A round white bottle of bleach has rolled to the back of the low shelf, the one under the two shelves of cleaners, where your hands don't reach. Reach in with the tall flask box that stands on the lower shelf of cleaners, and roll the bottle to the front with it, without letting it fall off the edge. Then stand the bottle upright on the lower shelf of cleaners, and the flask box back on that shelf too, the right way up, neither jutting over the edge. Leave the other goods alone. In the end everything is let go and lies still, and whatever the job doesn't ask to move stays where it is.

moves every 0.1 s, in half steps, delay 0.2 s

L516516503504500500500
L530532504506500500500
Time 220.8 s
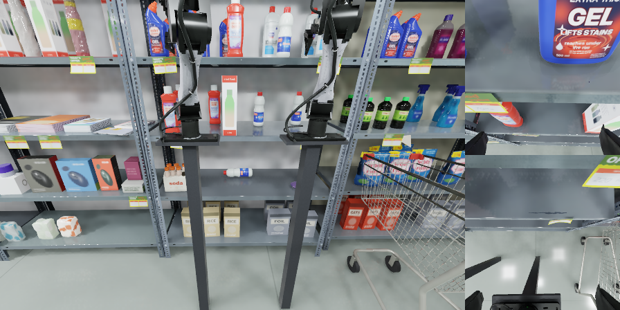C523 R588476470501589546600498501092 L449472486495553585600500505092

L542548505508500501500
L544544503514496501500
L544550503514492499500
L542556505514490499500
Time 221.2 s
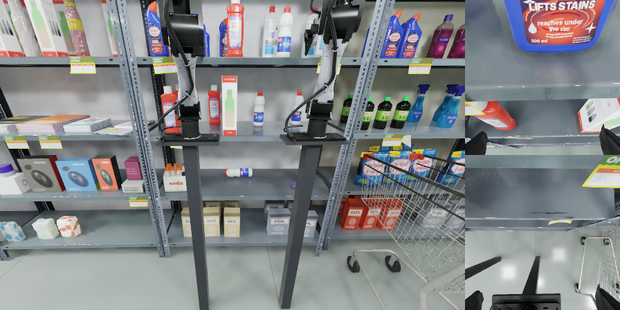C523 R588476470501589546600498501092 L456480488499551586600501500092

L532550504512488497500
L530548506512486497500
L534548508514486497500
L536550508514486499500
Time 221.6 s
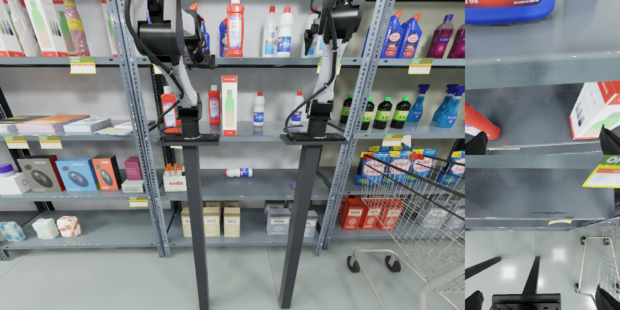C523 R588476470501589546600498501092 L466490489501545589600502498092

L534554508514484499500
L534552508516484499500
L522542505512484499500
L520548503508484501500
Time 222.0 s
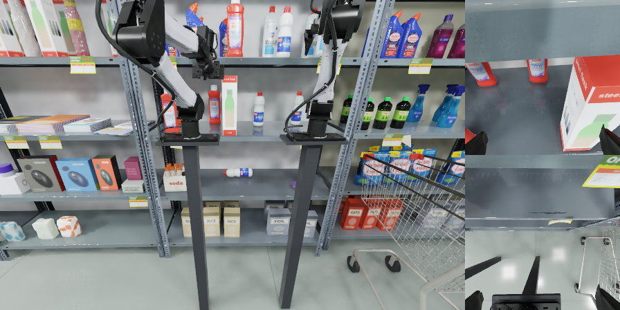C523 R588476470501589546600498501092 L476498491502536593600501498092

L526542506510486499500
L532546504510488499500
L530550500510488499500
L528548498508488501500
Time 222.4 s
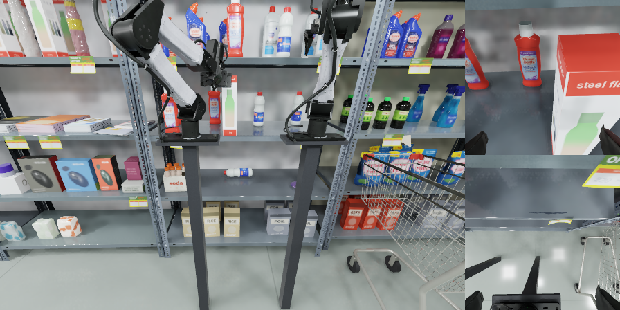C523 R588476470501589546600498501092 L484506492500530595600501500092

L524542496508488501500
L512528497506488500500
L506524494506488500500
L508518497506490498500
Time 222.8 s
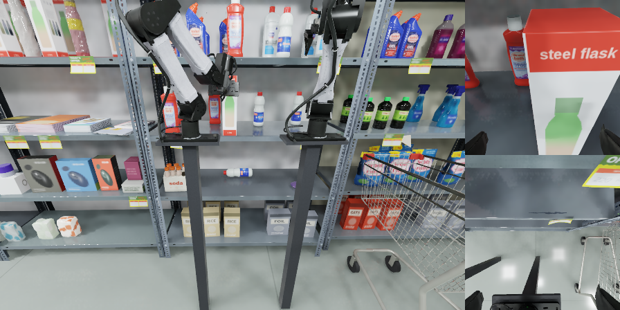C523 R588476470501589546600498501092 L491515492499526597600501501092

L510522497504492498500
L508520497504494498500
L504510496504494498500
L504510496
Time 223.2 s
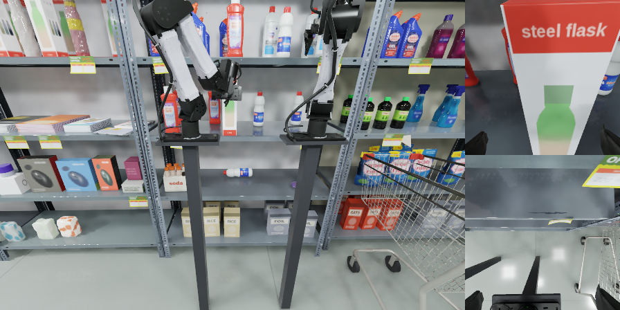C523 R588476470501589546600498501092 L494518492496523597600501503092

L504508496504496498500
L506510496
L506512496
L506510496
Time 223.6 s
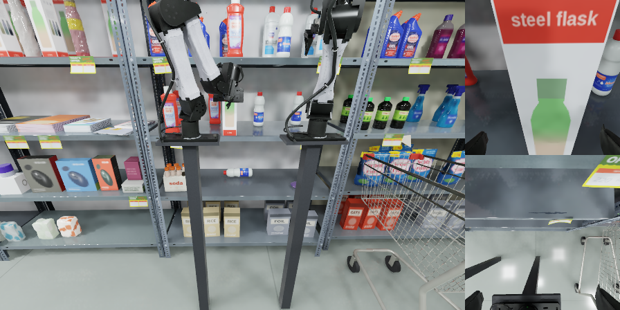C523 R588476470501589546600498501092 L496520492496521598600501504092

L502504498
L500500498504496496500
L498496500504496496500
hold
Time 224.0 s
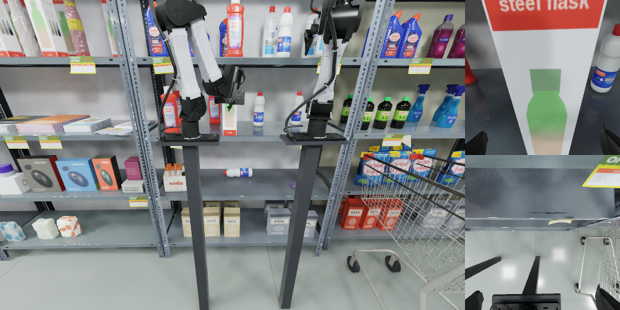C523 R588476470501589546600498501092 L497522491495521598600502504092

hold
hold
hold
hold
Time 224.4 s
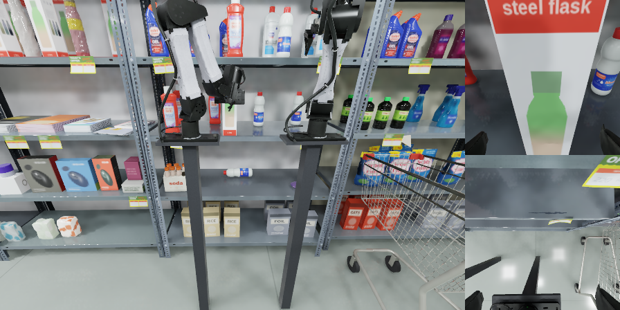C523 R588476470501589546600498501092 L497522491495520598600501505092

hold
hold
L503500516
L504502532500504500500
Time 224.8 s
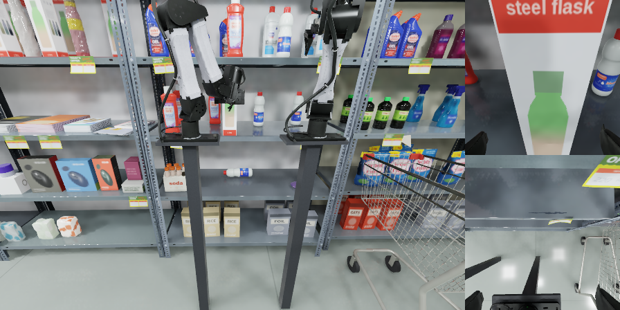C523 R588476470501589546600498501092 L496521491494520598600500506092

L507502549500506500500
L512496559502510500500
L519490549502512500500
L521490546502512502500
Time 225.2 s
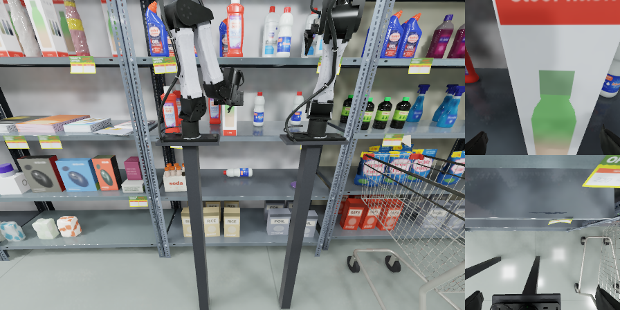C523 R588476470501589546600498501092 L495524495492520598600500508092

L521486544504512500500
L519486545504510500500
L515486539504510500500
L514486531504508500500
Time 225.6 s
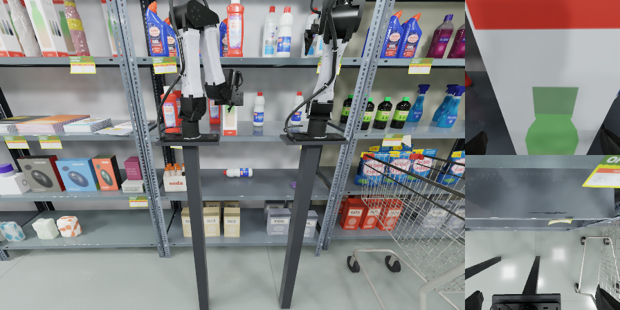C523 R588476470501589546600498501092 L496524501495520598600500505092

L514484529504508500500
L514484531504508500500
L512484533504508500500
L514484533504508500500
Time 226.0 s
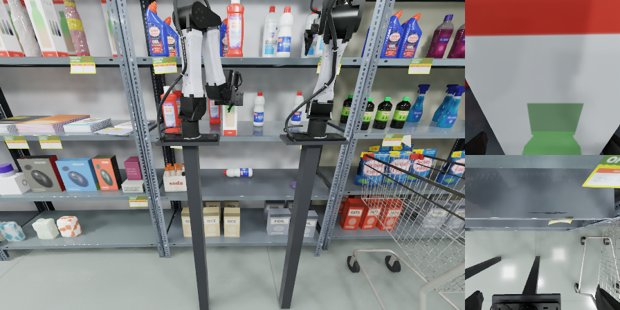C523 R588476470501589546600498501092 L496525504496520598600500504092

L514484529504508500500
L512484525504506500500
L513484519504506500500
L511482517504504500500
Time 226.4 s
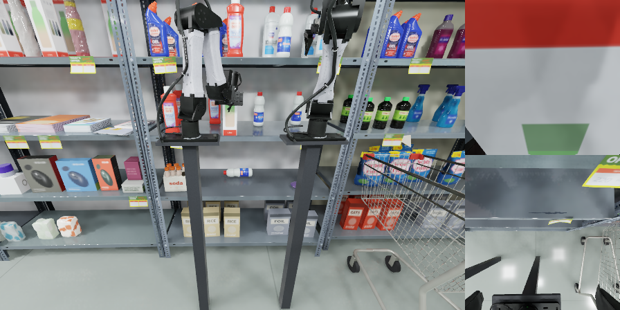C523 R588476470501589546600498501092 L496525506498521598600500502092

L509482517504504498500
L509482517504504498500
L507488513
L506494506502502500463
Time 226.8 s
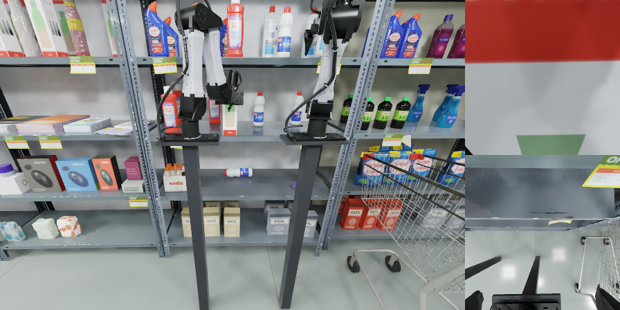C523 R588476470501589546600498501092 L497524507498520598600500502092

L504496502502502502463
L500500502500500500481
L500500502500500500485
L500500502500500500485
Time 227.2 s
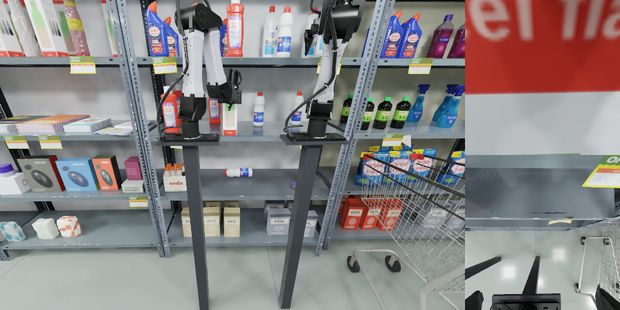C523 R588476470501589546600498501092 L497523508500519598600500500071

L500500502500500500485
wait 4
L498490496
L498482494
L498476476
L497474460
L495472452500496494490
L493468449501494490490
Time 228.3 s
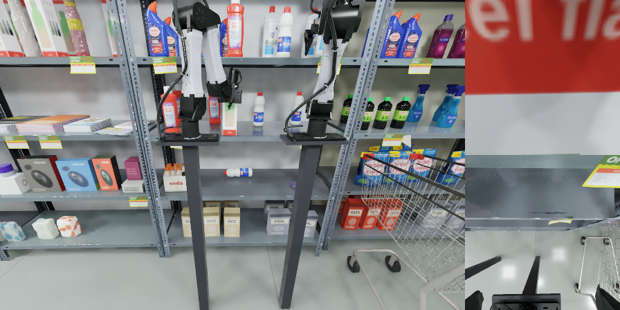C523 R588476470501589546600498501092 L497523508500521598600501499070

L489466453501492484490
L485466457501490480490
L485466461502488476490
L484470463500488474490
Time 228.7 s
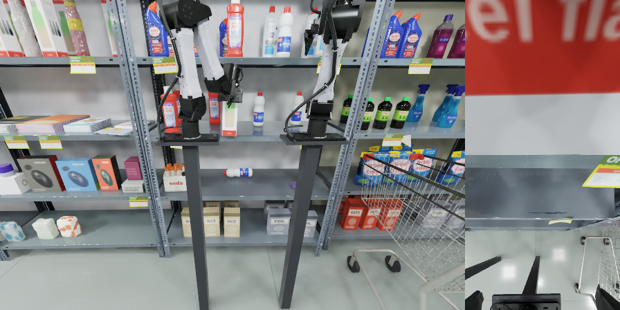C523 R588476470501589546600498501092 L498522501502527596600502498070

L484474463500486474490
L486476463500486472490
L487478461498486470490
L485480459494484468490
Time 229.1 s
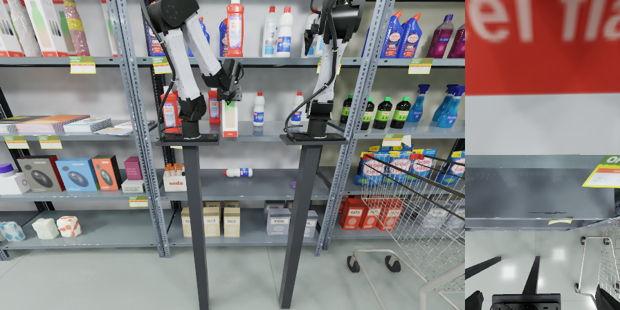C523 R588476470501589546600498501092 L497521495501533594600497500070

L485482453491482461490
L489480451491480455490
L493474451489478449490
L495472452490476445490
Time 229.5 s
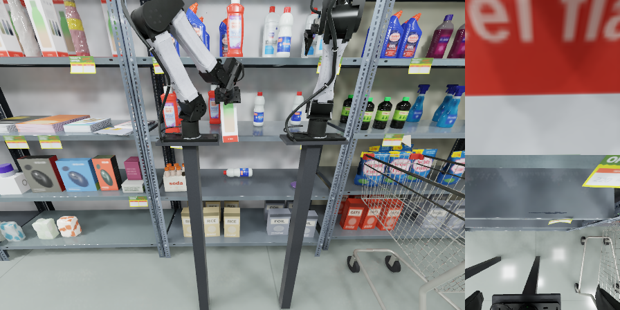C523 R588476470501589546600498501092 L495525486500546589600492504070

L497476452486474443490
L501482452484476443490
L505486454480476445490
L509488457478474446490
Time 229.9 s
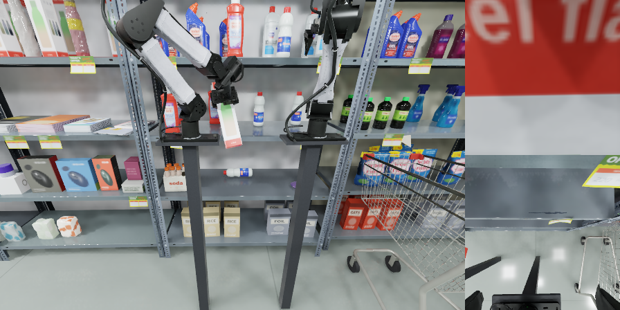C523 R588476470501589546600498501092 L492528475501560580597479515070

L510490465477474448490
L512492469475474450490
R484514501504492498500 L511494479473474452490
R470528502510486497500 L511494485471474456490
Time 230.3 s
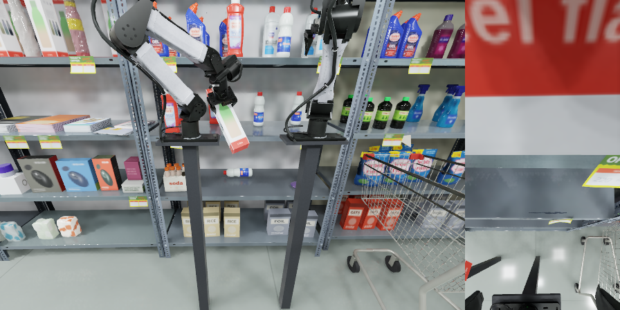C523 R588476470501589546600498501092 L491531467504574568590467530070

R448542499514476497500 L511494491471476460490
R437544488516472497500 L513498493468480464490
R453534487510480499500 L512496497478486470490
R453534483508480499500 L512496497478488472490
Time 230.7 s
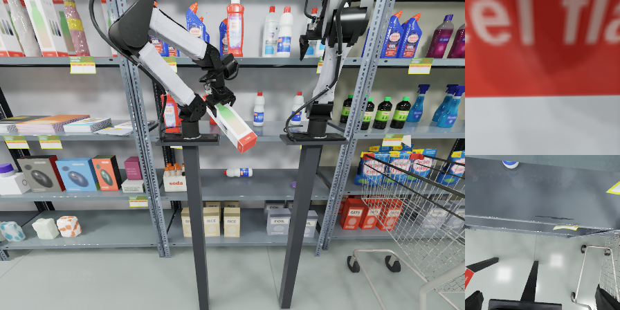C523 R582481470497586550599496513092 L490533464510584554579461548070

R447536482508474499500 L510498497474488472490
R457530481506480500500 L510494499480488477490
R457526477506478500500 L510498497476490474490
R448528472508472501500 L510500497472490472490
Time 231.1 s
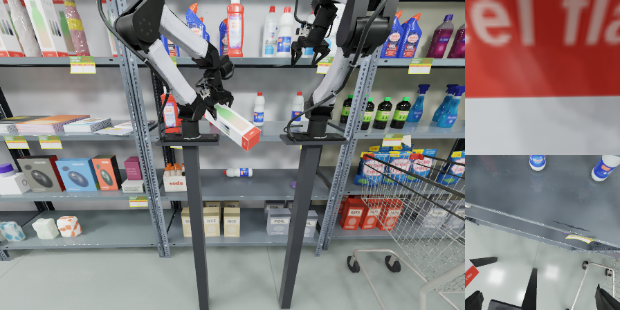C523 R572486466488583554595494529092 L489536463514590541570462560070

R461522477504480500500 L510496499480492477490
R464520474504480500500 L512496497478494476490
R458522471504474500500 L510498497474494472490
R449528460504466502500 L504504496468490470490
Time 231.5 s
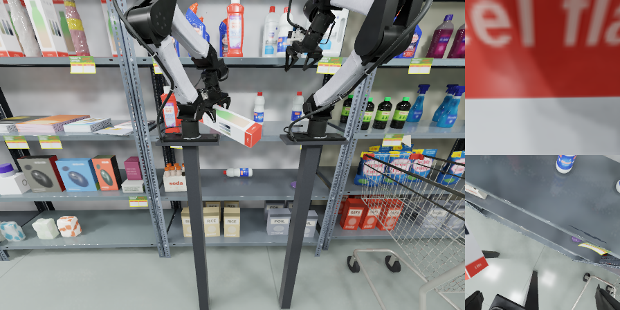C523 R563490462479582554589493545092 L488538462520594528561466571070

R449526458504466502500 L507506492466492468490
R449526458504466504500 L509506493464494466490
R451526461504466504500 L510506495466494464490
R453528461502468504500 L508506495466492464490
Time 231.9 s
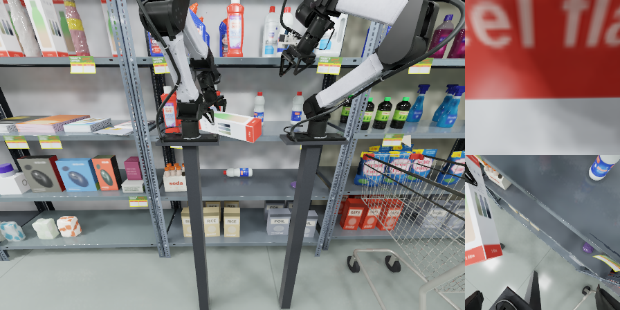C523 R554495454466581548575493566092 L485542462528595511551476583070

R453530461502466504500 L509504493466492462490
R449534460502468504500 L509502493468492464490
R445536460502468504500 L508502495472492464490
R464526475502482502500 L514496497484496471490
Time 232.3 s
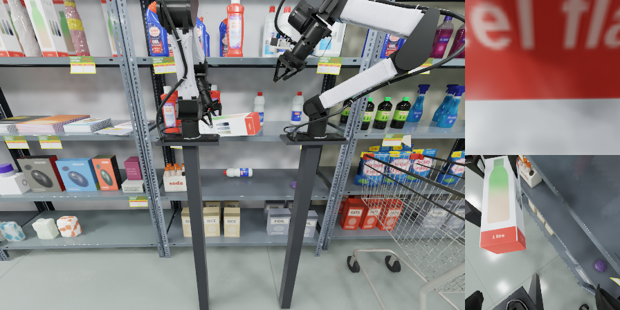C523 R544500446453580538556493583092 L482545461540591493541489590070

R469530488502490502500 L516492499490498477490
R466534494502492502500 L516488497493498482490
R464538492500490500500 L514490497491496481490
R470536492500492498500 L512492495491496483490
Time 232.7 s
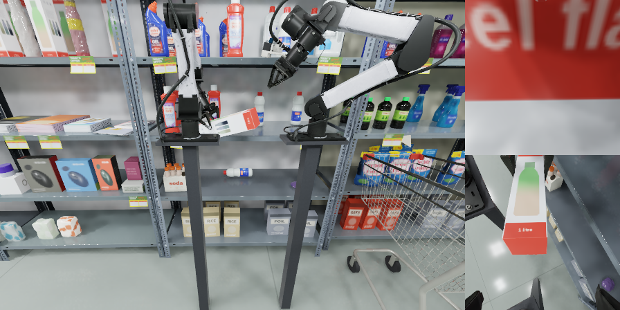C523 R537505441446579530542493591092 L481547461549586484538495592070

R478526497 L514490495493496485490
R484524501 L514488497497496488490
R485520507 L514486497499496490490
R487522509500502500500 L514486497499496490490
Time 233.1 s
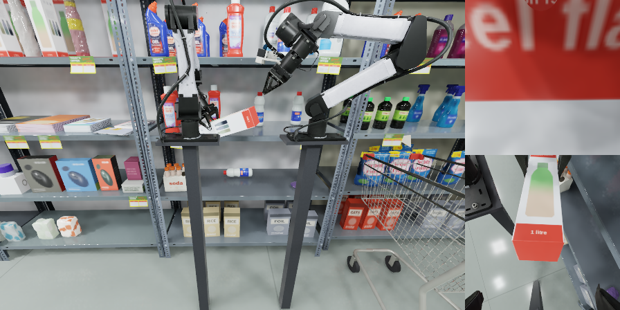C523 R532509439445579527536493593092 L481548461552583482537497593070

R487522507 L514486495497496490490
R488522505 L512488497499498492490
R488520505 L508492501
R490520505 L504496502
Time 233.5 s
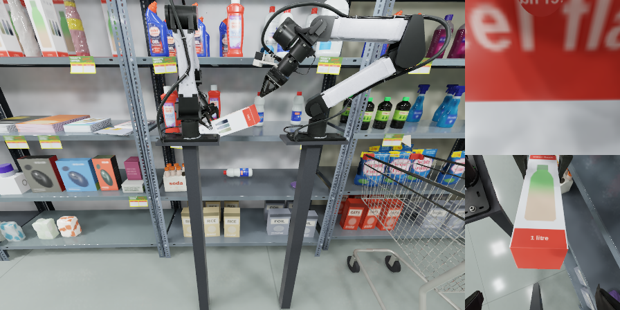C523 R530512440444578528536493593092 L482547460555582481537497593070

R492516503 L502496502
R496512504
R498508502
R498506502
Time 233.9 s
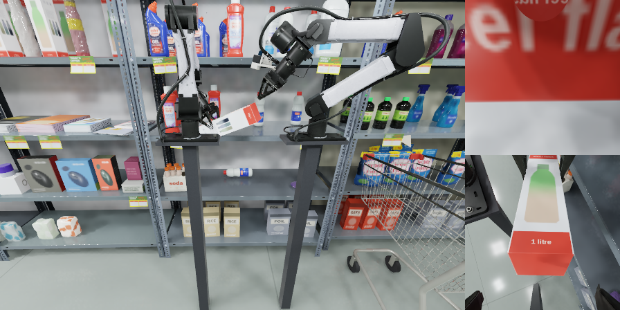C523 R529514441444578528537493593092 L482547461556581481536496593070

R498506502
R498506502
R498504500
hold
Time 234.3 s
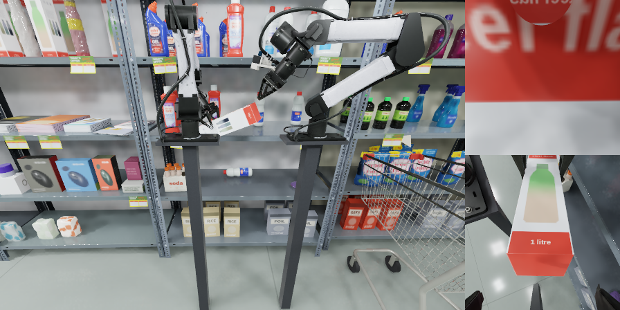C523 R529514441444578528537493593092 L482546461556580481536496593070

hold
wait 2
R490514501
R480528505
R476542506
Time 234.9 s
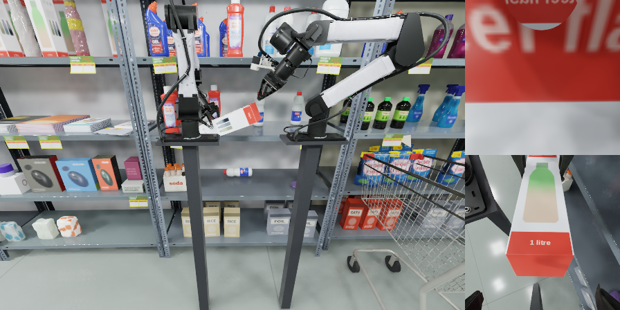C523 R528515441444578528537493593092 L482546461556581482536496593070

R475544508500500498500
R477542508
R479542509500500500500
R477544510
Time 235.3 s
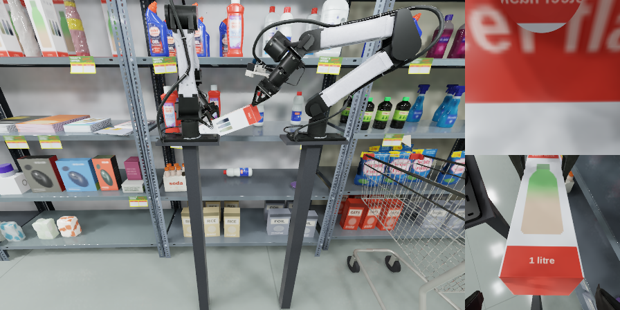C523 R523521443444578528537493593092 L482546461556581482536496593070

R477544510498500500500
R485532509
R489528507
R488522505
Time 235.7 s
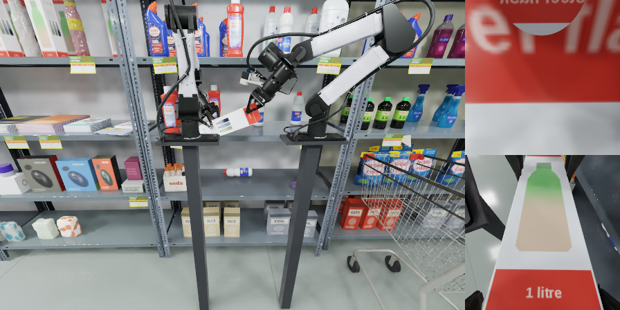C523 R518528445443577529538493592092 L482546461556581482536496593070

R488522505500500502500
R490520503
R494516504
R494512504
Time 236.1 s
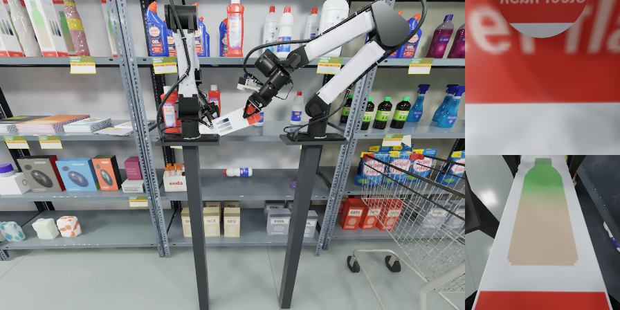C523 R516533446443577529538493592092 L482546461556581482536496593070

R492510503
R492512503
R494512504
R498508504
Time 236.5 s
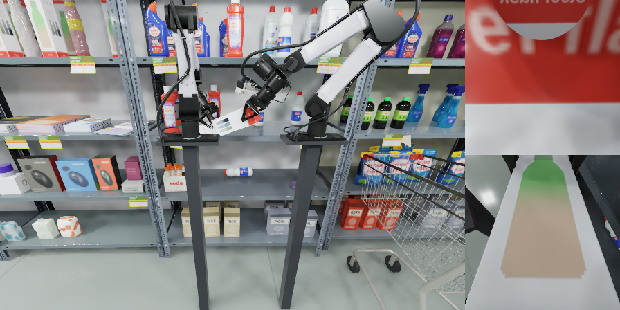C523 R514535447444578529538493592092 L482546461556581482536496593070

hold
hold
hold
hold
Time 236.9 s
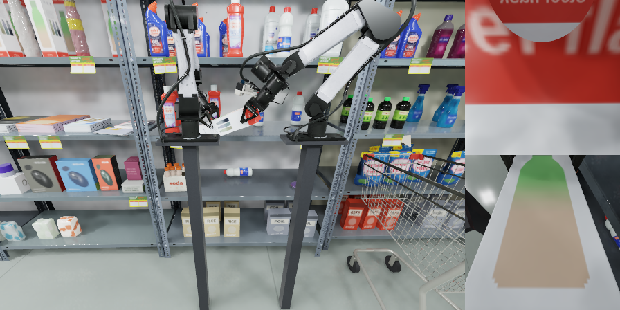C523 R514537447444578529538493592092 L482546461556581482536496593070

hold
R498498498500500502463
R498498500500500502463
R500498498500500502481
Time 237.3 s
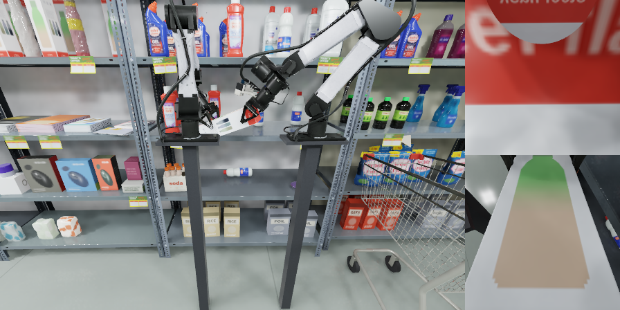C523 R514537447444578529538494592084 L482546461556581482536496593070

R500498498500498500482
R498498498500498500483
R498498498500498500483
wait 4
L502500500500500500522
L502500500500498500522
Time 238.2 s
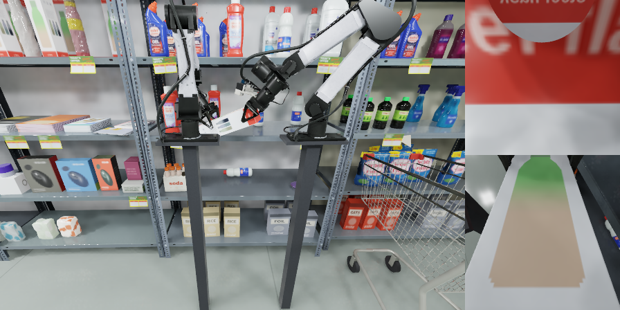C523 R514537447444578529539494592074 L482546461556581482536496593070

L500502500500498500515
R492488505502502506490 L496506498
R492488505502502506490 L496506496
R492488505502502506490 L496506496
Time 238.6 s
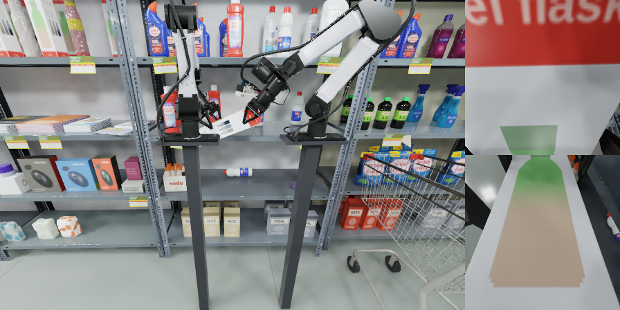C523 R515538447445579527537494593074 L483546461557580483535495593091

R492488503502502506490 L496506496
R494490504 L496506496
R510512499 L496506496
R526536496 L496504494
R543558489 L498504494
R553574486 L498504494
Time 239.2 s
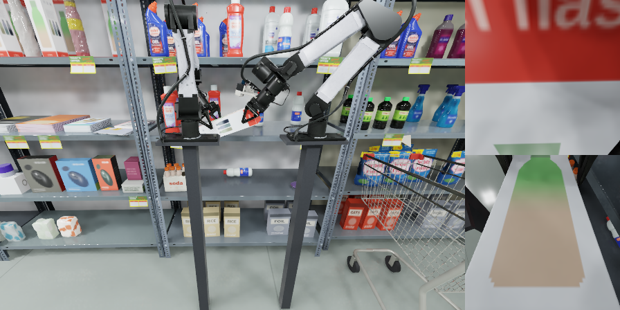C523 R514538447443577528537494593074 L483546461557580483535495594091

R553572486 L498504494
R524558502499506490490 L498504496
R495546518497512486490 L498504496
R480550531499518484490 L500502496
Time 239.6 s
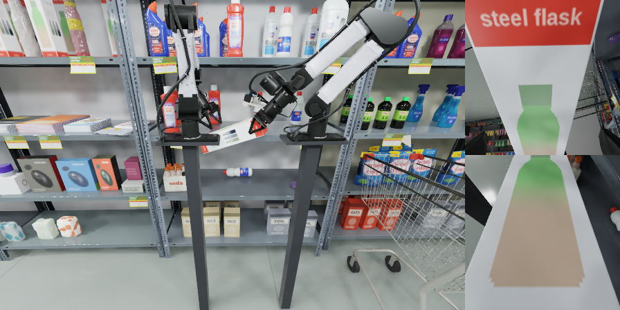C523 R521549444443577528537495593074 L482546461557581482535496594091

R479554539499524482490
R471548550503530488490
R466546554507532492490
R470554556507534492490
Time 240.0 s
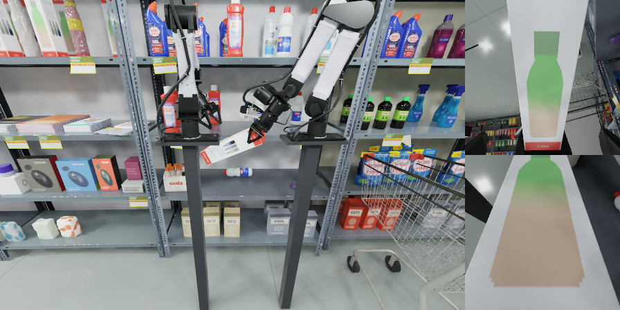C523 R520560447452583528541494591074 L482546460556581482535496594091

R478564557509536491490
R484570559509536491490
R488570561511538493490
R495554552510532495490
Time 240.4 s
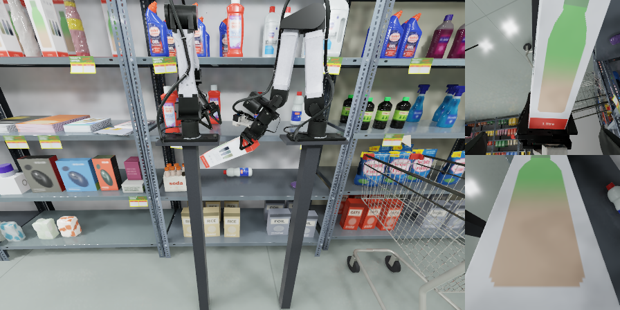C523 R513570453458584534552491585074 L482546460556581482535496594091

R498554554512532495490
R498560558512534497490
R500564558512534495490
R508568557514534495490
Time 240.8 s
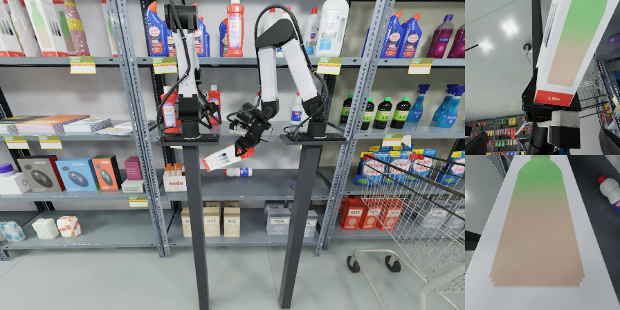C523 R510580459463583541561488578074 L482546460556581482535496594091

R512570559516536497490
R512574563516536497490
R518574565516538497490
R522572566518536499490
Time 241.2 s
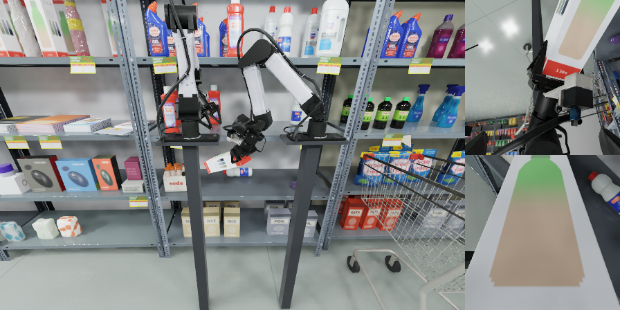C523 R506592466467581548570486570074 L482546460556581482535496594091

R524570566518536499490
R527548548514530497490
R529546550514530497490
R524550558518532501490
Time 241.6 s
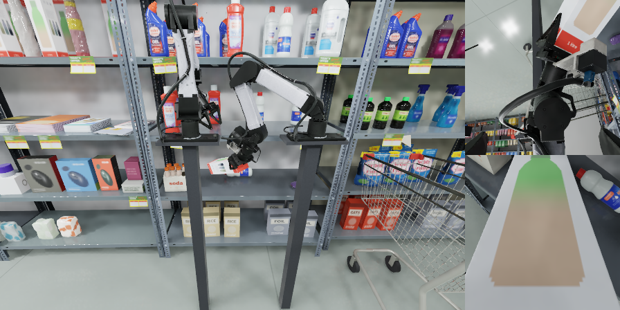C523 R505604474472578556578485560074 L482546460556581482535496594091

R523562570518534501490
R535546548514530497490
R539540553514530497490
R532540564516532501490
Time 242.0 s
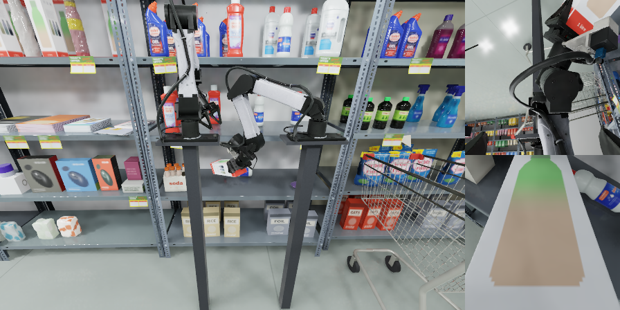C523 R505613482475574562585486551074 L482546460556581482535496594091

R527546574518532503490
R535542579518534503490
R537540581516534501490
R535536581516534503490
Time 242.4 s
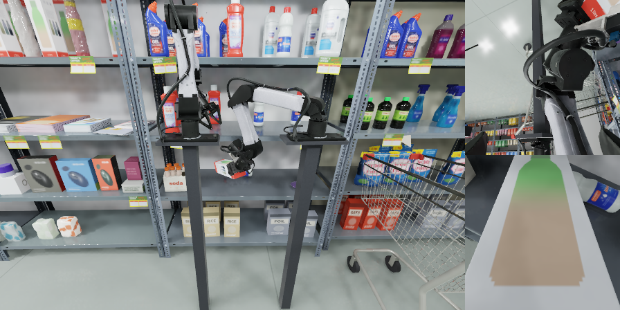C523 R505620491478570568590487542074 L482546460556581482535496594091

R534530585516534503490
R536530585514534503490
R537528575510532501490
R537526575510532501490
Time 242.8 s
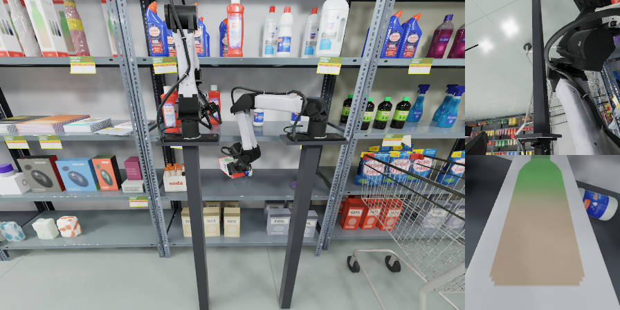C523 R505625505482564575595491531074 L482546460556581482535496594091

R537526577512532503490
R535524579512530505490
R539530579510532505490
R537532573510530505490
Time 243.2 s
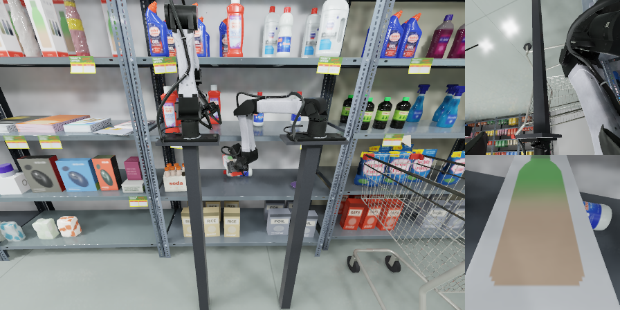C523 R505629518487560579598495520074 L482546460556581482535496594091

R535526552508526503490
R532530532506522498490
R529536520504518498490
R525540510504516496490
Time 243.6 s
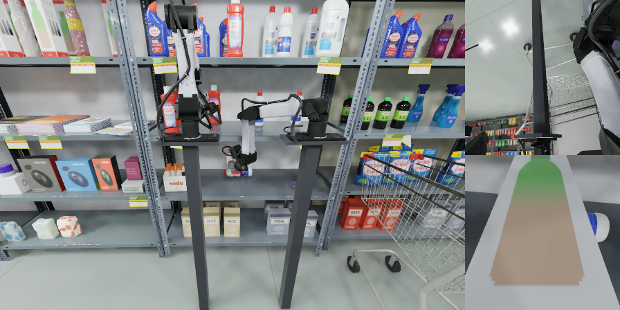C523 R507633529491557582599499511074 L482546460556581482535496594091

R530540500502514496490
R530534496502514494490
R528526498502514494490
R524520502502514496490
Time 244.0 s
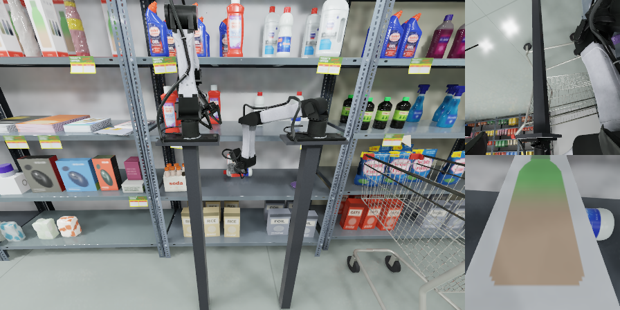C523 R507639530492557582599500510074 L482546460556581482535496594091

R522518503504514496490
R524524500502514496490
R526528498502514494490
R528526494500512494490
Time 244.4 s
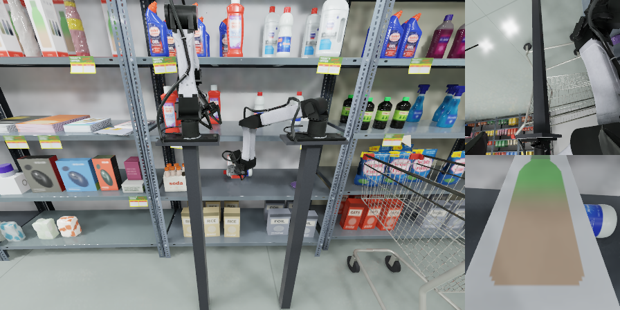C523 R507641530492556583600500510074 L482546460556581482535496594091

R531524490500512494490
R533522490498512494490
R533522490499512492490
R531522490499512492490
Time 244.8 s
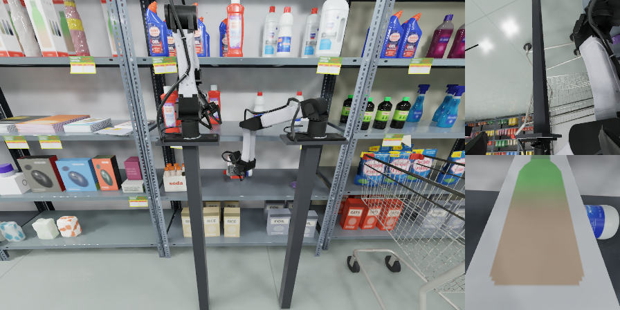C523 R507642531492555583600501509074 L482546460556581482535496594091

R531522488498512494490
R531520488498512494490
R529518488498510494490
R527518488499508492490
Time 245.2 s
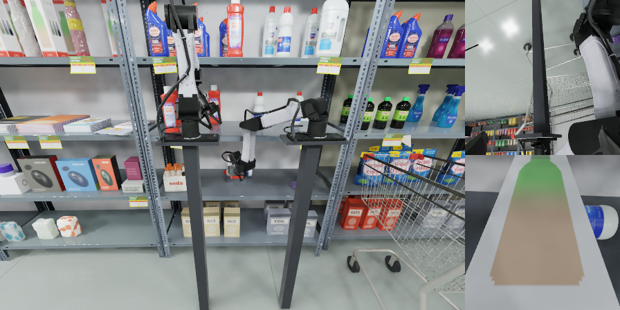C523 R507642531493554584600501508074 L482546460556581482535496594091

R527518488496506494490
R517516489496502496490
R509514491
R505512490494498498490
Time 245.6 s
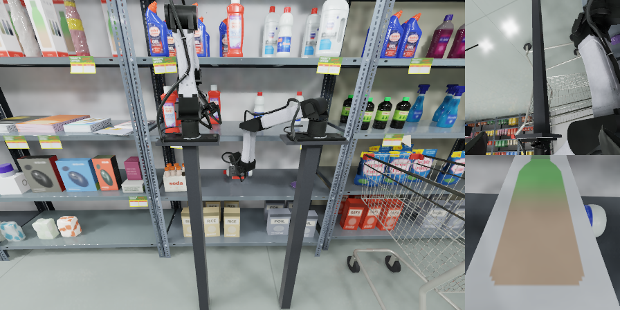C523 R509642531498553585600499503074 L482546460556581482535496594091

R505512492494496498490
R503512492
R503510492
R503510492
R503510492
R502508494
R500506494
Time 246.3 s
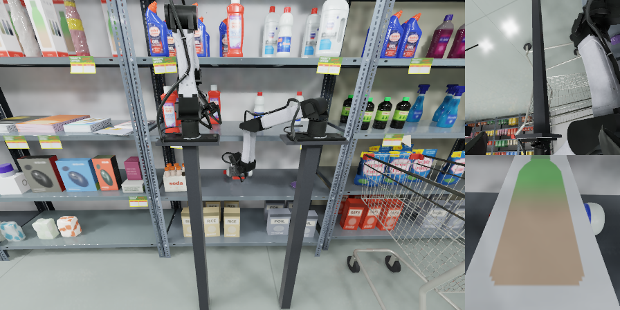C523 R510643531499554584600499502074 L482546460556581482535496594091

R500506494
R498504496
R498502496
R498502498
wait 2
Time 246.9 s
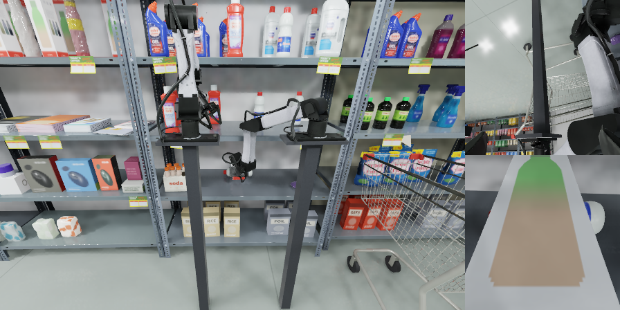C523 R510643531498554584600498503074 L482546460556581482535496594091

hold
R499500490
R497500480
R499500462
R498498448
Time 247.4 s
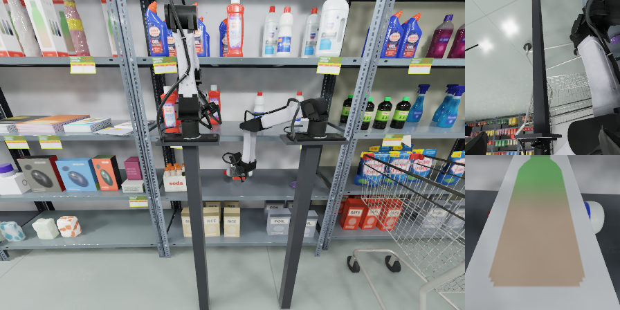C523 R511643530498554584600498503074 L482546460556581482535496594091

R495500431
R491500421
R492500417
R489500421
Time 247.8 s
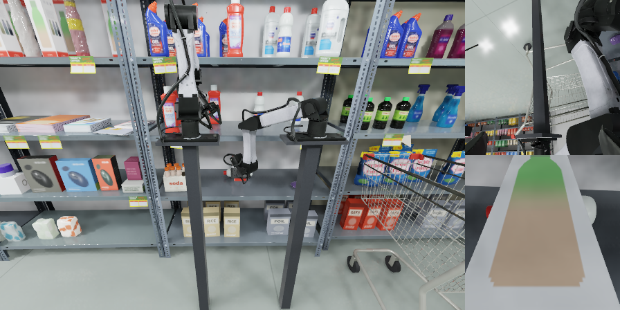C523 R513642523499554584600497503074 L482546460556581482535496594091

R487498427500500506490
R487498423500500506490
R485498423499498508490
R483494427499498510490
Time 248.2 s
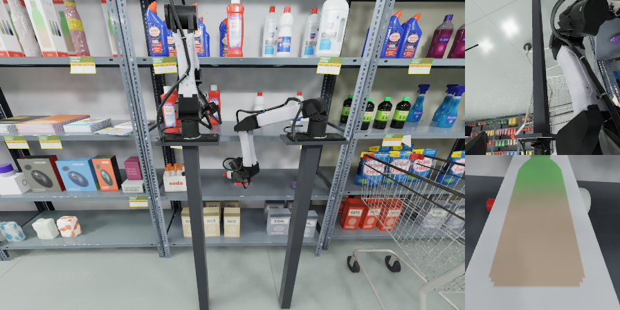C523 R514642510501553585600495502074 L482546460556581482535496594091

R481496429497498510490
R478496436497498510490
R473494452497498514490
R471494460497496512490
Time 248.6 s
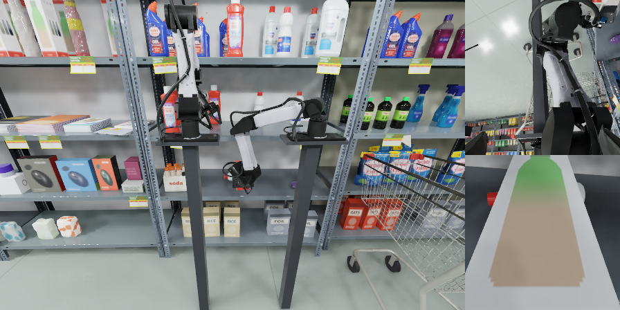C523 R516642498503553585600493501074 L482546460556581482535496594091

R468494466497496514490
R466494474497496514490
R463492481497496514490
R463492483497496514490
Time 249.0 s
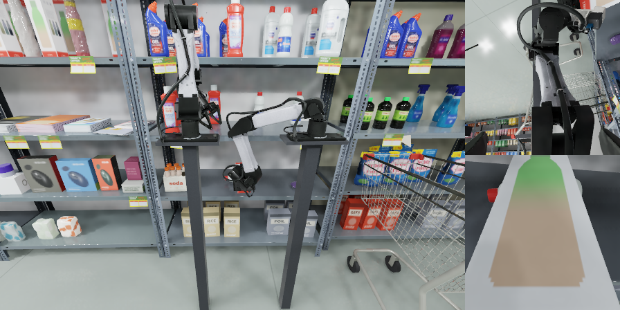C523 R517642491503552585600492501074 L482546460556581482535496594091

R463492481497496512490
R463494479497494512490
R463494479497494514490
R461494485497494514490
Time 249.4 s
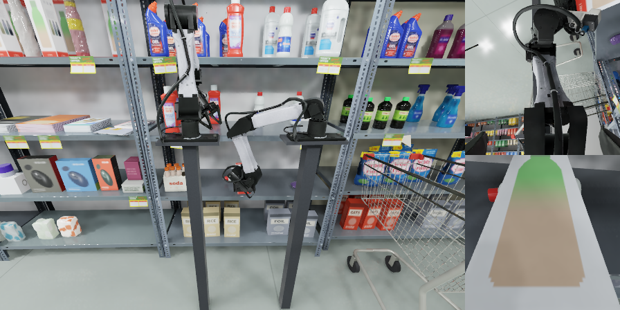C523 R517642489504552585600493500074 L482546460556581482535496594091

R460494491497494514490
R458494495497494514490
R458494497497494514490
R458494497497494514490
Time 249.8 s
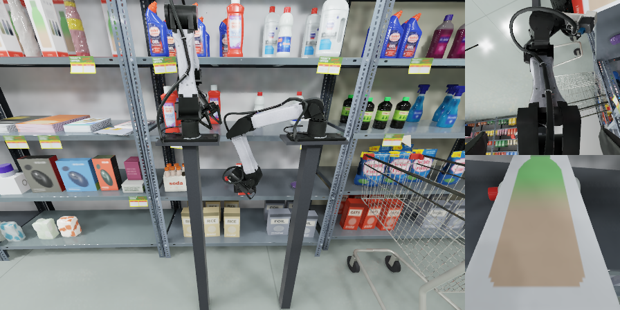C523 R518642487503552585600493500074 L482546460556581482535496594091

R458494497497494514490
R460494497497494512490
R460494499497494510490
R462494501497494510490
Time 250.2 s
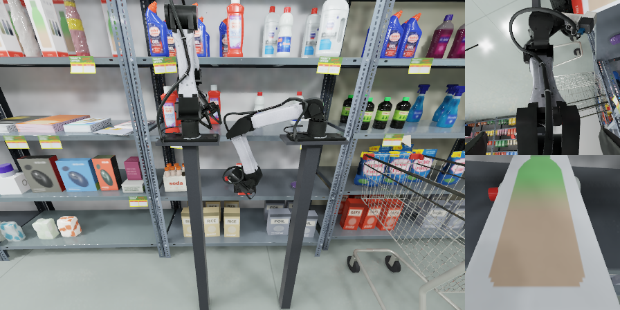C523 R518642487503552585600494500074 L482546460556581482535496594091

R464494502497494508490
R470496500496494506490
R474498500498494506490
R480500501498496506490
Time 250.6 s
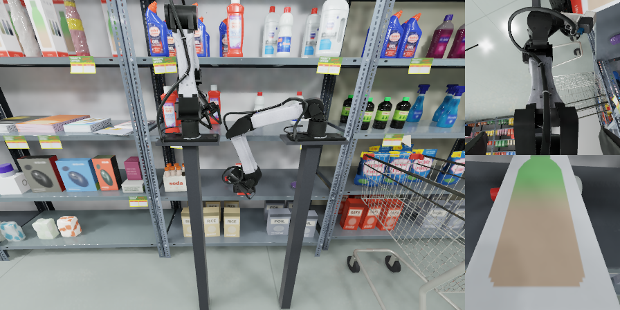C523 R516642486503553585600495500074 L482546460556581482535496594091

R486500501
R486500501
R488500501
R488500501
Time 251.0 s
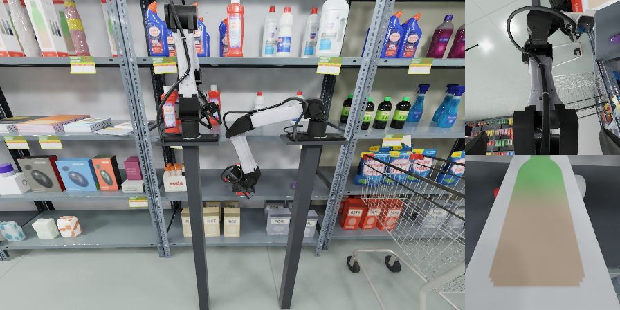C523 R515641486501553585600496501074 L482546460556581482535496594091

R492500499
R492502499
R496502500
hold
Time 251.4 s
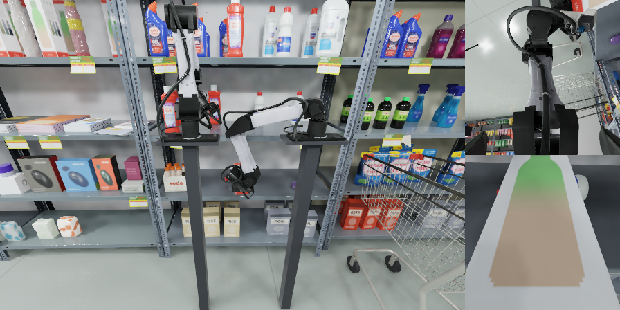C523 R514641487500553585600498501074 L482546460556581482535496594091

R504502498
R506502498
R506502498
R506484500
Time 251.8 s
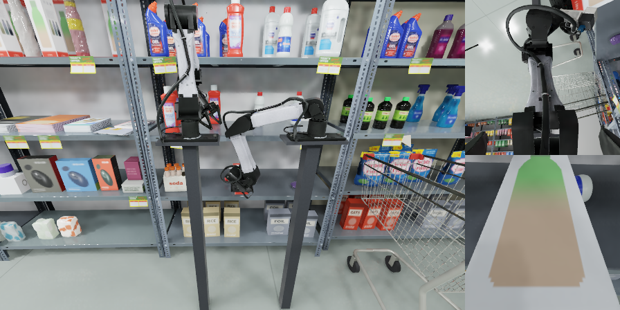C523 R513641487499554584600498502074 L482546460556581482535496594091

R506466502
R505442508
R507424517
R515434551508502499490
R526446586514504499490
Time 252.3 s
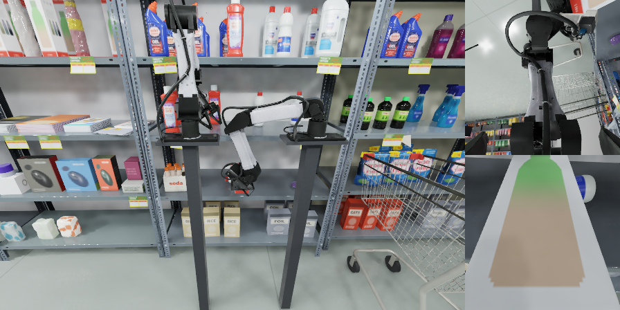C523 R512638485495558581600498507074 L482546460556581482535496594091

R546456595521510491490
R557462604521516483490
R557464612521518481490
R546464619521520483490
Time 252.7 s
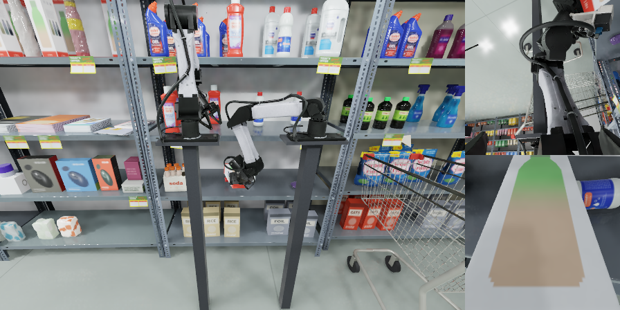C523 R508635491482563575598507518074 L482546460556581482535496594091

R539466629519520485490
R537466633519520485490
R533466631517520487490
R533470633517520487490
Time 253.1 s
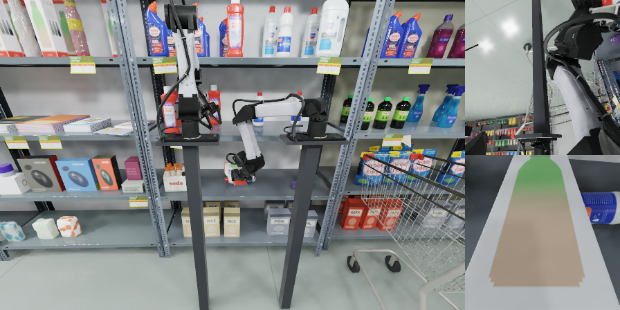C523 R510636503480565573597505522074 L482546460556581482535496594091

R533474633517520487490
R536474621517520487490
R541484607519522487490
R548496593519524487490
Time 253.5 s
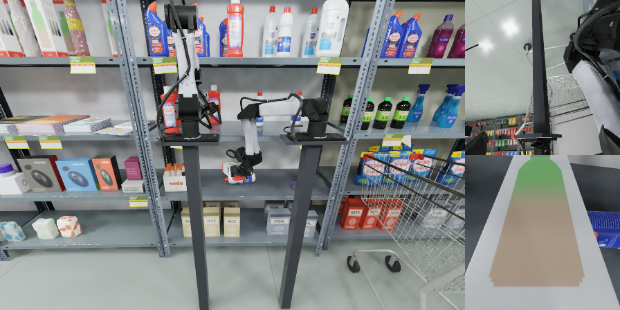C523 R508638516477568569596505526074 L482546460556581482535496594091

R553500576519526485490
R567514551517528483490
R574524533517532481490
R574526529517532481490
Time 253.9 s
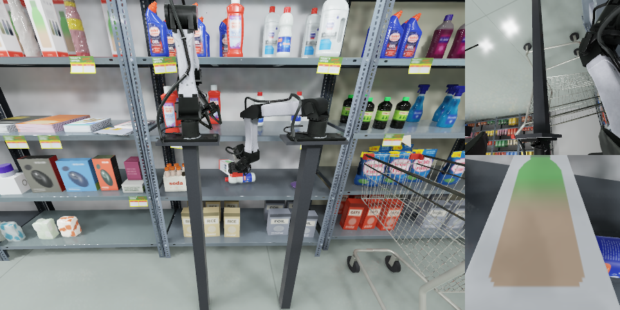C523 R504638525472568568595508530074 L482546460556581482535496594091

R572516533517534483490
R574512533517534483490
R576516529517536483490
R576520527515536481490
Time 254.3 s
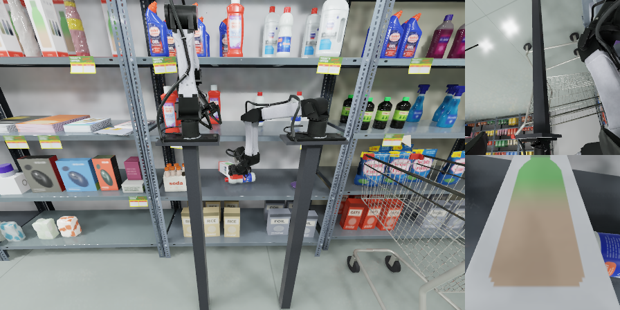C523 R504641525472567568595508532074 L482546460556581482535496594091

R581524523515536481490
R583528522513536481490
R585526518511534481490
R587524516511534481490
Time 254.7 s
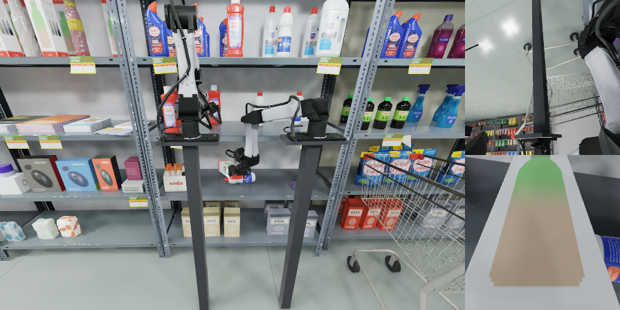C523 R503642526471566570595508531074 L482546460556581482535496594091

R587522514509534479490
R585522514509534479490
R585522514509534481490
R587522514509534481490
R582520509509532479490
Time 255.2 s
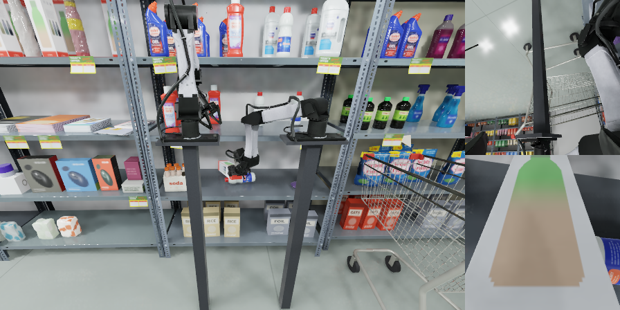C523 R503643527471565570595508531074 L482546460556581482535496594091

R580518507507532478490
R578518507507530480490
R572516505505528480490
R560514502505524482490
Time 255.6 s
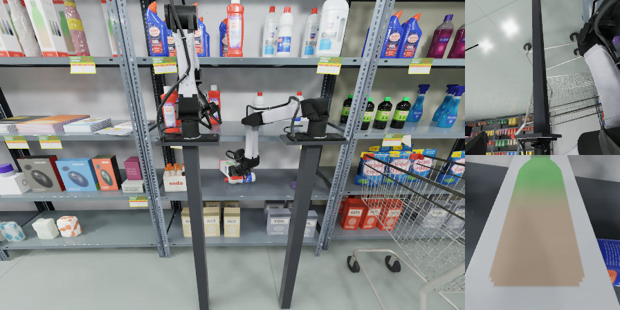C523 R505643528474564572596507529074 L482546460556581482535496594091

R554512500503522484490
R548510499503520486490
R540508499503516488490
R534508498501514490490
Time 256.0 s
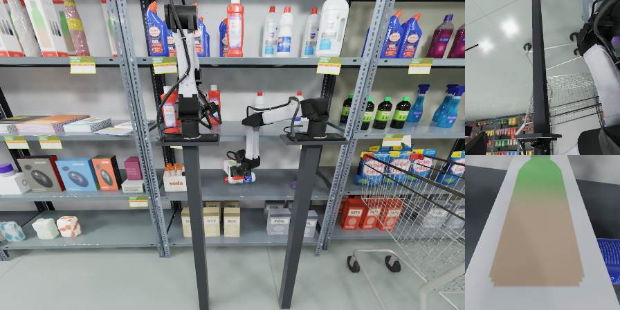C523 R508644528479563575597503524074 L482546460556581482535496594091

R530508496501512492490
R528508498501510492490
R526508496501510492490
R524508496500508494490
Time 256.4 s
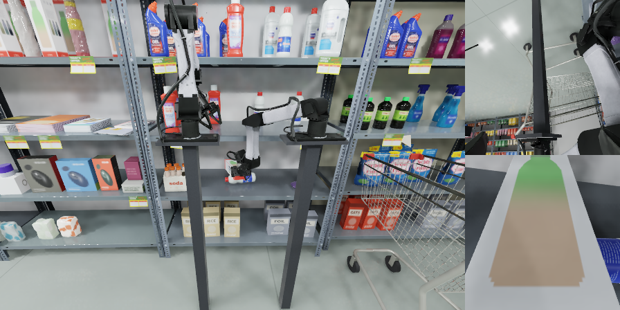C523 R509644529482562576598502522074 L482546460556581482535496594091

R520506497500506494490
R516506497498506496490
R514506497498504496490
R514506497
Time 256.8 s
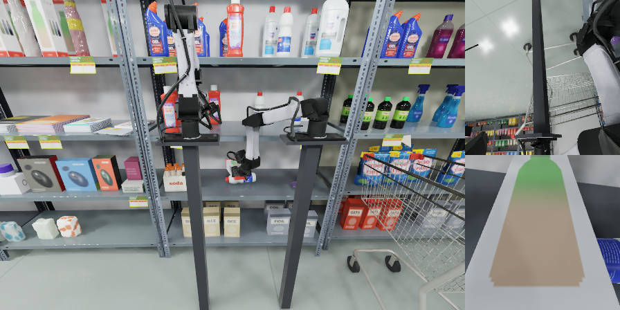C523 R510644529484562577598500520074 L482546460556581482535496594091

R514504497
R512504497
R512504497
R512504497
R510504499
R513504487
R514502477
R517500457
R514500443
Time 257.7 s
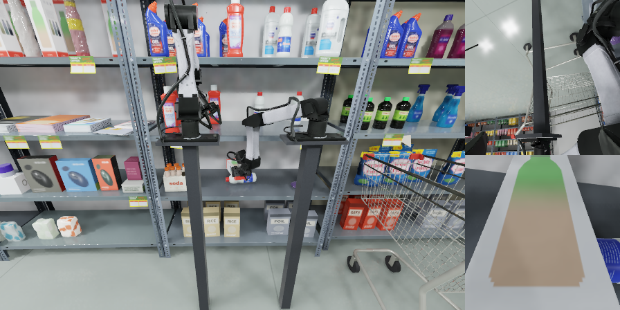C523 R511644529485562577598500519074 L482546460556581482535496594091

R507498428
R501496420
R500496416
R496494418
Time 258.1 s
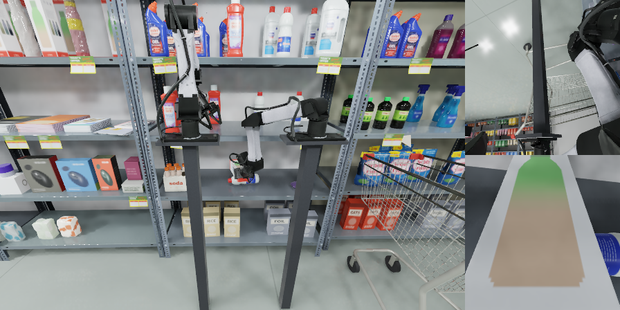C523 R516643521488561578599498516074 L482546460556581482535496594091

R491494419494496504490
R492494417496494504490
R487492421496494506490
R485492419494492506490
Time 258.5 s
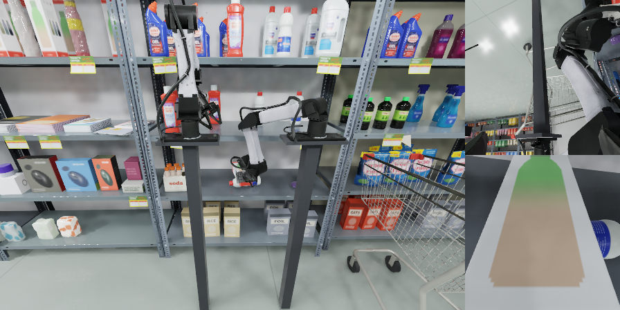C523 R520643509491561579599496514074 L482546460556581482535496594091

R483492419494492506490
R479490420493492508490
R477492422493490508490
R475492430493490510490
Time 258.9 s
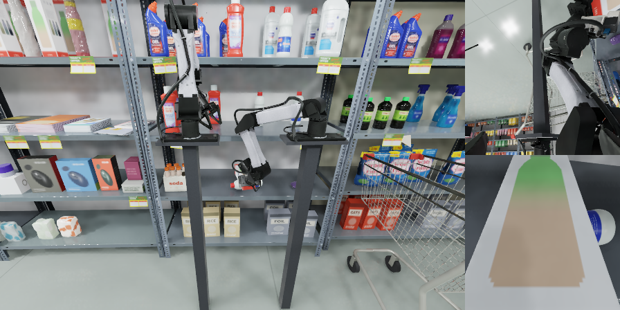C523 R523642497494561579599494513074 L482546460556581482535496594091

R470492446495490512490
R467494452493488512490
R465496456493488512490
R460496463493488512490
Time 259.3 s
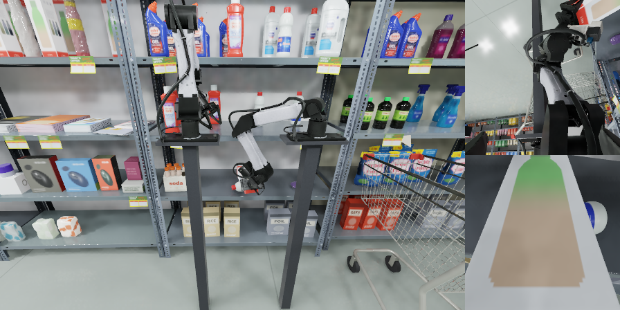C523 R526641487495561579599493511074 L482546460556581482535496594091

R458496467493486512490
R456494473493486512490
R456496473493486512490
R456496471493486510490
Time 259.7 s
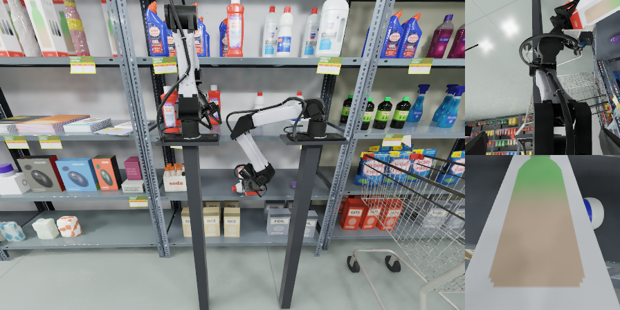C523 R527640483496561579599493511074 L482546460556581482535496594091

R454496471493486512490
R452496475493486512490
R449496481493486512490
R449496487493486512490
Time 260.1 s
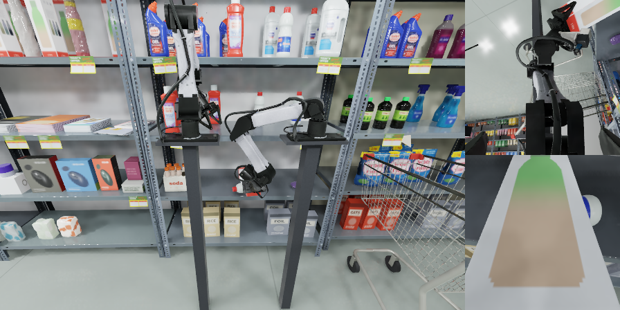C523 R528640480496561579599493511074 L482546460556581482535496594091

R447496488493484512490
R447496490493484512490
R449498491493484510490
R448496493493486510490
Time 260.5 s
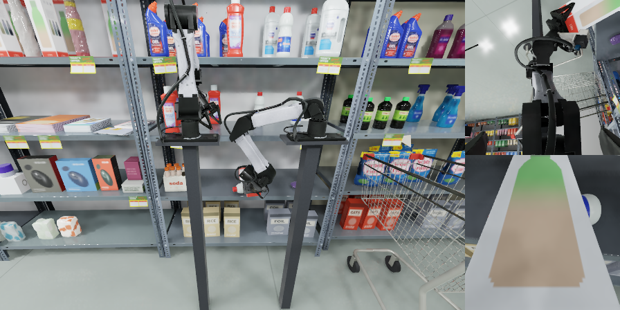C523 R528640479496561579599493510074 L482546460556581482535496594091

R450496495493486510490
R452496497493488510490
R454496499495490512490
R458496499495490510490
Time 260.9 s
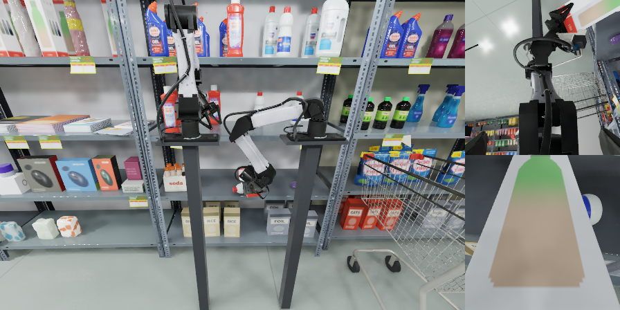C523 R528640478495561579599493512074 L482546460556581482535496594091

R464498500495492510490
R474500500496494506490
R482502499498496506490
R492502499
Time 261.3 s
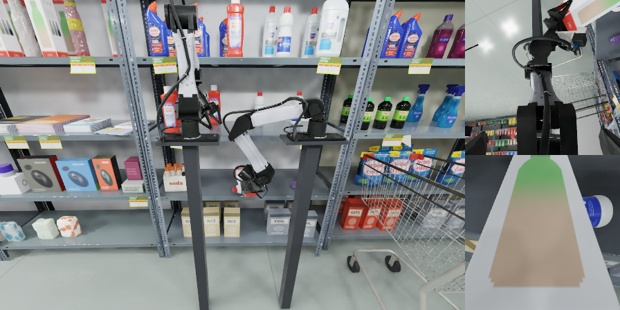C523 R524640478491562578599496515074 L482546460556581482535496594091

hold
R508502501
R508500501
R508500503
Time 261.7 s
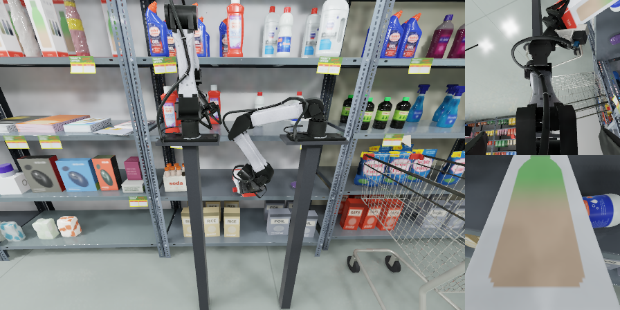C523 R522640478488563577598498517074 L482546460556581482535496594091

R508500503
R508500503
R508500501
R508500501
R508500501
R508500503
R508500501
R508476507
R505452510
R499414518500500498490
R488380529502500498490
R468352532504496496490
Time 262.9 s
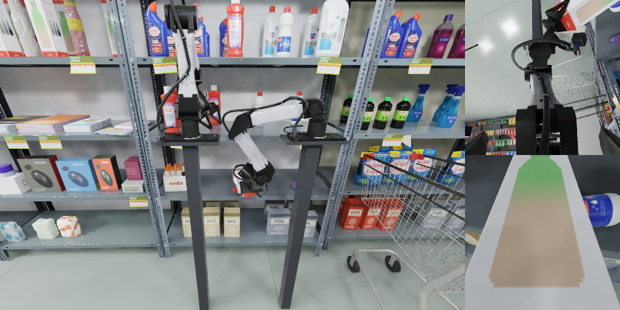C523 R523638476487566574598498519074 L482546460556581482535496594091

R454334533507492492490
R448332523503484488490
R451336513501478486490
R460346499501472488490
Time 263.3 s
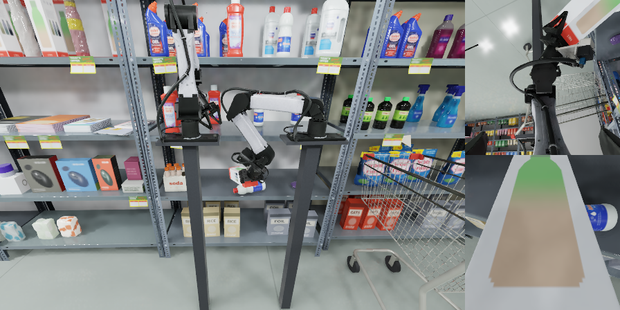C523 R520621474485574565596495529074 L482546460556581482535496594091

R463354489501468488490
R471362482501464490490
R475364480502462494490
R483368479504462498490
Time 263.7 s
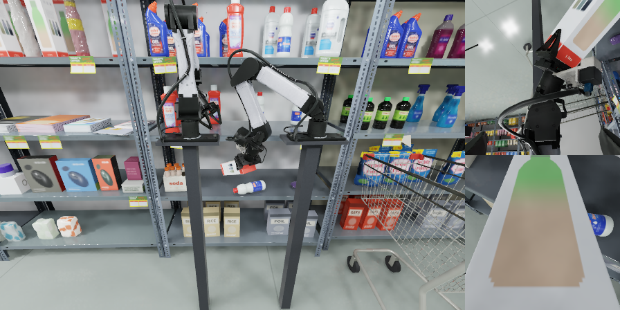C523 R515601468482583553588490547074 L482546460556581482535496594091

R488372477506460500490
R495380478506460502490
R499386480508460505490
R503394482510462507490
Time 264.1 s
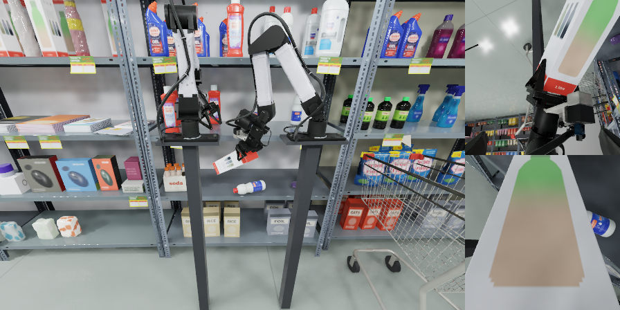C523 R515583459474588541574491566074 L482546460556581482535496594091

R505398484511464509490
R507402486513466511490
R511402489513468513490
R515408489515468515490
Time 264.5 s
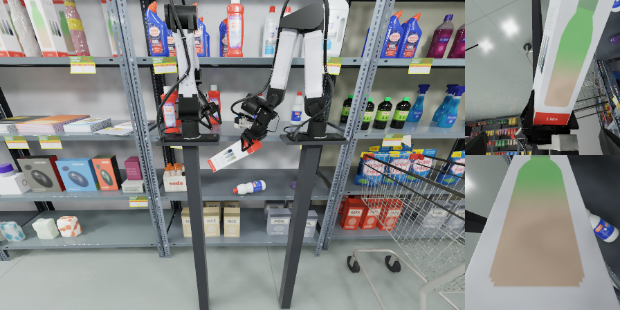C523 R518569452466589531558494581074 L482546460556581482535496594091

R519414487515468517490
R523440490517476519490
R522464493517482519490
R522480497515488515490
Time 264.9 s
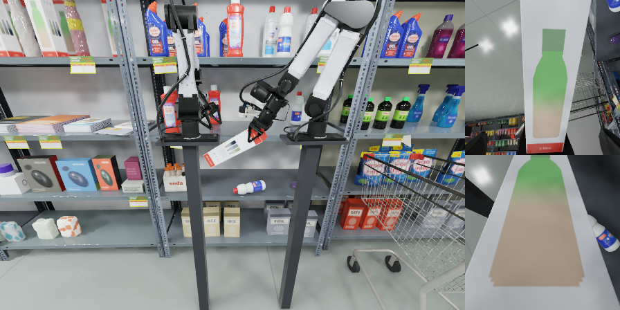C523 R522557446457587524543496590074 L482546460556581482535496594091

R520486501513494509490
R497470514513498509490
R476450524513502509490
R474452528511504509490
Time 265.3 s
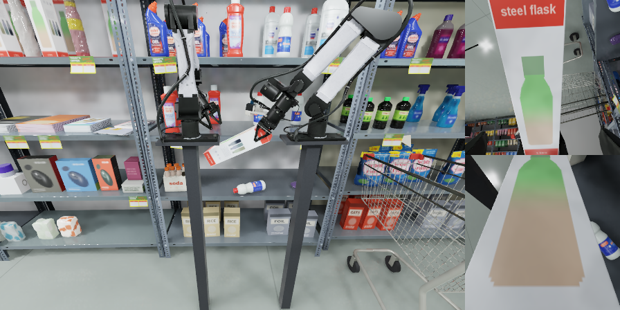C523 R527555442450584522535496594074 L482546460556581482535496594091

R468450530513504513490
R466450532515504515490
R472456530515504515490
R472458528515506513490
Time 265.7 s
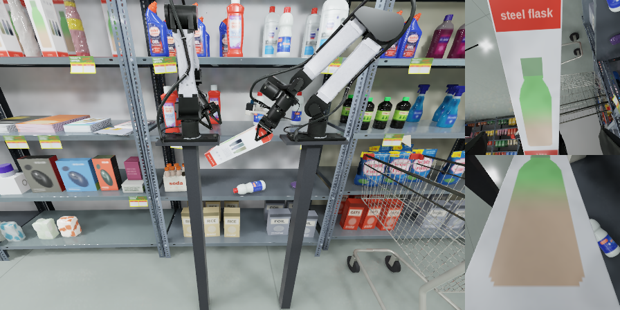C523 R527555442452585521534496594074 L482546460556581482535496594091

R472458528513506513490
R476462526513506513490
R487474521509504509490
R497488516506504502490
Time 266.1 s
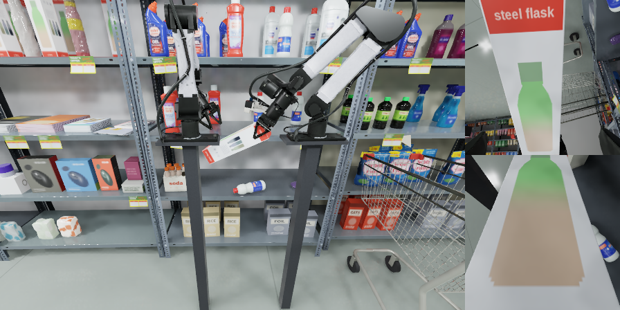C523 R525552443449583522534496594074 L482546460556581482535496594091

R499498508
R500500506
R502502502
hold
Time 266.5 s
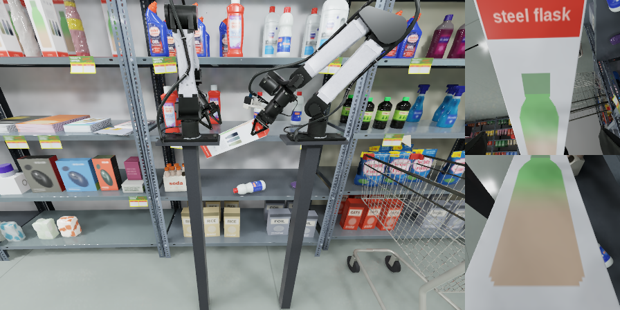C523 R523549444447581525535493594074 L482546460556581482535496594091

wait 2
R492486505
R483472509
R475458510500500502490
R473456508
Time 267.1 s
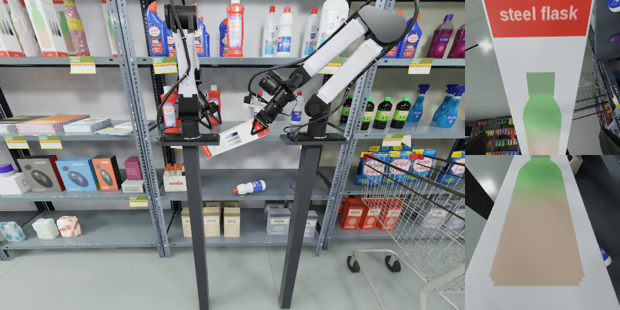C523 R523548445448581526536493593074 L482546460556581482535496594091

R484474503
R486480501
R490482499
R488480499
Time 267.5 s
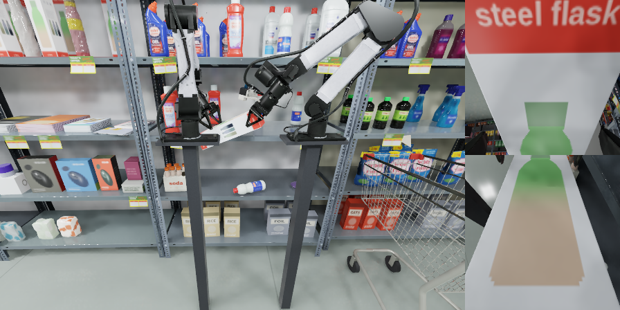C523 R518541447446580527536493593074 L482546460556581482535496594091

R486478499
R492488499
R496492498
R498494496
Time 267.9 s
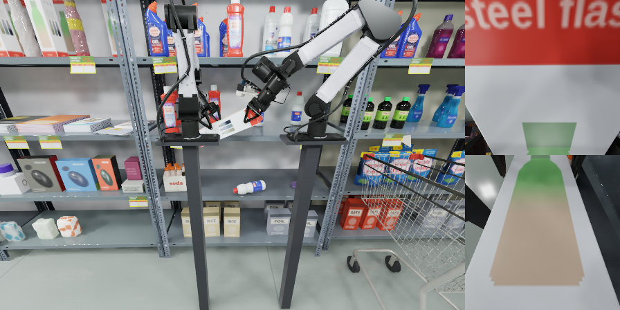C523 R516537448446580527536493593074 L482546460556581482535496594091

R494490496
R492488497
R492488497
R496494494
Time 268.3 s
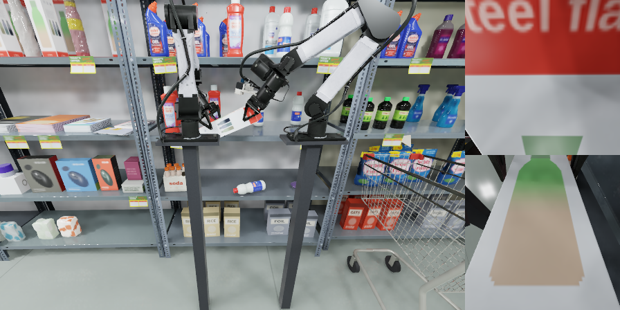C523 R515535449447580527536493593074 L482546460556581482535496594091

R498500494
R501504492
R501504492
R501502492
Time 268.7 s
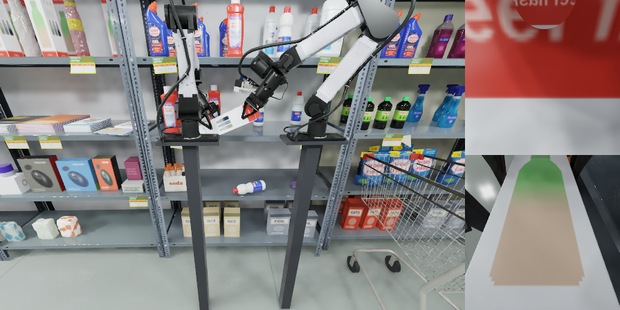C523 R514534449447580527536493593074 L482546460556581482535496594091

R501502492
R500502494 L500500500500500500464
R500500496 L500500500500500500464
L500500500500500500481
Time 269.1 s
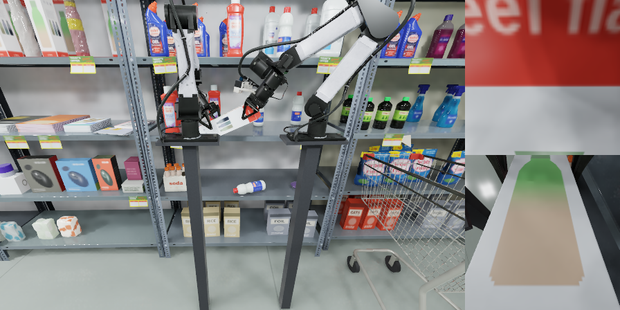C523 R514534449447581527535493593074 L482546460556581482535496594083

L500500500500500500485
L498500500500500500485
L498500500500500500485
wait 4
R500502500500500502520
R500502498500500502520
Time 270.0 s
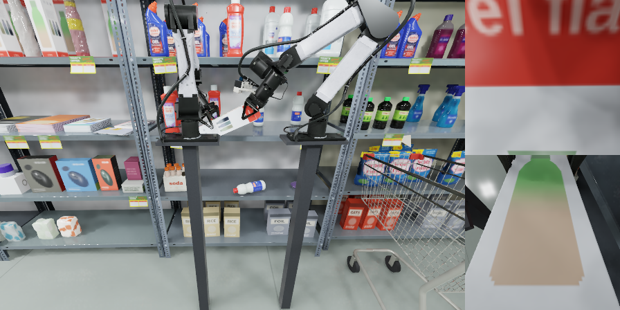C523 R514534449447581527535492593074 L482546461557581482535496593071

R502504498500500500514
R508514497 L504498500
R510516497500496494500 L506496502
R508516497500496494500 L506496502
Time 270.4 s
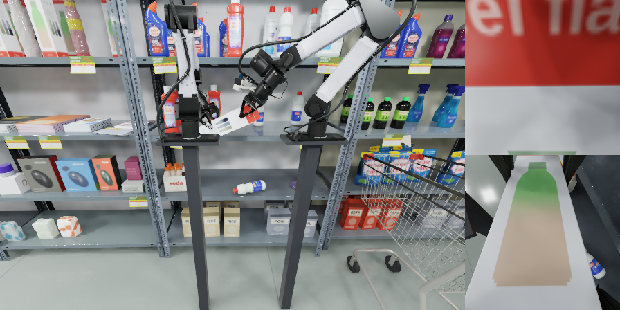C523 R513532449445579527537494593092 L482547460555582482536497593071

R523498490500496494500 L506496502
R537482484500496494500 L506496502
R541454481 L506498502
R537430480 L504498502
R527426484504498506500
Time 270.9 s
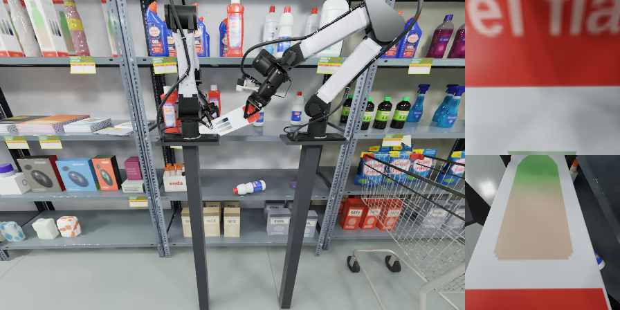C523 R518532447449582526537494593092 L482546460555581482536497593071

R533430486504498504500
R547438489504498498500
R549442489504496498500
R526458498506496502500 L504494500508504507490
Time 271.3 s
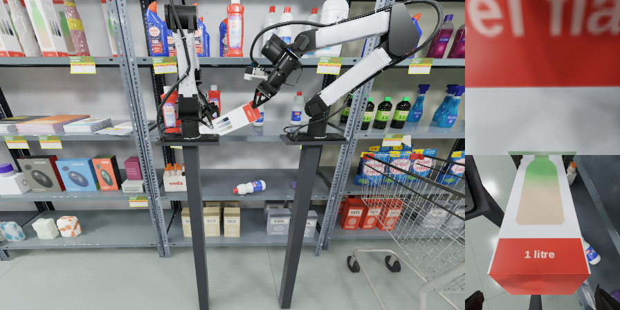C523 R525521443448582525536494593092 L482546461556581482535496593071

R508476503506498502500 L508490503515506511490
R504494502 L510480505527508518490
R504496502 L510474503534508524490
R502494502500498500493 L508474503536508528490
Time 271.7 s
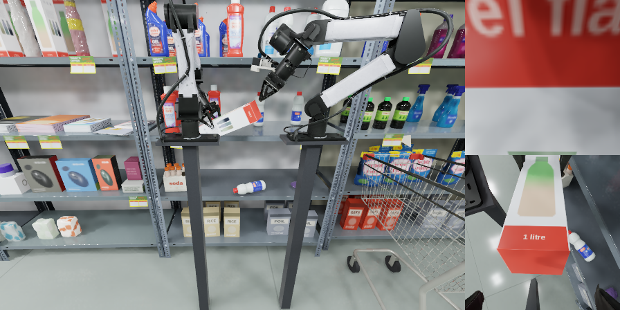C523 R530515442447581527535492593092 L484545461555582485538491592071

R502494502500500500493 L506476502538506531490
R500496502 L502478504538504531490
L500478506540502531490
L497478510540500531490
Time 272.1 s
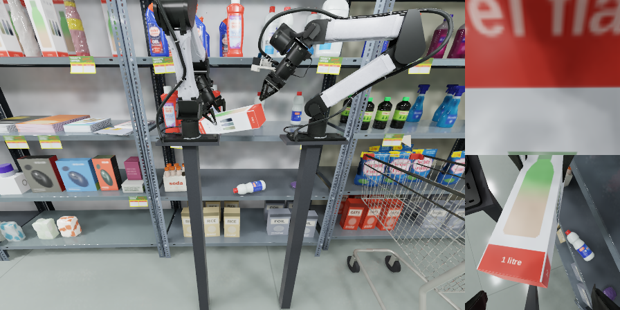C523 R530515442447581527535492593086 L488540461545589499548477584071

L495476512542500531490
L491476515544498531490
L489474521548498531490
L486474525550496531490
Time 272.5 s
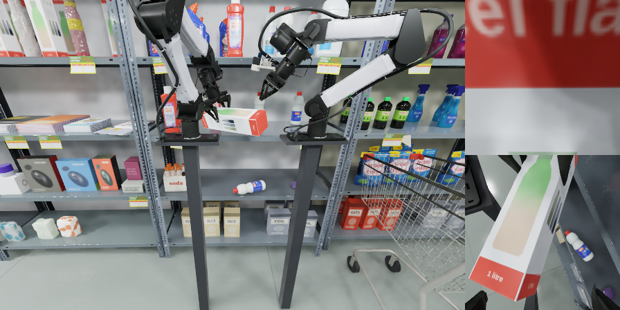C523 R530515443447581527535491593086 L491536460536592515559466573071

L484472529552496532490
L482468533552496530490
L479464537554494530490
L479462541558494530490
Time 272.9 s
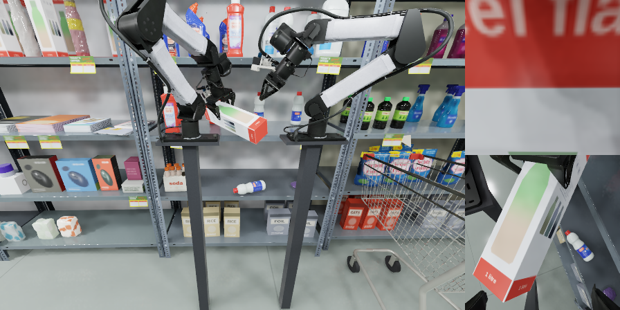C523 R530515443447581527535491593086 L494533459528591532569458559071

L477460545560494528490
L475456550560494528490
L474452556560494530490
L476448565562496532490
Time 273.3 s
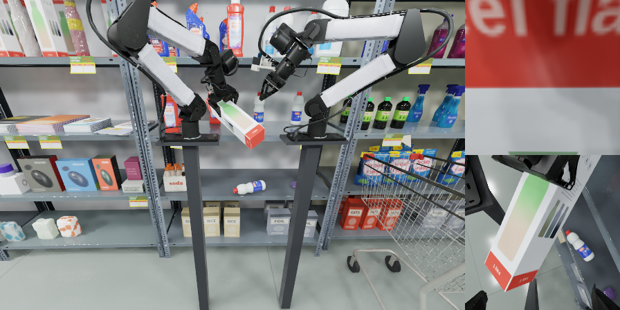C523 R530515443447581527535492593086 L495531460521584549578455544071

L475446570562496534490
L473446576560496538490
L473448578557496542490
L473448580557496546490
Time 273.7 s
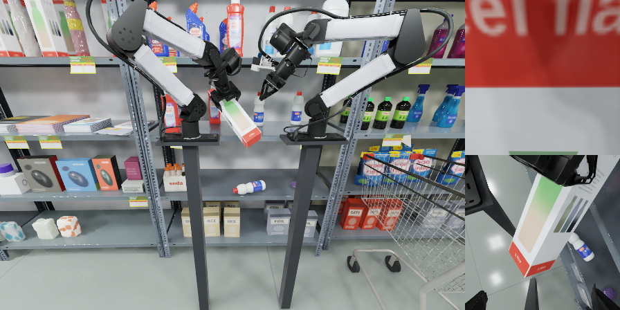C523 R530515443447581527535492593086 L497526467517572568584453528070

L470448582555496548490
L466452582551494550490
L465456578547492549490
L465462568539490547490
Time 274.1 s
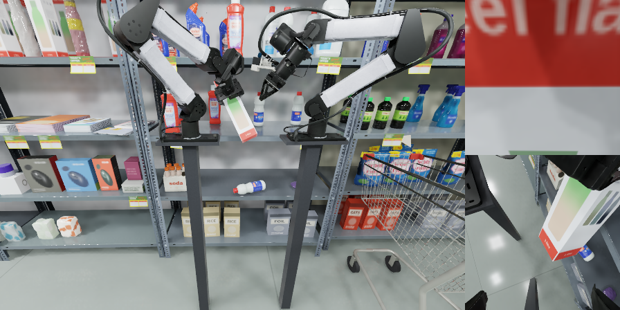C523 R530515443447581527535492593086 L500521479515554583591459511070

L464468562535488544490
L464472554530488538490
L467476550526488534490
L469480544524488530490
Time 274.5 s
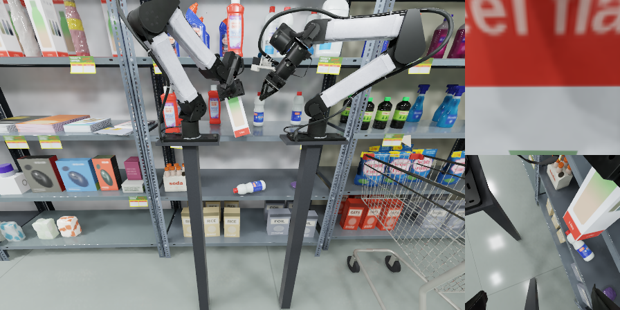C523 R530515443447581527535492593086 L500518490510539591596473501070

L473480542522488526490
L473484540518488525490
L475486540518488523490
L477486543519490519490
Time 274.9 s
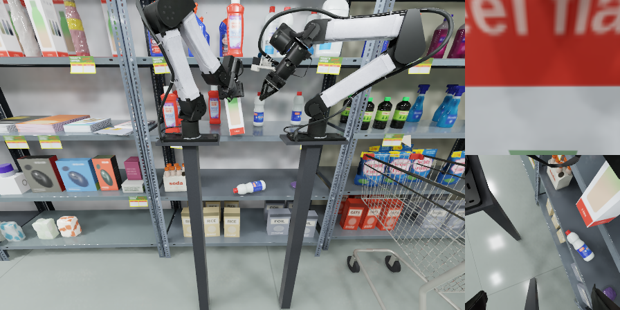C523 R530515443447581527535492593086 L500518497507531595599485498070

L479486545517490517490
L479488545515490515490
L481484547515490513490
L484476553515490509490
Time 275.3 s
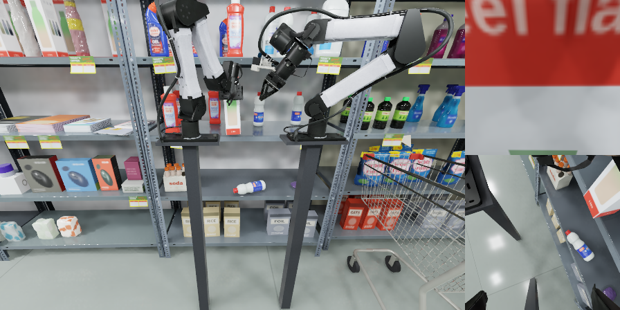C523 R530515443447581527535492593086 L499520503505526596600494496070

L486474557514490507490
L486482557512490503490
L486490555510488501490
L485500539508488501490
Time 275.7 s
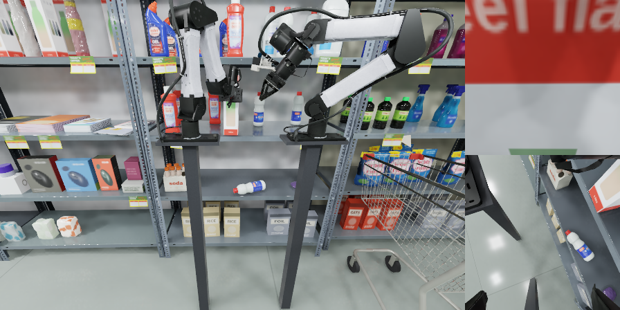C523 R530515443447581527535492593086 L499522510505523597600500495070

L484512523506488500490
R507526513503496492500 L483510511504490500490
R514552525503492482500 L482510507500490502490
R518578533504488476500 L480510505498490502490
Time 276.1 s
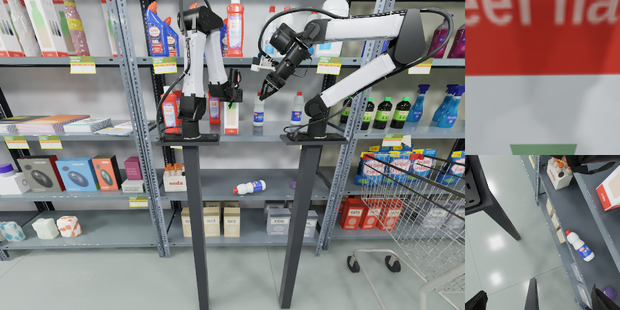C523 R530515443448581527535491593086 L499522515504519598600500496070

R515574517501484478500 L480510505498490502490
R511572511501482482500 L480510505498488502490
R503564510503484486500 L480510505498488500490
R505568510501486486500 L482510505498488502490
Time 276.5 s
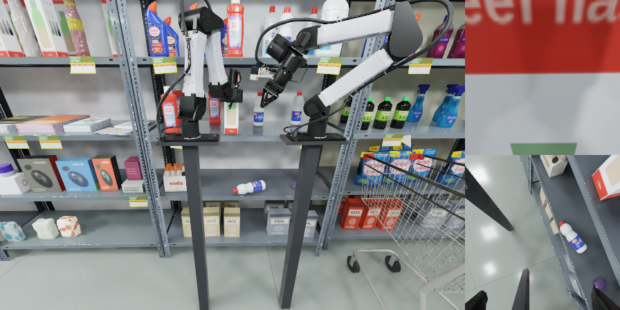C523 R532522449455585528533487593085 L500522515505518598600499495070

R508564507499488486500 L482510505498490502490
R508552505499490488500 L482510505498490502490
R508546501499492490500 L482510503498490502490
R508542501499494492500 L480510503498490502490
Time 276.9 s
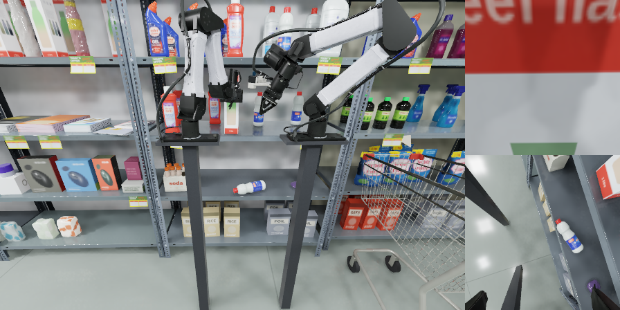C523 R531529452458586528528483594085 L500522515505518598600499496070

R508540499498494494500 L482510503498490502490
R508538499496494494500 L484510503498490502490
R508538497496494494500 L484510503498490502490
R508538497496494494500 L482510501498490502490
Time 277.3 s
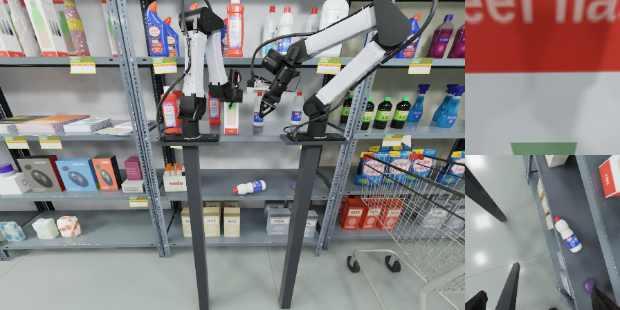C523 R531533454460587528526482595085 L500522516504518598600499496070

R509532493498496494500 L482510501498490502490
R509526491498496496500 L482510501498490502490
R509524491 L482510501498490502490
R509520493 L482510501498492502490
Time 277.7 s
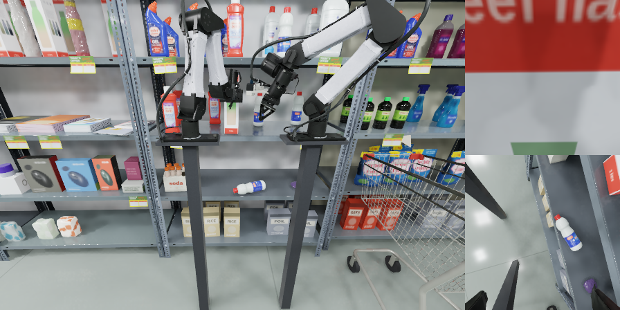C523 R531536455462589526525482595085 L500522516504518598600499496070

R509520491 L482510501498492502490
R509520491 L484510501498492502490
R507514492 L484510501498492502490
R502508496 L482510501498492502490
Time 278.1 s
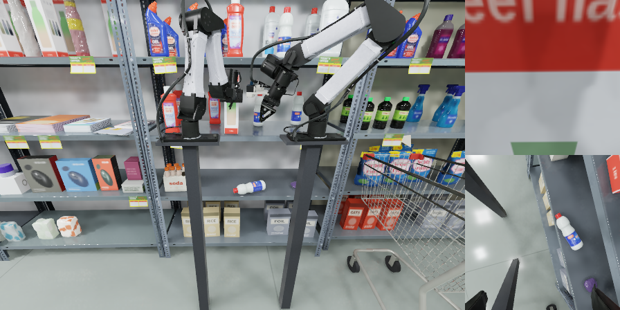C523 R532537454463589526524482596085 L500522516504518598600499496070

L482510501498492502490
L482510501498492502490
L482510501498490502490
L484510499498492502490
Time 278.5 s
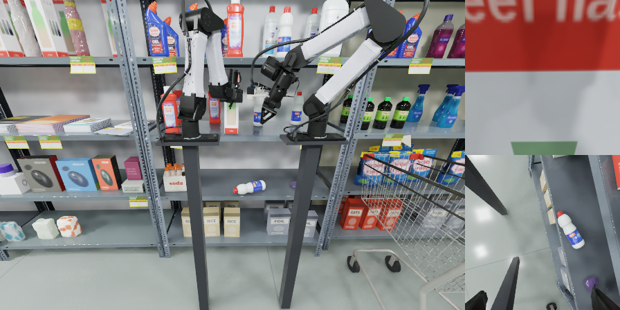C523 R533539454463589525523483596085 L500522516504518598600499496070

R499524510500498496500 L492506499498496502522
R499548522501496490500 L500504500500500500522
R506570528499494484500 L500502500500500500515
R512584529499490480500 L498494500
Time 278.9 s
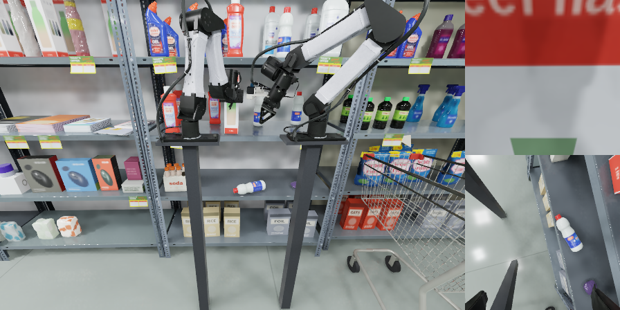C523 R531539455461588527523481595085 L499523516504518598600500496083

R512580527499490482500 L496490500
R510576527501488482500 L493488485
R512580527501488482500 L492486471
R514574523501490482500 L493484461
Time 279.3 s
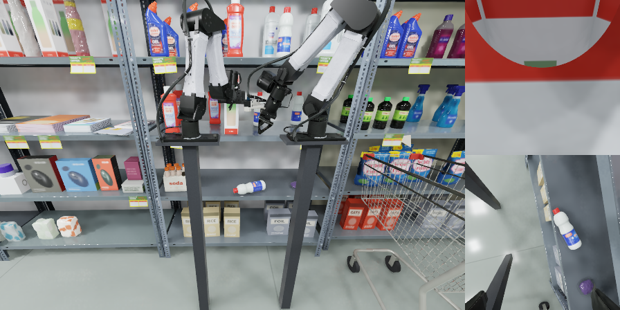C523 R531552461467591526518479596085 L500524516505519598600500495091

R516576523499490482500 L491472449502496498500
R516578529501490482500 L492466439504494496500
R516570525501492482500 L488464443506492494500
R516570527503492482500 L484470447506490496500
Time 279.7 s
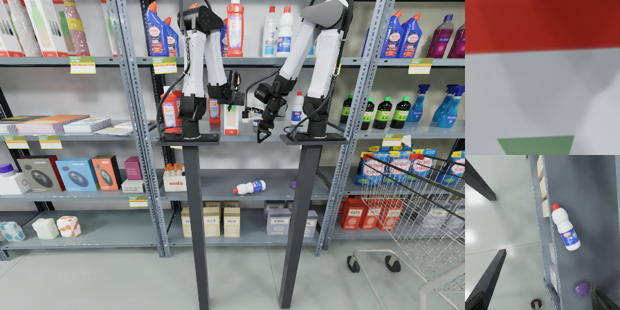C523 R531564466471592525512478597085 L500525510507523597600502493091

R510570537507492484500 L481476449504490496500
R510564537507492484500 L481476453504490496500
R507566541507492486500 L482476471504490494500
R505568546509492487500 L483478485506490494500
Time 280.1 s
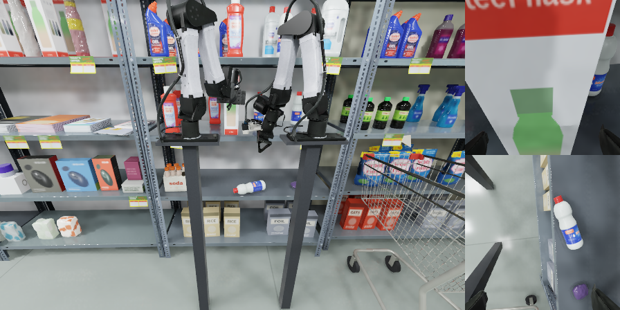C523 R533577468476594523506477597085 L500523502508523597600502492091

R507570545507492486500 L485482491506490496500
R509574541509492485500 L487486491506492496500
R507576543511492487500 L487486491506492496500
R507582541509492485500 L489486491504492496500
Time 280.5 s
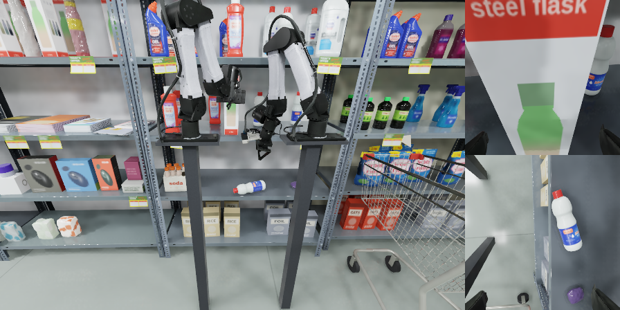C523 R533588474479594525500474597085 L500522500506523597600502493091

R511584541507492484500 L490484495504494496500
R509584543509492485500 L492488497504496496500
R509584543511492485500 L496498498
R509586541511490485500
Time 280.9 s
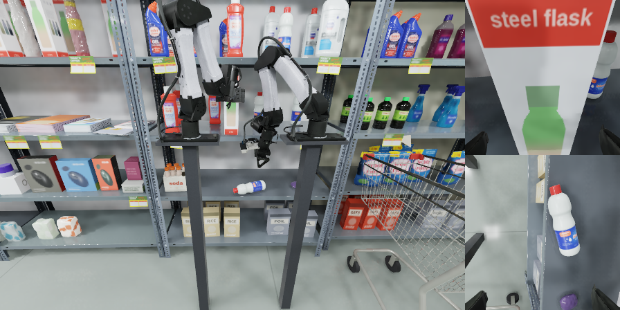C523 R533601479482594528495471596085 L498520499504521598600500496091

R509586541511492485500
R509586541509492485500
R505584540509492483500
R503584544511492483500
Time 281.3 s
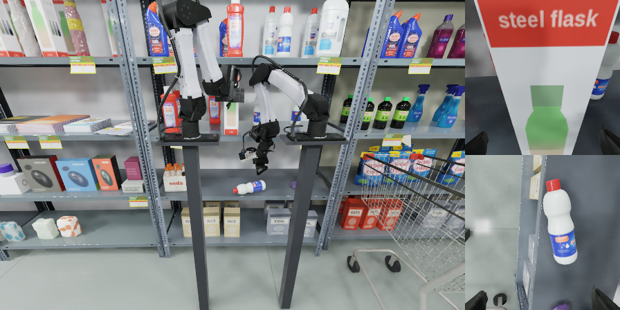C523 R533615485484594531488467594085 L498520499503520598600500497091

R503574538511494485500
R504574536509494483500
R499574538507494480500
R500560532507494482500
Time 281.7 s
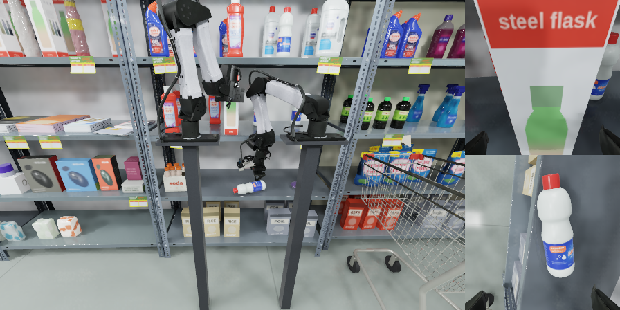C523 R531628491487593535482463591085 L498520499503520598600500497091

R498552528507496482500
R494546530505496482500
R492546526505496482500
R490538525507496484500
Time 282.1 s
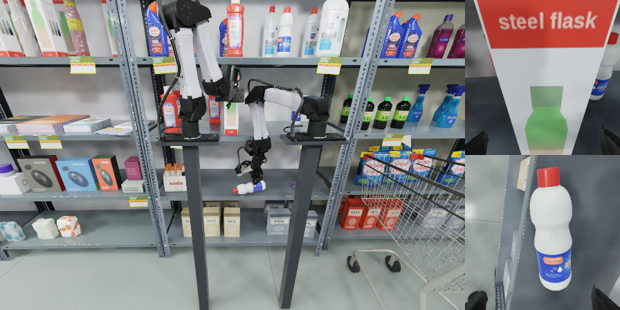C523 R529637497492592537477462590085 L498520499503520598600500497091

R495528520505498488500
R497524514503498488500
R502526506503498488500
R502528502503498486500
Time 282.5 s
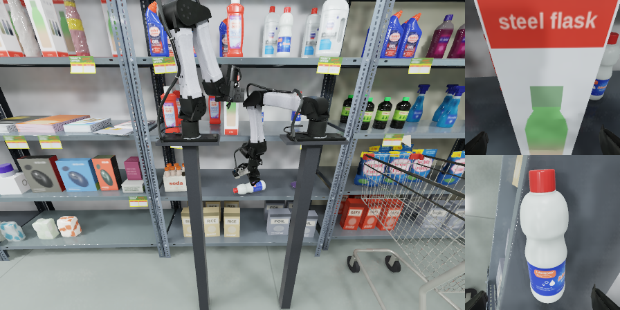C523 R527641501495592539473461588085 L498520499503520598600500497091

R502528500501500486500
R502526502501500486500
R500524504503500488500
R504520502503500490500
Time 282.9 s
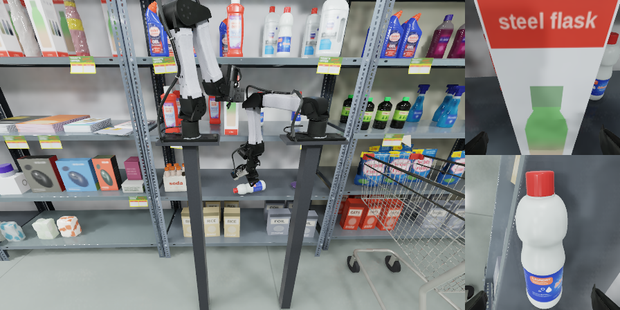C523 R525643503498592540471461588085 L498520499503520598600500496091

R508518497501500490500
R511516493501500492500
R511516493501500492500
R511516493501500492500
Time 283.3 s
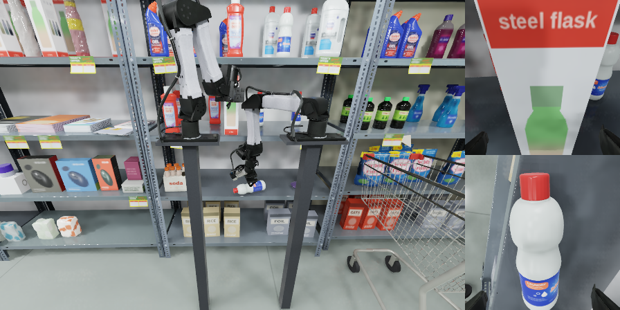C523 R524644504499591540470461587085 L498520499503520598600500496091

R509516493501500492500
R509512493500500494500
R504506496
hold
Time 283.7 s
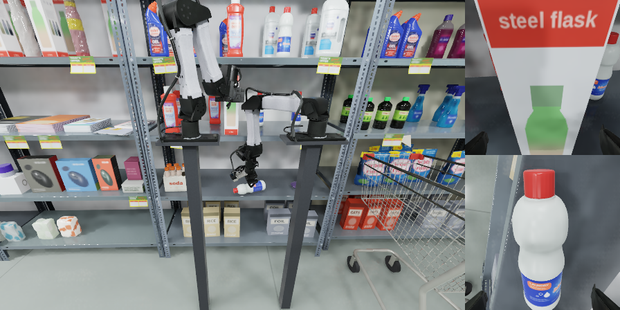C523 R525645504501591540469462587085 L498520499503520598600500496091

hold
hold
hold
hold
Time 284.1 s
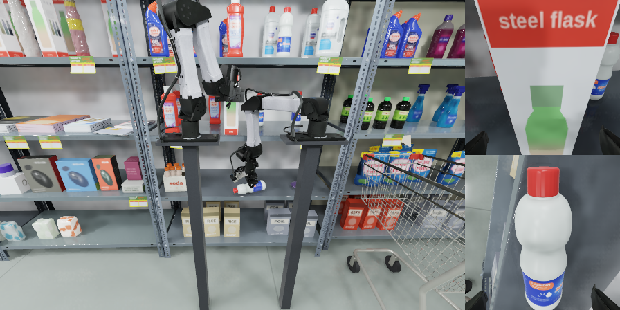C523 R525646504502591541469462587085 L498520499503520598600500496091

R499520508
R501540516
R503554522
R507554520
R507538518
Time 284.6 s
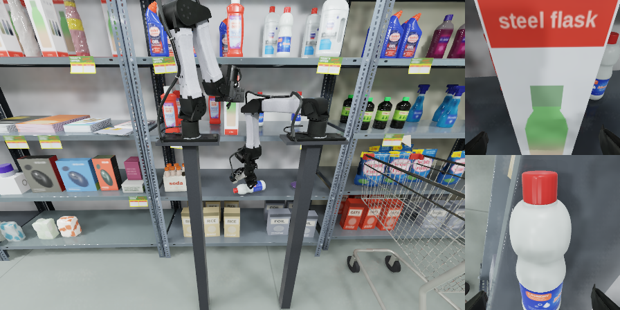C523 R524650505501591542468461586085 L498520499503520598600500496091

R505528520
R501524520
R501524518
R503522512
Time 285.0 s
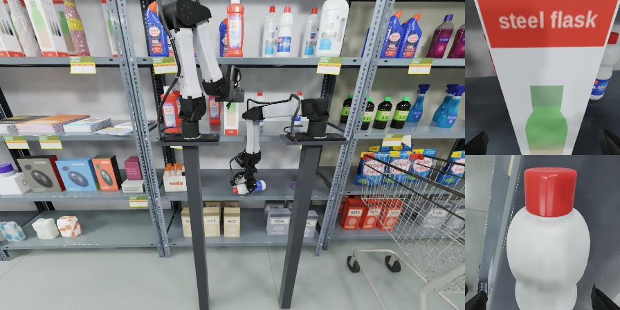C523 R524657508502591541467462586085 L498520499503520598600500496091

R506516506
R503514508
R503514510
R503516512
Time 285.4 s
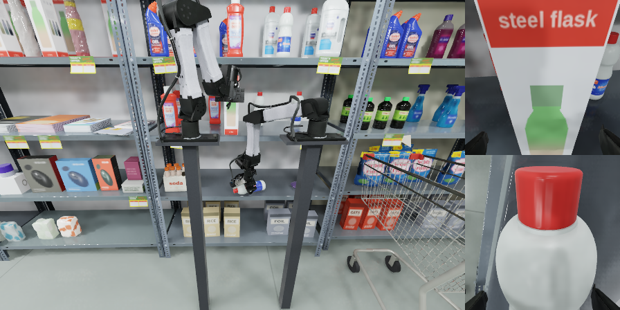C523 R524660509502591542467461586085 L498520499503520598600500496091

R505516510
R505512508
R504508506
R502502504
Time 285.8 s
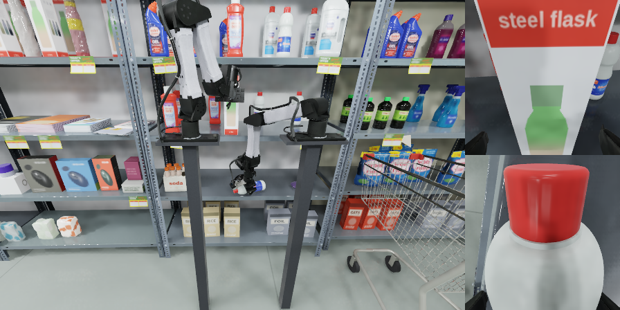C523 R524663510503591542467461586085 L498520499503520598600500496091

R502500504
R504500504
R502500504500502504460
R502500502500502504460
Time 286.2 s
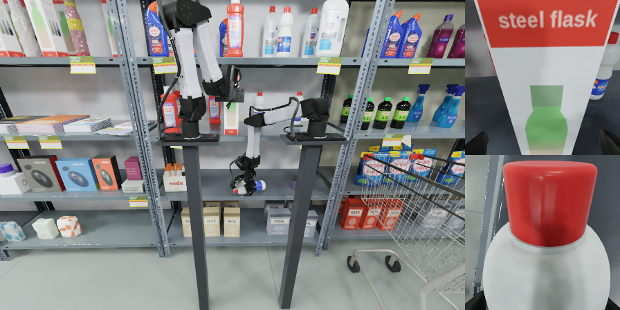C523 R525663511503591542467461586085 L498520499503520598600500496091

R500502498498500502471
R502502496498500502475
R502502496498500502475
R502502496498500500475
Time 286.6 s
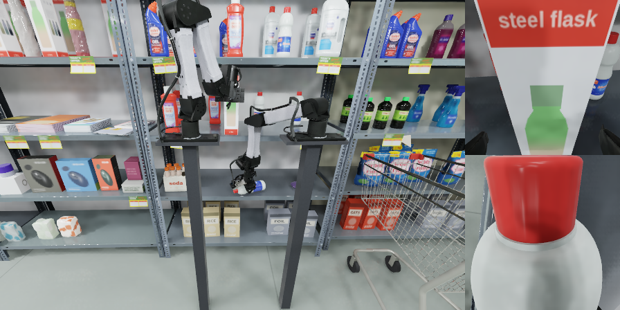C523 R525663511502591542468461586061 L498520499503520598600500496091

R502502496
R502502496
R502502496
hold
R502502496
R502502496
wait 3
R500484496
R500468496
R500454494502500502490
R498442504506502506490
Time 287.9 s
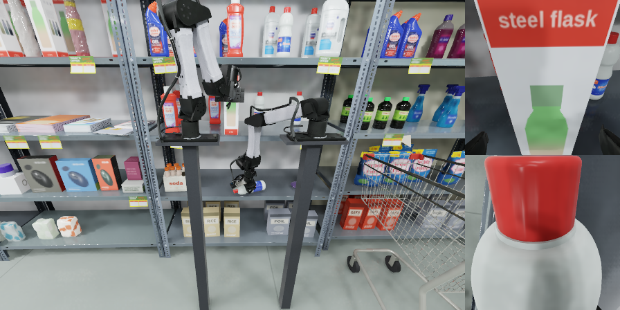C523 R525663510502591541468462587061 L498520499503520598600500496091

R493430516511504515490
R486418531515506521490
R487400539518508529490
R485386547522510536490
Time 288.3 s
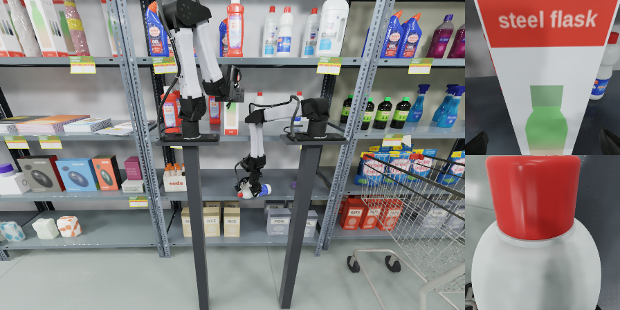C523 R533662498501594533467469589061 L498520499503520598600500496091

R485368541519514541490
R486360527515516545490
R483360519511516543490
R479362517507516541490
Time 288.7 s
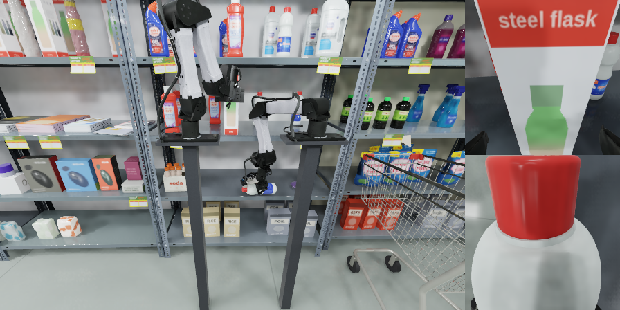C523 R538651492489593535478464591061 L498520499503520598600500496091

R475362514507514541490
R471358516507516541490
R471348516507516543490
R471342512505518542490
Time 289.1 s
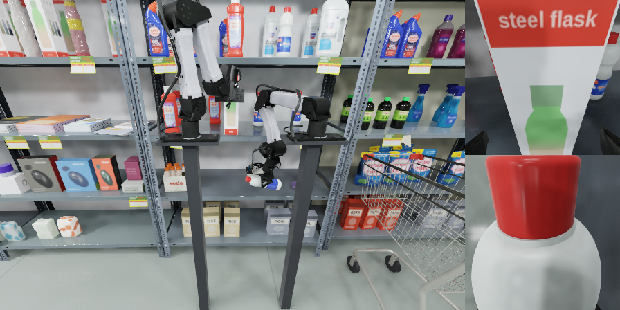C523 R541634485477592532493465594061 L498520499503520598600500496091

R469338510505518544490
R469336508505518546490
R469336508505518546490
R469334508505518548490
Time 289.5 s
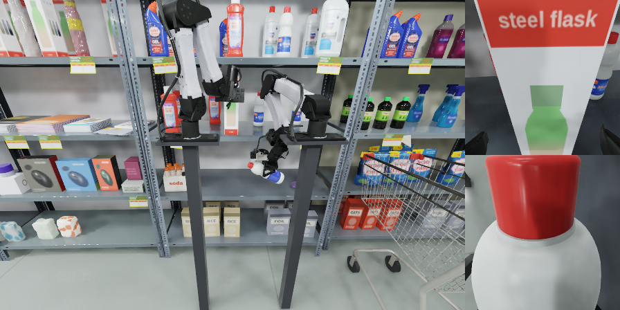C523 R542613479465589531508470595061 L498520499503520598600500496091

R467332516507518551490
R466330522510518553490
R466330526512518555490
R468334526512516555490
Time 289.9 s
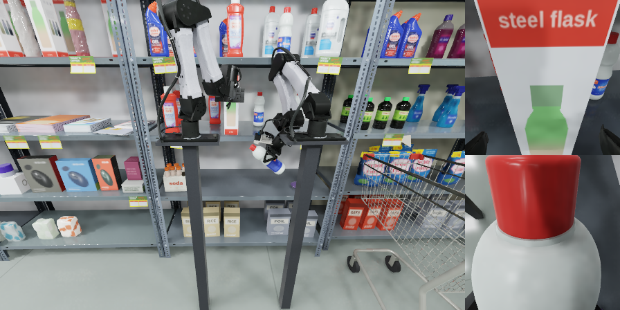C523 R541590475453582533524476594061 L498520499503520598600500496091

R468336530512516557490
R468336536516514557490
R467334550518514559490
R468332556518514559490
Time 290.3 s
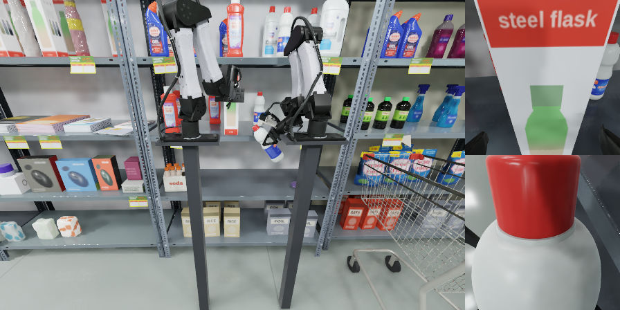C523 R540568476441570540541483590061 L498520499503520598600500496091

R471340574518514557490
R472346592518512555490
R473374606517510547490
R474386617521506540490
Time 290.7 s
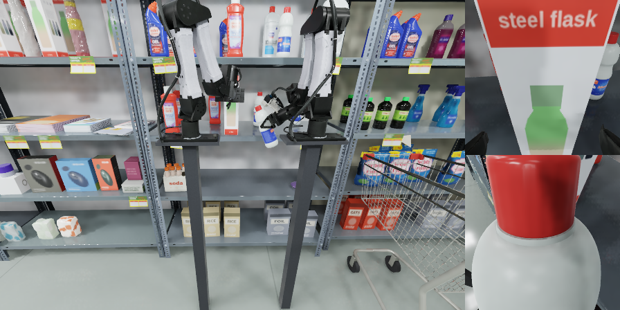C523 R539550483431553550554491583061 L498520499503520598600500496091

R476404617522504534490
R481426581518502523490
R481434581519500521490
R480438593521500521490
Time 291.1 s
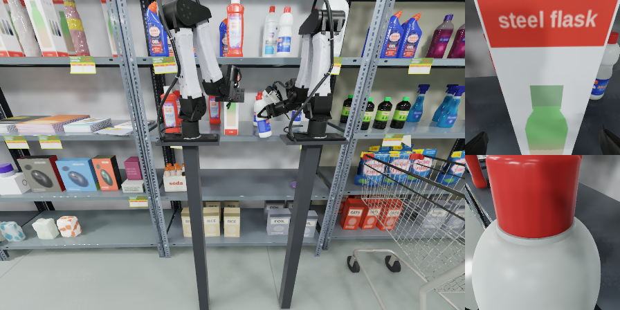C523 R537541497428540557561499579061 L498520499503520598600500496091

R478436613525502522490
R482434589525502518490
R484436583523502518490
R485440581523502516490
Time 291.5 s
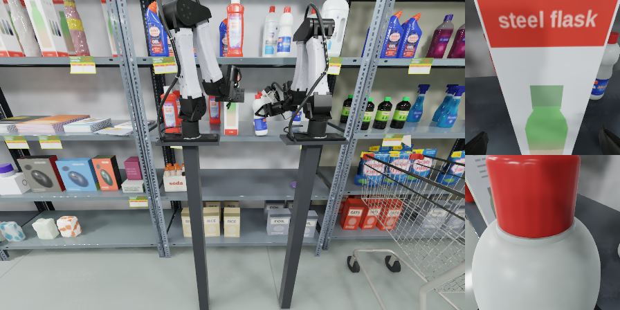C523 R535541508427535559563503577061 L498520499503520598600500496091

R484440589525502516490
R487440579525502514490
R490442565523502512490
R492442558521502511490
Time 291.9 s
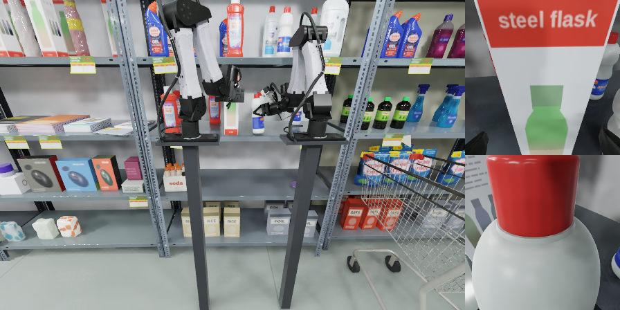C523 R534541517426530560564505576061 L498520499503520598600500496091

R492444554521502509490
R493444552521502509490
R493444550522502507490
R493446548522502507490
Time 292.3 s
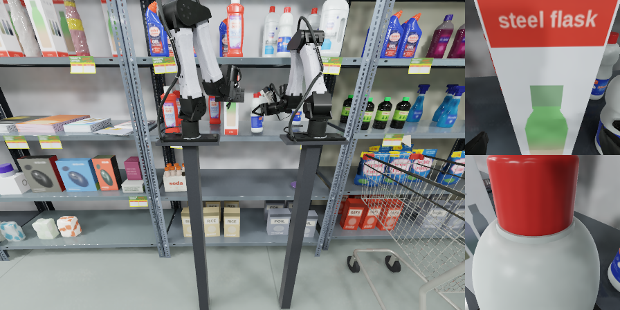C523 R533541522426527561565506576061 L498520499503520598600500496091

R493446548522502507490
R495448548522504507490
R495448542522504505490
R496448536520504505490
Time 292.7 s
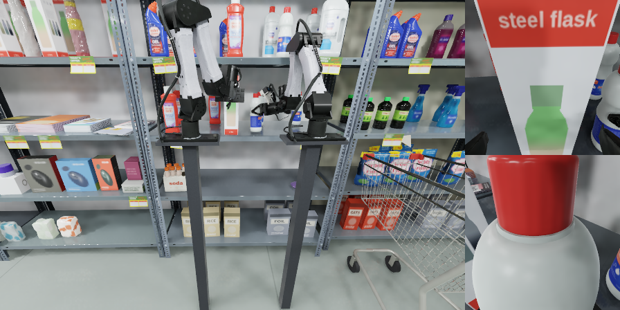C523 R533541525425525562565507576061 L498520499503520598600500496091

R496448534520502503490
R498448532520502503490
R496448532520502503490
R496448530520502503490
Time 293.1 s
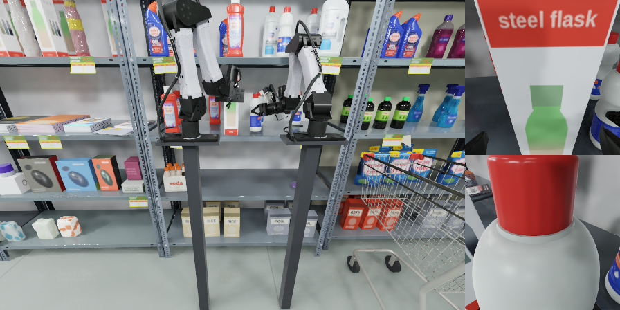C523 R532541526425524562565507576061 L498520499503520598600500496091

R498450528520502503490
R499456520516502503490
R499470512510502503490
R500480504
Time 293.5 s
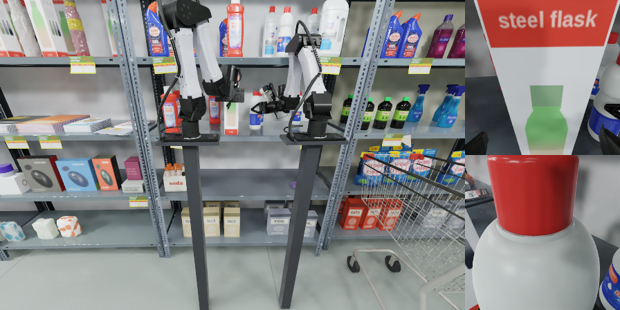C523 R532538529425520563565503576061 L498520499503520598600500496091

R498482504
R498484502
R500486502
R500486502
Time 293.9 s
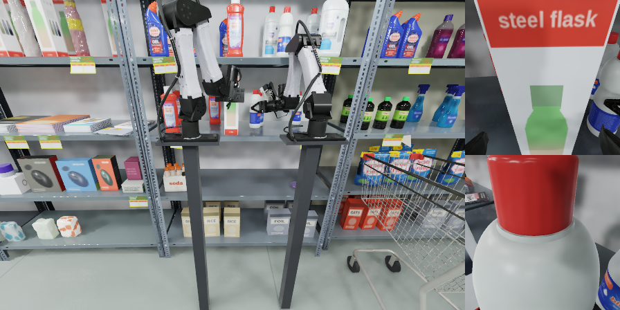C523 R532537530426518564566503575061 L498520499503520598600500496091

R500492500
R500500498
R502508498
R504520496
R502526494
R503534492492500499490
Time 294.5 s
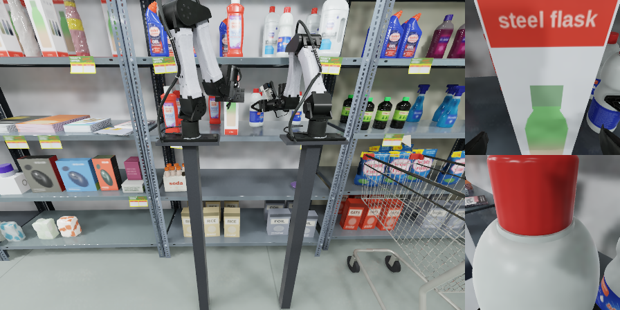C523 R532535531426515565566500575061 L498520499503520598600500496091

R503542492490500499490
R503548492490500499490
R503556492488500497490
R503560492488500497490
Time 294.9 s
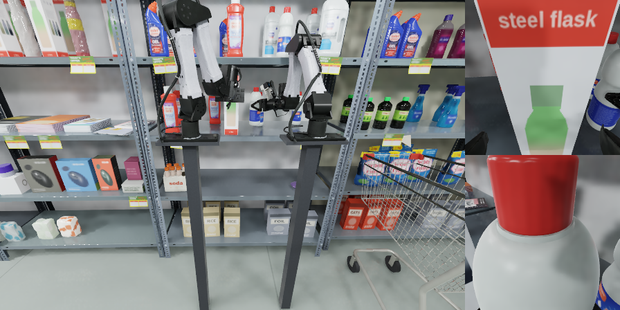C523 R532533531426513566566498575061 L498520499503520598600500496091

R503558492490500497490
R502556494490500497490
R502556494490500497490
R502554494490500497490
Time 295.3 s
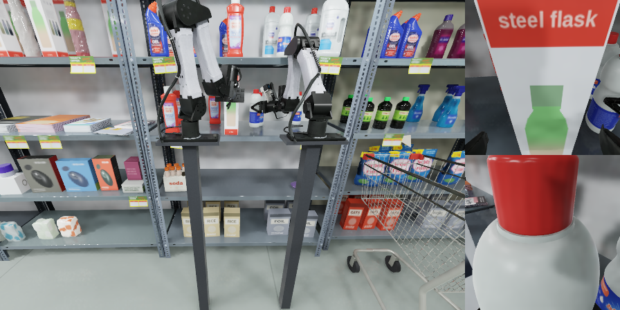C523 R532536530426514566566499575061 L498520499503520598600500496091

R502554494490500497490
R502554494490500497490
R502554494492500497490
R502548494492500497490
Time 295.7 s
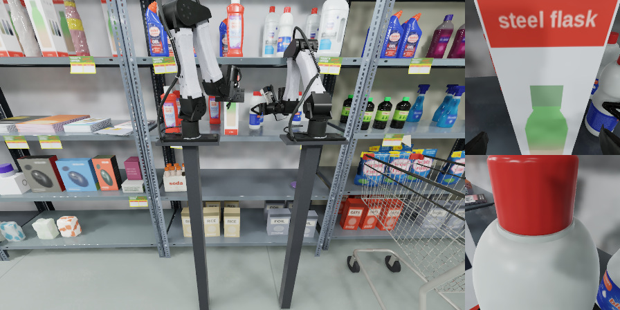C523 R532539530426514565566499575061 L498520499503520598600500496091

R502544494490500497490
R502540494490500497490
R502538494492500497490
R503540492490500497490
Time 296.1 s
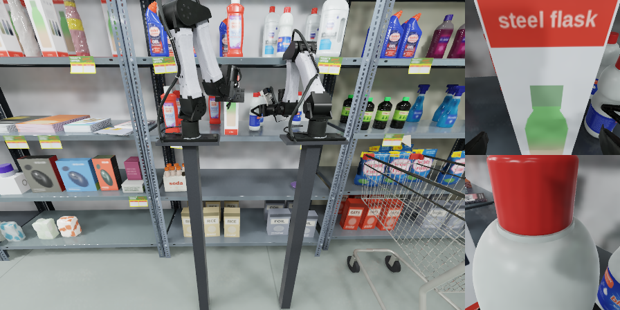C523 R532541531426514565566499575061 L498520499503520598600500496091

R503540492490500497490
R503534492492500497490
R500530494492500497490
R503528492492500497490
R503528492492500497490
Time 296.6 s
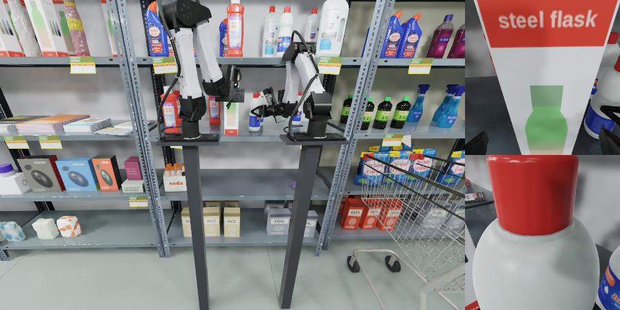C523 R532542531426514565566500575061 L498520499503520598600500496091

R503528492492500497490
R500500500500500500490
R500500500
hold
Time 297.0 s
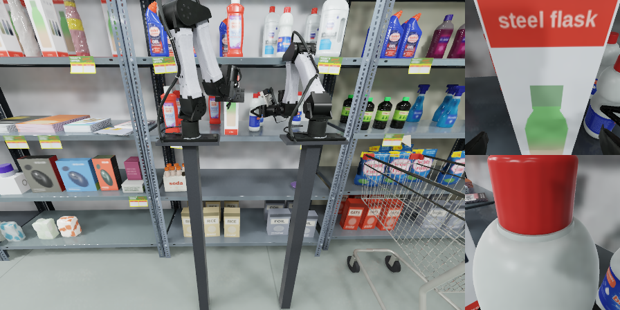C523 R532542531425514565565499576061 L498520499503520598600500496091

hold
R500502500500500500532
R500502500500500500532
R500502500498500500523
hold
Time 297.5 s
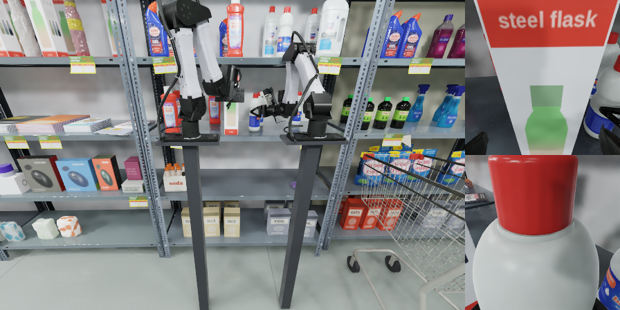C523 R532542531425513565565499576080 L498520499503520598600500496091

hold
hold
hold
hold
hold
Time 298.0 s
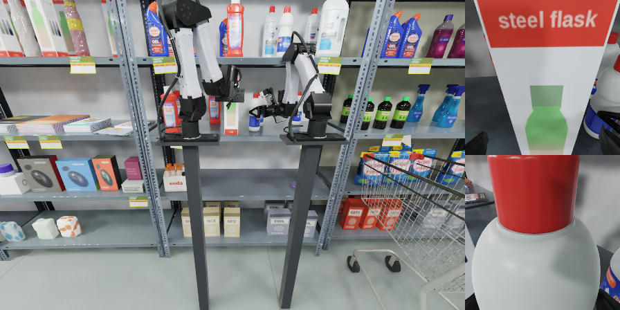C523 R532542531425514565565500576092 L498520499503520598600500496091

R517494483498500498500
R534490470498500496500
R549482457496500494500
R545470455500498494500
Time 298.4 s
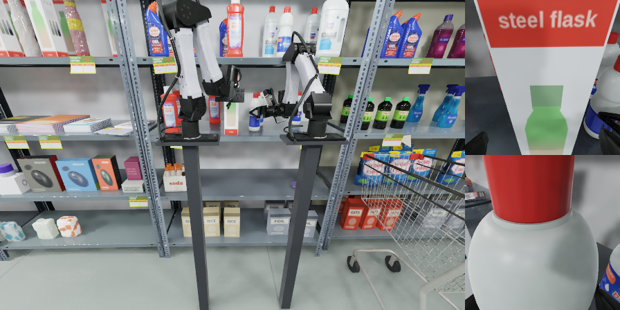C523 R534543530426516565566501575092 L498520499503520598600500496091

R533468456504494494500
R523476459504494496500
R517482463502492496500
R512484467500492498500
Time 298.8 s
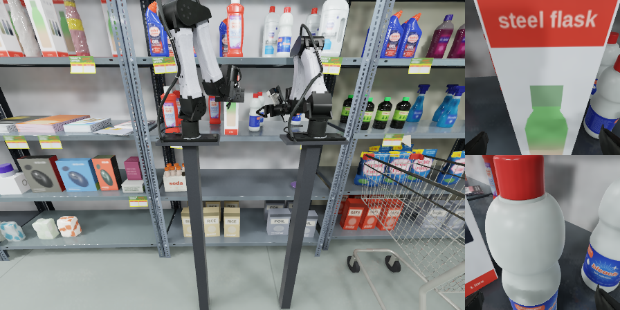C523 R542541525428520567568501573092 L498520499503520598600500496091

R510480473502494498500
R508482474504494498500
R508484474502494498500
R508486474
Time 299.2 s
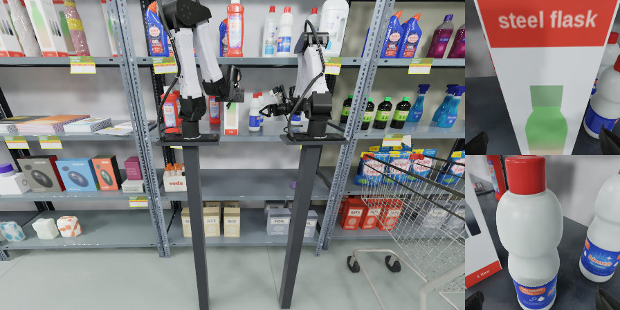C523 R546541522428522566568501574092 L498520499503520598600500496091

R508484474
R503484478502494500500
R499488482
R495488486
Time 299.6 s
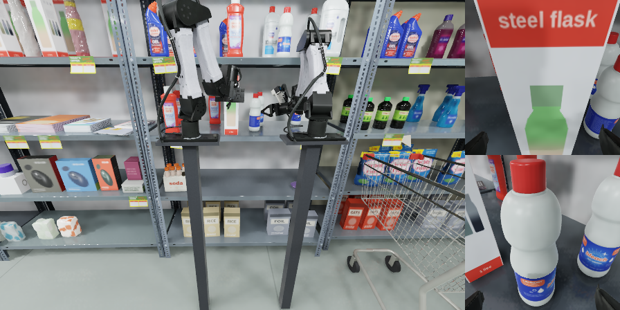C523 R548540520428523566567500574092 L498520499503520598600500496091

R495488486
R497490486
R497490486
R497492490
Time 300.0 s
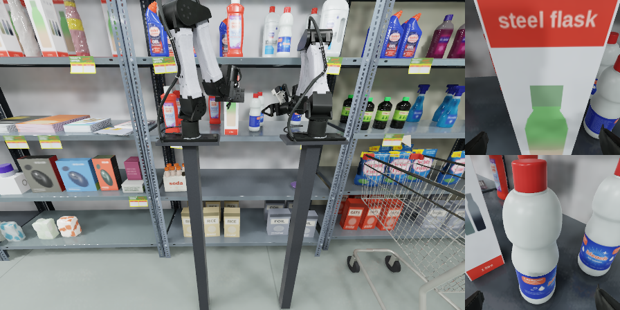C523 R548540520428523565567500574092 L498520499503520598600500496091

R496496494
R498498496
hold
hold
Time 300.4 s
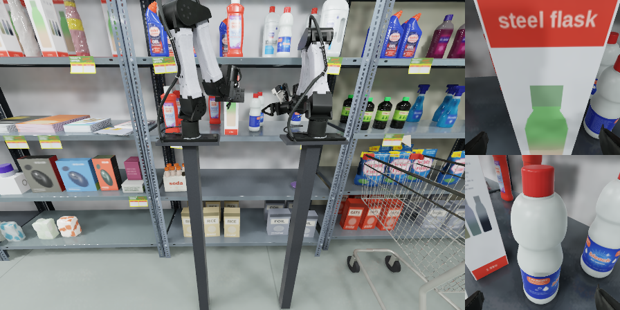C523 R548539518426522564566500575092 L498520499503520598600500496091

hold
hold
hold
hold
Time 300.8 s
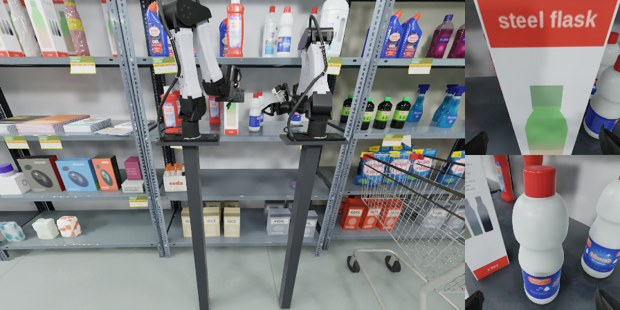C523 R547538518426522564565500576092 L498520499503520598600500496091

hold
hold
hold
hold
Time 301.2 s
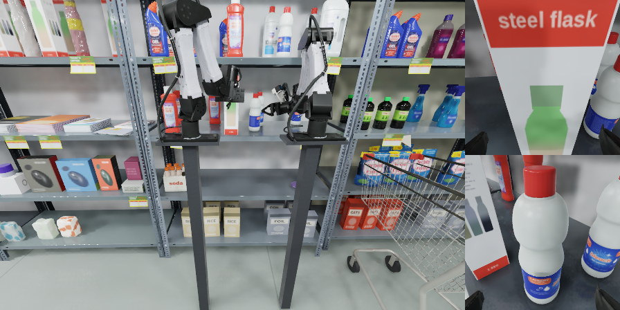C523 R547538518426522564565500576092 L498520499503520598600500496091

hold
hold
hold
hold
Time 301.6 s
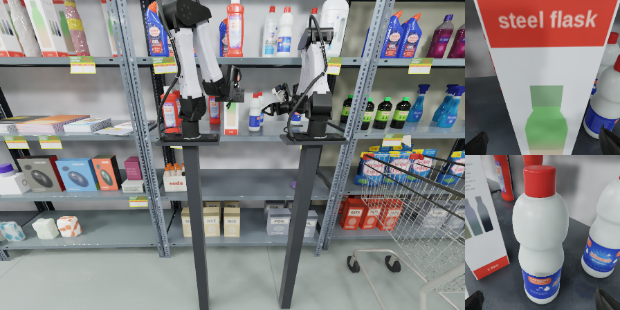C523 R547538518426522564565500576092 L498520499503520598600500496091

done
